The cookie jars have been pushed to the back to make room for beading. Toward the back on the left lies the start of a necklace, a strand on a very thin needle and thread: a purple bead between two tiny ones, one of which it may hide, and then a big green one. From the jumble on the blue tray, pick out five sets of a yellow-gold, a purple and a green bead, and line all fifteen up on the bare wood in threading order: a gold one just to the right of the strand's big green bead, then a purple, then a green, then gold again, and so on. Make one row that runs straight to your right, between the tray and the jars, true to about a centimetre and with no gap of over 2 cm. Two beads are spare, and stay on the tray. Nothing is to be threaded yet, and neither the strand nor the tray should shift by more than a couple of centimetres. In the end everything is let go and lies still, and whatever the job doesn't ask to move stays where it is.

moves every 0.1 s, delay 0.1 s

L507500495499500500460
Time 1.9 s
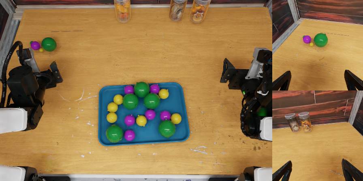C565 R583651343500523597600507499092 L414659348484541590598496519093

L515500490499500500460
L524500481495499498479
L530497476493497497500
L530497473489495496500
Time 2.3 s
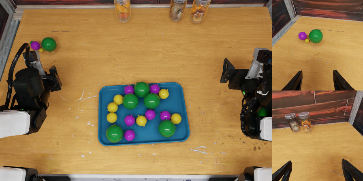C565 R583651343500523597600507499092 L422659344488544589599495516054

L527503470484493496500
L525507469480492496500
L524506469480491497500
L524506467479491497500
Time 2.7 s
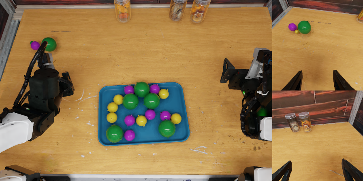C565 R583651343500523597600507499092 L434658337490557582598493517054

L523507465479491498500
L522506465479490498500
L522505465480491498500
L521506465479491498500
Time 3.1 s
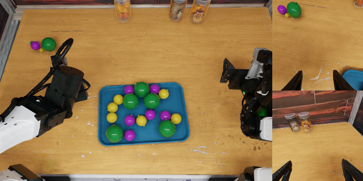C565 R583651343500523597600507499092 L446658328492571570598491520054

L521507464479491499500
L522506463479491499500
L525505463479492498500
L525505463479493498500
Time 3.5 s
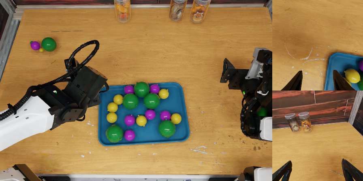C565 R583651343500523597600507499092 L457658320491583555596493525054

L526504463479493498500
L524504464480494498500
L521503467482494499500
L515503471484494499500
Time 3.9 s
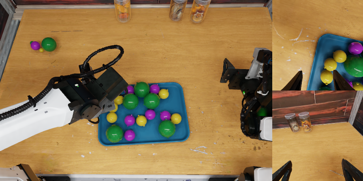C565 R583651343500523597600507499092 L467659311494591540595494529054

L511502476488495501500
L509501480491496501500
L507500483493497502500
L505500486494497502500
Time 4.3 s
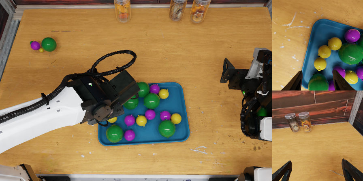C565 R583651343500523597600507499092 L473660305495595532594494532054

L503499488495498502500
L501499491496498503500
L501499491497498503500
L502499492498499503500
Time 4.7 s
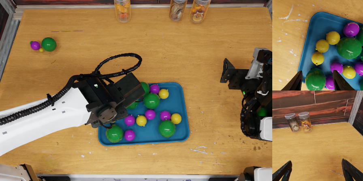C565 R583651343500523597600507499092 L475660303495595530594494533054

L502499491498499503500
L501499492498499503500
L499499494498499503500
L497499496498499503500
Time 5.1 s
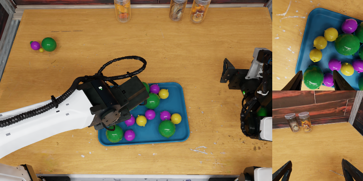C565 R583651343500523597600507499092 L477660302495595530594494533054

L496499496498499503500
L496499497498499503500
L495499497498499503500
L496500497498499503500
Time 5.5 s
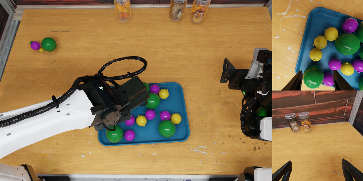C565 R583651343500523597600507499092 L477660302494596529594495534054

L497500497
L498500498
hold
hold
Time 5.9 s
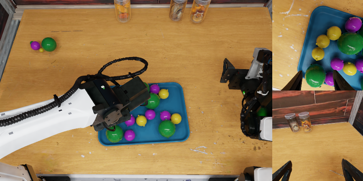C565 R583651343500523597600507499092 L476660301492596527594498535054

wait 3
L500509502
L498518502
L497528504
L495532505
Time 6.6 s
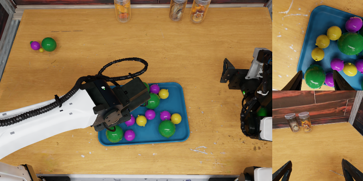C565 R583651343500523597600507499092 L476663301492596528594498535054

L497529506
L499520507
L499516507
L499515506
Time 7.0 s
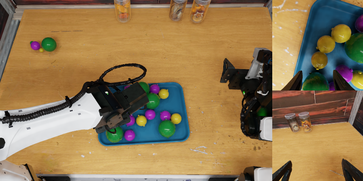C565 R583651343500523597600507499092 L475669302492596528594498535054

L497516506
L496516505
L496514504
L496513504
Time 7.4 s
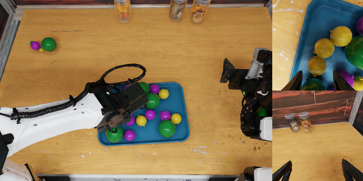C565 R583651343500523597600507499092 L476672304492596528594497535054

L497513504
L496512504
L496510502
L495508501
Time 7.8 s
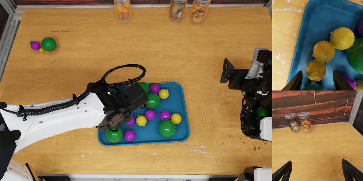C565 R583651343500523597600507499092 L476674305492596528594497535054

L495507500
L494507500
L494507499
L494507499
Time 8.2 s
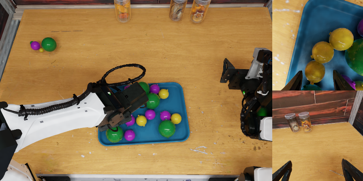C565 R583651343500523597600507499092 L476675305493596528594497535054

L495505499
L498503500
hold
hold
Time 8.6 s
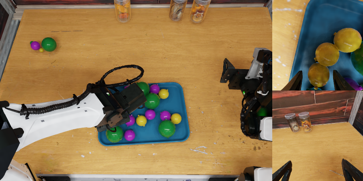C565 R583651343500523597600507499092 L475676305492596527594498534054

hold
hold
L500500500500500500495
L500500500500500500495
L500500500500500500491
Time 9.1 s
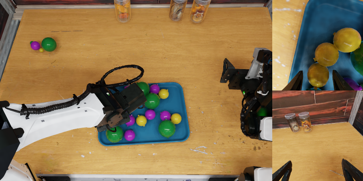C565 R583651343500523597600507499092 L475676305492596527594498534048

L500500500500500500491
L500500500500500500491
L500500500500500500491
L500500500500500500491
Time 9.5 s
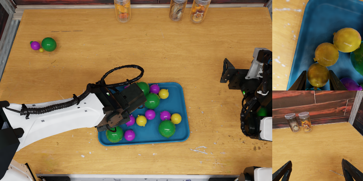C565 R583651343500523597600507499092 L475676305492596527594498534036

L500500500500500500491
L500500500500500500491
L500500500500500500495
L500500500500500500495
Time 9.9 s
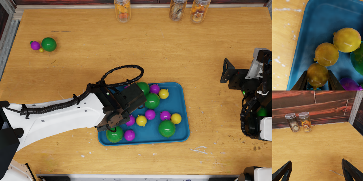C565 R583651343500523597600507499092 L475676305492596527594498534035

L500491500500500500495
L500481500500500500506
L499467503
L499454505
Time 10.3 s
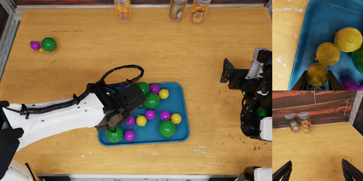C565 R583651343500523597600507499092 L474675304491596526594500534035

L494449514502498498500
L487452519502497499500
L478465526500495500500
L474475529500494501500
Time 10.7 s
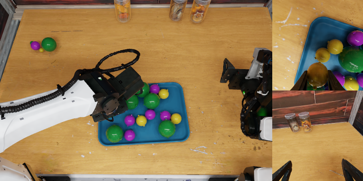C565 R583651343500523597600507499092 L472662311491596528592497539035

L474483531500494500500
L476489533500494500500
L478495534500495500500
L479499536500495500500
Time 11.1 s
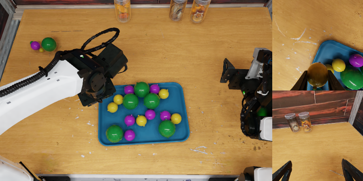C565 R583651343500523597600507499092 L462660322488596526588498548035

L480499537501495500500
L481498539502495499500
L481497540502495499500
L481497541502494498500
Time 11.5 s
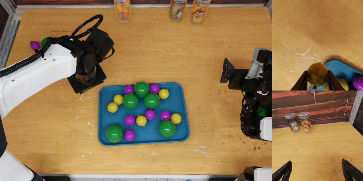C565 R583651343500523597600507499092 L453662333485596523584500555035

L481498541503494498500
L480498540503494499500
L480498540503494499500
L480498541503494499500
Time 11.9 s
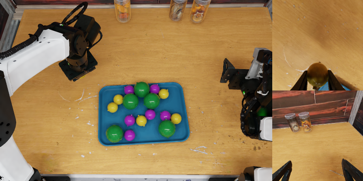C565 R583651343500523597600507499092 L446664345483596522578500562035

L479498541502494499500
L479499539501494499500
L478499538501494500500
L478499536500493500500
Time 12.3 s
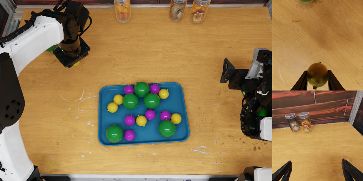C565 R583651343500523597600507499092 L438665359482596522573498569035

L477500535500493500500
L477502535500493500500
L477505533500494500500
L479507529499495500500
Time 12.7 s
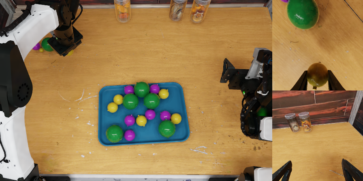C565 R583651343500523597600507499092 L430668373480596521566497575035

L485505520
L489506515
L491506512
L492506513
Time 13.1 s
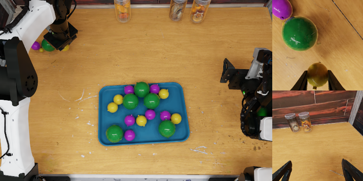C565 R583651343500523597600507499092 L426671377480596519564499577035

L493506512
L495506509
L497504508
L498504507
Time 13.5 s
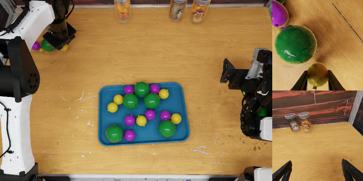C565 R583651343500523597600507499092 L423674379480596518564500576035

L499504508
L499503508
L499503509
L499502509503499500500
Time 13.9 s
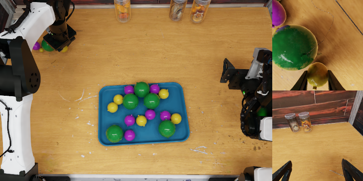C565 R583651343500523597600507499092 L423676379480596517565500576035

L499501509503499500500
L499501509503499500500
L499501508503499500500
L499501507
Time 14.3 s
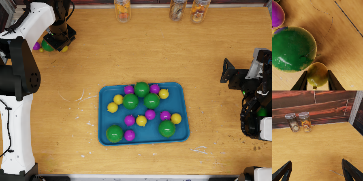C565 R583651343500523597600507499092 L423676380480596518565500576035

L500501507
L500501506
L500501504
hold
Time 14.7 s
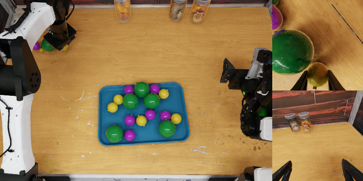C565 R583651343500523597600507499092 L423676381480596519565498576035

hold
hold
L500501500500500500529
L500501500500500500529
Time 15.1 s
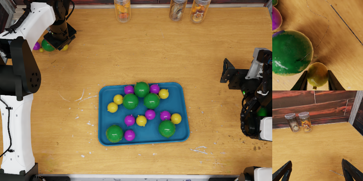C565 R583651343500523597600507499092 L423677381480596520565498576046

L500490501502500500517
L500478503504500500500
L500462506507500499500
L500449509510500499500
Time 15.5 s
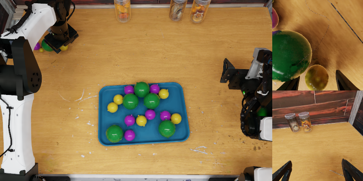C565 R583651343500523597600507499092 L423678382480596519565498576063

L506439504510501499500
L512432497509502499500
L522438485508506500500
L529448476506509500500
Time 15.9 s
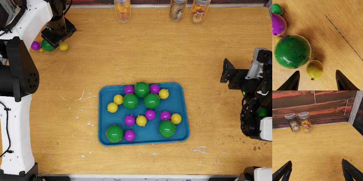C565 R583651343500523597600507499092 L423667383481595526565493576063

L536463468504515501495
L538472469505518501495
L536479471506521501492
L534479473507522500494
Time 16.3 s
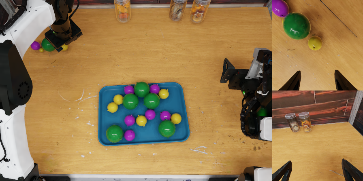C565 R583651343500523597600507499092 L434663370483595527575495566057

L536478475508524499500
L537477476509524499500
L538478475508525499500
L538480475508525499500
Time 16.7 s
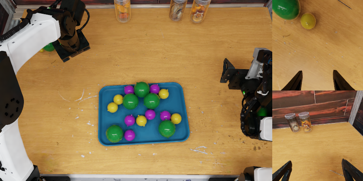C565 R583651343500523597600507499092 L443662360489594532587494549053

L538481474507525499500
L537482472507524499500
L537482472507524499500
L537483471507524499500
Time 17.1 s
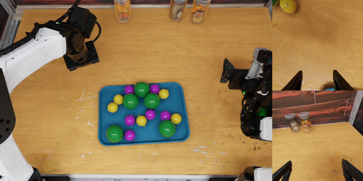C565 R583651343500523597600507499092 L454662350496593535596494528053

L537483471506525498500
L537484470506525498500
L537485469506524498500
L537485469506524498500
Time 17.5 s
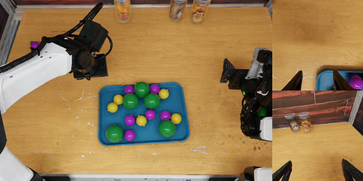C565 R583651343500523597600507499092 L464661340504593537600494506053

L537486469506524498500
L536486469506524498500
L535487468505524498500
L535487467505524498500
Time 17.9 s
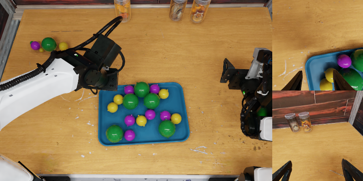C565 R583651343500523597600507499092 L474661330512592537598494483053

L535487467505524498500
L535487466505524498500
L535487466505524498500
L535488466505524498500
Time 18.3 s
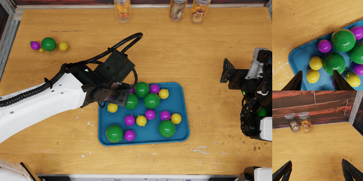C565 R583651343500523597600507499092 L485661319519592535592496461053

L534489466504522498500
L532489468504520497500
L523489477503515497500
L520491481503512497500
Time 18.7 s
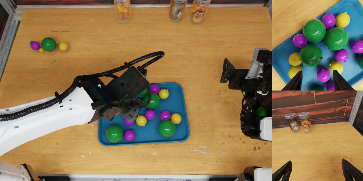C565 R583651343500523597600507499092 L495661309525591532583497444053

L518492483503509497500
L518493483502508497500
L517494484502507497500
L512494490502505498500
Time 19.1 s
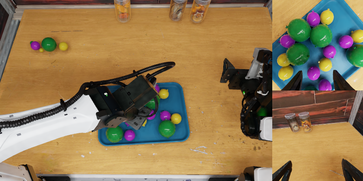C565 R583651343500523597600507499092 L499661304528591531578497438053

L510497494502503498500
L510499497502502498500
L510499497502502498500
L511499498502502497500
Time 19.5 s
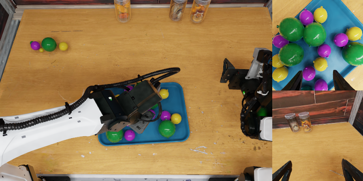C565 R583651343500523597600507499092 L501663303528591530577497437053

L511498498503501497500
L511497498503501497500
L509496498502501497500
L506494499502501497500
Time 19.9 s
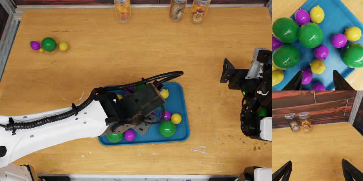C565 R583651343500523597600507499092 L503664302528591530577497436053

L505493500502501497500
L505492500502501497500
L504492500502501498500
L504493499502501498500
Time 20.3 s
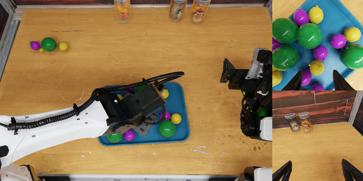C565 R583651343500523597600507499092 L503664302529591530577497436053

L503493499502501498500
L503493500
L502493500
L501494501
L501494500
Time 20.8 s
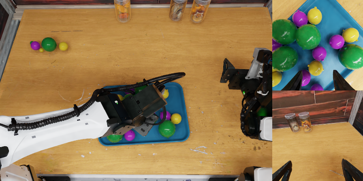C565 R583651343500523597600507499092 L504664302529591531576497435053

L500495500
L500497500
hold
hold
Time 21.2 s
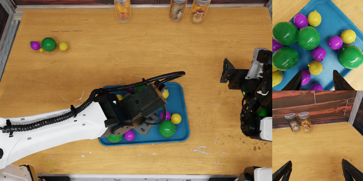C565 R583651343500523597600507499092 L504662302531590532576497435053

hold
L503510502
L507519505
L509526507
L507532507
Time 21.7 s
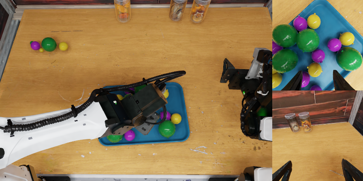C565 R583651343500523597600507499092 L506664303532589532576496435053

L505530507
L504525506
L503522505
L501521504
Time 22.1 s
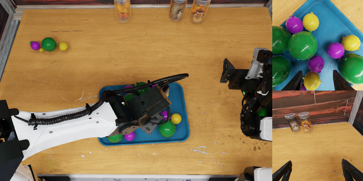C565 R583651343500523597600507499092 L509669305532589532576496435053

L501520504
L500520505
L500520505
L500518505
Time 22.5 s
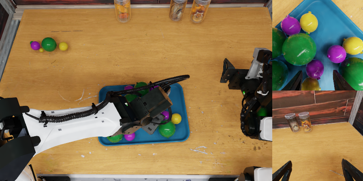C565 R583651343500523597600507499092 L510672305532589532576496435053

L500515505
L499512504
L499510503
L499509503
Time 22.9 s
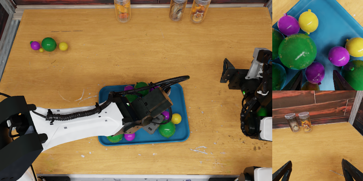C565 R583651343500523597600507499092 L510673306532589532576496435053

L498510502
L498510502
L499508502
L500505501
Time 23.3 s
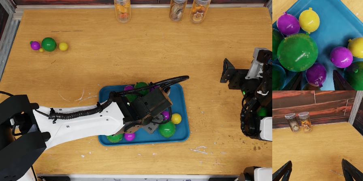C565 R583651343500523597600507499092 L509676307530590532576497435053

hold
L502499499
hold
hold
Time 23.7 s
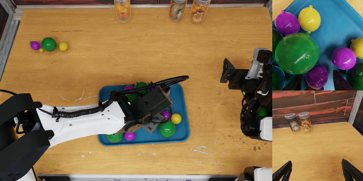C565 R583651343500523597600507499092 L509676307530590531576497435053

hold
L500500500500500500495
L500500500500500500495
L500500500500500500491
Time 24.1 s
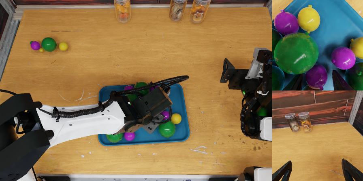C565 R583651343500523597600507499092 L509676307530590531576497435049

L500500500500500500491
L500500500500500500491
L500500500500500500491
L500500500500500500491
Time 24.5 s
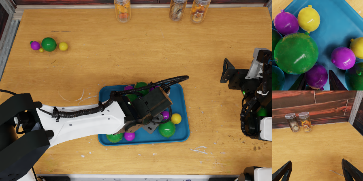C565 R583651343500523597600507499092 L509676307531590531576497435035

L500500500500500500491
L500500500500500500491
L500500500500500500495
L500500500500500500495
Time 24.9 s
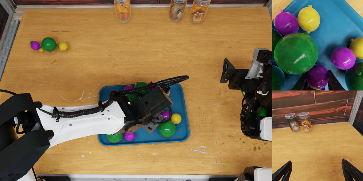C565 R583651343500523597600507499092 L509676307531590531576497435035

L500490500500500500495
L500481500500500500506
L498468500
L495457500
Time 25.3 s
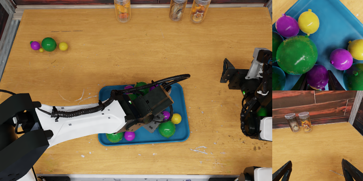C565 R583651343500523597600507499092 L511673307531590531576497435035

L489450504500501500500
L484449507500503500500
L474459513499505501500
L467470516498507503500
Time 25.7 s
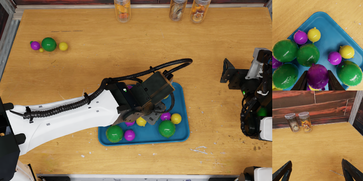C565 R583651343500523597600507499092 L509659311534589532575495434035

L463482519498509503500
L463488520499510503500
L465494520499512501500
L467497519500513501500
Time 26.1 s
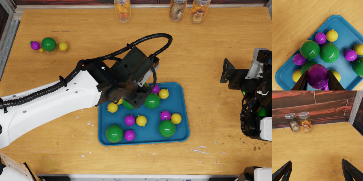C565 R583651343500523597600507499092 L498655322532590530573497431035

L468500519500513500500
L469503518499514500500
L469505518499514500500
L470507518499514500500
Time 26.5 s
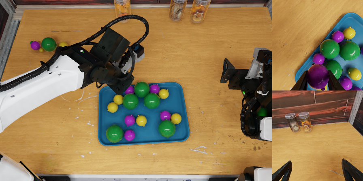C565 R583651343500523597600507499092 L487655332535589528567497426035

L471509519498514500500
L473510520498514500500
L474508522498514499500
L474507521499514499500
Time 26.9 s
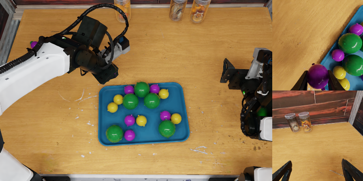C565 R583651343500523597600507499092 L475658343537590524560497420035

L474507520498514499500
L474508519498514499500
L474508519498514499500
L474508518497514499500
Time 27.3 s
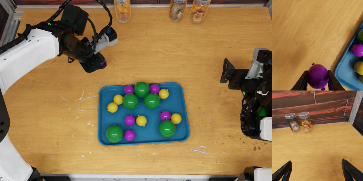C565 R583651343500523597600507499092 L466660352539590522553498415035

L474509518497513499500
L474509517497513499500
L474509516496513498500
L474509515496513498500
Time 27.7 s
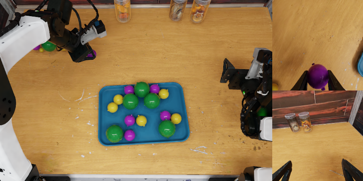C565 R583651343500523597600507499092 L454662364540590519544499410035

L474509515495513498500
L475510513495513498500
L476512513494512497500
L476515511494511497500
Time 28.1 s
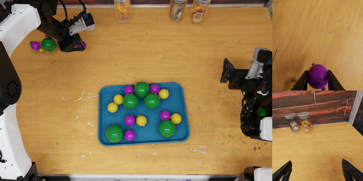C565 R583651343500523597600507499092 L444664375541590517536501407035

L479518508493509497500
L483519503493508497500
L489517499493506497500
L496516496493505496500
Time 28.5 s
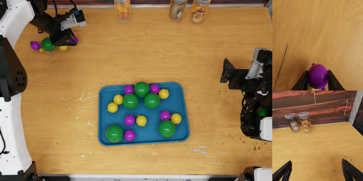C565 R583651343500523597600507499092 L437669382541590514532500405035

L499515494494504496500
L502515493494503496500
L502514492494502496500
L502511493495501496500
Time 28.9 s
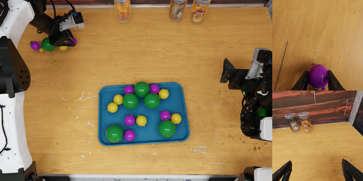C565 R583651343500523597600507499092 L435673383541590512529499404035

L503511493495501496500
L504511493495500496500
L505513493495500496500
L505512493495500496500
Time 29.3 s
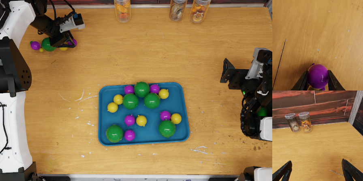C565 R583651343500523597600507499092 L435675383541590511529498404035

L505510493496500496500
L505508493496500496500
L505506493496500496500
L505507492496500496500
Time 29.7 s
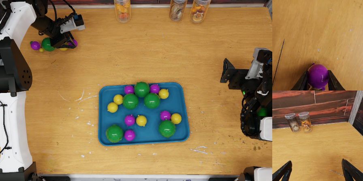C565 R583651343500523597600507499092 L435676384541590511529499404035

L505507492496500496500
L504507492496500497500
L502505493496500498500
L501503495497500499500
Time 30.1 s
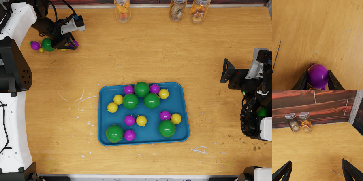C565 R583651343500523597600507499092 L436676383544589510529496404035

L501503496
L500503497
L500503497
L500503497
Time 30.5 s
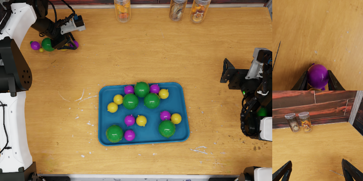C565 R583651343500523597600507499092 L436676382545589509529496404035

L500503498
L500503498
L500503498
L500502498
L500503498
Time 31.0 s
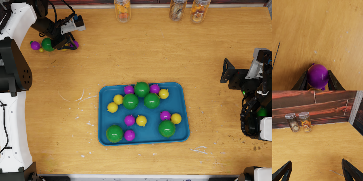C565 R583651343500523597600507499092 L436676382545589509529495404035

L500502498
L499502498
L499501498
L499501498
L499500498499500500529
L499500498499500500529
L499489503503500501517
L499473510508500501500
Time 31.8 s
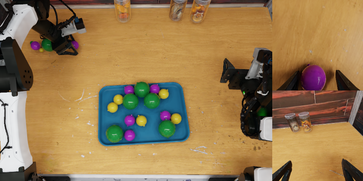C565 R583651343500523597600507499092 L436679380545589505529491405063

L499458514512500501500
L498444517515500501500
L502433510515500502500
L506423505515500502500
L505430506514500501500
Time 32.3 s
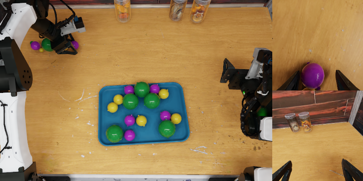C565 R583651343500523597600507499092 L436673380544590507529493404063

L510442493511499501500
L515458481508498501500
L518466471507497502512
L520462476511496502512
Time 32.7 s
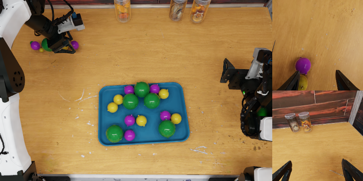C565 R583651343500523597600507499092 L439667369543590503529489405068

L519461482514495502507
L518464484514495502500
L517469483513494502500
L517472482512494502500
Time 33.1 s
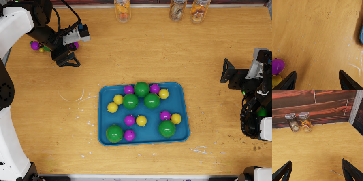C565 R583651343500523597600507499092 L445664356540592503531490406074

L517473480511494502500
L518472481512494502500
L518473480512494502500
L518474479511494502500
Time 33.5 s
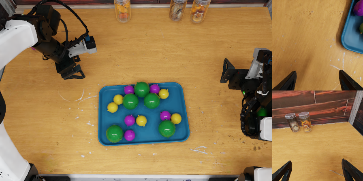C565 R583651343500523597600507499092 L450663343536593503535490407074

L518475479511494501500
L518477479510493501500
L518478477510493500500
L519479477510493500500
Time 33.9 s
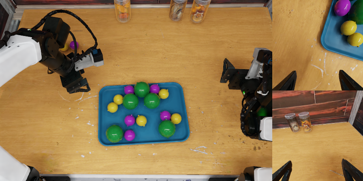C565 R583651343500523597600507499092 L456662330532595503537490408074

L519479477510493500500
L519480477510493500500
L519481477509492499500
L519482476508492499500
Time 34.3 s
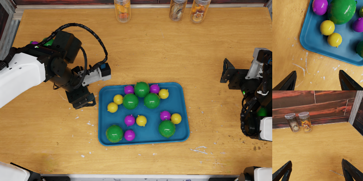C565 R583651343500523597600507499092 L461661316529596503540491409074

L520482476508492498500
L520483475508492498500
L520484473507491498500
L520485473507491498500
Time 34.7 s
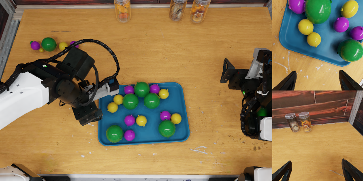C565 R583651343500523597600507499092 L467661304525597503542492410074

L519487475507491498500
L517489478506491497500
L514489485506491496500
L513490490507492495500
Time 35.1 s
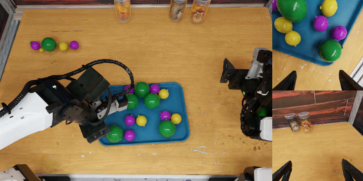C565 R583651343500523597600507499092 L471661292522598503545493411074

L512491494507493495500
L512491497508494494500
L512490501508495493500
L513489503508496493500
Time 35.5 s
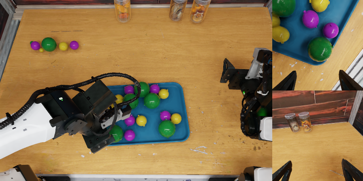C565 R583651343500523597600507499092 L472663287519598503548493413074

L513487506509497492500
L513489508509497492500
L513492510508497492500
L513494510508497491500
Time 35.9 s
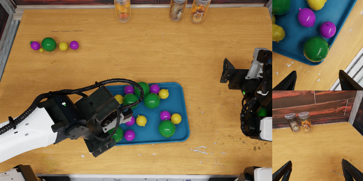C565 R583651343500523597600507499092 L473663286519598503549494413074

L514493511508498491500
L513492510508499492500
L513489511508499492500
L512489511508499492500
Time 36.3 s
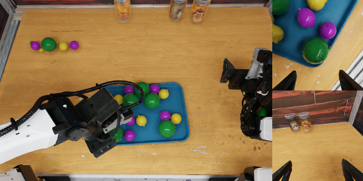C565 R583651343500523597600507499092 L473664286520598504549494413074

L511489511507498493500
L510489511507499493500
L509490509506499493500
L507491507505499494500
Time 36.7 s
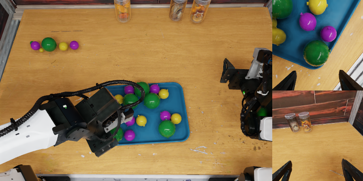C565 R583651343500523597600507499092 L475663287523597507550495413074

L505494504503499496500
L502497502
hold
hold
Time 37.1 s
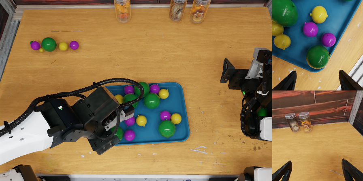C565 R583651343500523597600507499092 L476662288526596511550496414074

hold
L501509500
L503517501
L504523502
L506523503
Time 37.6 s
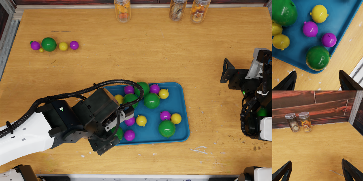C565 R583651343500523597600507499092 L476665288526596510551495414074

L507519504
L507514504
L507511504
L506511503
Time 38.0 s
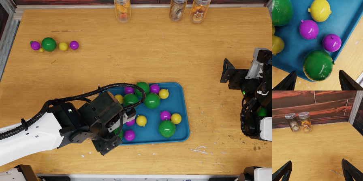C565 R583651343500523597600507499092 L478670289526596510551495414074

L505511503
L504512502
L504511502
L503509501
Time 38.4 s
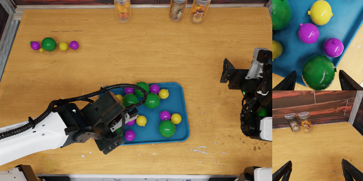C565 R583651343500523597600507499092 L479672290527596511551495414074

L502506500
L501505499
L500505499
L499505499
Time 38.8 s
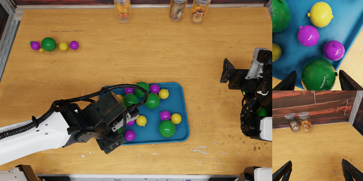C565 R583651343500523597600507499092 L480673290527596511551495414074

L499505498
L499504498
L499502499
hold
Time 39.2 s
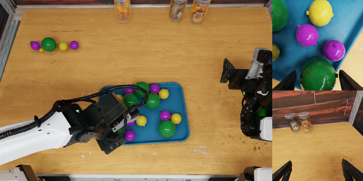C565 R583651343500523597600507499092 L480674290526596510550495414074

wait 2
L500501500500500501495
L499501500500500501495
L500500500500500500491
L500499500501500500491
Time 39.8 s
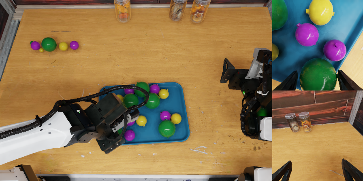C565 R583651343500523597600507499092 L479674290526596510551496414067

L500499500500501500491
L500499500500500500491
L501499500500500500491
L500499500500500500491
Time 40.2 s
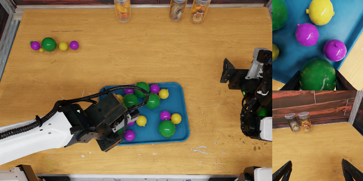C565 R583651343500523597600507499092 L479674290525596510551496414056

L500499500500500500491
L501499500500500500495
L500499500500500500495
L501490500500500500495
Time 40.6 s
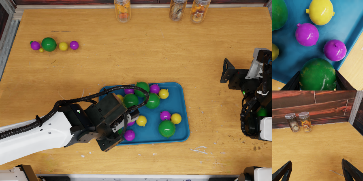C565 R583651343500523597600507499092 L479674290525596510551496414056

L500481500500500500506
L499468504
L499457509
L494460519
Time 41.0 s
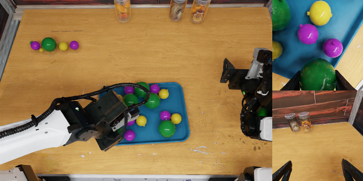C565 R583651343500523597600507499092 L480667291526596511551496414056

L487469527
L482483532
L483490533498504501500
L485498534498505501500
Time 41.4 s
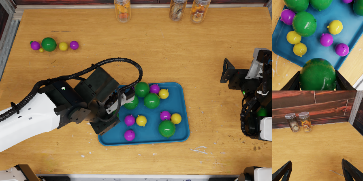C565 R583651343500523597600507499092 L476659302525596514554498416056

L487500535498506500500
L489500537499506499500
L489500539499506498500
L490500539499506498500
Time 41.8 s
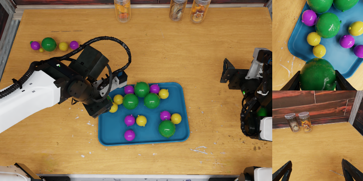C565 R583651343500523597600507499092 L470660315523597512554497416056

L490500539499505498500
L490501539499505497500
L489501539500505497500
L489501539500505497500
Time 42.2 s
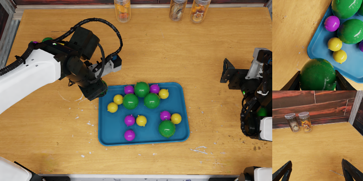C565 R583651343500523597600507499092 L466661329524596512554497416056

L489501538499505498500
L490501538499505498500
L489502538499504498500
L488503537498504498500
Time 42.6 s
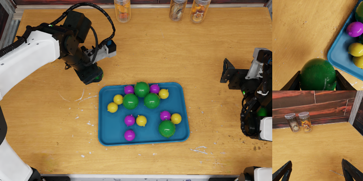C565 R583651343500523597600507499092 L462661343524596512553498415056

L487503537498504497500
L487504537498504497500
L487504536498503497500
L488505535497503498500
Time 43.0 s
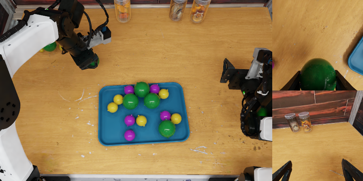C565 R583651343500523597600507499092 L457662357524596513553498415056

L488505535497503498500
L487508534497503498500
L486510532496503497500
L490509518496503497500
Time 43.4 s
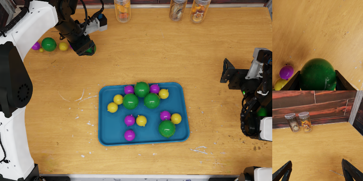C565 R583651343500523597600507499092 L453663371524596514552499415056

L492512514496503497500
L495513511496503497500
L496513517497503497500
L496513510497502497500
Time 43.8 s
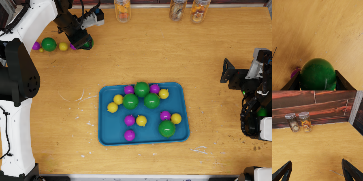C565 R583651343500523597600507499092 L451666378524596513552499414056

L496515504496502498500
L498514501496502497500
L499514505498502497500
L499515505498502497500
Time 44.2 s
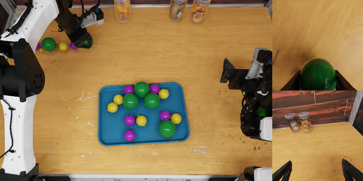C565 R583651343500523597600507499092 L450669380524596512551498414056

L498513503498501497500
L499512503498501497500
L500512502499501497500
L500513502499501497500
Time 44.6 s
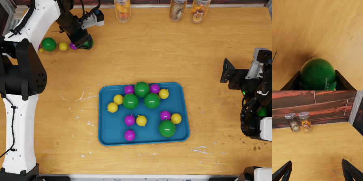C565 R583651343500523597600507499092 L450672381524597511551497414056

L500513502499501497500
L500513501498501497500
L500513499498501497500
L500511499498501497500
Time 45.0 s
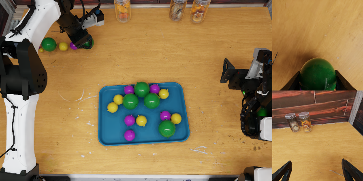C565 R583651343500523597600507499092 L450673381524597511551497414056

L500509500499501497500
L500508500499501497500
L500508499499501497500
L500507498
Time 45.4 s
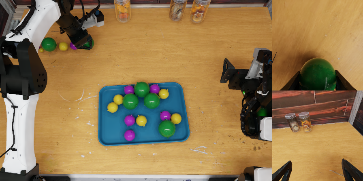C565 R583651343500523597600507499092 L449673382526596511551496414056

L501505498
L502502500
hold
hold
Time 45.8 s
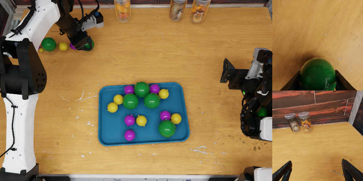C565 R583651343500523597600507499092 L450675381527596510550495414056

hold
L500500500499500501529
L500500500499500501529
L501490502502500500518
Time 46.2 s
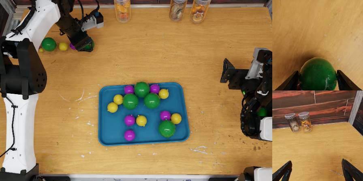C565 R583651343500523597600507499092 L450676381527596509550494414084

L501477503504500500500
L501462506508500500500
L501448509511500499500
L504437503511499499500
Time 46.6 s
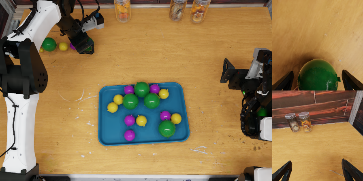C565 R583651343500523597600507499092 L450674382527596510550495414084

L507430496510498499500
L511438482508493499500
L514454468505489498500
L517472460502485498495
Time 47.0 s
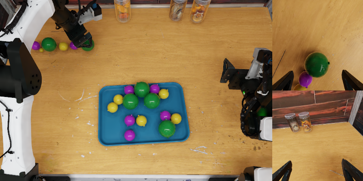C565 R583651343500523597600507499092 L451662376528595514553497415084

L516478467505482498495
L514481473507480498491
L512482475508478497491
L512481477508478497491
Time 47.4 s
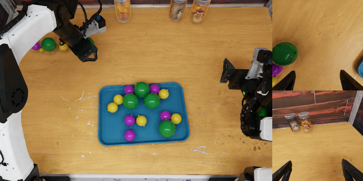C565 R583651343500523597600507499092 L456663360527595513564492424073

L513481477508478497491
L513482476508477497491
L513483474507477497491
L512484474507477497491
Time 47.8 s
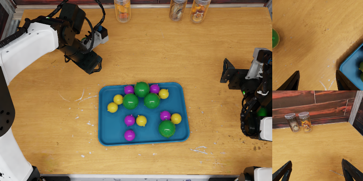C565 R583651343500523597600507499092 L461663347526595517576491436060

L512485474507477497493
L512487473507476497500
L511487472507476497500
L511488473506476497500
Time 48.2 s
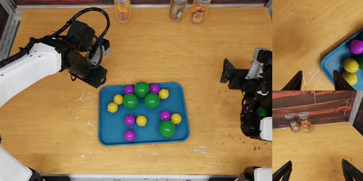C565 R583651343500523597600507499092 L466664334524595521586490449054

L510488473506475496500
L510489473506475496500
L509490473506476496500
L505489485506480497500
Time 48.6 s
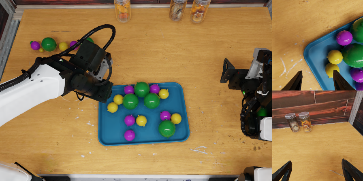C565 R583651343500523597600507499092 L470664320522595524593488465054

L504489490506482497500
L503489491507485498500
L501491489506487499500
L502490490506489498500
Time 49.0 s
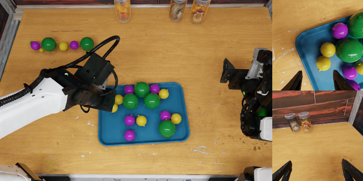C565 R583651343500523597600507499092 L472665314520595526596487475054

L500489495506490498500
L499490497506492499500
L499490498507493499500
L499490498507494500500
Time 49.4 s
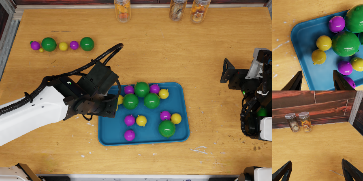C565 R583651343500523597600507499092 L473665310519594527597486479054

L499490498506495500500
L500490499506495500500
L498490501506495500500
L496490502506495500500
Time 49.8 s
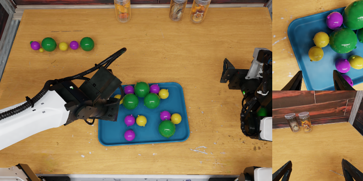C565 R583651343500523597600507499092 L475665308519594527597486480054

L495490504506496500500
L495490505506496500500
L495490505506497500500
L495490505506497500500
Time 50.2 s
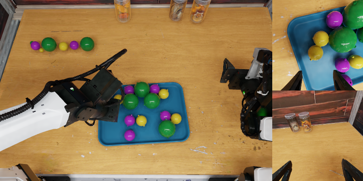C565 R583651343500523597600507499092 L474664308519594529597486481054

L497491504505497500500
L498495503503498500500
L499499502
hold
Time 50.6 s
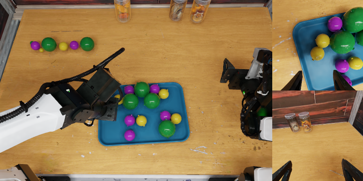C565 R583651343500523597600507499092 L473663309518593533598487483054

hold
hold
L501509504
L503518507
L504525508
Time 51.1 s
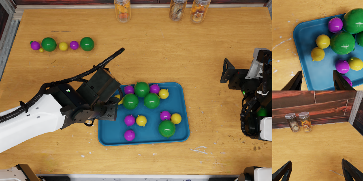C565 R583651343500523597600507499092 L474665310518592533598487483054

L504527509
L504523510
L505516510
L505513509
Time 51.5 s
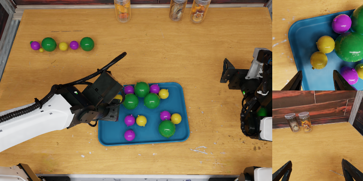C565 R583651343500523597600507499092 L474671311517593533598487484054

L505512507
L504513506
L503513505
L503513505
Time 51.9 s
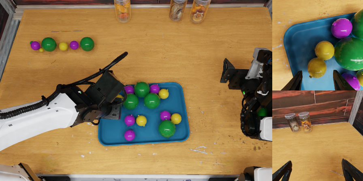C565 R583651343500523597600507499092 L476673313518592534598487484054

L502512504
L501510503
L501507501
L500506500
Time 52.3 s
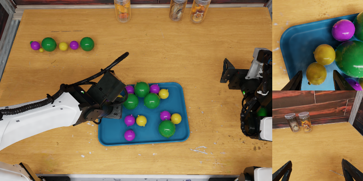C565 R583651343500523597600507499092 L476674314518592535598486484054

L500506499
L500507499
L500506499
L500504499
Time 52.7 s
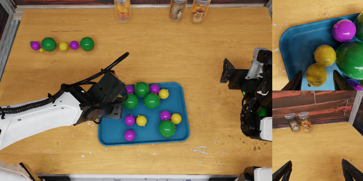C565 R583651343500523597600507499092 L476676314518592534598487483054

hold
hold
hold
hold
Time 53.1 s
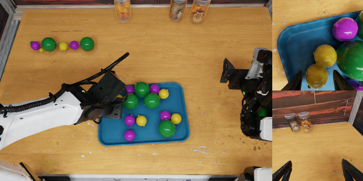C565 R583651343500523597600507499092 L476676314518593533598487483054

hold
L500500500500500500495
L500500500500500500495
L500500500500500500491
L500500500500500500491
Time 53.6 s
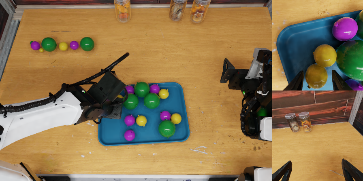C565 R583651343500523597600507499092 L476676314519593533598487483047

L500500500500500500491
L500500500500500500491
L500500500500500500491
L500500500500500500491
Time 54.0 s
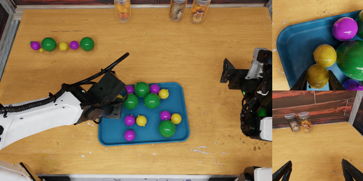C565 R583651343500523597600507499092 L476676314519593533598487483035

L500500500500500500491
L500500500500500500495
L500500500500500500495
L500491500500500500495
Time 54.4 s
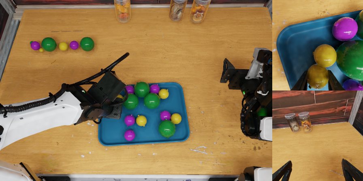C565 R583651343500523597600507499092 L476676314519593533598487483035

L500482500500500500506
L499469504500499500500
L499456508501497499500
L498454522502492499500
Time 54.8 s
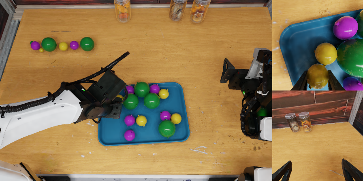C565 R583651343500523597600507499092 L476672315517593532598487484035

L494462530501487499500
L489477535500482501500
L486490537498478502500
L485500537498476503500
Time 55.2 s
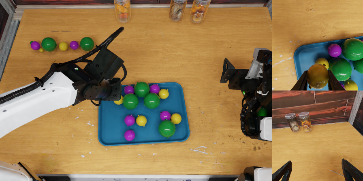C565 R583651343500523597600507499092 L475662327515592536599485497035

L486500540499475502500
L486499542500474502500
L487498543501473501500
L487498543501473501500
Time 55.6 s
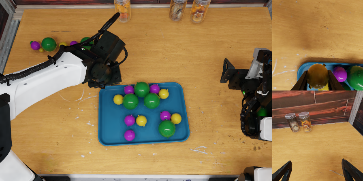C565 R583651343500523597600507499092 L473664340506593537597486520035

L486499541501473502500
L485499541501473502500
L484500540500473502500
L484501539500473503500
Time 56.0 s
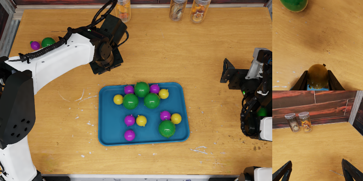C565 R583651343500523597600507499092 L471666355497593538589485543035

L483502538499473503500
L482504535499473503500
L481506533498473503500
L483504518498480504500
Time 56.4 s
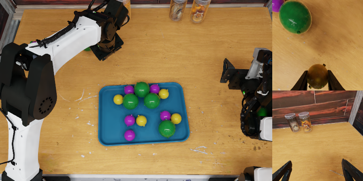C565 R583651343500523597600507499092 L469668370489592537576484563035

L484507514497484504500
L485508510497487505500
L487508515498489504500
L487506508498492504500
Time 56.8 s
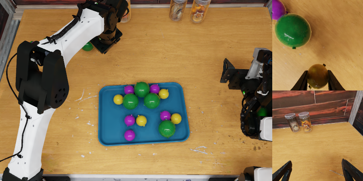C565 R583651343500523597600507499092 L467671377485592535568484572035

L487507503498494504500
L489506502498496504500
L491506505500497503500
L491507505500497504500
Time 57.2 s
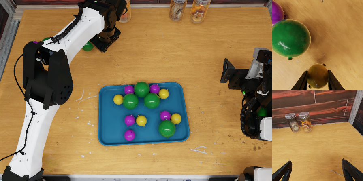C565 R583651343500523597600507499092 L465673379483593533565486574035

L491506504499497504500
L493506504500498503500
L493506503500498503500
L492506501500498503500
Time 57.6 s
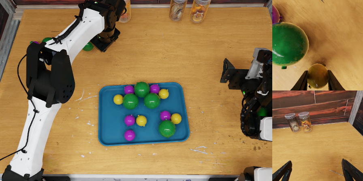C565 R583651343500523597600507499092 L464675381482593533565486575035

L493507501500498503500
L493507500499499503500
L494506499499499504500
L495505498499499504500
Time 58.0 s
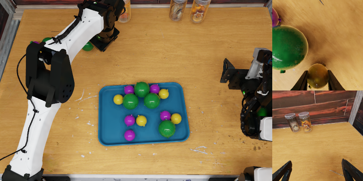C565 R583651343500523597600507499092 L463676382482593533564485575035

L495504498499499504500
L495503498499499503500
L496503498499499503500
L497502498
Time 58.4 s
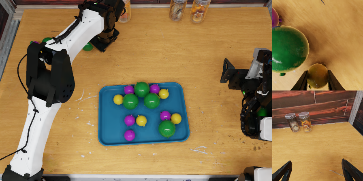C565 R583651343500523597600507499092 L463677382481592533564486575035

L497502498
L499502498
L499502498
L500501498
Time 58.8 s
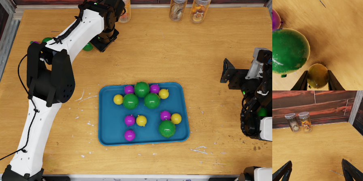C565 R583651343500523597600507499092 L462677382480592533564487576035

L500501498
L500501498
L500501498
hold
L500501498
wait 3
L500501499499500500529
L500501499499500500529
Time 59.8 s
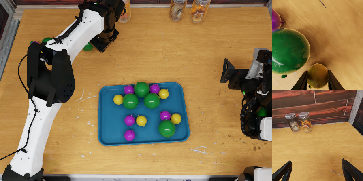C565 R583651343500523597600507499092 L462677381479592533564488576045

L502491502502500499518
L504477507506500497500
L506461511510500496500
L506447514512500495500
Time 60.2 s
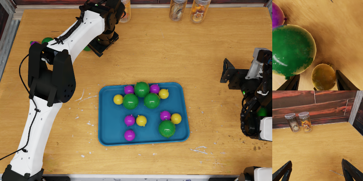C565 R583651343500523597600507499092 L461678380478593530564491576063

L509436508512501495500
L512427502512502495500
L516432488510504496500
L519442476508506497500
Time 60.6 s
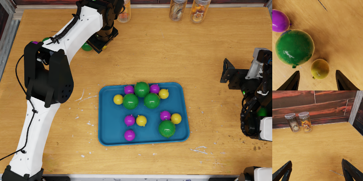C565 R583651343500523597600507499092 L462668379480592534565487575063

L520459466505509499495
L521469466505511499495
L519474469505512499492
L518474471506513499494
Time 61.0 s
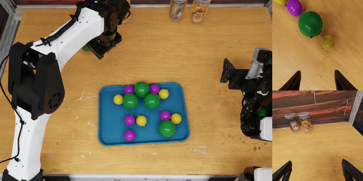C565 R583651343500523597600507499092 L466664363480593531572492569057

L519473473506514498500
L520473472506514498500
L521474471506514498500
L521477469505515498500
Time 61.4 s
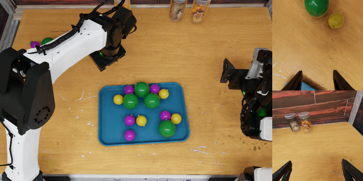C565 R583651343500523597600507499092 L470663350482593531580496560054

L520478468505515498500
L520478469504515498500
L520479468504514498500
L520480468504514498500
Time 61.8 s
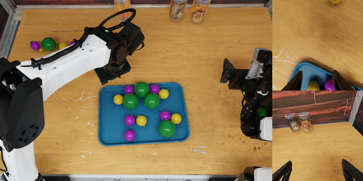C565 R583651343500523597600507499092 L475662337484594531588500548053

L519482465503514498500
L518482465503514498500
L518482466502514498500
L518483465502514498500
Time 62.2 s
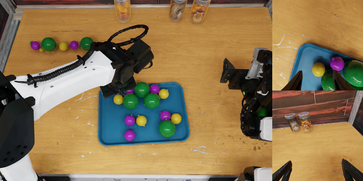C565 R583651343500523597600507499092 L479661324486594530594503535053

L518484464501513499500
L516485461500513499500
L515486460500513499500
L514486460499513499500
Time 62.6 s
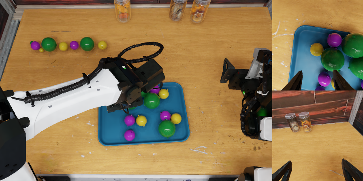C565 R583651343500523597600507499092 L485661311488595530598506521053

L514486459499512499500
L514487459499512499500
L513490460499510498500
L511490464499507497500
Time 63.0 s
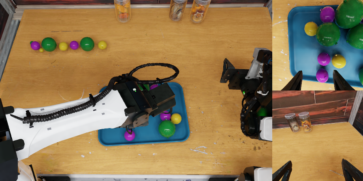C565 R583651343500523597600507499092 L489660298488595530599510506053

L509490471499504497500
L507492477499502496500
L506493481499501496500
L505494483499500495500
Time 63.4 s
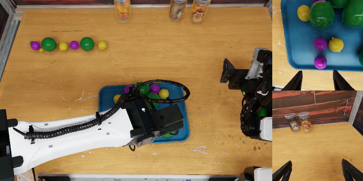C565 R583651343500523597600507499092 L491661290488595530599512501053

L505494485499500495500
L505494487499500495500
L505493491499500495500
L505495494500500495500
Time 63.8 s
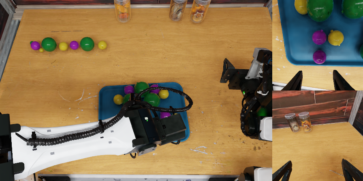C565 R583651343500523597600507499092 L491662286488595529599512500053

L504498495500500495500
L504500496500500495500
L505498497500500494500
L507496498500500494500
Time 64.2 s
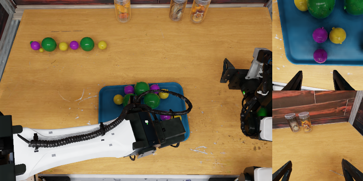C565 R583651343500523597600507499092 L491664286487595529599513500053

L507494499500500494500
L507493499500500494500
L507493498500500494500
L507493498500500495500
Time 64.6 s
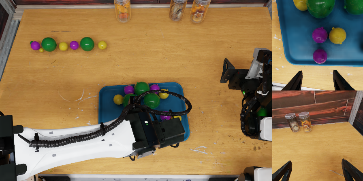C565 R583651343500523597600507499092 L491664286488595529599512500053

L506493498500500495500
L504494499500500496500
L503495499500500497500
L501498500
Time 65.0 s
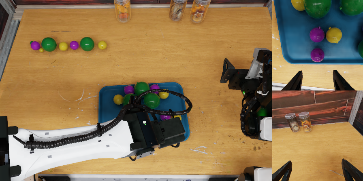C565 R583651343500523597600507499092 L492662285492595529600508500053

hold
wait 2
L496510502
L493520503
L494518503
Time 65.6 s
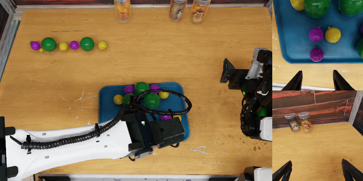C565 R583651343500523597600507499092 L491665285492595529600509500053

L498517506
L502516509
L500518509
L500518508
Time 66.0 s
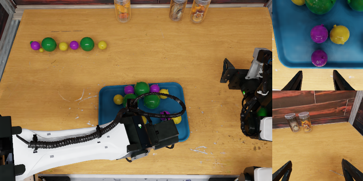C565 R583651343500523597600507499092 L490669286493595529600507501053

L501514506
L501514506
L500515506
L499516507
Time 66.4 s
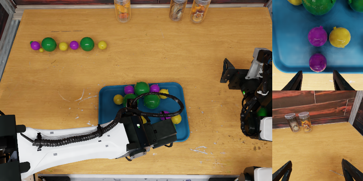C565 R583651343500523597600507499092 L491671287495595530600505501053

L498517507499501503500
L498516506499501503500
L498514505499501503500
L498511504
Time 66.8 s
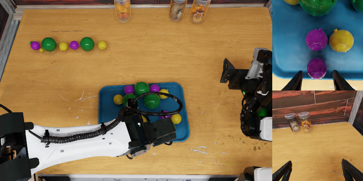C565 R583651343500523597600507499092 L491674288494595530600506501053

L498509503
L497508503499501503500
L497508502499501503500
L497507502
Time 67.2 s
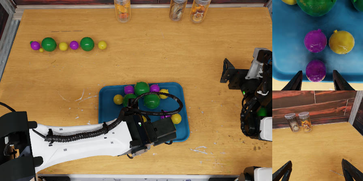C565 R583651343500523597600507499092 L491675289493595529600507501053

L499504501
hold
hold
hold
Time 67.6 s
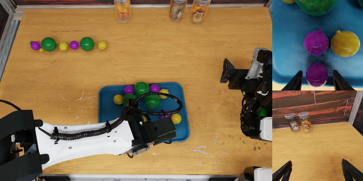C565 R583651343500523597600507499092 L491676289492595529600508500053

hold
L500500500500500500495
L500500500500500500495
L500500500500500500491
L500500500500500500491
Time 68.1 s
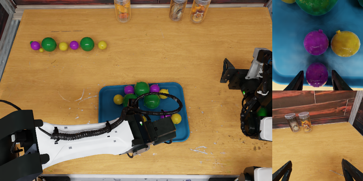C565 R583651343500523597600507499092 L491676289492595529600508500046

L500500500500500500491
L500500500500500500491
L500500500500500500491
L500500500500500500491
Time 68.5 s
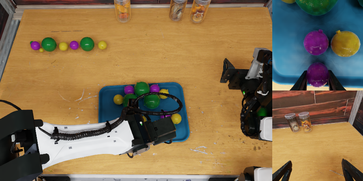C565 R583651343500523597600507499092 L491676289492595529600508500035

L500500500500500500491
L500500500500500500495
L500500500500500500495
L500491500500500500495
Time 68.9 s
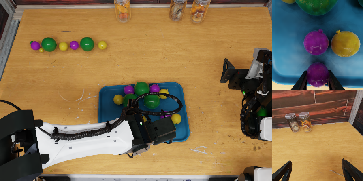C565 R583651343500523597600507499092 L491676289492595529600508500035

L500481500500500500506
L499467501
L501454503501501499500
L500447509501504498500
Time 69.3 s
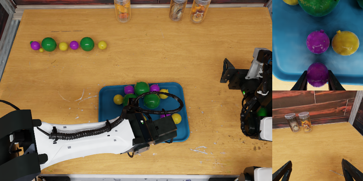C565 R583651343500523597600507499092 L491672289491595528600509500035

L496445513501507498500
L491453522500512500500
L489461528500515501500
L489473534500519501500
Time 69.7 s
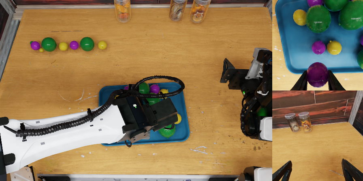C565 R583651343500523597600507499092 L490659296494595529599508494035

L491480537500521500500
L494486539500522499500
L498489541501523497500
L502491543502524495500
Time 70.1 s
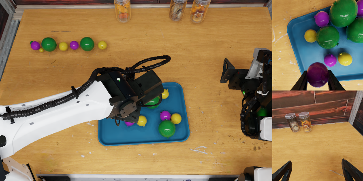C565 R583651343500523597600507499092 L484658308495596527597511478035

L504494544503524495500
L505496545503524496500
L506498546503525496500
L507499547503525496500
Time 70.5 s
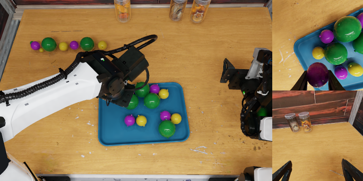C565 R583651343500523597600507499092 L481659321501597526591509460035

L506498548503524496500
L506498548503524496500
L506497548503524495500
L505498547503524496500
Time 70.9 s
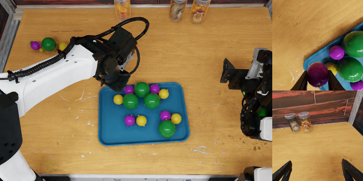C565 R583651343500523597600507499092 L479662335506597523582508443035

L505497547503524496500
L505497547504524496500
L504498546503524496500
L502499545503524496500
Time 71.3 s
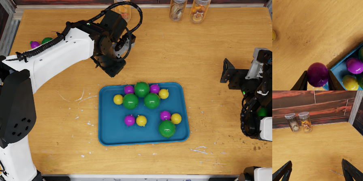C565 R583651343500523597600507499092 L477664350512597522570507429035

L502499544502523496500
L501501541501523497500
L501502540501523497500
L501505537500521497500
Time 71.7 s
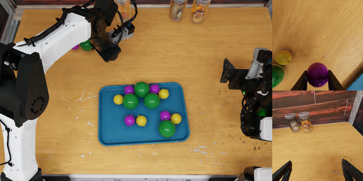C565 R583651343500523597600507499092 L476666365518596520555507417035

L500507532500517497500
L502505521499513498500
L503506514499509498500
L506506512499507497500
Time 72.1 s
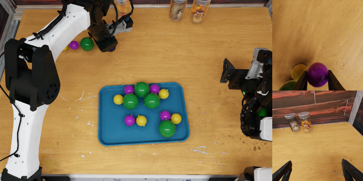C565 R583651343500523597600507499092 L474670375520597517545507411035

L506506513500505497500
L504506512500504497500
L504506508500503497500
L505504505500502497500
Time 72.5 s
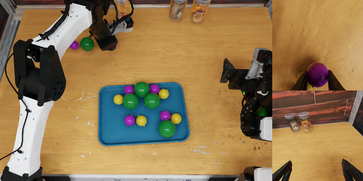C565 R583651343500523597600507499092 L474674378520597516542506409035

L506503505501502496500
L507502506501502496500
L507502507502501496500
L507502507502501496500
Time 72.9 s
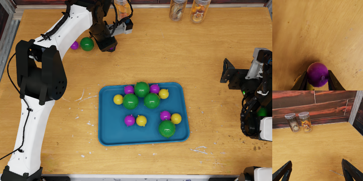C565 R583651343500523597600507499092 L473677378520597514541505409035

L507502507502501496500
L508500507502501496500
L507500506502501496500
L507500506502501496500
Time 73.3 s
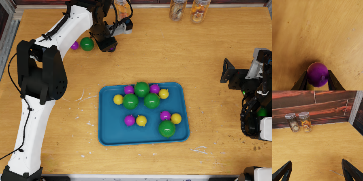C565 R583651343500523597600507499092 L473677379520597515541505409035

L507500505502501497500
L507500504502501497500
L507500504501501497500
L506500503501501497500
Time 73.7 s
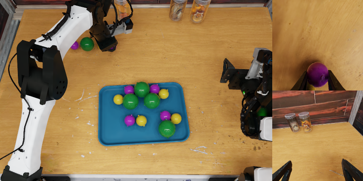C565 R583651343500523597600507499092 L474677380521597516541506409035

L505500502
L503500501
hold
hold
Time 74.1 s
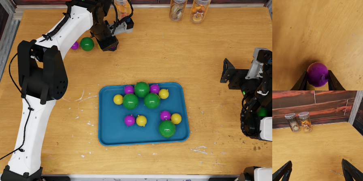C565 R583651343500523597600507499092 L475677380523596516541505409035

hold
hold
L500500500500500500529
L500500500500500500529
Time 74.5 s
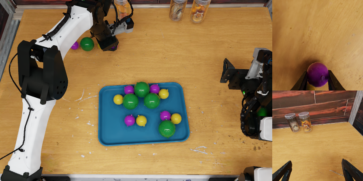C565 R583651343500523597600507499092 L475677380523596516541505409054

L501490502502500500517
L501479504504500499500
L502464507507500498500
L503451509510500497500
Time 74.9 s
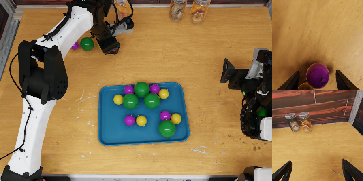C565 R583651343500523597600507499092 L475677381524596516541506409063

L505441501509499497500
L506433493508499497500
L508435479507497497500
L509446466505496498500
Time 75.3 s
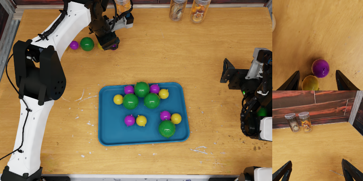C565 R583651343500523597600507499092 L476667380525594521541509409063

L510462456503494498511
L512470459504493498511
L509474463505492498507
L508475466506491498500
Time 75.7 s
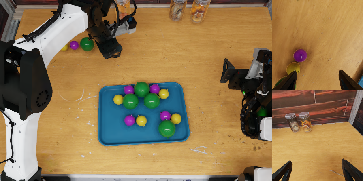C565 R583651343500523597600507499092 L479662363525595517543505410074

L507475466507490498500
L507475465507490498500
L507475464507490498500
L507476465506490497500
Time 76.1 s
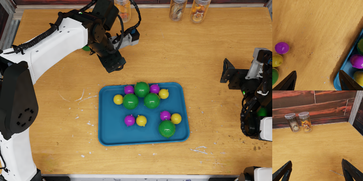C565 R583651343500523597600507499092 L481660349525595519547505412074

L506478464506489497500
L506479464506489497500
L505481463505489498500
L506481463505489498500
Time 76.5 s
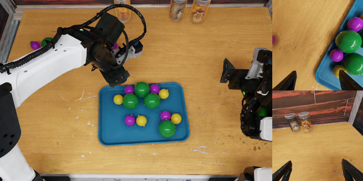C565 R583651343500523597600507499092 L484658335525595520552505415074

L505483463505489498500
L504486461505489498500
L504490465505489498500
L504493471505489498500
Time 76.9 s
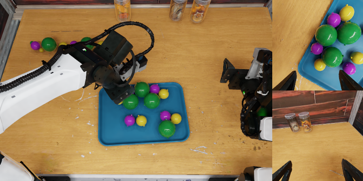C565 R583651343500523597600507499092 L487657320524595521556504417074

L503495479505489498500
L501499488505490498500
L500501495505492498500
L500501500505493497500
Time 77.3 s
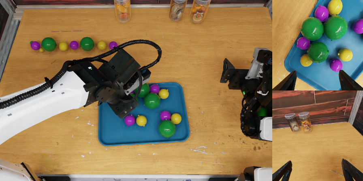C565 R583651343500523597600507499092 L488660313523595522560504420074

L501499502506494497500
L502499502506495498500
L501499504505496499500
L500500505505496499500
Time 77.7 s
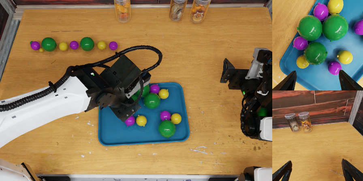C565 R583651343500523597600507499092 L490661313524594523562504421074

L499503506504496500500
L498505505504497500500
L497503504503497501500
L496501503503497501500
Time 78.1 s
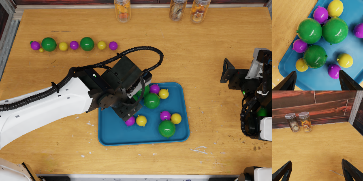C565 R583651343500523597600507499092 L490663313525594524562504422074

L496498503503497500500
L496498504504497500500
L496498503503497500500
L496498502503497501500
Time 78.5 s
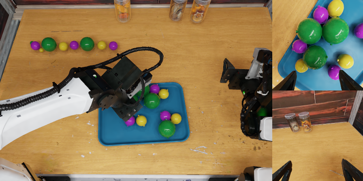C565 R583651343500523597600507499092 L490663314525594525562504422074

L496497502503497501500
L497496502503498500500
L499496501
L500495501
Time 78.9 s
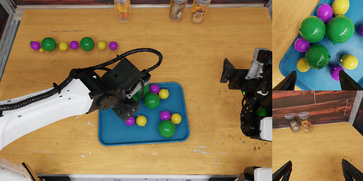C565 R583651343500523597600507499092 L489664314522594526564506423074

L502494501
L502495500
L501498500
hold
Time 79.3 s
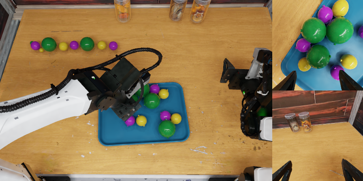C565 R583651343500523597600507499092 L489662314524593528564507424074

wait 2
L502508501
L503516503
L504522505
L504525505
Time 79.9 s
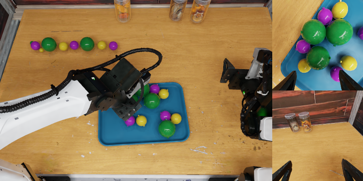C565 R583651343500523597600507499092 L490664315525592529564507424074

L504526505
L504522504
L504518505
L503517505
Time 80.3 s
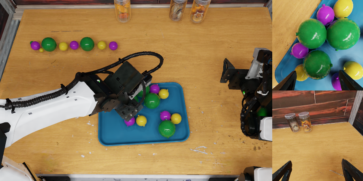C565 R583651343500523597600507499092 L492668316525592529564507424074

L503517504
L503517503
L502516503
L501514502
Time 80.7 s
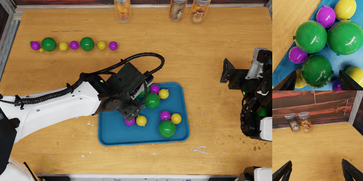C565 R583651343500523597600507499092 L493671317525592529564507424074

L501511502
L500510501
L499510500498501502500
L499510500498501502500
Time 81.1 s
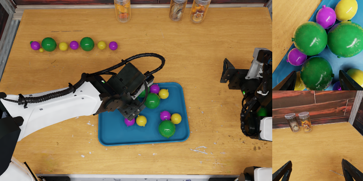C565 R583651343500523597600507499092 L493671318525592529564507424074

L499510500498501502500
L499508500
L500503501
hold
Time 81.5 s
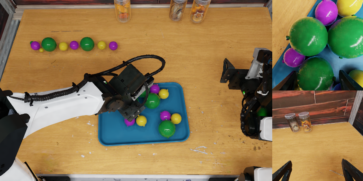C565 R583651343500523597600507499092 L493674317523593528564507423074

L501499502
L501499501
L501499501
L501498501
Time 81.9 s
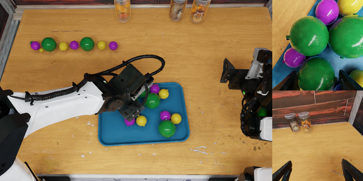C565 R583651343500523597600507499092 L493674318523593528564507423074

L501499501
L501499501
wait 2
L500500500500500500495
L500500500500500500495
L500500500500500500491
L500500500500500500491
L500500500500500500491
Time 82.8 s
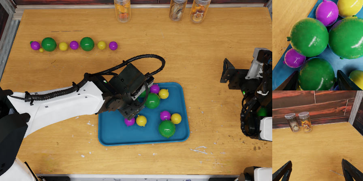C565 R583651343500523597600507499092 L493674318524593528564507423063

L500500500500500500491
L500500500500500500491
L500500500500500500491
L500500500500500500491
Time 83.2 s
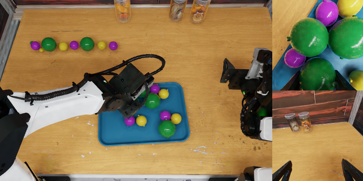C565 R583651343500523597600507499092 L493674318523593528564507423055

L500500500500500500495
L500500500500500500495
L500491500500500500495
L500482500500500500506
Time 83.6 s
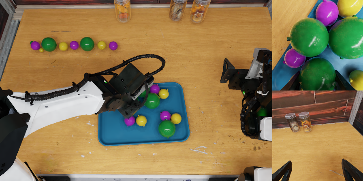C565 R583651343500523597600507499092 L493674318524593528564507423055

L500468501
L497458500
L495452505
L493450509
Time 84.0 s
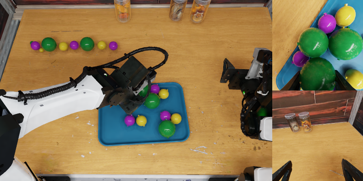C565 R583651343500523597600507499092 L495664321524593529564507423055

L491461518
L488472523497500502500
L488489527496501503500
L489504530495502504500
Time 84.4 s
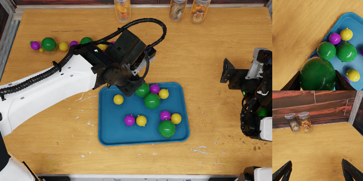C565 R583651343500523597600507499092 L494651332526591533566508425055

L491515529495503504500
L493516530495503503500
L495513532497503501500
L496511534498503500500
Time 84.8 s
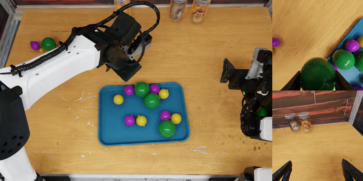C565 R583651343500523597600507499092 L491656345523593530566508425055

L496511534498503500500
L497512534498503500500
L497513534498503501500
L497514533497503501500
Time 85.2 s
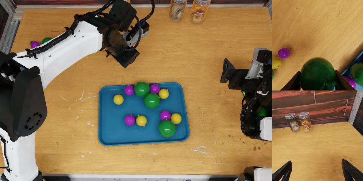C565 R583651343500523597600507499092 L490659359524592530566508425055

L497516532497503501500
L496518531496502500500
L496521526496502501500
L497521521496502501500
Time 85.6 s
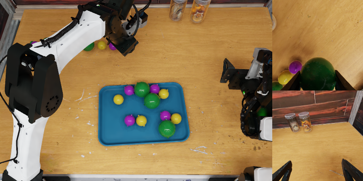C565 R583651343500523597600507499092 L490664373524592531566508425055

L498520514496502501500
L499519507496503500500
L500516503496502500500
L500514501496502500500
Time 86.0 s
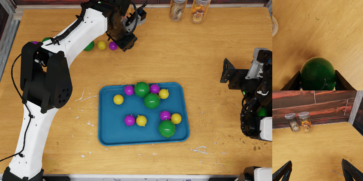C565 R583651343500523597600507499092 L489669379523593530565508424055

L501512501497501500500
L501511500497501500500
L501512498497501500500
L501512498497501500500
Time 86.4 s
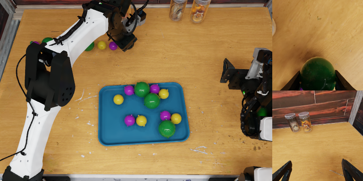C565 R583651343500523597600507499092 L489672380523593530565508424055

L500513498497501500500
L501511499
L501508498
L501505498
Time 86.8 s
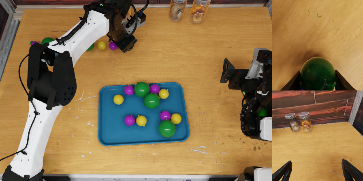C565 R583651343500523597600507499092 L489674381523593528564508424055

L502503498
L502503497
L502503497
L501504497
L501504497
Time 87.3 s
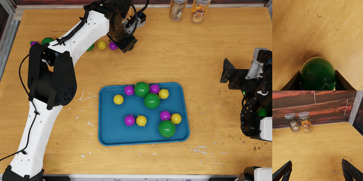C565 R583651343500523597600507499092 L489674381523593528564507424055

L500504498
L499503498
L499503498
L499502498
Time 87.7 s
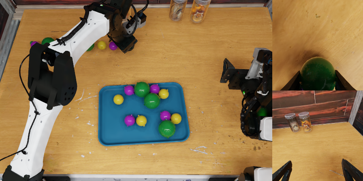C565 R583651343500523597600507499092 L489674380524593528564506423055

L499502499
L499502499
L499502499
L499502499
L499502499
L499502499
L499502499
L499502499
R491501497500500500460 L499501499
R483501494499500500460 L499500499
R471502490497499500478 L499500499499500500530
R466503486495500499500 L500500499499500500530
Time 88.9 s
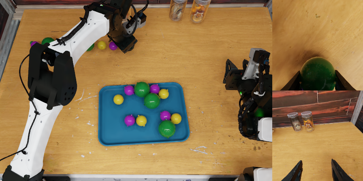C565 R577651342496524597600506502053 L489675380524593527564506423067

R465505484492501499500 L501489501502500499518
R467511482488503498500 L503476505505500498500
R469515481484504498500 L505459508508500496500
R471517482482504497500 L506444510511500495500
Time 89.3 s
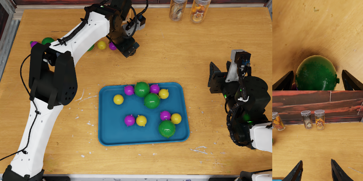C565 R562650338491529595600505508053 L489677379523594525564505423084

R471515484482504497500 L500433507511500495500
R471513485483504496500 L494423504511500495500
R485512489487505497500 L494429504511500496500
R485511488487505496500 L485440496509500497500
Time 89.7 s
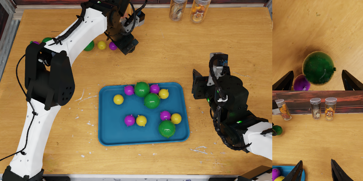C565 R548653334489543590599504511053 L487666380524593529564507424084

R481509487487505496500 L477455486507500499500
R469505486486503496500 L470466478505500501506
R466505485486502497500 L468464481507499501506
R470510484484503495500 L469462486510499501500
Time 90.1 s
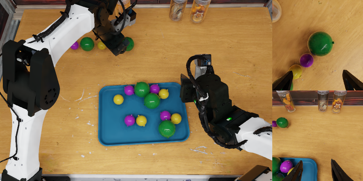C565 R537652331488552585599504512053 L477664371521595525565506424090

R472514482483503494500 L469463487511499502500
R471513482484503494500 L468466487511500503500
R471512482484503494500 L467469487511500504500
R471511482484503494500 L466471486510499504500
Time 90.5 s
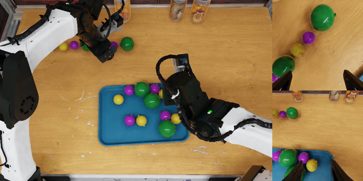C565 R524655326487564575599503515053 L466661363517595525565508424090

R471510482485503494500 L465472485510499504500
R472510481485503494500 L465472485510499504500
R472510481485502493500 L464473485510500505500
R472510481485502493500 L465474485510500505500
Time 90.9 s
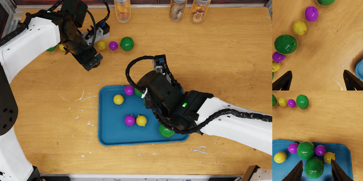C565 R510656322487574566599503516053 L454659355513596526566511425090

R470510480484501493500 L465476484509500505500
R469511478484500493500 L464477483508500506500
R469512477483499493500 L464478482508500506500
R470514477484500493500 L463479482508500506500
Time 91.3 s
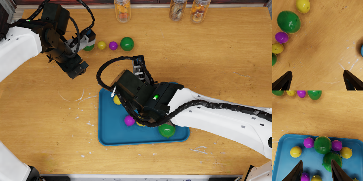C565 R496657319488582556598502517053 L442658348508596526566515426090

R470515478485500493500 L463480480508500506500
R474517480488500494500 L463480481508500506500
R477518483490500494500 L463481481508500507500
R488519489493501495500 L464482481507500507500
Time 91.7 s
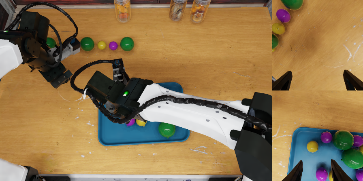C565 R484660315489588547598502519053 L430657339504596527566518427090

R495518494495502495500 L463483480507500507500
R503514496496502496500 L463484480506501507500
R503508497497501496500 L465485479506501507500
R503504497498501497500 L475486486506501506500
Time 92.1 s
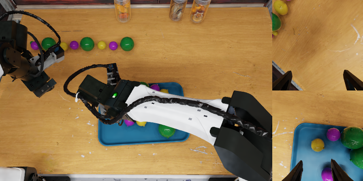C565 R482664314490589544598501519053 L418655332499596528566522429090

R503503498498501497500 L479487487505502505500
R504504497498501497500 L481487490505502505500
R504505497498501497500 L481488489504501504500
R504504498498501497500 L485488490504501503500
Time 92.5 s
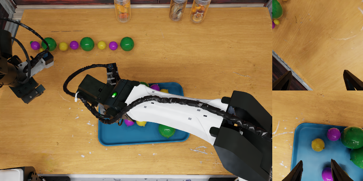C565 R482664314491589544598501518053 L411655328496596529566524429090

R503503498 L489488492504502503500
R501501499 L491489492504502502500
R501500499 L493490493504502502500
L494490494504501501500
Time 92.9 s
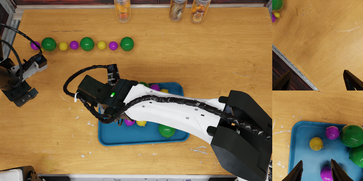C565 R483664314493590543598499517053 L407655325494596529565525428090

L495490495504501501500
L495489495505501500500
L497489496505501500500
L499489497505501500500
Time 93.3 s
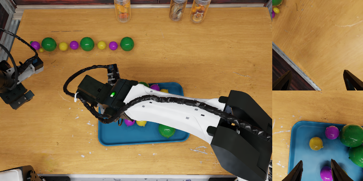C565 R483664314493590543598499517053 L404654324494596529565526428090

L501490499504501501500
L502490500504501501500
L502490500504501501500
L502490500504500501500
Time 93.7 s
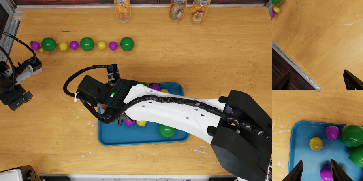C565 R483664314493590542598499517053 L404654324494596529564526428090

L502490500504500501500
L501492500504500500500
L501495500
hold
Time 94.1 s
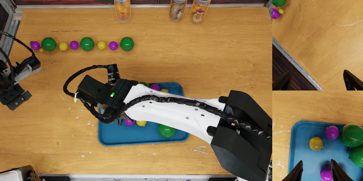C565 R483664314493590542598499517053 L404652323494594532564529429090

hold
hold
R499509505
R498518509
R498525512
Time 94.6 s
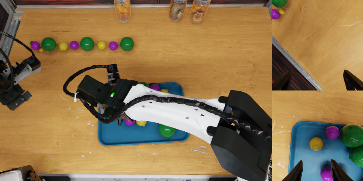C565 R482665314493590543598500517053 L404652323494594532564528429090

R500527513
R502524512
R503519512
R502515511
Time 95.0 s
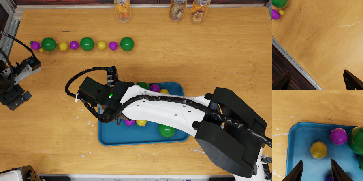C565 R481672317493590543599500517053 L405652323494594532564528429090

R502514509
R502513509
R502513508
R502512509
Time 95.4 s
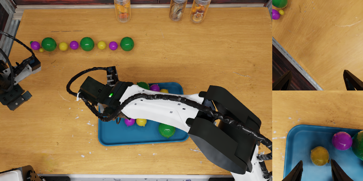C565 R481675318493590542599500517053 L405652323494594532564528429090

R502510509
R502507508
R502504507
R502502506
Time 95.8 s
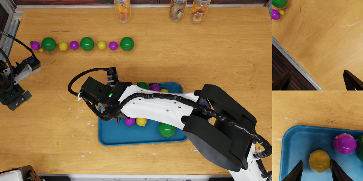C565 R481677319493590542599500517053 L404652324494594533564528429090

R502502505
R503502505
R503502504
R502502503
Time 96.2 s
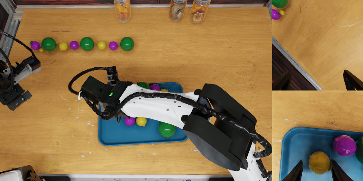C565 R481677320493590543598500517053 L404652324494594533564528429090

hold
hold
hold
hold
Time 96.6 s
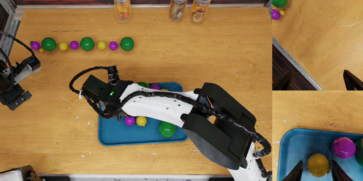C565 R481678321493590542598499518053 L404652324494594533564528429090

hold
R500500499500500500495
R500500499500500500495
R500500499500500500491
R500500499500500500491
R500500499500500500491
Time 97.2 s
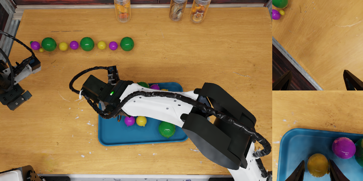C565 R481678321493590542598499518041 L404652324494594533564528429090

R500500500500500500491
R500500499500500500491
R500500500500500500491
R500500500500500500491
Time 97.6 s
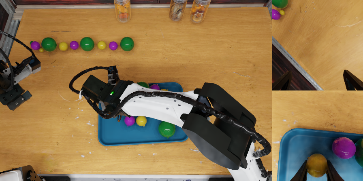C565 R481678321493590542598499518034 L404652324494594533564528429090

R500500500500500500495
R500500499500500500495
R500491499500500500495
R500481500500500500506
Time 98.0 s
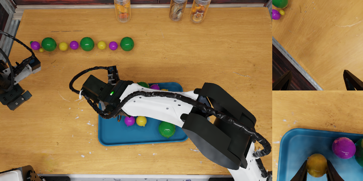C565 R481678321493590542598499518034 L404652324494594533564528429090

R501467502500499500500
R502453505
R504447515501495502500
R509446525502491502500
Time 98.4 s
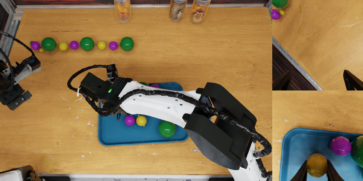C565 R481672321494591541598498519034 L404652324494594533564528429090

R515457535502488502500
R517468539501485501500
R516479540501483501500
R512483540501481502500
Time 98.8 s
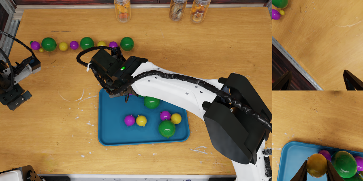C565 R489666333491591539596498528034 L404652324494594533564528429090

R508487541502480503500
R505489542503480504500
R504495543503480504500
R505501542502480503500
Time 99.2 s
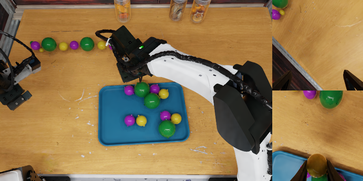C565 R495664346483591538591499542034 L404652324494594533564528429090

R506503542501480502500
R506501542502479502500
R506500542502479502500
R508501539501479502500
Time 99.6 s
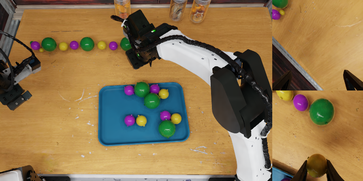C565 R501668362476591535582499557034 L404652324494594533564528429090

R508506538500480502500
R507509533499482501500
R503507521499486501500
R500508514498489501500
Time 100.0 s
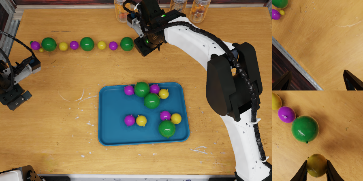C565 R505672374472590532574499567034 L404652324494594533564528429090

R498507510498491501500
R496507513499493502500
R498507510499495502500
R500507507499497501500
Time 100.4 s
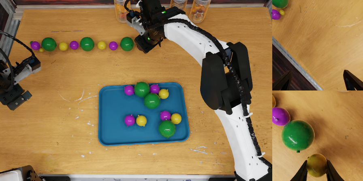C565 R504675377470590531570499571034 L404652324494594533564528429090

R499505506
R496504505
R495504505
R495503504
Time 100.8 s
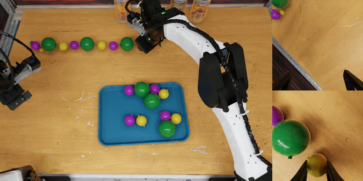C565 R504677379471591530570499571034 L404652324494594533564528429090

R495502504
R495502504
R496501502
R496501501
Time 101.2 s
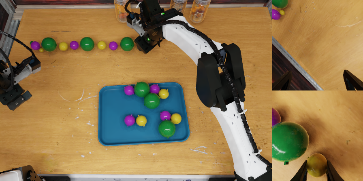C565 R504678380470590530570499571034 L404652324494594533564528429090

R497501500
R497501500
R497501500
R497501500
R497501500
R498501500
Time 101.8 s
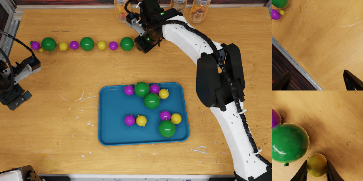C565 R503678380469590530569500572034 L404652324494594533564528429090

hold
hold
hold
hold
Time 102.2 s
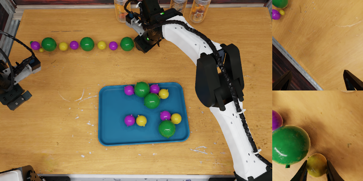C565 R503678380468590530569500572034 L404652324494594533564528429090

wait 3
R501500499499500500521
R501500499499500500520
R500490502501500501513
R498478506504500502500
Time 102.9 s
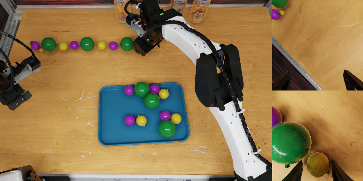C565 R503680379469591527569502573053 L404652324494594533564528429090

R496462510508500504500
R495450511510500505500
R494440509509500505500
R493426508509499505500
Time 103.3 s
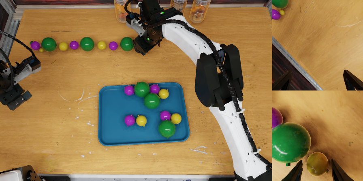C565 R503675380468590529569501573054 L404652324494594533564528429090

R493422497509498504500
R495432482506496503500
R498454463502495501500
R497465457502493501500
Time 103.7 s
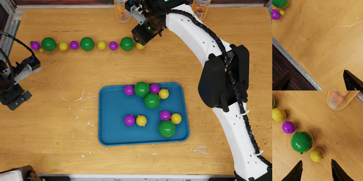C565 R503661378466589531568500573054 L404652324494594533564528429090

R493473454503492501500
R488474458506491503500
R488475461507491504500
R489476463508492504500
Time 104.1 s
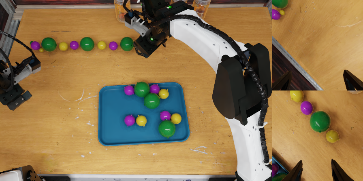C565 R504661361467591524562502578054 L404652324494594533564528429090

R490477464508492505500
R490479463508492505500
R491480462507492505500
R491481462507492505500
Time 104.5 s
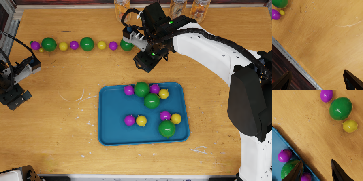C565 R503661347466592521556502583054 L404652324494594533564528429090

R491481462507492505500
R491482461506492504500
R491483460506492504500
R492485459505492504500
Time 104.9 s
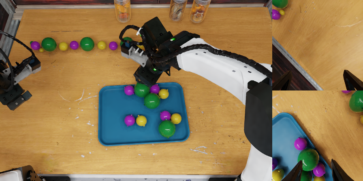C565 R502661333464592518550502587054 L404652324494594533564528429090

R494487458505492504500
R495488459505492504500
R494489459505492504500
R494490459505493504500
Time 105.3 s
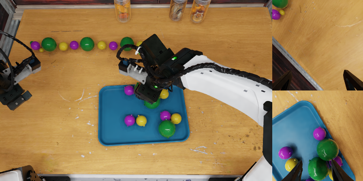C565 R501662319463592514542503591054 L404652324494594533564528429090

R494491461504494504500
R495492466504496504500
R495492474504498504500
R495494480504499504500
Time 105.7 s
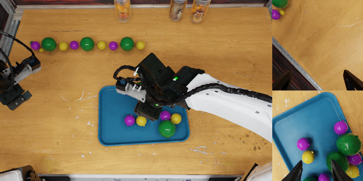C565 R500662306462592511534503594054 L404652324494594533564528429090

R495494485505501504500
R496495489505501504500
R496494492505502504500
R496493494505502504500
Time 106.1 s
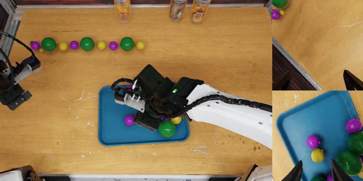C565 R499664301461592510532504595054 L404652324494594533564528429090

R497492497505502503500
R496494499505502503500
R496495500505503503500
R495498500505503503500
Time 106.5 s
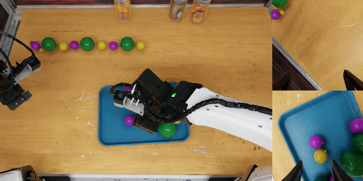C565 R498665300461592510532503595054 L404652324494594533564528429090

R496498500504502503500
R497497501504502503500
R498496502504502503500
R499497501503502502500
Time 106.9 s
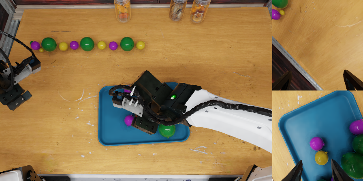C565 R497665300460591511532503595054 L404652324494594533564528429090

R499497501503502502500
R500496501503502502500
R499496501503502502500
R499494501503501502500
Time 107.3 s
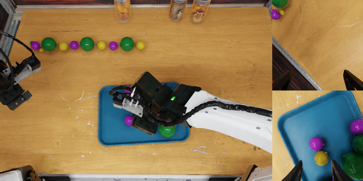C565 R498666300461591512533502594054 L404652324494594533564528429090

R498493501502501502500
R499495501
hold
hold
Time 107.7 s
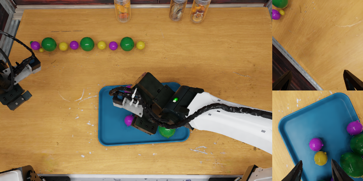C565 R497664300459590515534501594054 L404652324494594533564528429090

hold
R497510500
R493519500
R490526501
R490529502
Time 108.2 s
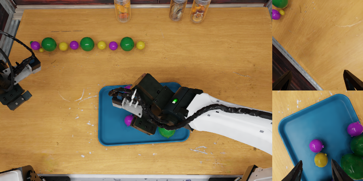C565 R496666300458590515534500594054 L404652324494594533564528429090

R491526503
R492520503
R492517503
R494516503
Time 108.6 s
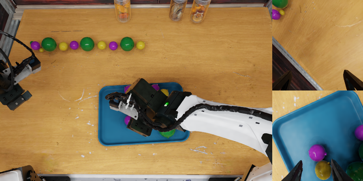C565 R493672301458590515534500594054 L404652324494594533564528429090

R495516503
R495516503
R495515503
R494514502
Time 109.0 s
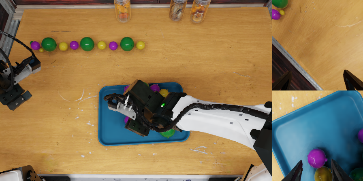C565 R492675301458590515534500594054 L404652324494594533564528429090

R495510502
R496507502
R497505502
R498506502
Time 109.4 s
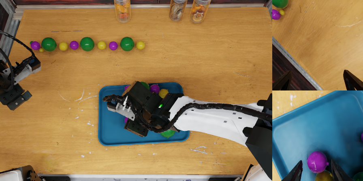C565 R491676301458590515534500594054 L404652324494594533564528429090

R498506502
R498504502
R498501502
R497498502
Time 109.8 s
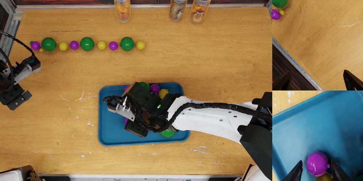C565 R491678301460590514534501594054 L404652324494594533564528429090

R498498502
hold
hold
hold
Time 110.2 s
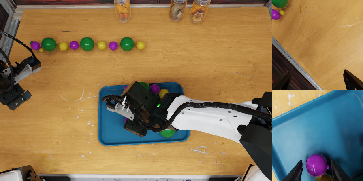C565 R491678302459590514534501594054 L404652324494594533564528429090

R500500500500500500495
R500500500500500500495
R500500500500500500491
R500500500500500500491
R500500500500500500491
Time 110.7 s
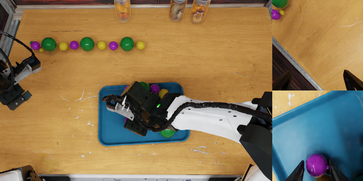C565 R491678302459590514534501594043 L404652324494594533564528429090

R500500500500500500491
R500500500500500500491
R500500500500500500491
R500500500500500500491
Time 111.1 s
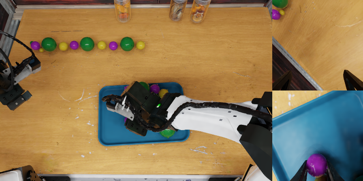C565 R491678302459590514534501594034 L405652324494594533564528429090

R500500500500500500495
R500500500500500500495
R500491500500500500495
R500482500500500500506
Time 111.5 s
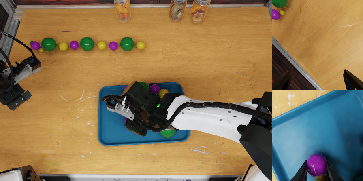C565 R491677302459590514534501594034 L405652324494594533564528429090

R501469501
R503458500
R507451505
R510451509
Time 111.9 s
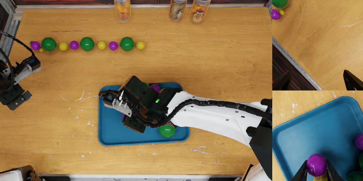C565 R488665304457589516535500594034 L405652324494594533564528429090

R516461516499501498500
R522470522498500497500
R524481526497499497500
R523488528497498498500
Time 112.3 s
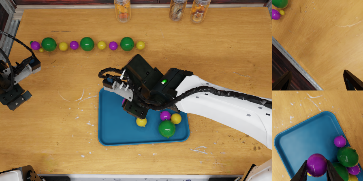C565 R492656313458589519538498592034 L405652324494594533564528429090

R521498529497498498500
R519508528496497498500
R518511529496497498500
R517509530497496499500
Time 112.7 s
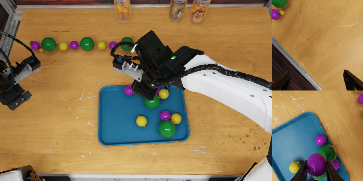C565 R499656326460590519541498591034 L405652324494594533564528429090

R515506532497496500500
R514506532497496501500
R514507531497497501500
R515508530497497501500
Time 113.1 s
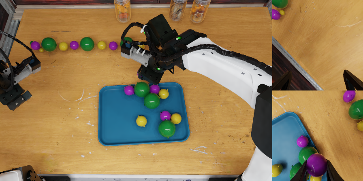C565 R504658340461590520542498591034 L405652324494594533564528429090

R515507529497497500500
R515507531497497501500
R515507531497497501500
R516508530496497501500
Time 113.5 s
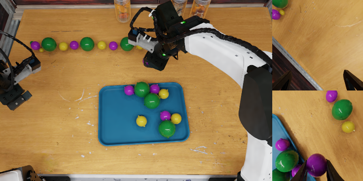C565 R509660353461590521544498590034 L405652324494594533564528429090

R515509529496497500500
R515510528496497500500
R514513527495497500500
R513515527495497501500
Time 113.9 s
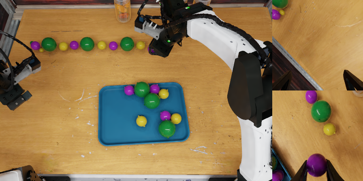C565 R514662367462589523545497589034 L405652324494594533564528429090

R510521525495498501500
R507524520494498501500
R503520510494497501500
R499519504495497501500
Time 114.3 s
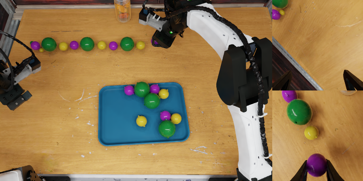C565 R517669378462590523546497589034 L405652324494594533564528429090

R498518499495497501500
R497517501496497501500
R496516500496497501500
R496515497496497501500
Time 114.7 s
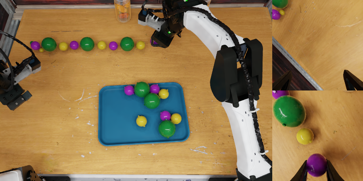C565 R516673381462590522545497589034 L405652324494594533564528429090

R496513494496497502500
R496512494496497502500
R495511496497498502500
R495511496497498502500
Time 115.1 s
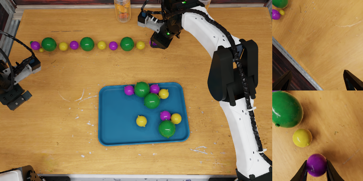C565 R516676381462590521545498589034 L405652324494594533564528429090

R495510496497498502500
R495509497498498502500
R495506498498498502500
R495505497498498502500
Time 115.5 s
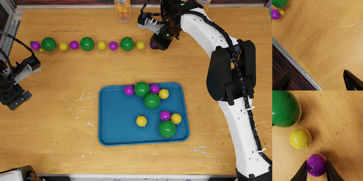C565 R516678381462590520545499589034 L405652324494594533564528429090

R496504496498498502500
R496504494497498502500
R496504494497498502500
R496504494497498502500
R497503494497498502500
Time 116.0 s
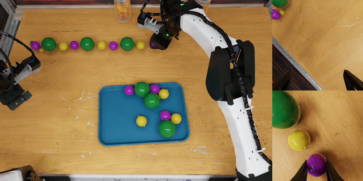C565 R515678382462590520545499589034 L405652324494594533564528429090

R498502495
R499502496
R500502497
R500501498
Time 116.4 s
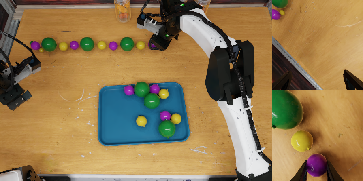C565 R514678381460590519544501590034 L405652324494594533564528429090

R501502498
R501501499
R501502499
R501502499
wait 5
R501501499500500499528
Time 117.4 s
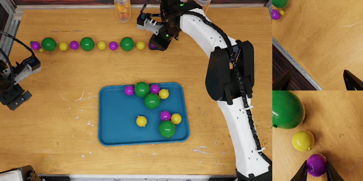C565 R514678381460590518544501590034 L405652324494594533564528429090

R501501499500500499528
R500491502502500500517
R499482504504500501500
R498468506507500502500
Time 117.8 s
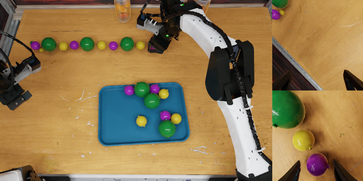C565 R514678380460590518544502590061 L405652324494594533564528429090

R497454509509500503500
R496440508509501502500
R495426507508502502500
R493423496507503501500
R494436480504505498500
R497463460497507495512
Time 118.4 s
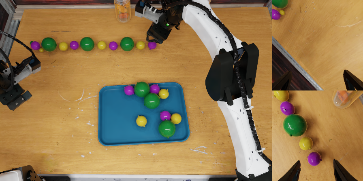C565 R512662381459588523544497590061 L405652324494594533564528429090

R498472455497508495512
R498475460500509496507
R498475466504510498500
R497476471506511498500
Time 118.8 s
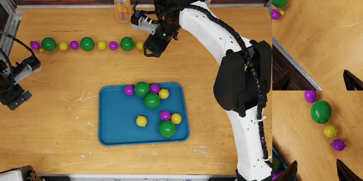C565 R511662362466593513547504588073 L405652324494594533564528429090

R496478471506511499500
R494479472506511499500
R495480470505511499500
R496481470505511499500
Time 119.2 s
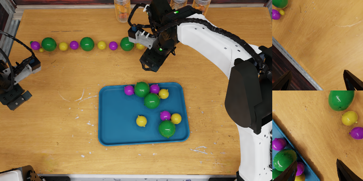C565 R509662347472595512552505585073 L405652324494594533564528429090

R496482469505511498500
R496484471505511499500
R496485476505511499500
R497486483505510500500
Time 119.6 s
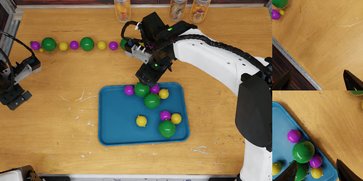C565 R507663334477597511557504582073 L405652324494594533564528429090

R498488489505509501500
R499489492506508501500
R498488495506507502500
R497487497507505502500
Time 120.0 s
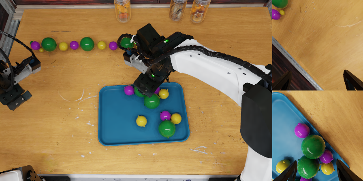C565 R507665327480598510561504579073 L405652324494594533564528429090

R496485500507505503500
R497484502507504503500
R497486505507504503500
R497488506507503503500
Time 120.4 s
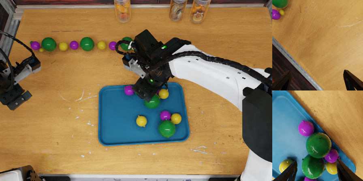C565 R506666325480597510562504578073 L405652324494594533564528429090

R497491506507503503500
R497490507507503503500
R497488507506503503500
R497485508506503503500
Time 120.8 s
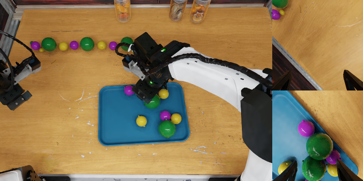C565 R506667325480597511562504578073 L405652324494594533564528429090

R498485507506503502500
R498485507506503502500
R498485507506503502500
R498486507506502503500
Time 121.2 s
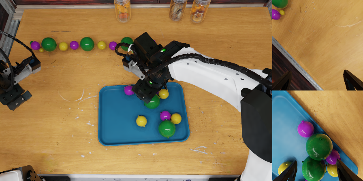C565 R506667325480597512563503577073 L405652324494594533564528429090

R498488506505501502500
R499494503503501501500
hold
R501503499
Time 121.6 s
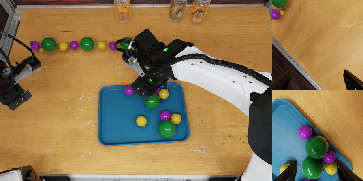C565 R505663327478596517564501577073 L405652324494594533564528429090

R501503499
R501503499
R501502499
R500502499
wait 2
R499509501
R498517502
R498517502
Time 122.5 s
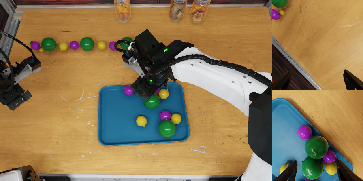C565 R505664327478596518564501577073 L405652324494594533564528429090

R497520503
R496522504
R495523504
R496521503
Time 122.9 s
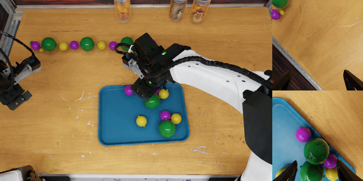C565 R505668328478596518564501577073 L405652324494594533564528429090

R496518503
R496516503
R496516503
R496517502
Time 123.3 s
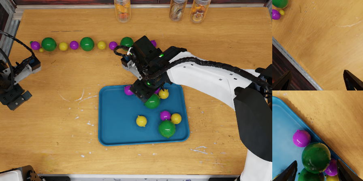C565 R503671329478596518564500577073 L405652324494594533564528429090

R497516502
R498513501
R499510501
R499509500
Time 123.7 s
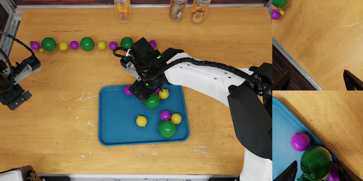C565 R503673329478596518564500577073 L405652324494594533564528429090

R500509500
R500509500
R500509500
R500507499
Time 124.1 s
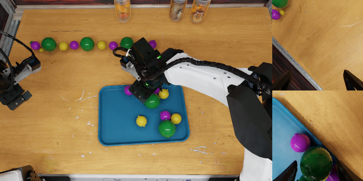C565 R503674329478596517564501577073 L405652324494594533564528429090

R500503500
hold
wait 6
R499499501500500501495
R499499501500500501495
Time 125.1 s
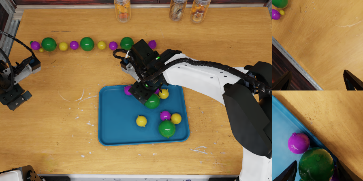C565 R503676329479596517564501577072 L405652324494594533564528429090

R499499501500500501491
R500499501500500500491
R500499501500500500491
R500499501500500500491
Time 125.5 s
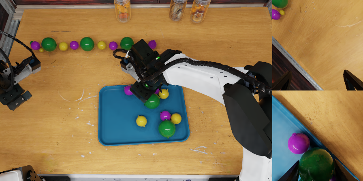C565 R503676329479596517564501577058 L405652324494594533564528429090

R500499501500500500491
R500499501500500500491
R500499501500500500495
R500499501500500500495
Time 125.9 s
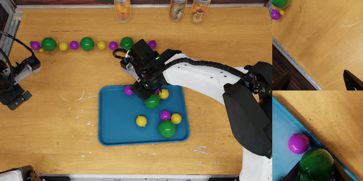C565 R503675329479596517564501577055 L405652324494594533564528429090

R500491500500500500495
R501483499500500500506
R505473505
R509465511
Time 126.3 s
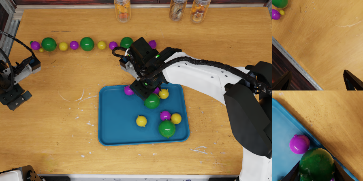C565 R502673330479596517564501577055 L405652324494594533564528429090

R515468521500501500500
R522475529500502500500
R526487531498502499500
R526498530497501499500
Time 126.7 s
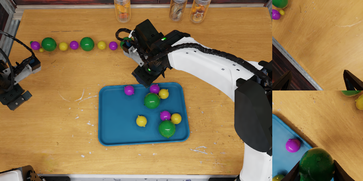C565 R508662343479595522569499573055 L405652324494594533564528429090

R524507529496500498500
R523509527496500499500
R521507529497500500500
R521504531497500500500
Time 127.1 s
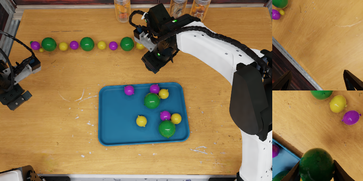C565 R516664354481596521572499570055 L405652324494594533564528429090

R521504532497501500500
R521506531497501500500
R521509529496501500500
R520511528496500500500
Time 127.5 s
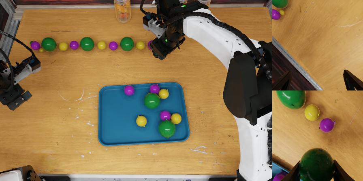C565 R522665366482596523575498566055 L405652324494594533564528429090

R513509516496499501500
R511511512496499501500
R509512511496498501500
R506512515497498501500
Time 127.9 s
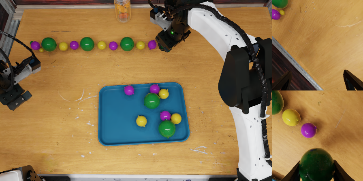C565 R527667374482596522576499565055 L405652324494594533564528429090

R506511508497498501500
R505513502496498500500
R502513500497498501500
R500513503498498501500
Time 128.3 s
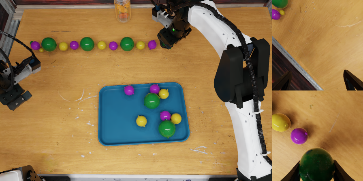C565 R529670378483596522576499564055 L405652324494594533564528429090

R501514503498498501500
R501511504498498501500
R500510503
R500509502
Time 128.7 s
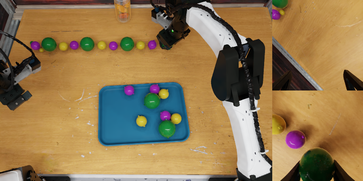C565 R529674379483596521576499565055 L405652324494594533564528429090

R499511499498498502500
R499511499498498502500
R499509499
R499508499
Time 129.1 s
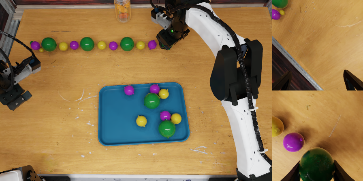C565 R528675379483596521576499565055 L405652324494594533564528429090

R500507499
R500506499
R500506499
R500506499
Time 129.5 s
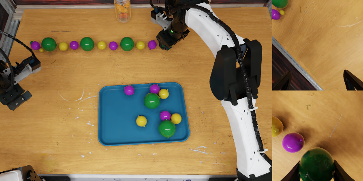C565 R528675379483596521576500565055 L405652324494594533564528429090

R500506499
R500505498
R500504497
R500503497
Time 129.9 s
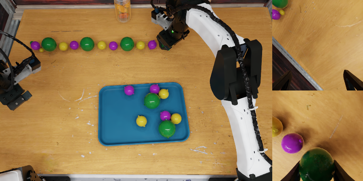C565 R528676380481596520575501566055 L405652324494594533564528429090

R500502498
R501501498
R501501497
R501501497
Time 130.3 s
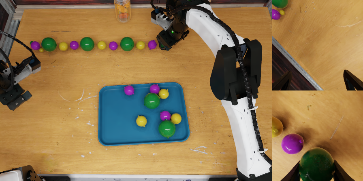C565 R528676380481596520575501566055 L405652324494594533564528429090

R501501497
R501501498
R501501498
R501501498
R501501498
R501501498
R501501498499500499529
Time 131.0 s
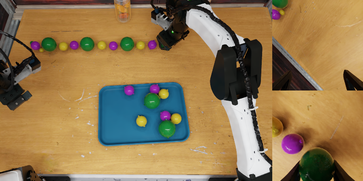C565 R528676380480596520575501566055 L405652324494594533564528429090

R500500499500500499529
R499490502502500500517
R498479506505500501500
R497464510508500502500
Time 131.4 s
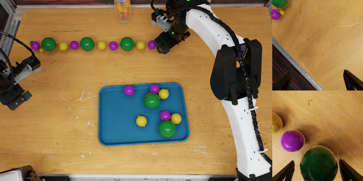C565 R529677378481597518575503566083 L405652324494594533564528429090

R496450513512500503500
R495440506512497503500
R494431499512495503500
R494439483510488503500
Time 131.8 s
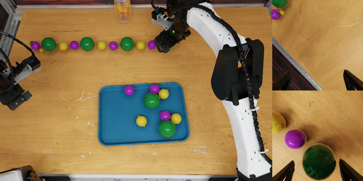C565 R529671378480596520574501567083 L405652324494594533564528429090

R496454470507483502500
R495472462504478501495
R490479465505475502495
R487482466506473503491
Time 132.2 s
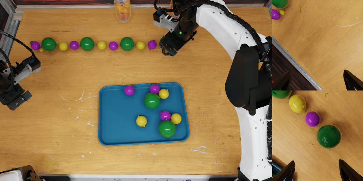C565 R531665364480597514563502578079 L405652324494594533564528429090

R486482465507473504491
R487480466508472505491
R487480467508473506491
R487481468508472506491
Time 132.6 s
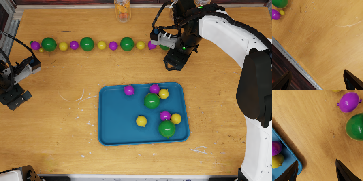C565 R530667350477597506542505591066 L405652324494594533564528429090

R487484466507473505491
R487485467506473505491
R488485470506476505493
R489485477506480505500
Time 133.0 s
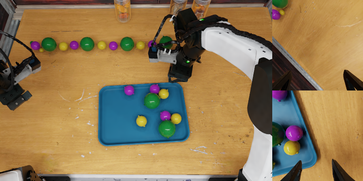C565 R529668337476597499518505598053 L405652324494594533564528429090

R490485482506485505500
R490485487505488505500
R490485489505491505500
R490485492505493505500
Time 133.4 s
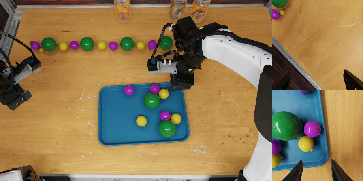C565 R528668331476597496506506600053 L405652324494594533564528429090

R491486492505494505500
R490485497505495505500
R490485497505496505500
R490485497505497505500
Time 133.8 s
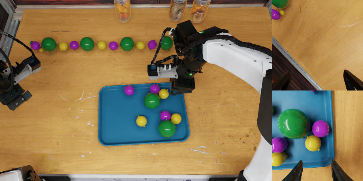C565 R528668327476597495502506600053 L405652324494594533564528429090

R491485495505498505500
R491485496505498505500
R491485500505498505500
R491485503505499505500
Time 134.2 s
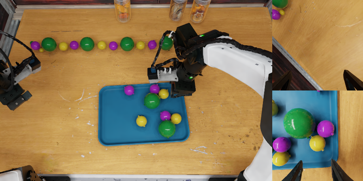C565 R528668325476597495501505600053 L405652324494594533564528429090

R491486503504499505500
R491486503504499505500
R491485503504499505500
R492487503504499504500
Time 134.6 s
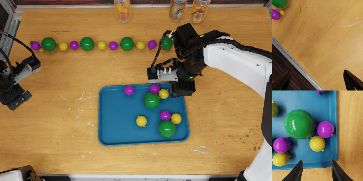C565 R527667326474597497501504600053 L405652324494594533564528429090

R494491502503499503500
R497496502
R499499501
hold
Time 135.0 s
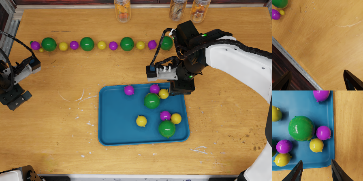C565 R526665326472596499500501600053 L405652324494594533564528429090

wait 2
R498509499
R496518497
R496518496
R496520497
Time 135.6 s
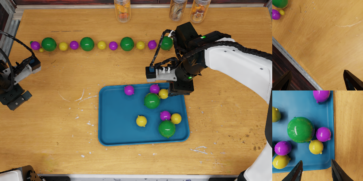C565 R525667325471596499499500600053 L405652324494594533564528429090

R495520500
R496523500
R497525498497502498500
R498524498497502498500
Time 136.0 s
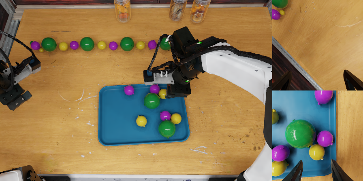C565 R523670325470595501498498600053 L405652324494594533564528429090

R498522499497502498500
R498521500497502498500
R498520500497502498500
R499521499497502498500
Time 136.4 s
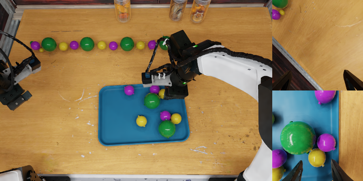C565 R522673326470595500498499600053 L405652324494594533564528429090

R500517499497502498500
R501515498497502498500
R502514497497502497500
R502513496497502497500
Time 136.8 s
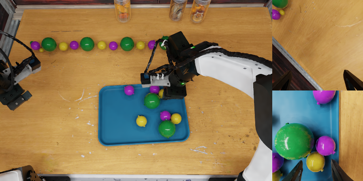C565 R521674326470595501498498600053 L405652324494594533564528429090

R503513496496502497500
R504513496496503497500
R504511497497502497500
R503507498
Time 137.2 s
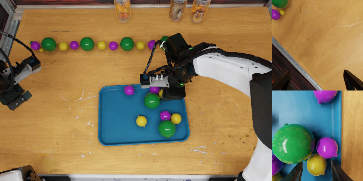C565 R521677325471596499499501600053 L405652324494594533564528429090

R502503500
R502501500
hold
hold
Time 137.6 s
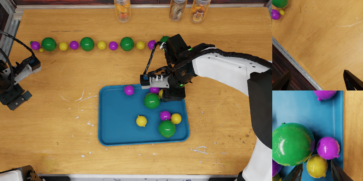C565 R521678326472596499500501600053 L405652324494594533564528429090

hold
hold
hold
R500500500500500500495
R500500500500500500495
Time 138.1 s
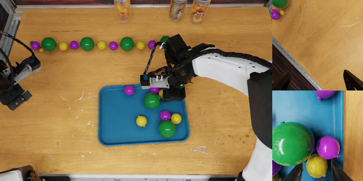C565 R521678326472596499500501600050 L405652324494594533564528429090

R500500500500500500491
R500500500500500500491
R500500500500500501491
R500500500500500501491
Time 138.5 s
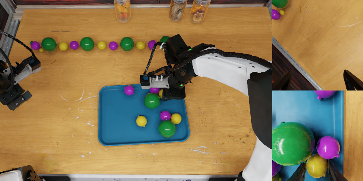C565 R521678326472596499500501600039 L405652324494594533564528429090

R500500500500500500491
R499499501500500501491
R499499501500500501491
R499499501500500501495
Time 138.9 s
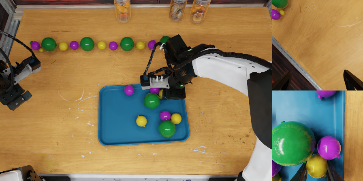C565 R522678325472596499500501600035 L405652324494594533564528429090

R499499501500500501495
R499490501500500501495
R499481501500500501506
R502471507
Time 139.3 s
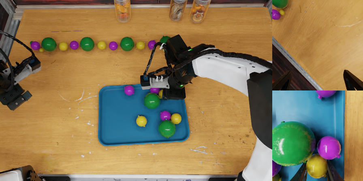C565 R522678325473596498500502600035 L405652324494594533564528429090

R504460514501502501500
R507462526501505501500
R514469533501509501500
R518481536500512500500
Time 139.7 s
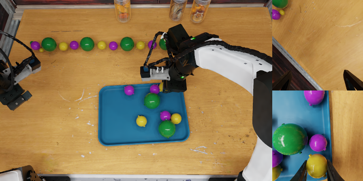C565 R523668333471596502504499600035 L405652324494594533564528429090

R520493535497514499500
R520500535496515499500
R519500536497515499500
R519498538499516500500
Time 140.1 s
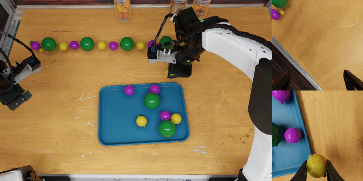C565 R529668345472596505518500598035 L405652324494594533564528429090

R519498540499516500500
R519498540499516499500
R519499541499517499500
R520500539499517499500
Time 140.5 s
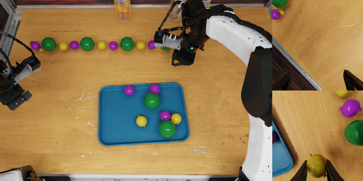C565 R534668358472596509533500594035 L405652324494594533564528429090

R521501539498517499500
R520504539498517498500
R519507536498515498500
R515506523498512498500
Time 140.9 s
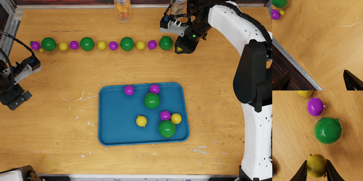C565 R539670373474595514548500588035 L405652324494594533564528429090

R512508516498508498500
R510508514498506498500
R508508516500504499500
R508508514499504499500
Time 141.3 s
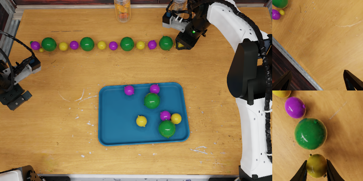C565 R541673377474596514552501586035 L405652324494594533564528429090

R508508508499503498500
R506506507
R505505505
R504506505
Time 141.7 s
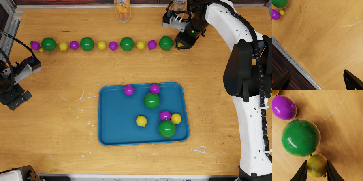C565 R541676378475596513553502585035 L405652324494594533564528429090

R503506506
R503505506
R502504506
R502502506
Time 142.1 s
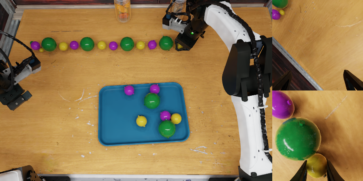C565 R541679378475596512553503585035 L405652324494594533564528429090

R502500506
R503500506
R503500506
R502500506
R502500506
R502499505
R502500503
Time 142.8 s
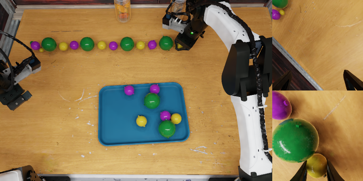C565 R542679379476596513553502584035 L405652324494594533564528429090

R501500501
R501500501
hold
hold
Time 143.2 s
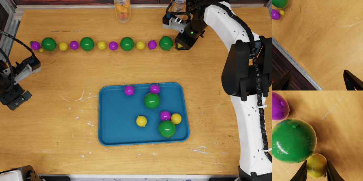C565 R542679379476596513554501584035 L405652324494594533564528429090

hold
R500499500500500501528
R500499500500500501528
R500490502502500501517
R500481503504500501500
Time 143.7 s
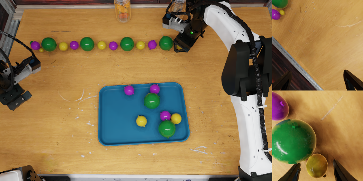C565 R542679379476596514554501584062 L405652324494594533564528429090

R499467506507500502500
R499453509509500502500
R496441505509503503500
R493430501508506503500
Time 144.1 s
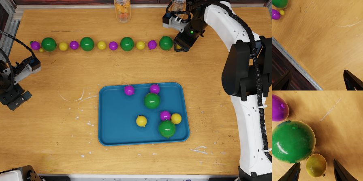C565 R542676381476596516554499584062 L405652324494594533564528429090

R488436486504513503500
R483447473501519502500
R480466461498523502495
R476478459498526503495
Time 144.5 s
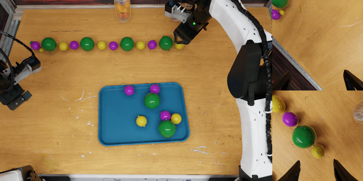C565 R538662372479596519568501573059 L405652324494594533564528429090

R478486463499528503492
R482488468500530503495
R483487471501531503500
R483487470502531504500
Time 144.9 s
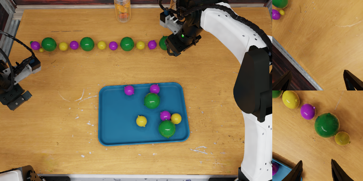C565 R532664361483597518583504555053 L405652324494594533564528429090

R482487469502531504500
R482488467501531504500
R483488468501531504500
R484490467501531503500
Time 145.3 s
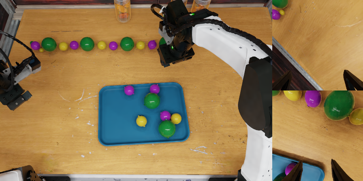C565 R526665349487597519595507530053 L405652324494594533564528429090

R485491466500531503500
R485491467500530503500
R491490477501523503500
R494490480502520502500
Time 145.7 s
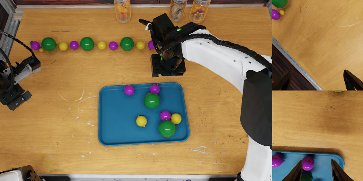C565 R519666338491598517600509505053 L405652324494594533564528429090

R495490481502518502500
R495491480502516501500
R494490482502512501500
R496490485503509501500
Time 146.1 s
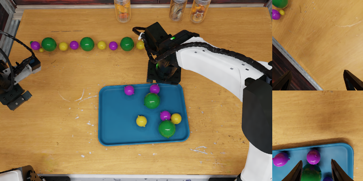C565 R517667332492598517599510490053 L405652324494594533564528429090

R499490488503506501500
R500490489504504500500
R499489490504503500500
R498489490504502500500
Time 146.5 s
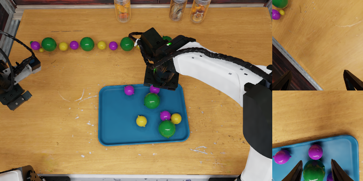C565 R516667329493598517598510484053 L405652324494594533564528429090

R499490490504502500500
R500490492504502500500
R501490494504501500500
R502489497504501500500
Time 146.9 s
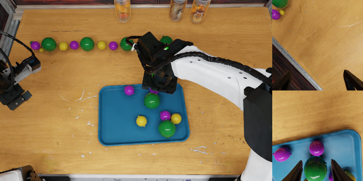C565 R515667327493598517598510483053 L405652324494594533564528429090

R503489498504500500500
R503489498504500500500
R502489498503500500500
R502490499
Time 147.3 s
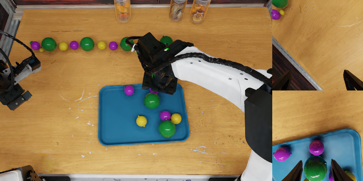C565 R515666326493598519598510482053 L405652324494594533564528429090

R501494499
R501499499
R501501498
R501501498
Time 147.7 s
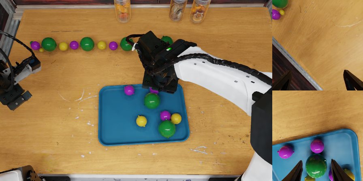C565 R515664327493598521598511483053 L405652324494594533564528429090

R501501498
R501501499
hold
R501510500
R501519501
R501518501
R498520505
R496521508
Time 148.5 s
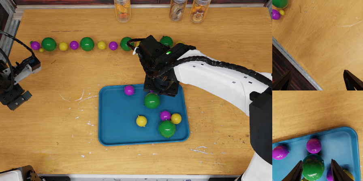C565 R516667325494598520598510482053 L405652324494594533564528429090

R497525508
R499525507
R498522507
R497518507
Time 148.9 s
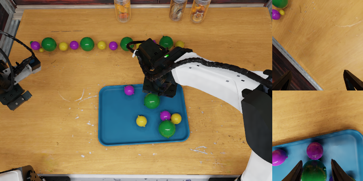C565 R515672326494598520598510482053 L405652324494594533564528429090

R497518507
R498519507
R498519506
R499517505
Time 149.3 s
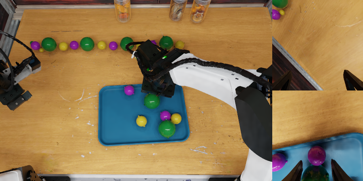C565 R514674328493598521598511482053 L405652324494594533564528429090

R500513504
R500511504
R501511503
R501511503
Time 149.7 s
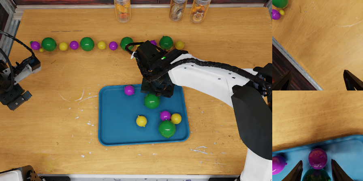C565 R514675328493598521598511483053 L405652324494594533564528429090

R501511503
R501509502
R501505502
R501502501
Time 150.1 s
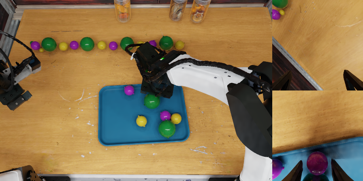C565 R514678328494598520598510482053 L405652324494594533564528429090

hold
hold
hold
hold
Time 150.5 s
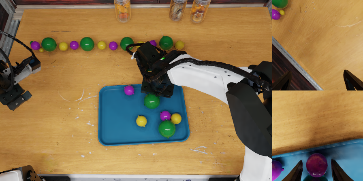C565 R514678329494598520598510483053 L405652324494594533564528429090

R500500499500499500495
R499500499500500500495
R499499499500500501491
R499499500500500501491
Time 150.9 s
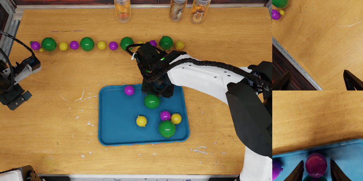C565 R514678329494598520598510483044 L405652324494594533564528429090

R499499500500500501491
R499499500500500501491
R499499500500500500491
R500499500500500500491
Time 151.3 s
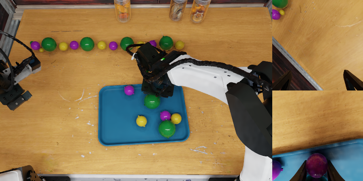C565 R514678329493598520598510483035 L405652324494594533564528429090

R500499500500500500491
R500499500500500500495
R500499500500500500495
R500490500500500500495
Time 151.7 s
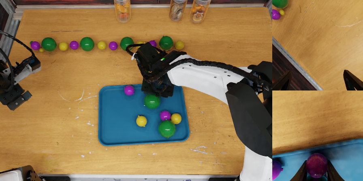C565 R514678329493598520598510483035 L405652324494594533564528429090

R500481500500500500506
R503470505
R506459512501502501500
R513458523502506502500
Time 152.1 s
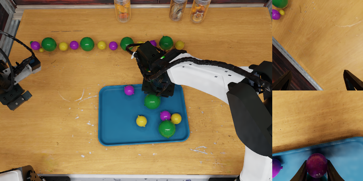C565 R515673330494598519598509481035 L405652324494594533564528429090

R521463529502510501500
R526474531501513500500
R528482531500514500500
R527490531500516499500
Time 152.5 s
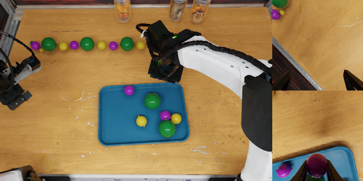C565 R522665340495597522595512471035 L405652324494594533564528429090

R528497531499517499500
R528500531498518498500
R529499532499518498500
R529497534500519498500
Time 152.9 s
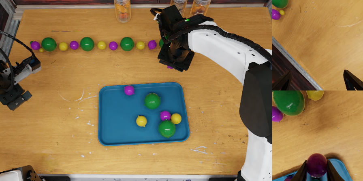C565 R531665350498598521589512456035 L405652324494594533564528429090

R530497533500519498500
R530498533500519498500
R531499532499519498500
R531502532499519497500
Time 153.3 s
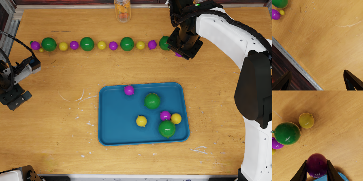C565 R540664361500597523580513441035 L405652324494594533564528429090

R531505531499520497500
R530512529498519497500
R527515525498517497500
R520513517498513497500
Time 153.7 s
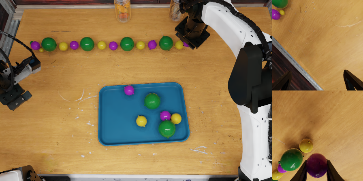C565 R548667373504597522568514428035 L405652324494594533564528429090

R515515511498509497500
R510515508499506497500
R508515508500505497500
R508514508500504497500
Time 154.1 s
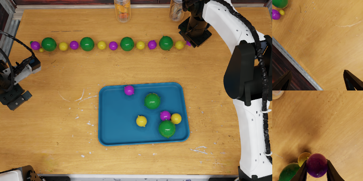C565 R551672375506598519564511424035 L405652324494594533564528429090

R508512509501504497500
R507509509502503497500
R506508508502503497500
R505508508502503498500
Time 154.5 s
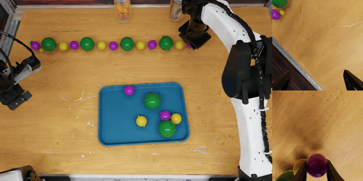C565 R552675376506598518563510423035 L405652324494594533564528429090

R505509507502502498500
R505509507501502498500
R505509506501502497500
R505509504501502497500
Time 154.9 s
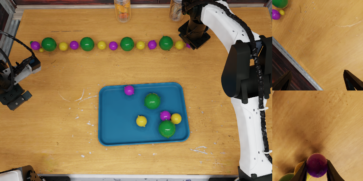C565 R552677376506598518563510423035 L405652324494594533564528429090

R504506504501502497500
R504503505502502498500
R504503503501502497500
R504503503501502497500
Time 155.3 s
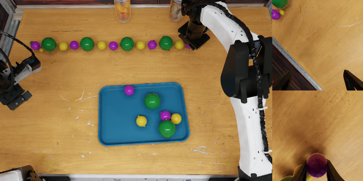C565 R552678377506598519563511423035 L405652324494594533564528429090

R505503502500502497500
R504503502
R502503502
R501500502
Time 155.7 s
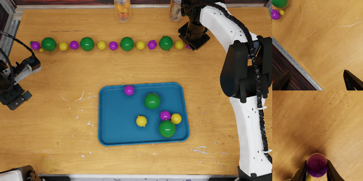C565 R553679377509598519562510422035 L405652324494594533564528429090

R501498501
hold
hold
hold
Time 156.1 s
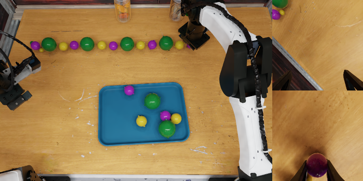C565 R553679378509598520562510422035 L405652324494594533564528429090

R500499500500500501528
R500498499500500501528
R499490501502500501517
R499481503504500501500
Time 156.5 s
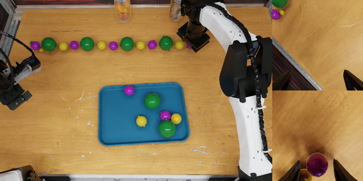C565 R553679378509598520562510422061 L405652324494594533564528429090

R498467506507500502500
R497453509510500503500
R493443504510500503500
R488436499509500502500
R481444486506500501500
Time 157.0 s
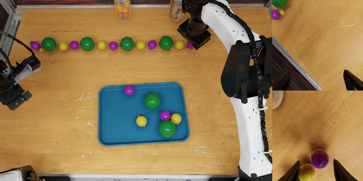C565 R553670379508597524561514422061 L405652324494594533564528429090

R477457474504499500500
R472472462501499498512
R471481458500499498512
R473486461500500498507
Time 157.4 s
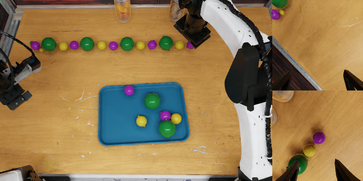C565 R545662369510597524562513423073 L405652324494594533564528429090

R475488464501500498500
R476487465502501498500
R476487465503501498500
R475487464503501498500
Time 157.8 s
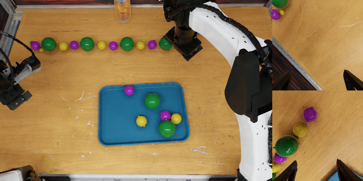C565 R536662356513597520564508423073 L405652324494594533564528429090

R476487464503501498500
R477488464502501498500
R478489463
R479490461501501498500
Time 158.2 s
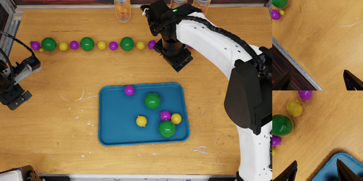C565 R527661346515597521564506424073 L405652324494594533564528429090

R480491459500501497500
R480491458500501497500
R482492457500502497500
R483492456499502497500
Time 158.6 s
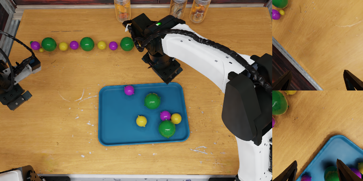C565 R519661336517597520565504424073 L405652324494594533564528429090

R484491456499502496500
R485493458499502496500
R489494461499502496500
R494495467499502497500
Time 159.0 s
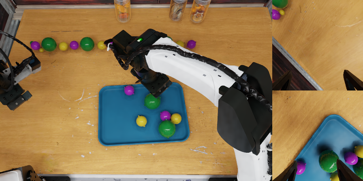C565 R509661324519596519566502425073 L405652324494594533564528429090

R498496472499502497500
R501497477500502497500
R501497479
R502497482
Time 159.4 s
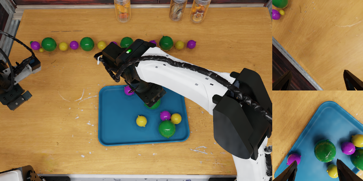C565 R507662319520596518564501424073 L405652324494594533564528429090

R503496484
R504495487
R505497489
R506499491
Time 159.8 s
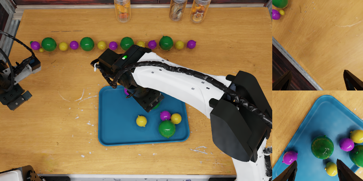C565 R506663316521596517564500423073 L405652324494594533564528429090

R506501492
R504499494
R502496495
R502494496
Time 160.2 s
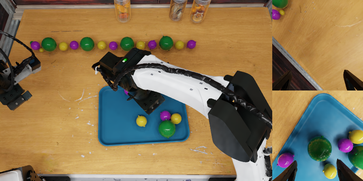C565 R507665316522596517563499423073 L405652324494594533564528429090

R503494495
R503494495
R503494494
R502493496
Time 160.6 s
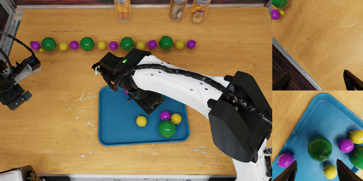C565 R507665315522596517564499423073 L405652324494594533564528429090

R501494497
R502497499
R502500499
R502502499
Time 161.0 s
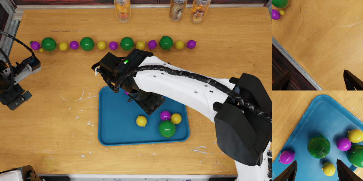C565 R507663315521596519564500423073 L405652324494594533564528429090

hold
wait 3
R504509500
R507516500
R506515501
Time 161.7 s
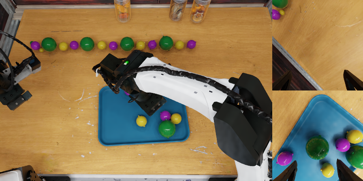C565 R509666313524596517564498423073 L405652324494594533564528429090

R502512505
R499510508502499503500
R500512509501499503500
R501511509
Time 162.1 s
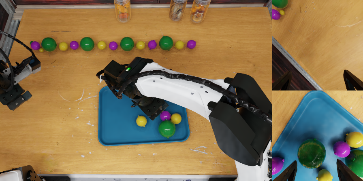C565 R511671313524596517564497423073 L405652324494594533564528429090

R499507508
R498507507
R498508507
R499510507
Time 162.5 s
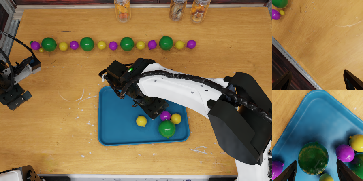C565 R511672314522596518564500423073 L405652324494594533564528429090

R500512507
R500512506
R500511505
R501510504
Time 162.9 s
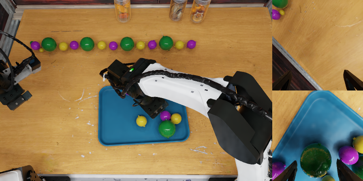C565 R510673315521596519564501423073 L405652324494594533564528429090

R501510503
R502510503
R501510503
R501509502
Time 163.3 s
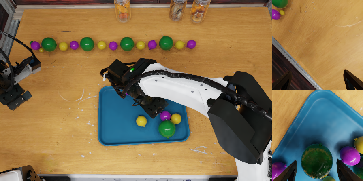C565 R511673316521596519564501423073 L405652324494594533564528429090

R501507500
R500503500
hold
hold
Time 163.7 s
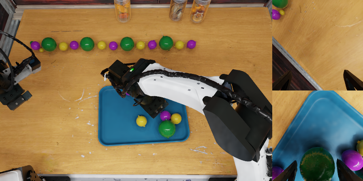C565 R511675316522596518565500424073 L405652324494594533564528429090

hold
hold
R499500499500501500495
R499500499500501500495
R499500499500501500491
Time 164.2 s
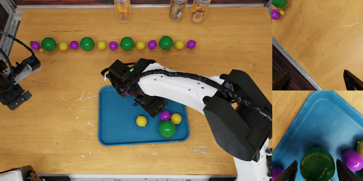C565 R511675316522596518565500424069 L405652324494594533564528429090

R499500499500501500491
R499500499500500500491
R499500499500500500491
R499500499500500500491
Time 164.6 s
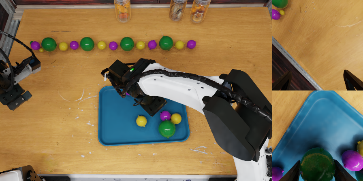C565 R511675316522596518565499424057 L405652324494594533564528429090

R500500499500500500491
R500500500500501500491
R500500500500501500495
R500499500500500500495
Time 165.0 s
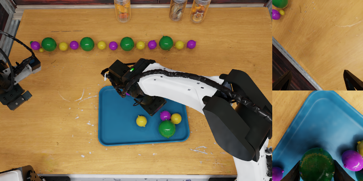C565 R511675316522596518565500424056 L405652324494594533564528429090

R500490500500500500495
R500481500500500500506
R503468503
R504457507
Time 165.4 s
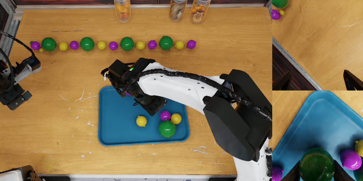C565 R511673316523596517565498424056 L405652324494594533564528429090

R513457515
R523460523
R531468529
R532475532
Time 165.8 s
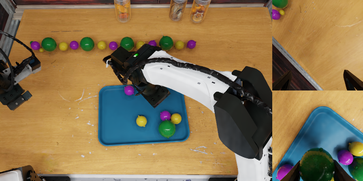C565 R517666322523596516562498421056 L405652324494594533564528429090

R530481532501496502500
R528484534502495502500
R526486535503495502500
R524487538504495503500
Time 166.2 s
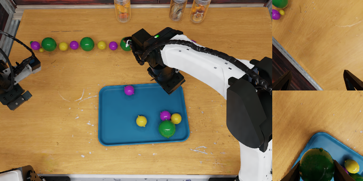C565 R528665331525596513561495421056 L405652324494594533564528429090

R522490540504495503500
R523493541504495503500
R523497540503494502500
R524500539502494502500
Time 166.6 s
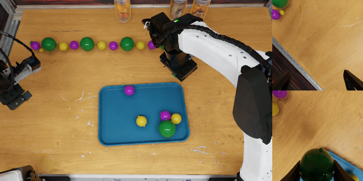C565 R538663341523596515561498421056 L405652324494594533564528429090

R524500540502494501500
R524499541502495502500
R525498541503495502500
R525498540503495501500
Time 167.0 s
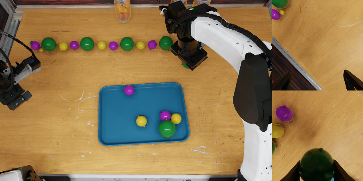C565 R548665352523596515561498421056 L405652324494594533564528429090

R525499539502495501500
R525499539502495501500
R526501537501495501500
R527503535501496500500
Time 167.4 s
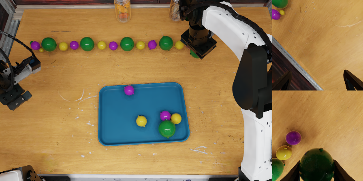C565 R557666364522596516562499421056 L405652324494594533564528429090

R525506532501496500500
R520508527500495500500
R516507522500495501500
R510507518501496501500
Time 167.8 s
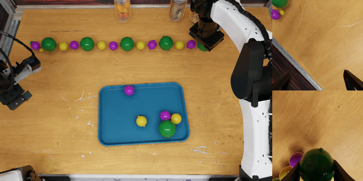C565 R565670372522596516562499422056 L405652324494594533564528429090

R507506514501496501500
R504506512501497500500
R503505512502497501500
R503503511502497501500
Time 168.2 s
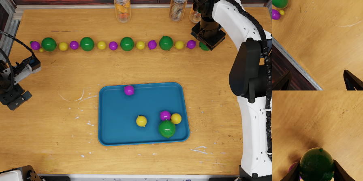C565 R567674375522596515563498422056 L405652324494594533564528429090

R503502510503498501500
R502503511503498501500
R501505511503498500500
R500505511503498500500
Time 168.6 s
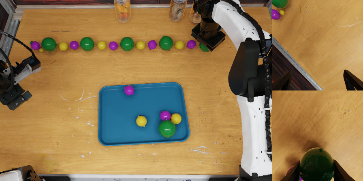C565 R568676374522597514563497423056 L405652324494594533564528429090

R500502511504498501500
R500500511504498501500
R500500510504498501500
R500500508503498500500
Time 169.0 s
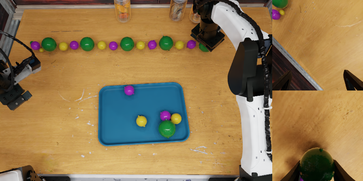C565 R567676375522596515563498423056 L405652324494594533564528429090

R501500507502498500500
R501500506
R501500504
R501500504
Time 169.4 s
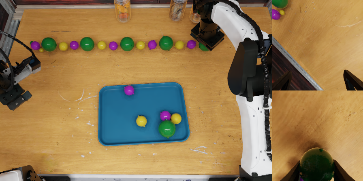C565 R568676376521596516565499424056 L405652324494594533564528429090

R501500502
hold
hold
hold
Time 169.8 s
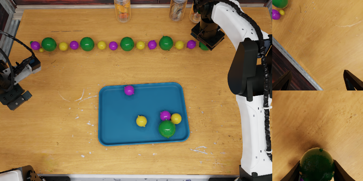C565 R568676377521596517565499424056 L405652324494594533564528429090

hold
R500500500500500500528
R500499500500500500528
R499489502502500501517
R499479504505500501500
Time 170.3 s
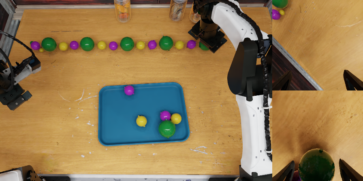C565 R568677377521596516565499424083 L405652324494594533564528429090

R498464507508500502500
R498451509511500502500
R492441503511500502500
R486433497510500502500
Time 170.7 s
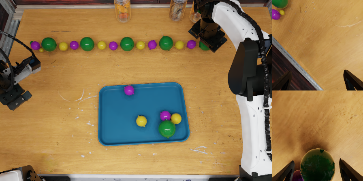C565 R568674378521596519565501424083 L405652324494594533564528429090

R478441485508500502500
R472454473505500502500
R466471461502500501495
R466482459501501502495
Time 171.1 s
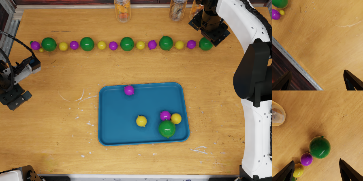C565 R562662372519595523566505425082 L405652324494594533564528429090

R468487461502502502491
R471487465504503502491
R471486466505503503491
R470485466505503503491
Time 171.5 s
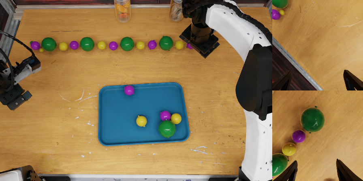C565 R552663360518596520566503425069 L405652324494594533564528429090

R470485466505503503491
R471487465505503503491
R472489464504503503491
R472489463504503503493
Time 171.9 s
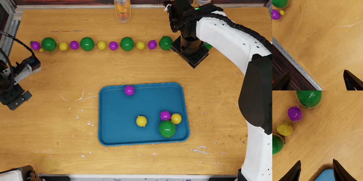C565 R542663349516596521567505426056 L405652324494594533564528429090

R472489463504503503500
R473490462503504503500
R473491462503504503500
R474491461503504503500
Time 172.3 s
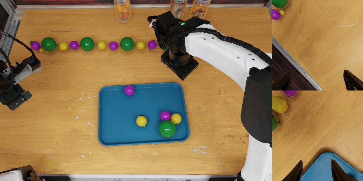C565 R532664339514597521567506426053 L405652324494594533564528429090

R475492460502504503500
R475492460502504503500
R475492461502504503500
R476493459502504503500
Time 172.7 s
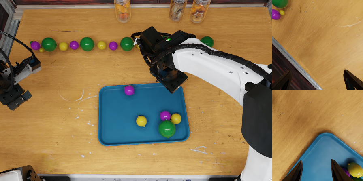C565 R523664327513597521567507426053 L405652324494594533564528429090

R476494458501504503500
R477494458501504503500
R477494459501504504500
R479494458500504503500
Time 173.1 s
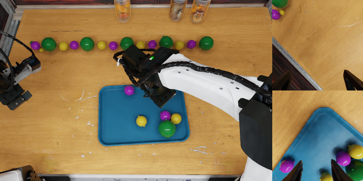C565 R513665316511597521567508426053 L405652324494594533564528429090

R480494459500504503500
R483493463500504503500
R489494468500504502500
R494494472500504501500
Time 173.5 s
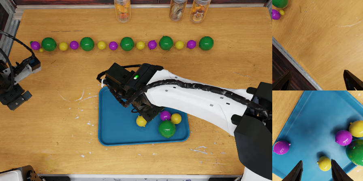C565 R503666306508597521566511426053 L405652324494594533564528429090

R497494476500504500500
R499495478500503499500
R501495480499503499500
R502495483
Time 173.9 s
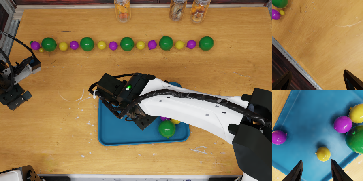C565 R500666302507597521565512425053 L405652324494594533564528429090

R504495486
R504495486
R503495485
R501496485
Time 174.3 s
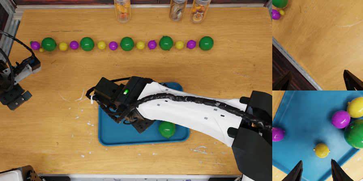C565 R499666300507598521564512424053 L405652324494594533564528429090

R502496486
R503496489
R505496491
R505495492
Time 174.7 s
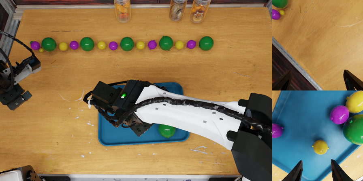C565 R498666298507598521564512424053 L405652324494594533564528429090

R505495492
R505496492
R504496494
R503496496
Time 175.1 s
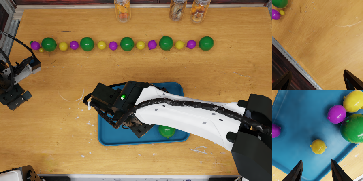C565 R499666297509598520564510424053 L405652324494594533564528429090

R502496498
R501496500
R500496500
R500496501
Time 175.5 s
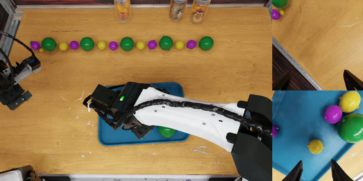C565 R500666296510598519564509423053 L405652324494594533564528429090

R500496501
R500498501
hold
hold
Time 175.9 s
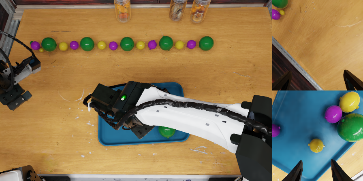C565 R500665296509598520564510424053 L405652324494594533564528429090

hold
R502510502
R504519503
R504519503
R503521505
R500521506
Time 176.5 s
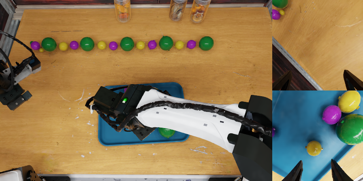C565 R500668296509598520564510423053 L405652324494594533564528429090

R501523507
R503523507
R502520506
R502520505
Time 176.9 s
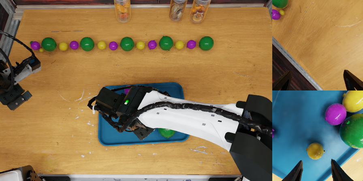C565 R500670297507598521563512423053 L405652324494594533564528429090

R502521505
R503523505499499497500
R504524505499499497500
R504523505499499497500
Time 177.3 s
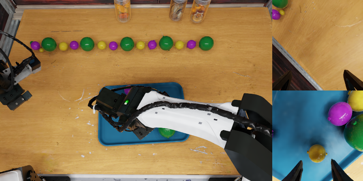C565 R500673298506598521563513424053 L405652324494594533564528429090

R504520505499499497500
R504517504499499497500
R505515503499499497500
R505514503499499497500
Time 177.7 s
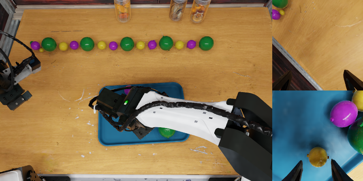C565 R499674298506597521563513424053 L405652324494594533564528429090

R505514502499499497500
R505512502499499497500
R503507501
R501502501
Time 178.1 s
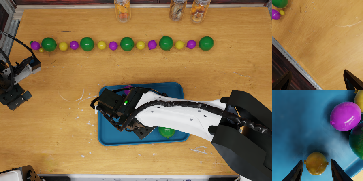C565 R501678299509598520564510424053 L405652324494594533564528429090

hold
hold
hold
R501500500500501500495
R501500500500501500495
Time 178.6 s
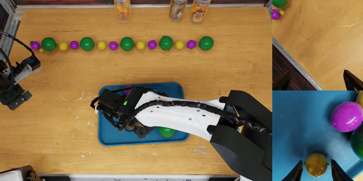C565 R501678299508598520565510424051 L405652324494594533564528429090

R501500500500501500491
R500499501500501500491
R500499500500501500491
R500499500500500500491
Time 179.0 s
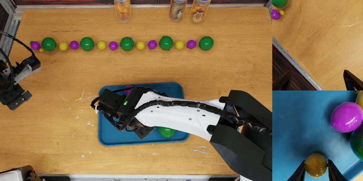C565 R501678299508598520565510424039 L405652324494594533564528429090

R500499500500500500491
R500499500500500500491
R500499500500500500491
R500499500500500500495
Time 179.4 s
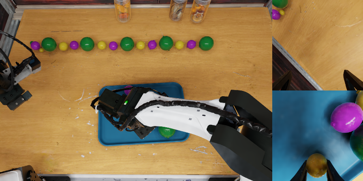C565 R501678299508598520565510424034 L405652324494594533564528429090

R500499500500500500495
R500490500500500500495
R500481500500500500506
R502468503
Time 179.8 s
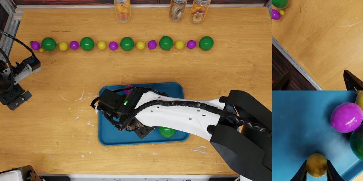C565 R501678298510598519565509424035 L405652324494594533564528429090

R503456507
R511453515501501502500
R520456520501501502500
R528468524501502501500
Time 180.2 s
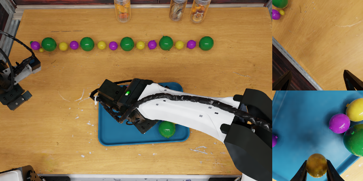C565 R504667303509598520562510422035 L405652324494594533564528429090

R531476526500502500500
R529483527500502500500
R529486528500501501500
R528487529501501501500
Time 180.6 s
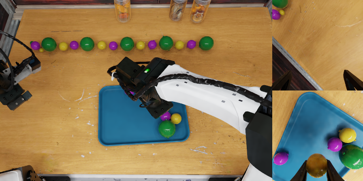C565 R515664312512598518556508418035 L405652324494594533564528429090

R527487529501501502500
R526487529502501503500
R525487530502501503500
R524487532502501503500
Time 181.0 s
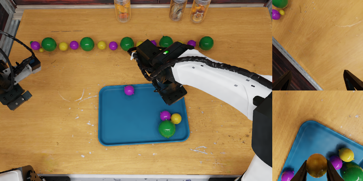C565 R527664321515598516551506414035 L405652324494594533564528429090

R522486533503501504500
R521488534503501504500
R522491533502501503500
R522494534501501503500
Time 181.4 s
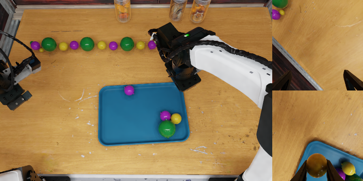C565 R538661331515597518545509411035 L405652324494594533564528429090

R522496534500501503500
R522497532500501503500
R523497531500501503500
R522497531500501503500
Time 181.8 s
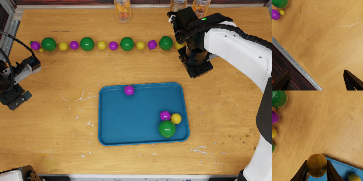C565 R548660341516597518540510409035 L405652324494594533564528429090

R522497532499502503500
R523497532499502503500
R523497531499502503500
R524497530499502502500
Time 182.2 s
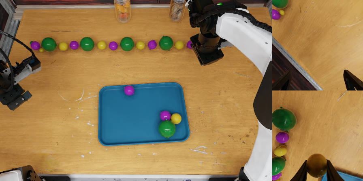C565 R559660351517597517533510406035 L405652324494594533564528429090

R523497530499501502500
R523499530499501503500
R524500529499502503500
R524503529499502503500
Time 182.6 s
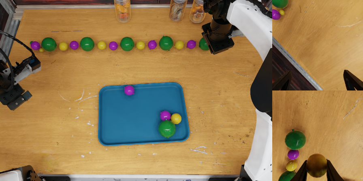C565 R569659362518597516528510405035 L405652324494594533564528429090

R523506529499502503500
R520513528499501503500
R518519527499501503500
R512526521
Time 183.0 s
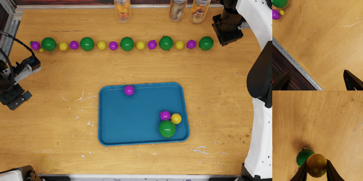C565 R579663371519597515522511403035 L405652324494594533564528429090

R507527517
R502524513500498503500
R498519515502498503500
R495514516504498503500
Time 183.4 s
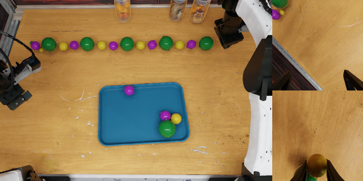C565 R583672373519598510521506402035 L405652324494594533564528429090

R495512515504498503500
R495510514504498503500
R495510512504498503500
R495510511503498503500
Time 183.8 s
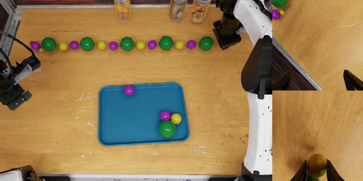C565 R583675375519598511521507403035 L405652324494594533564528429090

R495511509503498503500
R495513507502498503500
R495514506501498503500
R495511506501498503500
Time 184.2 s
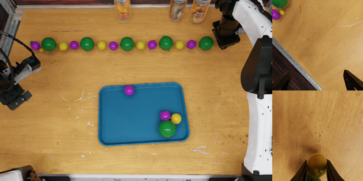C565 R583676376519597513521509403035 L405652324494594533564528429090

R495509506501498503500
R495507505501498503500
R495505505502498503500
R495505506502498503500
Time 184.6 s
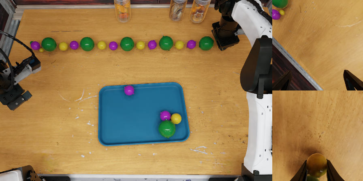C565 R583677376519597513521508403035 L405652324494594533564528429090

R495505505502498503500
R496503504501498502500
R497503502
R498502501
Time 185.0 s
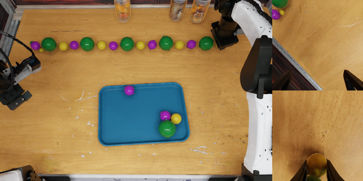C565 R582678377517597514523510403035 L405652324494594533564528429090

R499502500
hold
hold
hold
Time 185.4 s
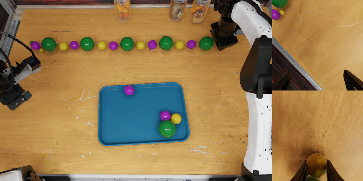C565 R582679377517598514523510403035 L405652324494594533564528429090

R500499501501500500528
R500498501500500500528
R499490503502500500517
R500480504504500500500
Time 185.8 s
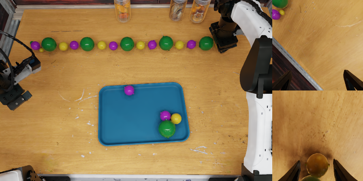C565 R582679377517598514523510403061 L405652324494594533564528429090

R500467506507500500500
R499453509510500500500
R492443507510499500500
R486434504510498500500
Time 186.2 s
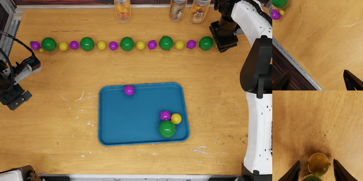C565 R582676378517597516523512403061 L405652324494594533564528429090

R475441494508494499500
R465453484505490499500
R458468475502484498495
R458478475502481497495
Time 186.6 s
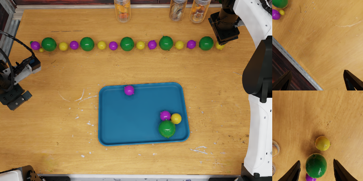C565 R573665375515597521531515406060 L405652324494594533564528429090

R461483477503479497493
R463483481505479497495
R463482483506478497500
R462482483507477497500
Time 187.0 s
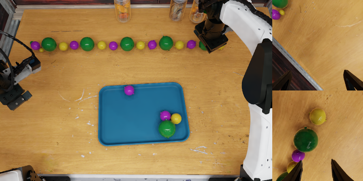C565 R561666365513597520551511415053 L405652324494594533564528429090

R461482483506477497500
R462483482506477498500
R462483482506478498500
R463484480505478498500
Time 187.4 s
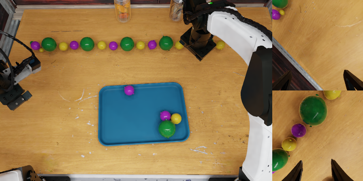C565 R547666357510597523572509431053 L405652324494594533564528429090

R462484480505477498500
R462485480505477498500
R462486479505477498500
R462486479505478498500
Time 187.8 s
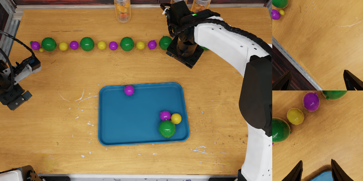C565 R536666351507597524585507448053 L405652324494594533564528429090

R462486479504478498500
R462486478504478498500
R463487478504478498500
R464487476504478498500
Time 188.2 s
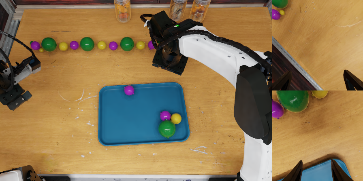C565 R524667344504597525595504469053 L405652324494594533564528429090

R464487477504478499500
R464486477504478499500
R463486477504478499500
R462487476503478499500
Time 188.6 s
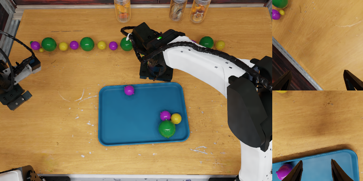C565 R512667337501597525600501492053 L405652324494594533564528429090

R464488478503480500500
R467488481503484500500
R473488486503488501500
R476489489503492501500
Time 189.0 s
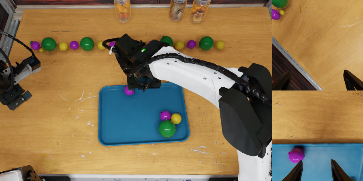C565 R501666330497597525599500511053 L405652324494594533564528429090

R481492491502495500500
R484494492501496500500
R488496493
R491496493
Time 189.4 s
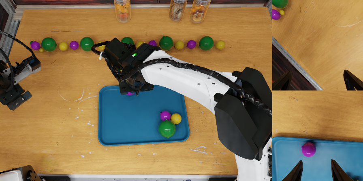C565 R496666328495596526599501516053 L405652324494594533564528429090

R493495496
R492495496
R491495496
R490495495
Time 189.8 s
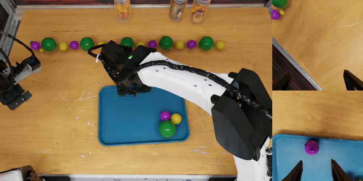C565 R494666326495597525598500518053 L405652324494594533564528429090

R491495496
R494494498
R497494499
R499494500
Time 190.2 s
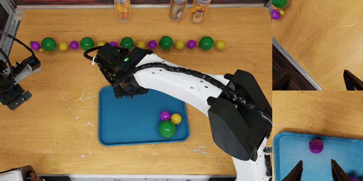C565 R492666325495597525598500519053 L405652324494594533564528429090

R499494500
R498494500
R498494500
R499495501
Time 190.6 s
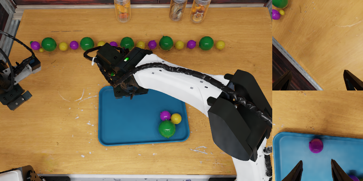C565 R492666325495597525598500517053 L405652324494594533564528429090

R500496501
R501497501
R501497501
R500497501
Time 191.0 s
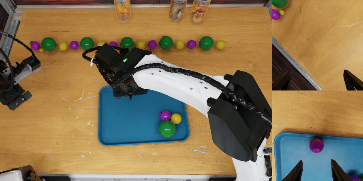C565 R492666325496596526599500517053 L405652324494594533564528429090

R500497501
R500497500
R500497501
R500497501
R500497500
R500498500
R500498500
R500498500
R500507502
R500516504
R500523506
R500528505
R501530504
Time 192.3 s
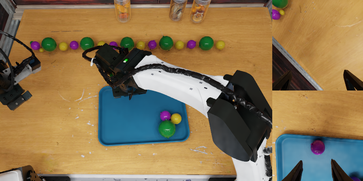C565 R491667326494596528599502517053 L405652324494594533564528429090

R502531505
R503533504498499497500
R504534504497498496500
R504533503497498496500
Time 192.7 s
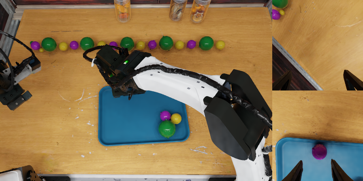C565 R490670328493595529599502517053 L405652324494594533564528429090

R503532503497499497500
R503530503497499497500
R503528502497499497500
R504525500497499497500
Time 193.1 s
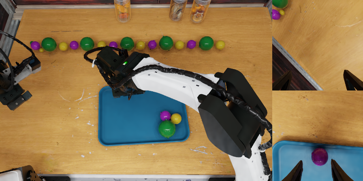C565 R490672329493596529599502517053 L405652324494594533564528429090

R504523500497499497500
R504521499497499497500
R504521499497499497500
R504521499497499497500
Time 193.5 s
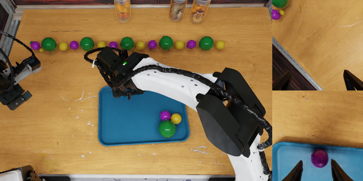C565 R490673329493596529599502517053 L405652324494594533564528429090

R504519499498499497500
R503513498
R502506498
hold
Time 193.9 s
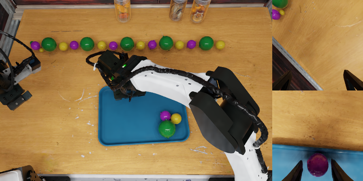C565 R491678329496596527598499518053 L405652324494594533564528429090

hold
hold
hold
R500499499499500500495
R500499499499500500495
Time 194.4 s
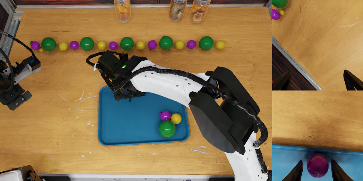C565 R491678329496596527598500518051 L405652324494594533564528429090

R500499500500500500491
R500499500500500500491
R500499500499500500491
R500499500499500500491
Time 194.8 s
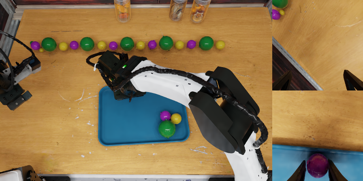C565 R491678329496596527598500518039 L405652324494594533564528429090

R500499499499500500491
R499499500500500501491
R499499500500500501491
R499499500500500501495
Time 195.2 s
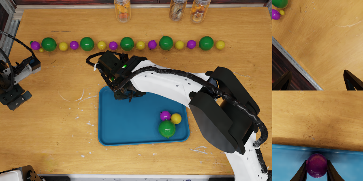C565 R491678329496596527598499518035 L405652324494594533564528429090

R499499500500500501495
R499490500500500501495
R499481500500500500506
R503467502
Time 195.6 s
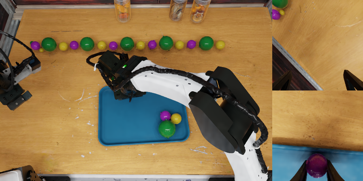C565 R491678328496597526598499518035 L405652324494594533564528429090

R505455505
R517455510501499501500
R527456513502497502500
R536464516502495502500
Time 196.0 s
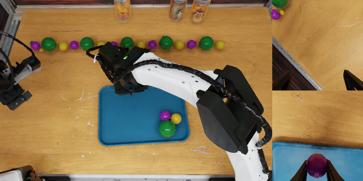C565 R495669331496597525598499518035 L405652324494594533564528429090

R539474516502493501500
R540485514501491500500
R538492514501489500500
R536493516502488501500
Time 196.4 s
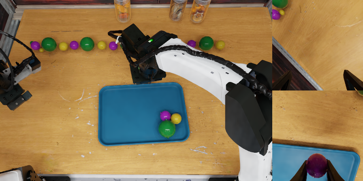C565 R510665336496597523598499522035 L405652324494594533564528429090

R534490518503487503500
R533489520504487503500
R532488520504487503500
R532489520505487503500
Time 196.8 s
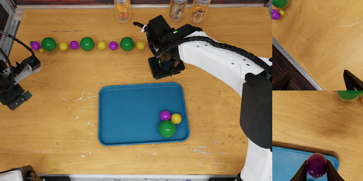C565 R524665342494597522596499529035 L405652324494594533564528429090

R532490519504487503500
R532491518504487503500
R532490519504487503500
R532491519504486503500
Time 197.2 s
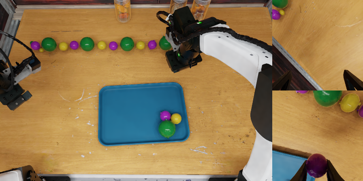C565 R537665348491597521593500537035 L405652324494594533564528429090

R532491518504486502500
R531492519504486502500
R531492520504486502500
R531493522503486502500
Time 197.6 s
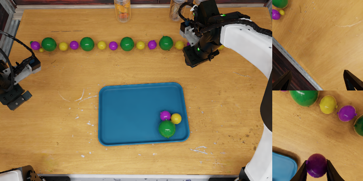C565 R550664353488597522589500546035 L405652324494594533564528429090

R532497521502487502500
R532500519501487501500
R532501517500487501500
R531500517500486502500
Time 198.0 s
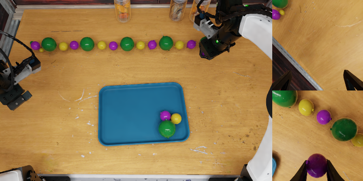C565 R564664360486597522585500553035 L405652324494594533564528429090

R531499518500486502500
R532500516500487502500
R532501515499487502500
R531502514499487502500
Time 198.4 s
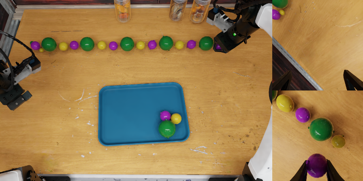C565 R577663366484596522580499560035 L405652324494594533564528429090

R531503514499487502500
R530507514498488502500
R529510514498489502500
R522517512498491502500
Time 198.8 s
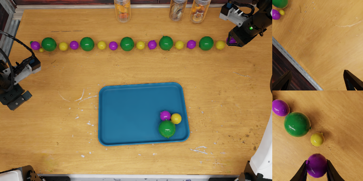C565 R591665374483596522574498567035 L405652324494594533564528429090

R514521508497492503500
R507521506497494503500
R499519506498495503500
R495516503499497503500
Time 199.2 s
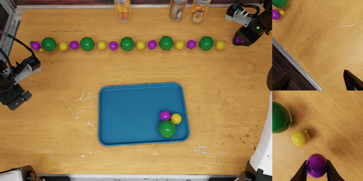C565 R596672377482597519571500571035 L405652324494594533564528429090

R493513502500498503500
R494511504500498503500
R494513503500498503500
R493514503500499503500
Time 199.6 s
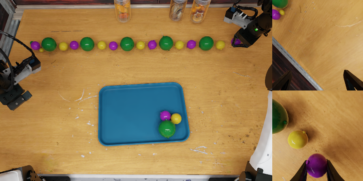C565 R596675377481597518570501571035 L405652324494594533564528429090

R493512504
R492512504
R491513502
R491512501
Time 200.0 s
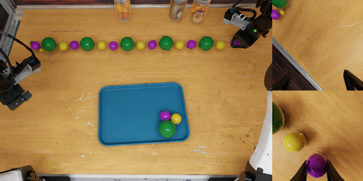C565 R596676378481596519570499572035 L405652324494594533564528429090

R492511499498499503500
R492510499498499503500
R492509499499499503500
R492505501
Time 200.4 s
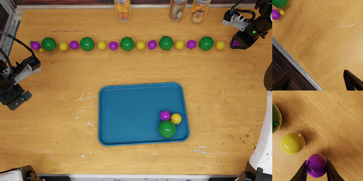C565 R596678378481596518570501572035 L405652324494594533564528429090

R494503501
R496502500
R496503499
R497503499
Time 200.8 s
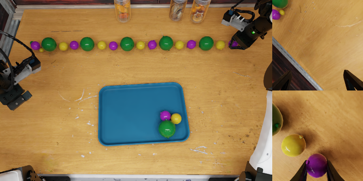C565 R595678378479596519570501572035 L405652324494594533564528429090

R498502499
hold
hold
hold
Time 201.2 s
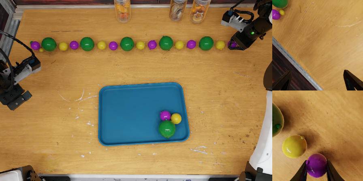C565 R595679378479596518569502572035 L405652324494594533564528429090

hold
hold
R500500500499501499528
R500500500499500499528
R501491502502500499517
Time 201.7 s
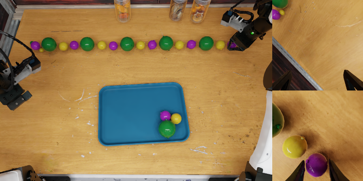C565 R595679378478596518569502572061 L405652324494594533564528429090

R503480505505500498500
R504464508508501498500
R504450511511501497500
R500440506511501497500
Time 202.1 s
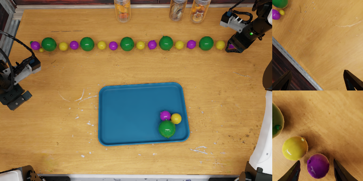C565 R594679378479596518569502572062 L405652324494594533564528429090

R496432502510501497500
R487439488508503498500
R480454475504504499500
R476469466502506499512
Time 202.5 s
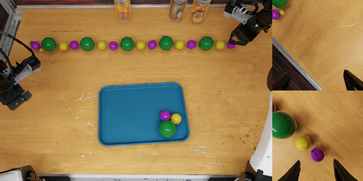C565 R590665375479595523570498572062 L405652324494594533564528429090

R477475470504508498512
R480479473505510497506
R482480475506511497500
R483480477507512497500
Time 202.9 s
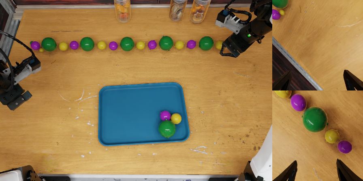C565 R580664361479596520573502568073 L405652324494594533564528429090

R483481476507512497500
R483481476507512497500
R482482476506512497500
R482483476506513498500
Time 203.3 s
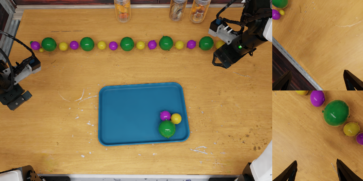C565 R571663350482596521578501562073 L405652324494594533564528429090

R482484475506513498500
R482486473505513498500
R482486473505513498500
R482486473505513498500
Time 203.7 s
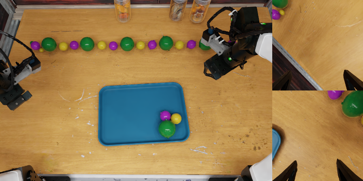C565 R562662339484596522583501556073 L405652324494594533564528429090

R483487473505514498500
R483488473505514498500
R483489473505514499500
R483490472505514499500
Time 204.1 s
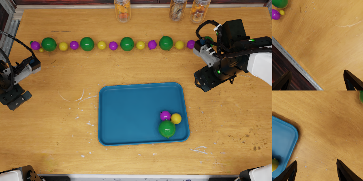C565 R554661328486597522587501549073 L405652324494594533564528429090

R483490472505515499500
R483490472505515499500
R483490473505515499500
R484491472504515499500
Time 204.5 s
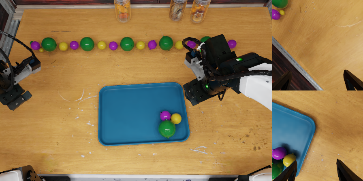C565 R543660315487596523591502541073 L405652324494594533564528429090

R485492471504516499500
R486493469503516499500
R486494469503516499500
R486494469503517499500
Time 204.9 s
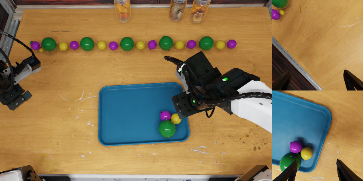C565 R535660305489597523594503535073 L405652324494594533564528429090

R486494470503517498500
R488495472504516498500
R492496477504515499500
R495496484505513499500
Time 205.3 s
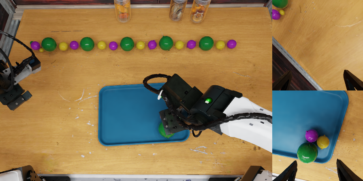C565 R526660294491597522596502528073 L405652324494594533564528429090

R498497490505511499500
R500499493505509499500
R501500496505508499500
R502501498505507498500
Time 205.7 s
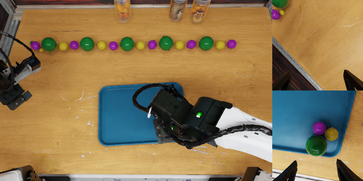C565 R523661289492597522597503522073 L405652324494594533564528429090

R502500499505506498500
R503500502505504498500
R504501505505504498500
R505503507505503498500
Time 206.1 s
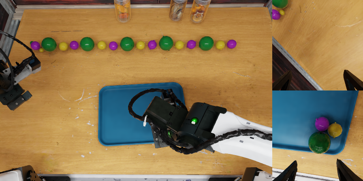C565 R522662287493597522598503520073 L405652324494594533564528429090

R504506507506503498500
R503504508506502499500
R502500508506502500500
R502497509506502500500
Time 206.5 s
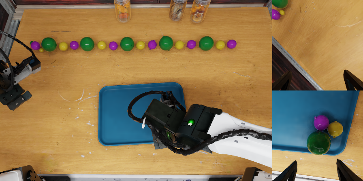C565 R522664286494597522598502519073 L405652324494594533564528429090

R503496509506502500500
R504496508506502499500
R504497508506502499500
R504497507505502499500
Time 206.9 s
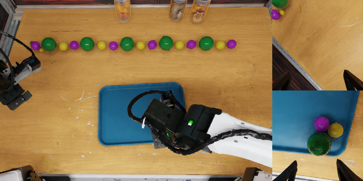C565 R522664287495597523598501519073 L405652324494594533564528429090

R503497505504502500500
R501496503
R500497502
R500497501
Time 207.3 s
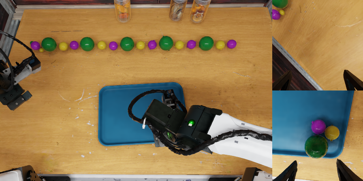C565 R523664289496596527599500517073 L405652324494594533564528429090

hold
hold
hold
hold
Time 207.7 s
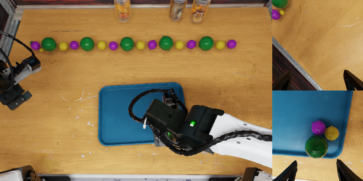C565 R523663289495596527599500517073 L405652324494594533564528429090

hold
R500509502
R500516504
R500516504
R498517505
R497517506
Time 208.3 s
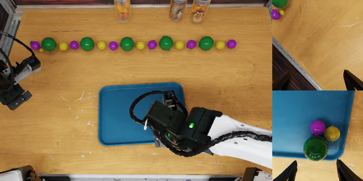C565 R523667289495596528599500516073 L405652324494594533564528429090

R497519506
R498517505
R497515506
R497513506
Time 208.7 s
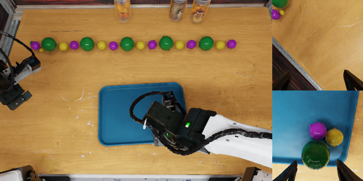C565 R523671290495596528599500516073 L405652324494594533564528429090

R497513505
R497513504
R498512504
R499510502
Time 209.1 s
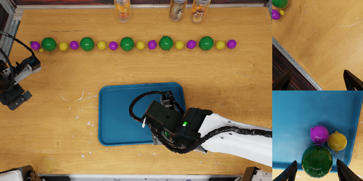C565 R522673292495596528599501516073 L405652324494594533564528429090

R500508501
R500506500498498499500
R500506500498498499500
R500506499498498499500
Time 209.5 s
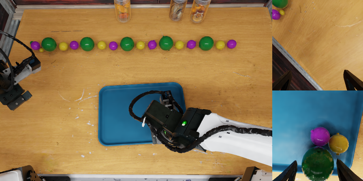C565 R522674292494596529599501516073 L405652324494594533564528429090

R500506499498498499500
R500505499498498499500
R500504499
R500502499
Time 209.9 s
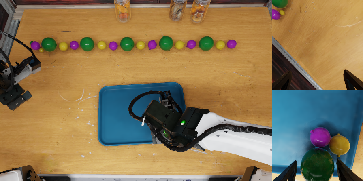C565 R522675292495596528598500517073 L405652324494594533564528429090

hold
hold
hold
hold
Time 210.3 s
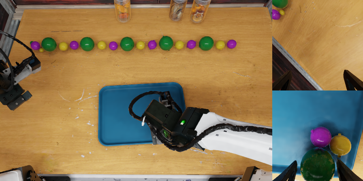C565 R522675292495596527598500518073 L405652324494594533564528429090

R500500500500501500495
R500500500500501500495
R500499500500501500491
R500500500500501500491
R500500500500501500491
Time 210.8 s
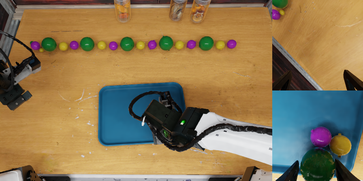C565 R522675292495596527598500518061 L405652324494594533564528429090

R500499500500500500491
R500500500500500500491
R500500500500500500491
R500500500500500500495
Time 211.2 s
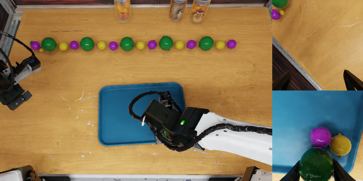C565 R522675292495596527598500518057 L405652324494594533564528429090

R500500500500500500495
R500490500500500500495
R500481500500500500506
R503467503
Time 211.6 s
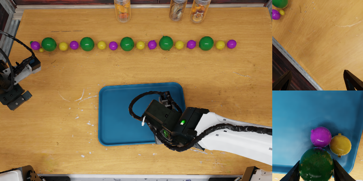C565 R522675292496596526598499518057 L405652324494594533564528429090

R503455508
R512456517
R522464521500497500500
R531478524499495498500
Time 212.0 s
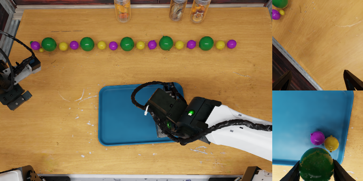C565 R525664297494596528599502514057 L405652324494594533564528429090

R531485525499492498500
R528489527500490500500
R525490530501488502500
R523491531502487502500
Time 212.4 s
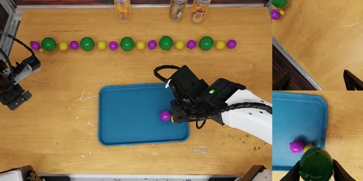C565 R539663305498597524599499515057 L405652324494594533564528429090

R521491533503487503500
R520491535504487503500
R520492538504487503500
R520494539504487503500
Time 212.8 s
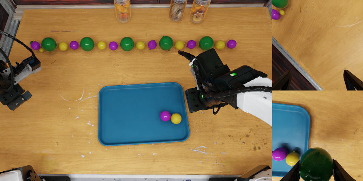C565 R550663314496597523598499520057 L405652324494594533564528429090

R520494539504487503500
R520494539504487502500
R521493540504487502500
R521493540505487502500
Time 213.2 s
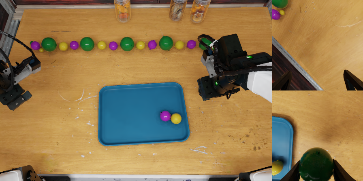C565 R560664324494597522597500525057 L405652324494594533564528429090

R522493539505487502500
R523494539504488502500
R523494539504488502500
R523495538504488502500
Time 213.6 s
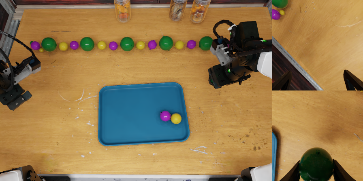C565 R570664335493597523595500531057 L405652324494594533564528429090

R524496535503488502500
R524496535502489502500
R524496534502489502500
R524496533501489502500
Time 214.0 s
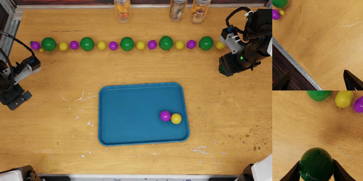C565 R581665346491597524593499536057 L405652324494594533564528429090

R524497531501489503500
R524497532501490503500
R524499530500490503500
R524499529500490502500
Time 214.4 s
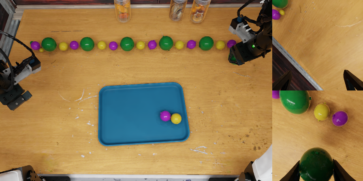C565 R593666358489596524591499542057 L405652324494594533564528429090

R524499529500490502500
R523501528500491503500
R523502528499491503500
R519507525499492503500
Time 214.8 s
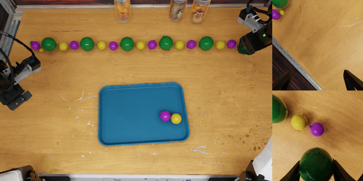C565 R603666368489596525589498546057 L405652324494594533564528429090

R514509520498493503500
R509509514498494504500
R503510510498495504500
R500509507499496504500
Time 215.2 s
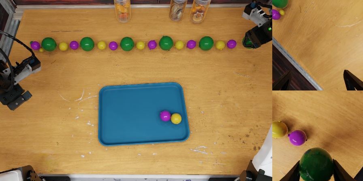C565 R609670375488596524587498549057 L405652324494594533564528429090

R497509505499497503500
R497508506500497503500
R497505506500498503500
R496505505501498503500
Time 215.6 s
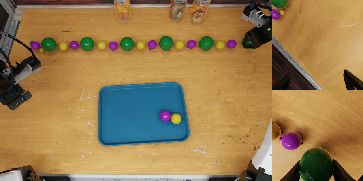C565 R610673377488597523587500550057 L405652324494594533564528429090

R495505504501498503500
R494507504501498503500
R494509503500498503500
R494508503500498503500
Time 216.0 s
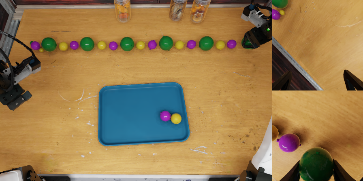C565 R610674377487597522587500550057 L405652324494594533564528429090

R494506503500498503500
R494503503501498503500
R494500504502498503500
R494500504502498503500
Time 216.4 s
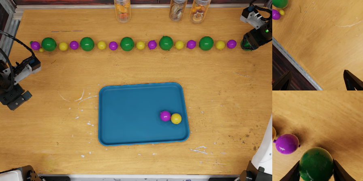C565 R610676377487597521587501550057 L405652324494594533564528429090

R495500503502498502500
R496500503
R497501501
hold
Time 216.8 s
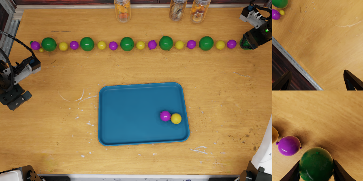C565 R609676378485596523586501551057 L405652324494594533564528429090

hold
R500502498
hold
hold
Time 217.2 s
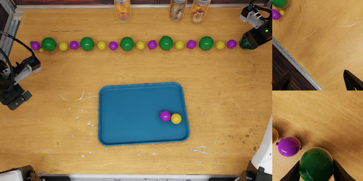C565 R609676378485596523586501551057 L405652324494594533564528429090

hold
R500500499499500500527
R500499499499500500527
R500491501501500499516
R501482503503500499500
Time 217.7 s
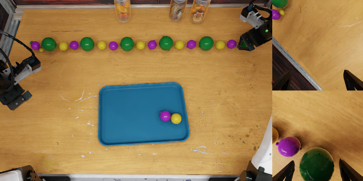C565 R609676378485596523586501551083 L405652324494594533564528429090

R503468506506500498500
R504454509509500497500
R503443504510500496500
R502433498510500496500
R501437483508501494500
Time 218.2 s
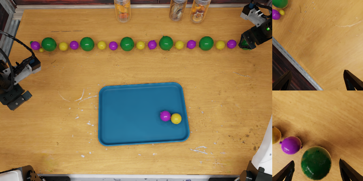C565 R609669378486595527586498551083 L405652324494594533564528429090

R500450470506501494500
R500468460503501493506
R504476464505502490506
R507479467506502489500
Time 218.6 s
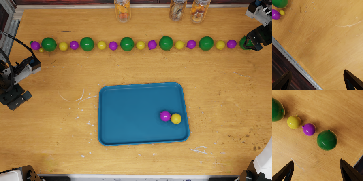C565 R605660362488596525586497552088 L405652324494594533564528429090

R509479468507503488500
R510478470508502488500
R510479468508503488500
R510480468508503488500
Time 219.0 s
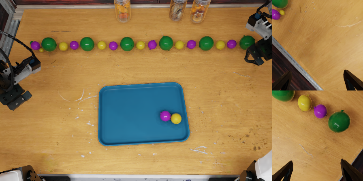C565 R603659350494596526585492551088 L405652324494594533564528429090

R510481467507503488500
R509482467507503488500
R509483466507503488500
R509484467506503489500
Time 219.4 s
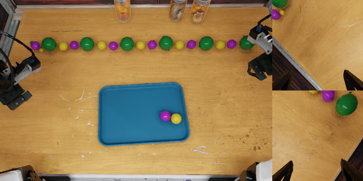C565 R602657335502596528585484550088 L405652324494594533564528429090

R510484471506503490500
R510486478505503491500
R510488482504502492500
R509489486504502493500
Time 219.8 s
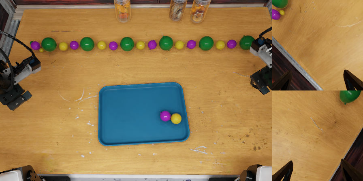C565 R602655327506595530585479549088 L405652324494594533564528429090

R509490488504502494500
R508489490504502494500
R508489492503502494500
R508490496503502495500
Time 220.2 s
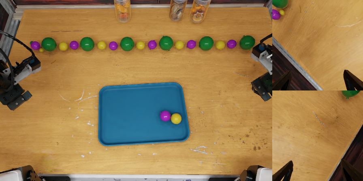C565 R602655323508595531584477549088 L405652324494594533564528429090

R508491495503502495500
R507492493503502496500
R507491491503502496500
R508490494503502496500
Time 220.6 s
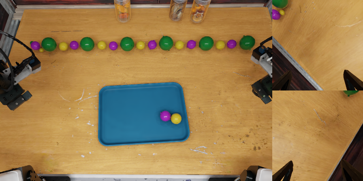C565 R602655321509595531584476549088 L405652324494594533564528429090

R507490497503502496500
R507492499502502496500
R506492499502502497500
R506492499502502497500
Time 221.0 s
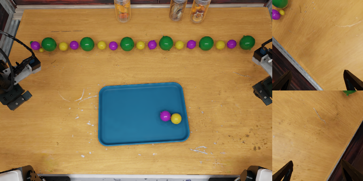C565 R602654320509594531584475548088 L405652324494594533564528429090

R506492499502502497500
R506493500502502497500
R504495500
R503498500
hold
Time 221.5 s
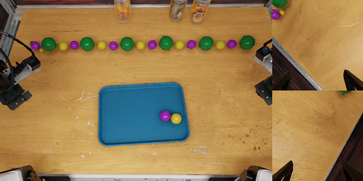C565 R603653320512594532584473547088 L405652324494594533564528429090

hold
hold
hold
hold
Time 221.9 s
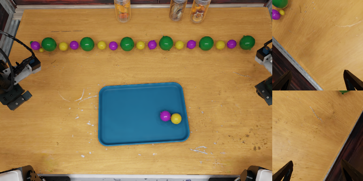C565 R603653320513594532584473547088 L405652324494594533564528429090

hold
hold
hold
hold
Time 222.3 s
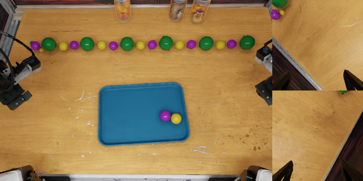C565 R603653320513594532584473547088 L405652324494594533564528429090

hold
hold
hold
hold
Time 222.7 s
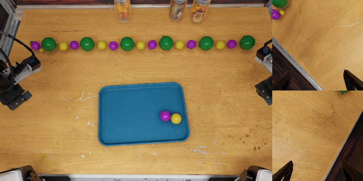C565 R604653320513594533584472547088 L405652324494594533564528429090

hold
hold
hold
hold
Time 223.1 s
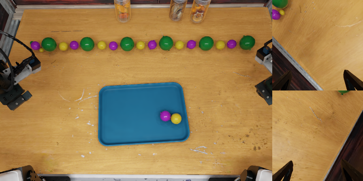C565 R604653320513594533584472547088 L405652324494594533564528429090

done
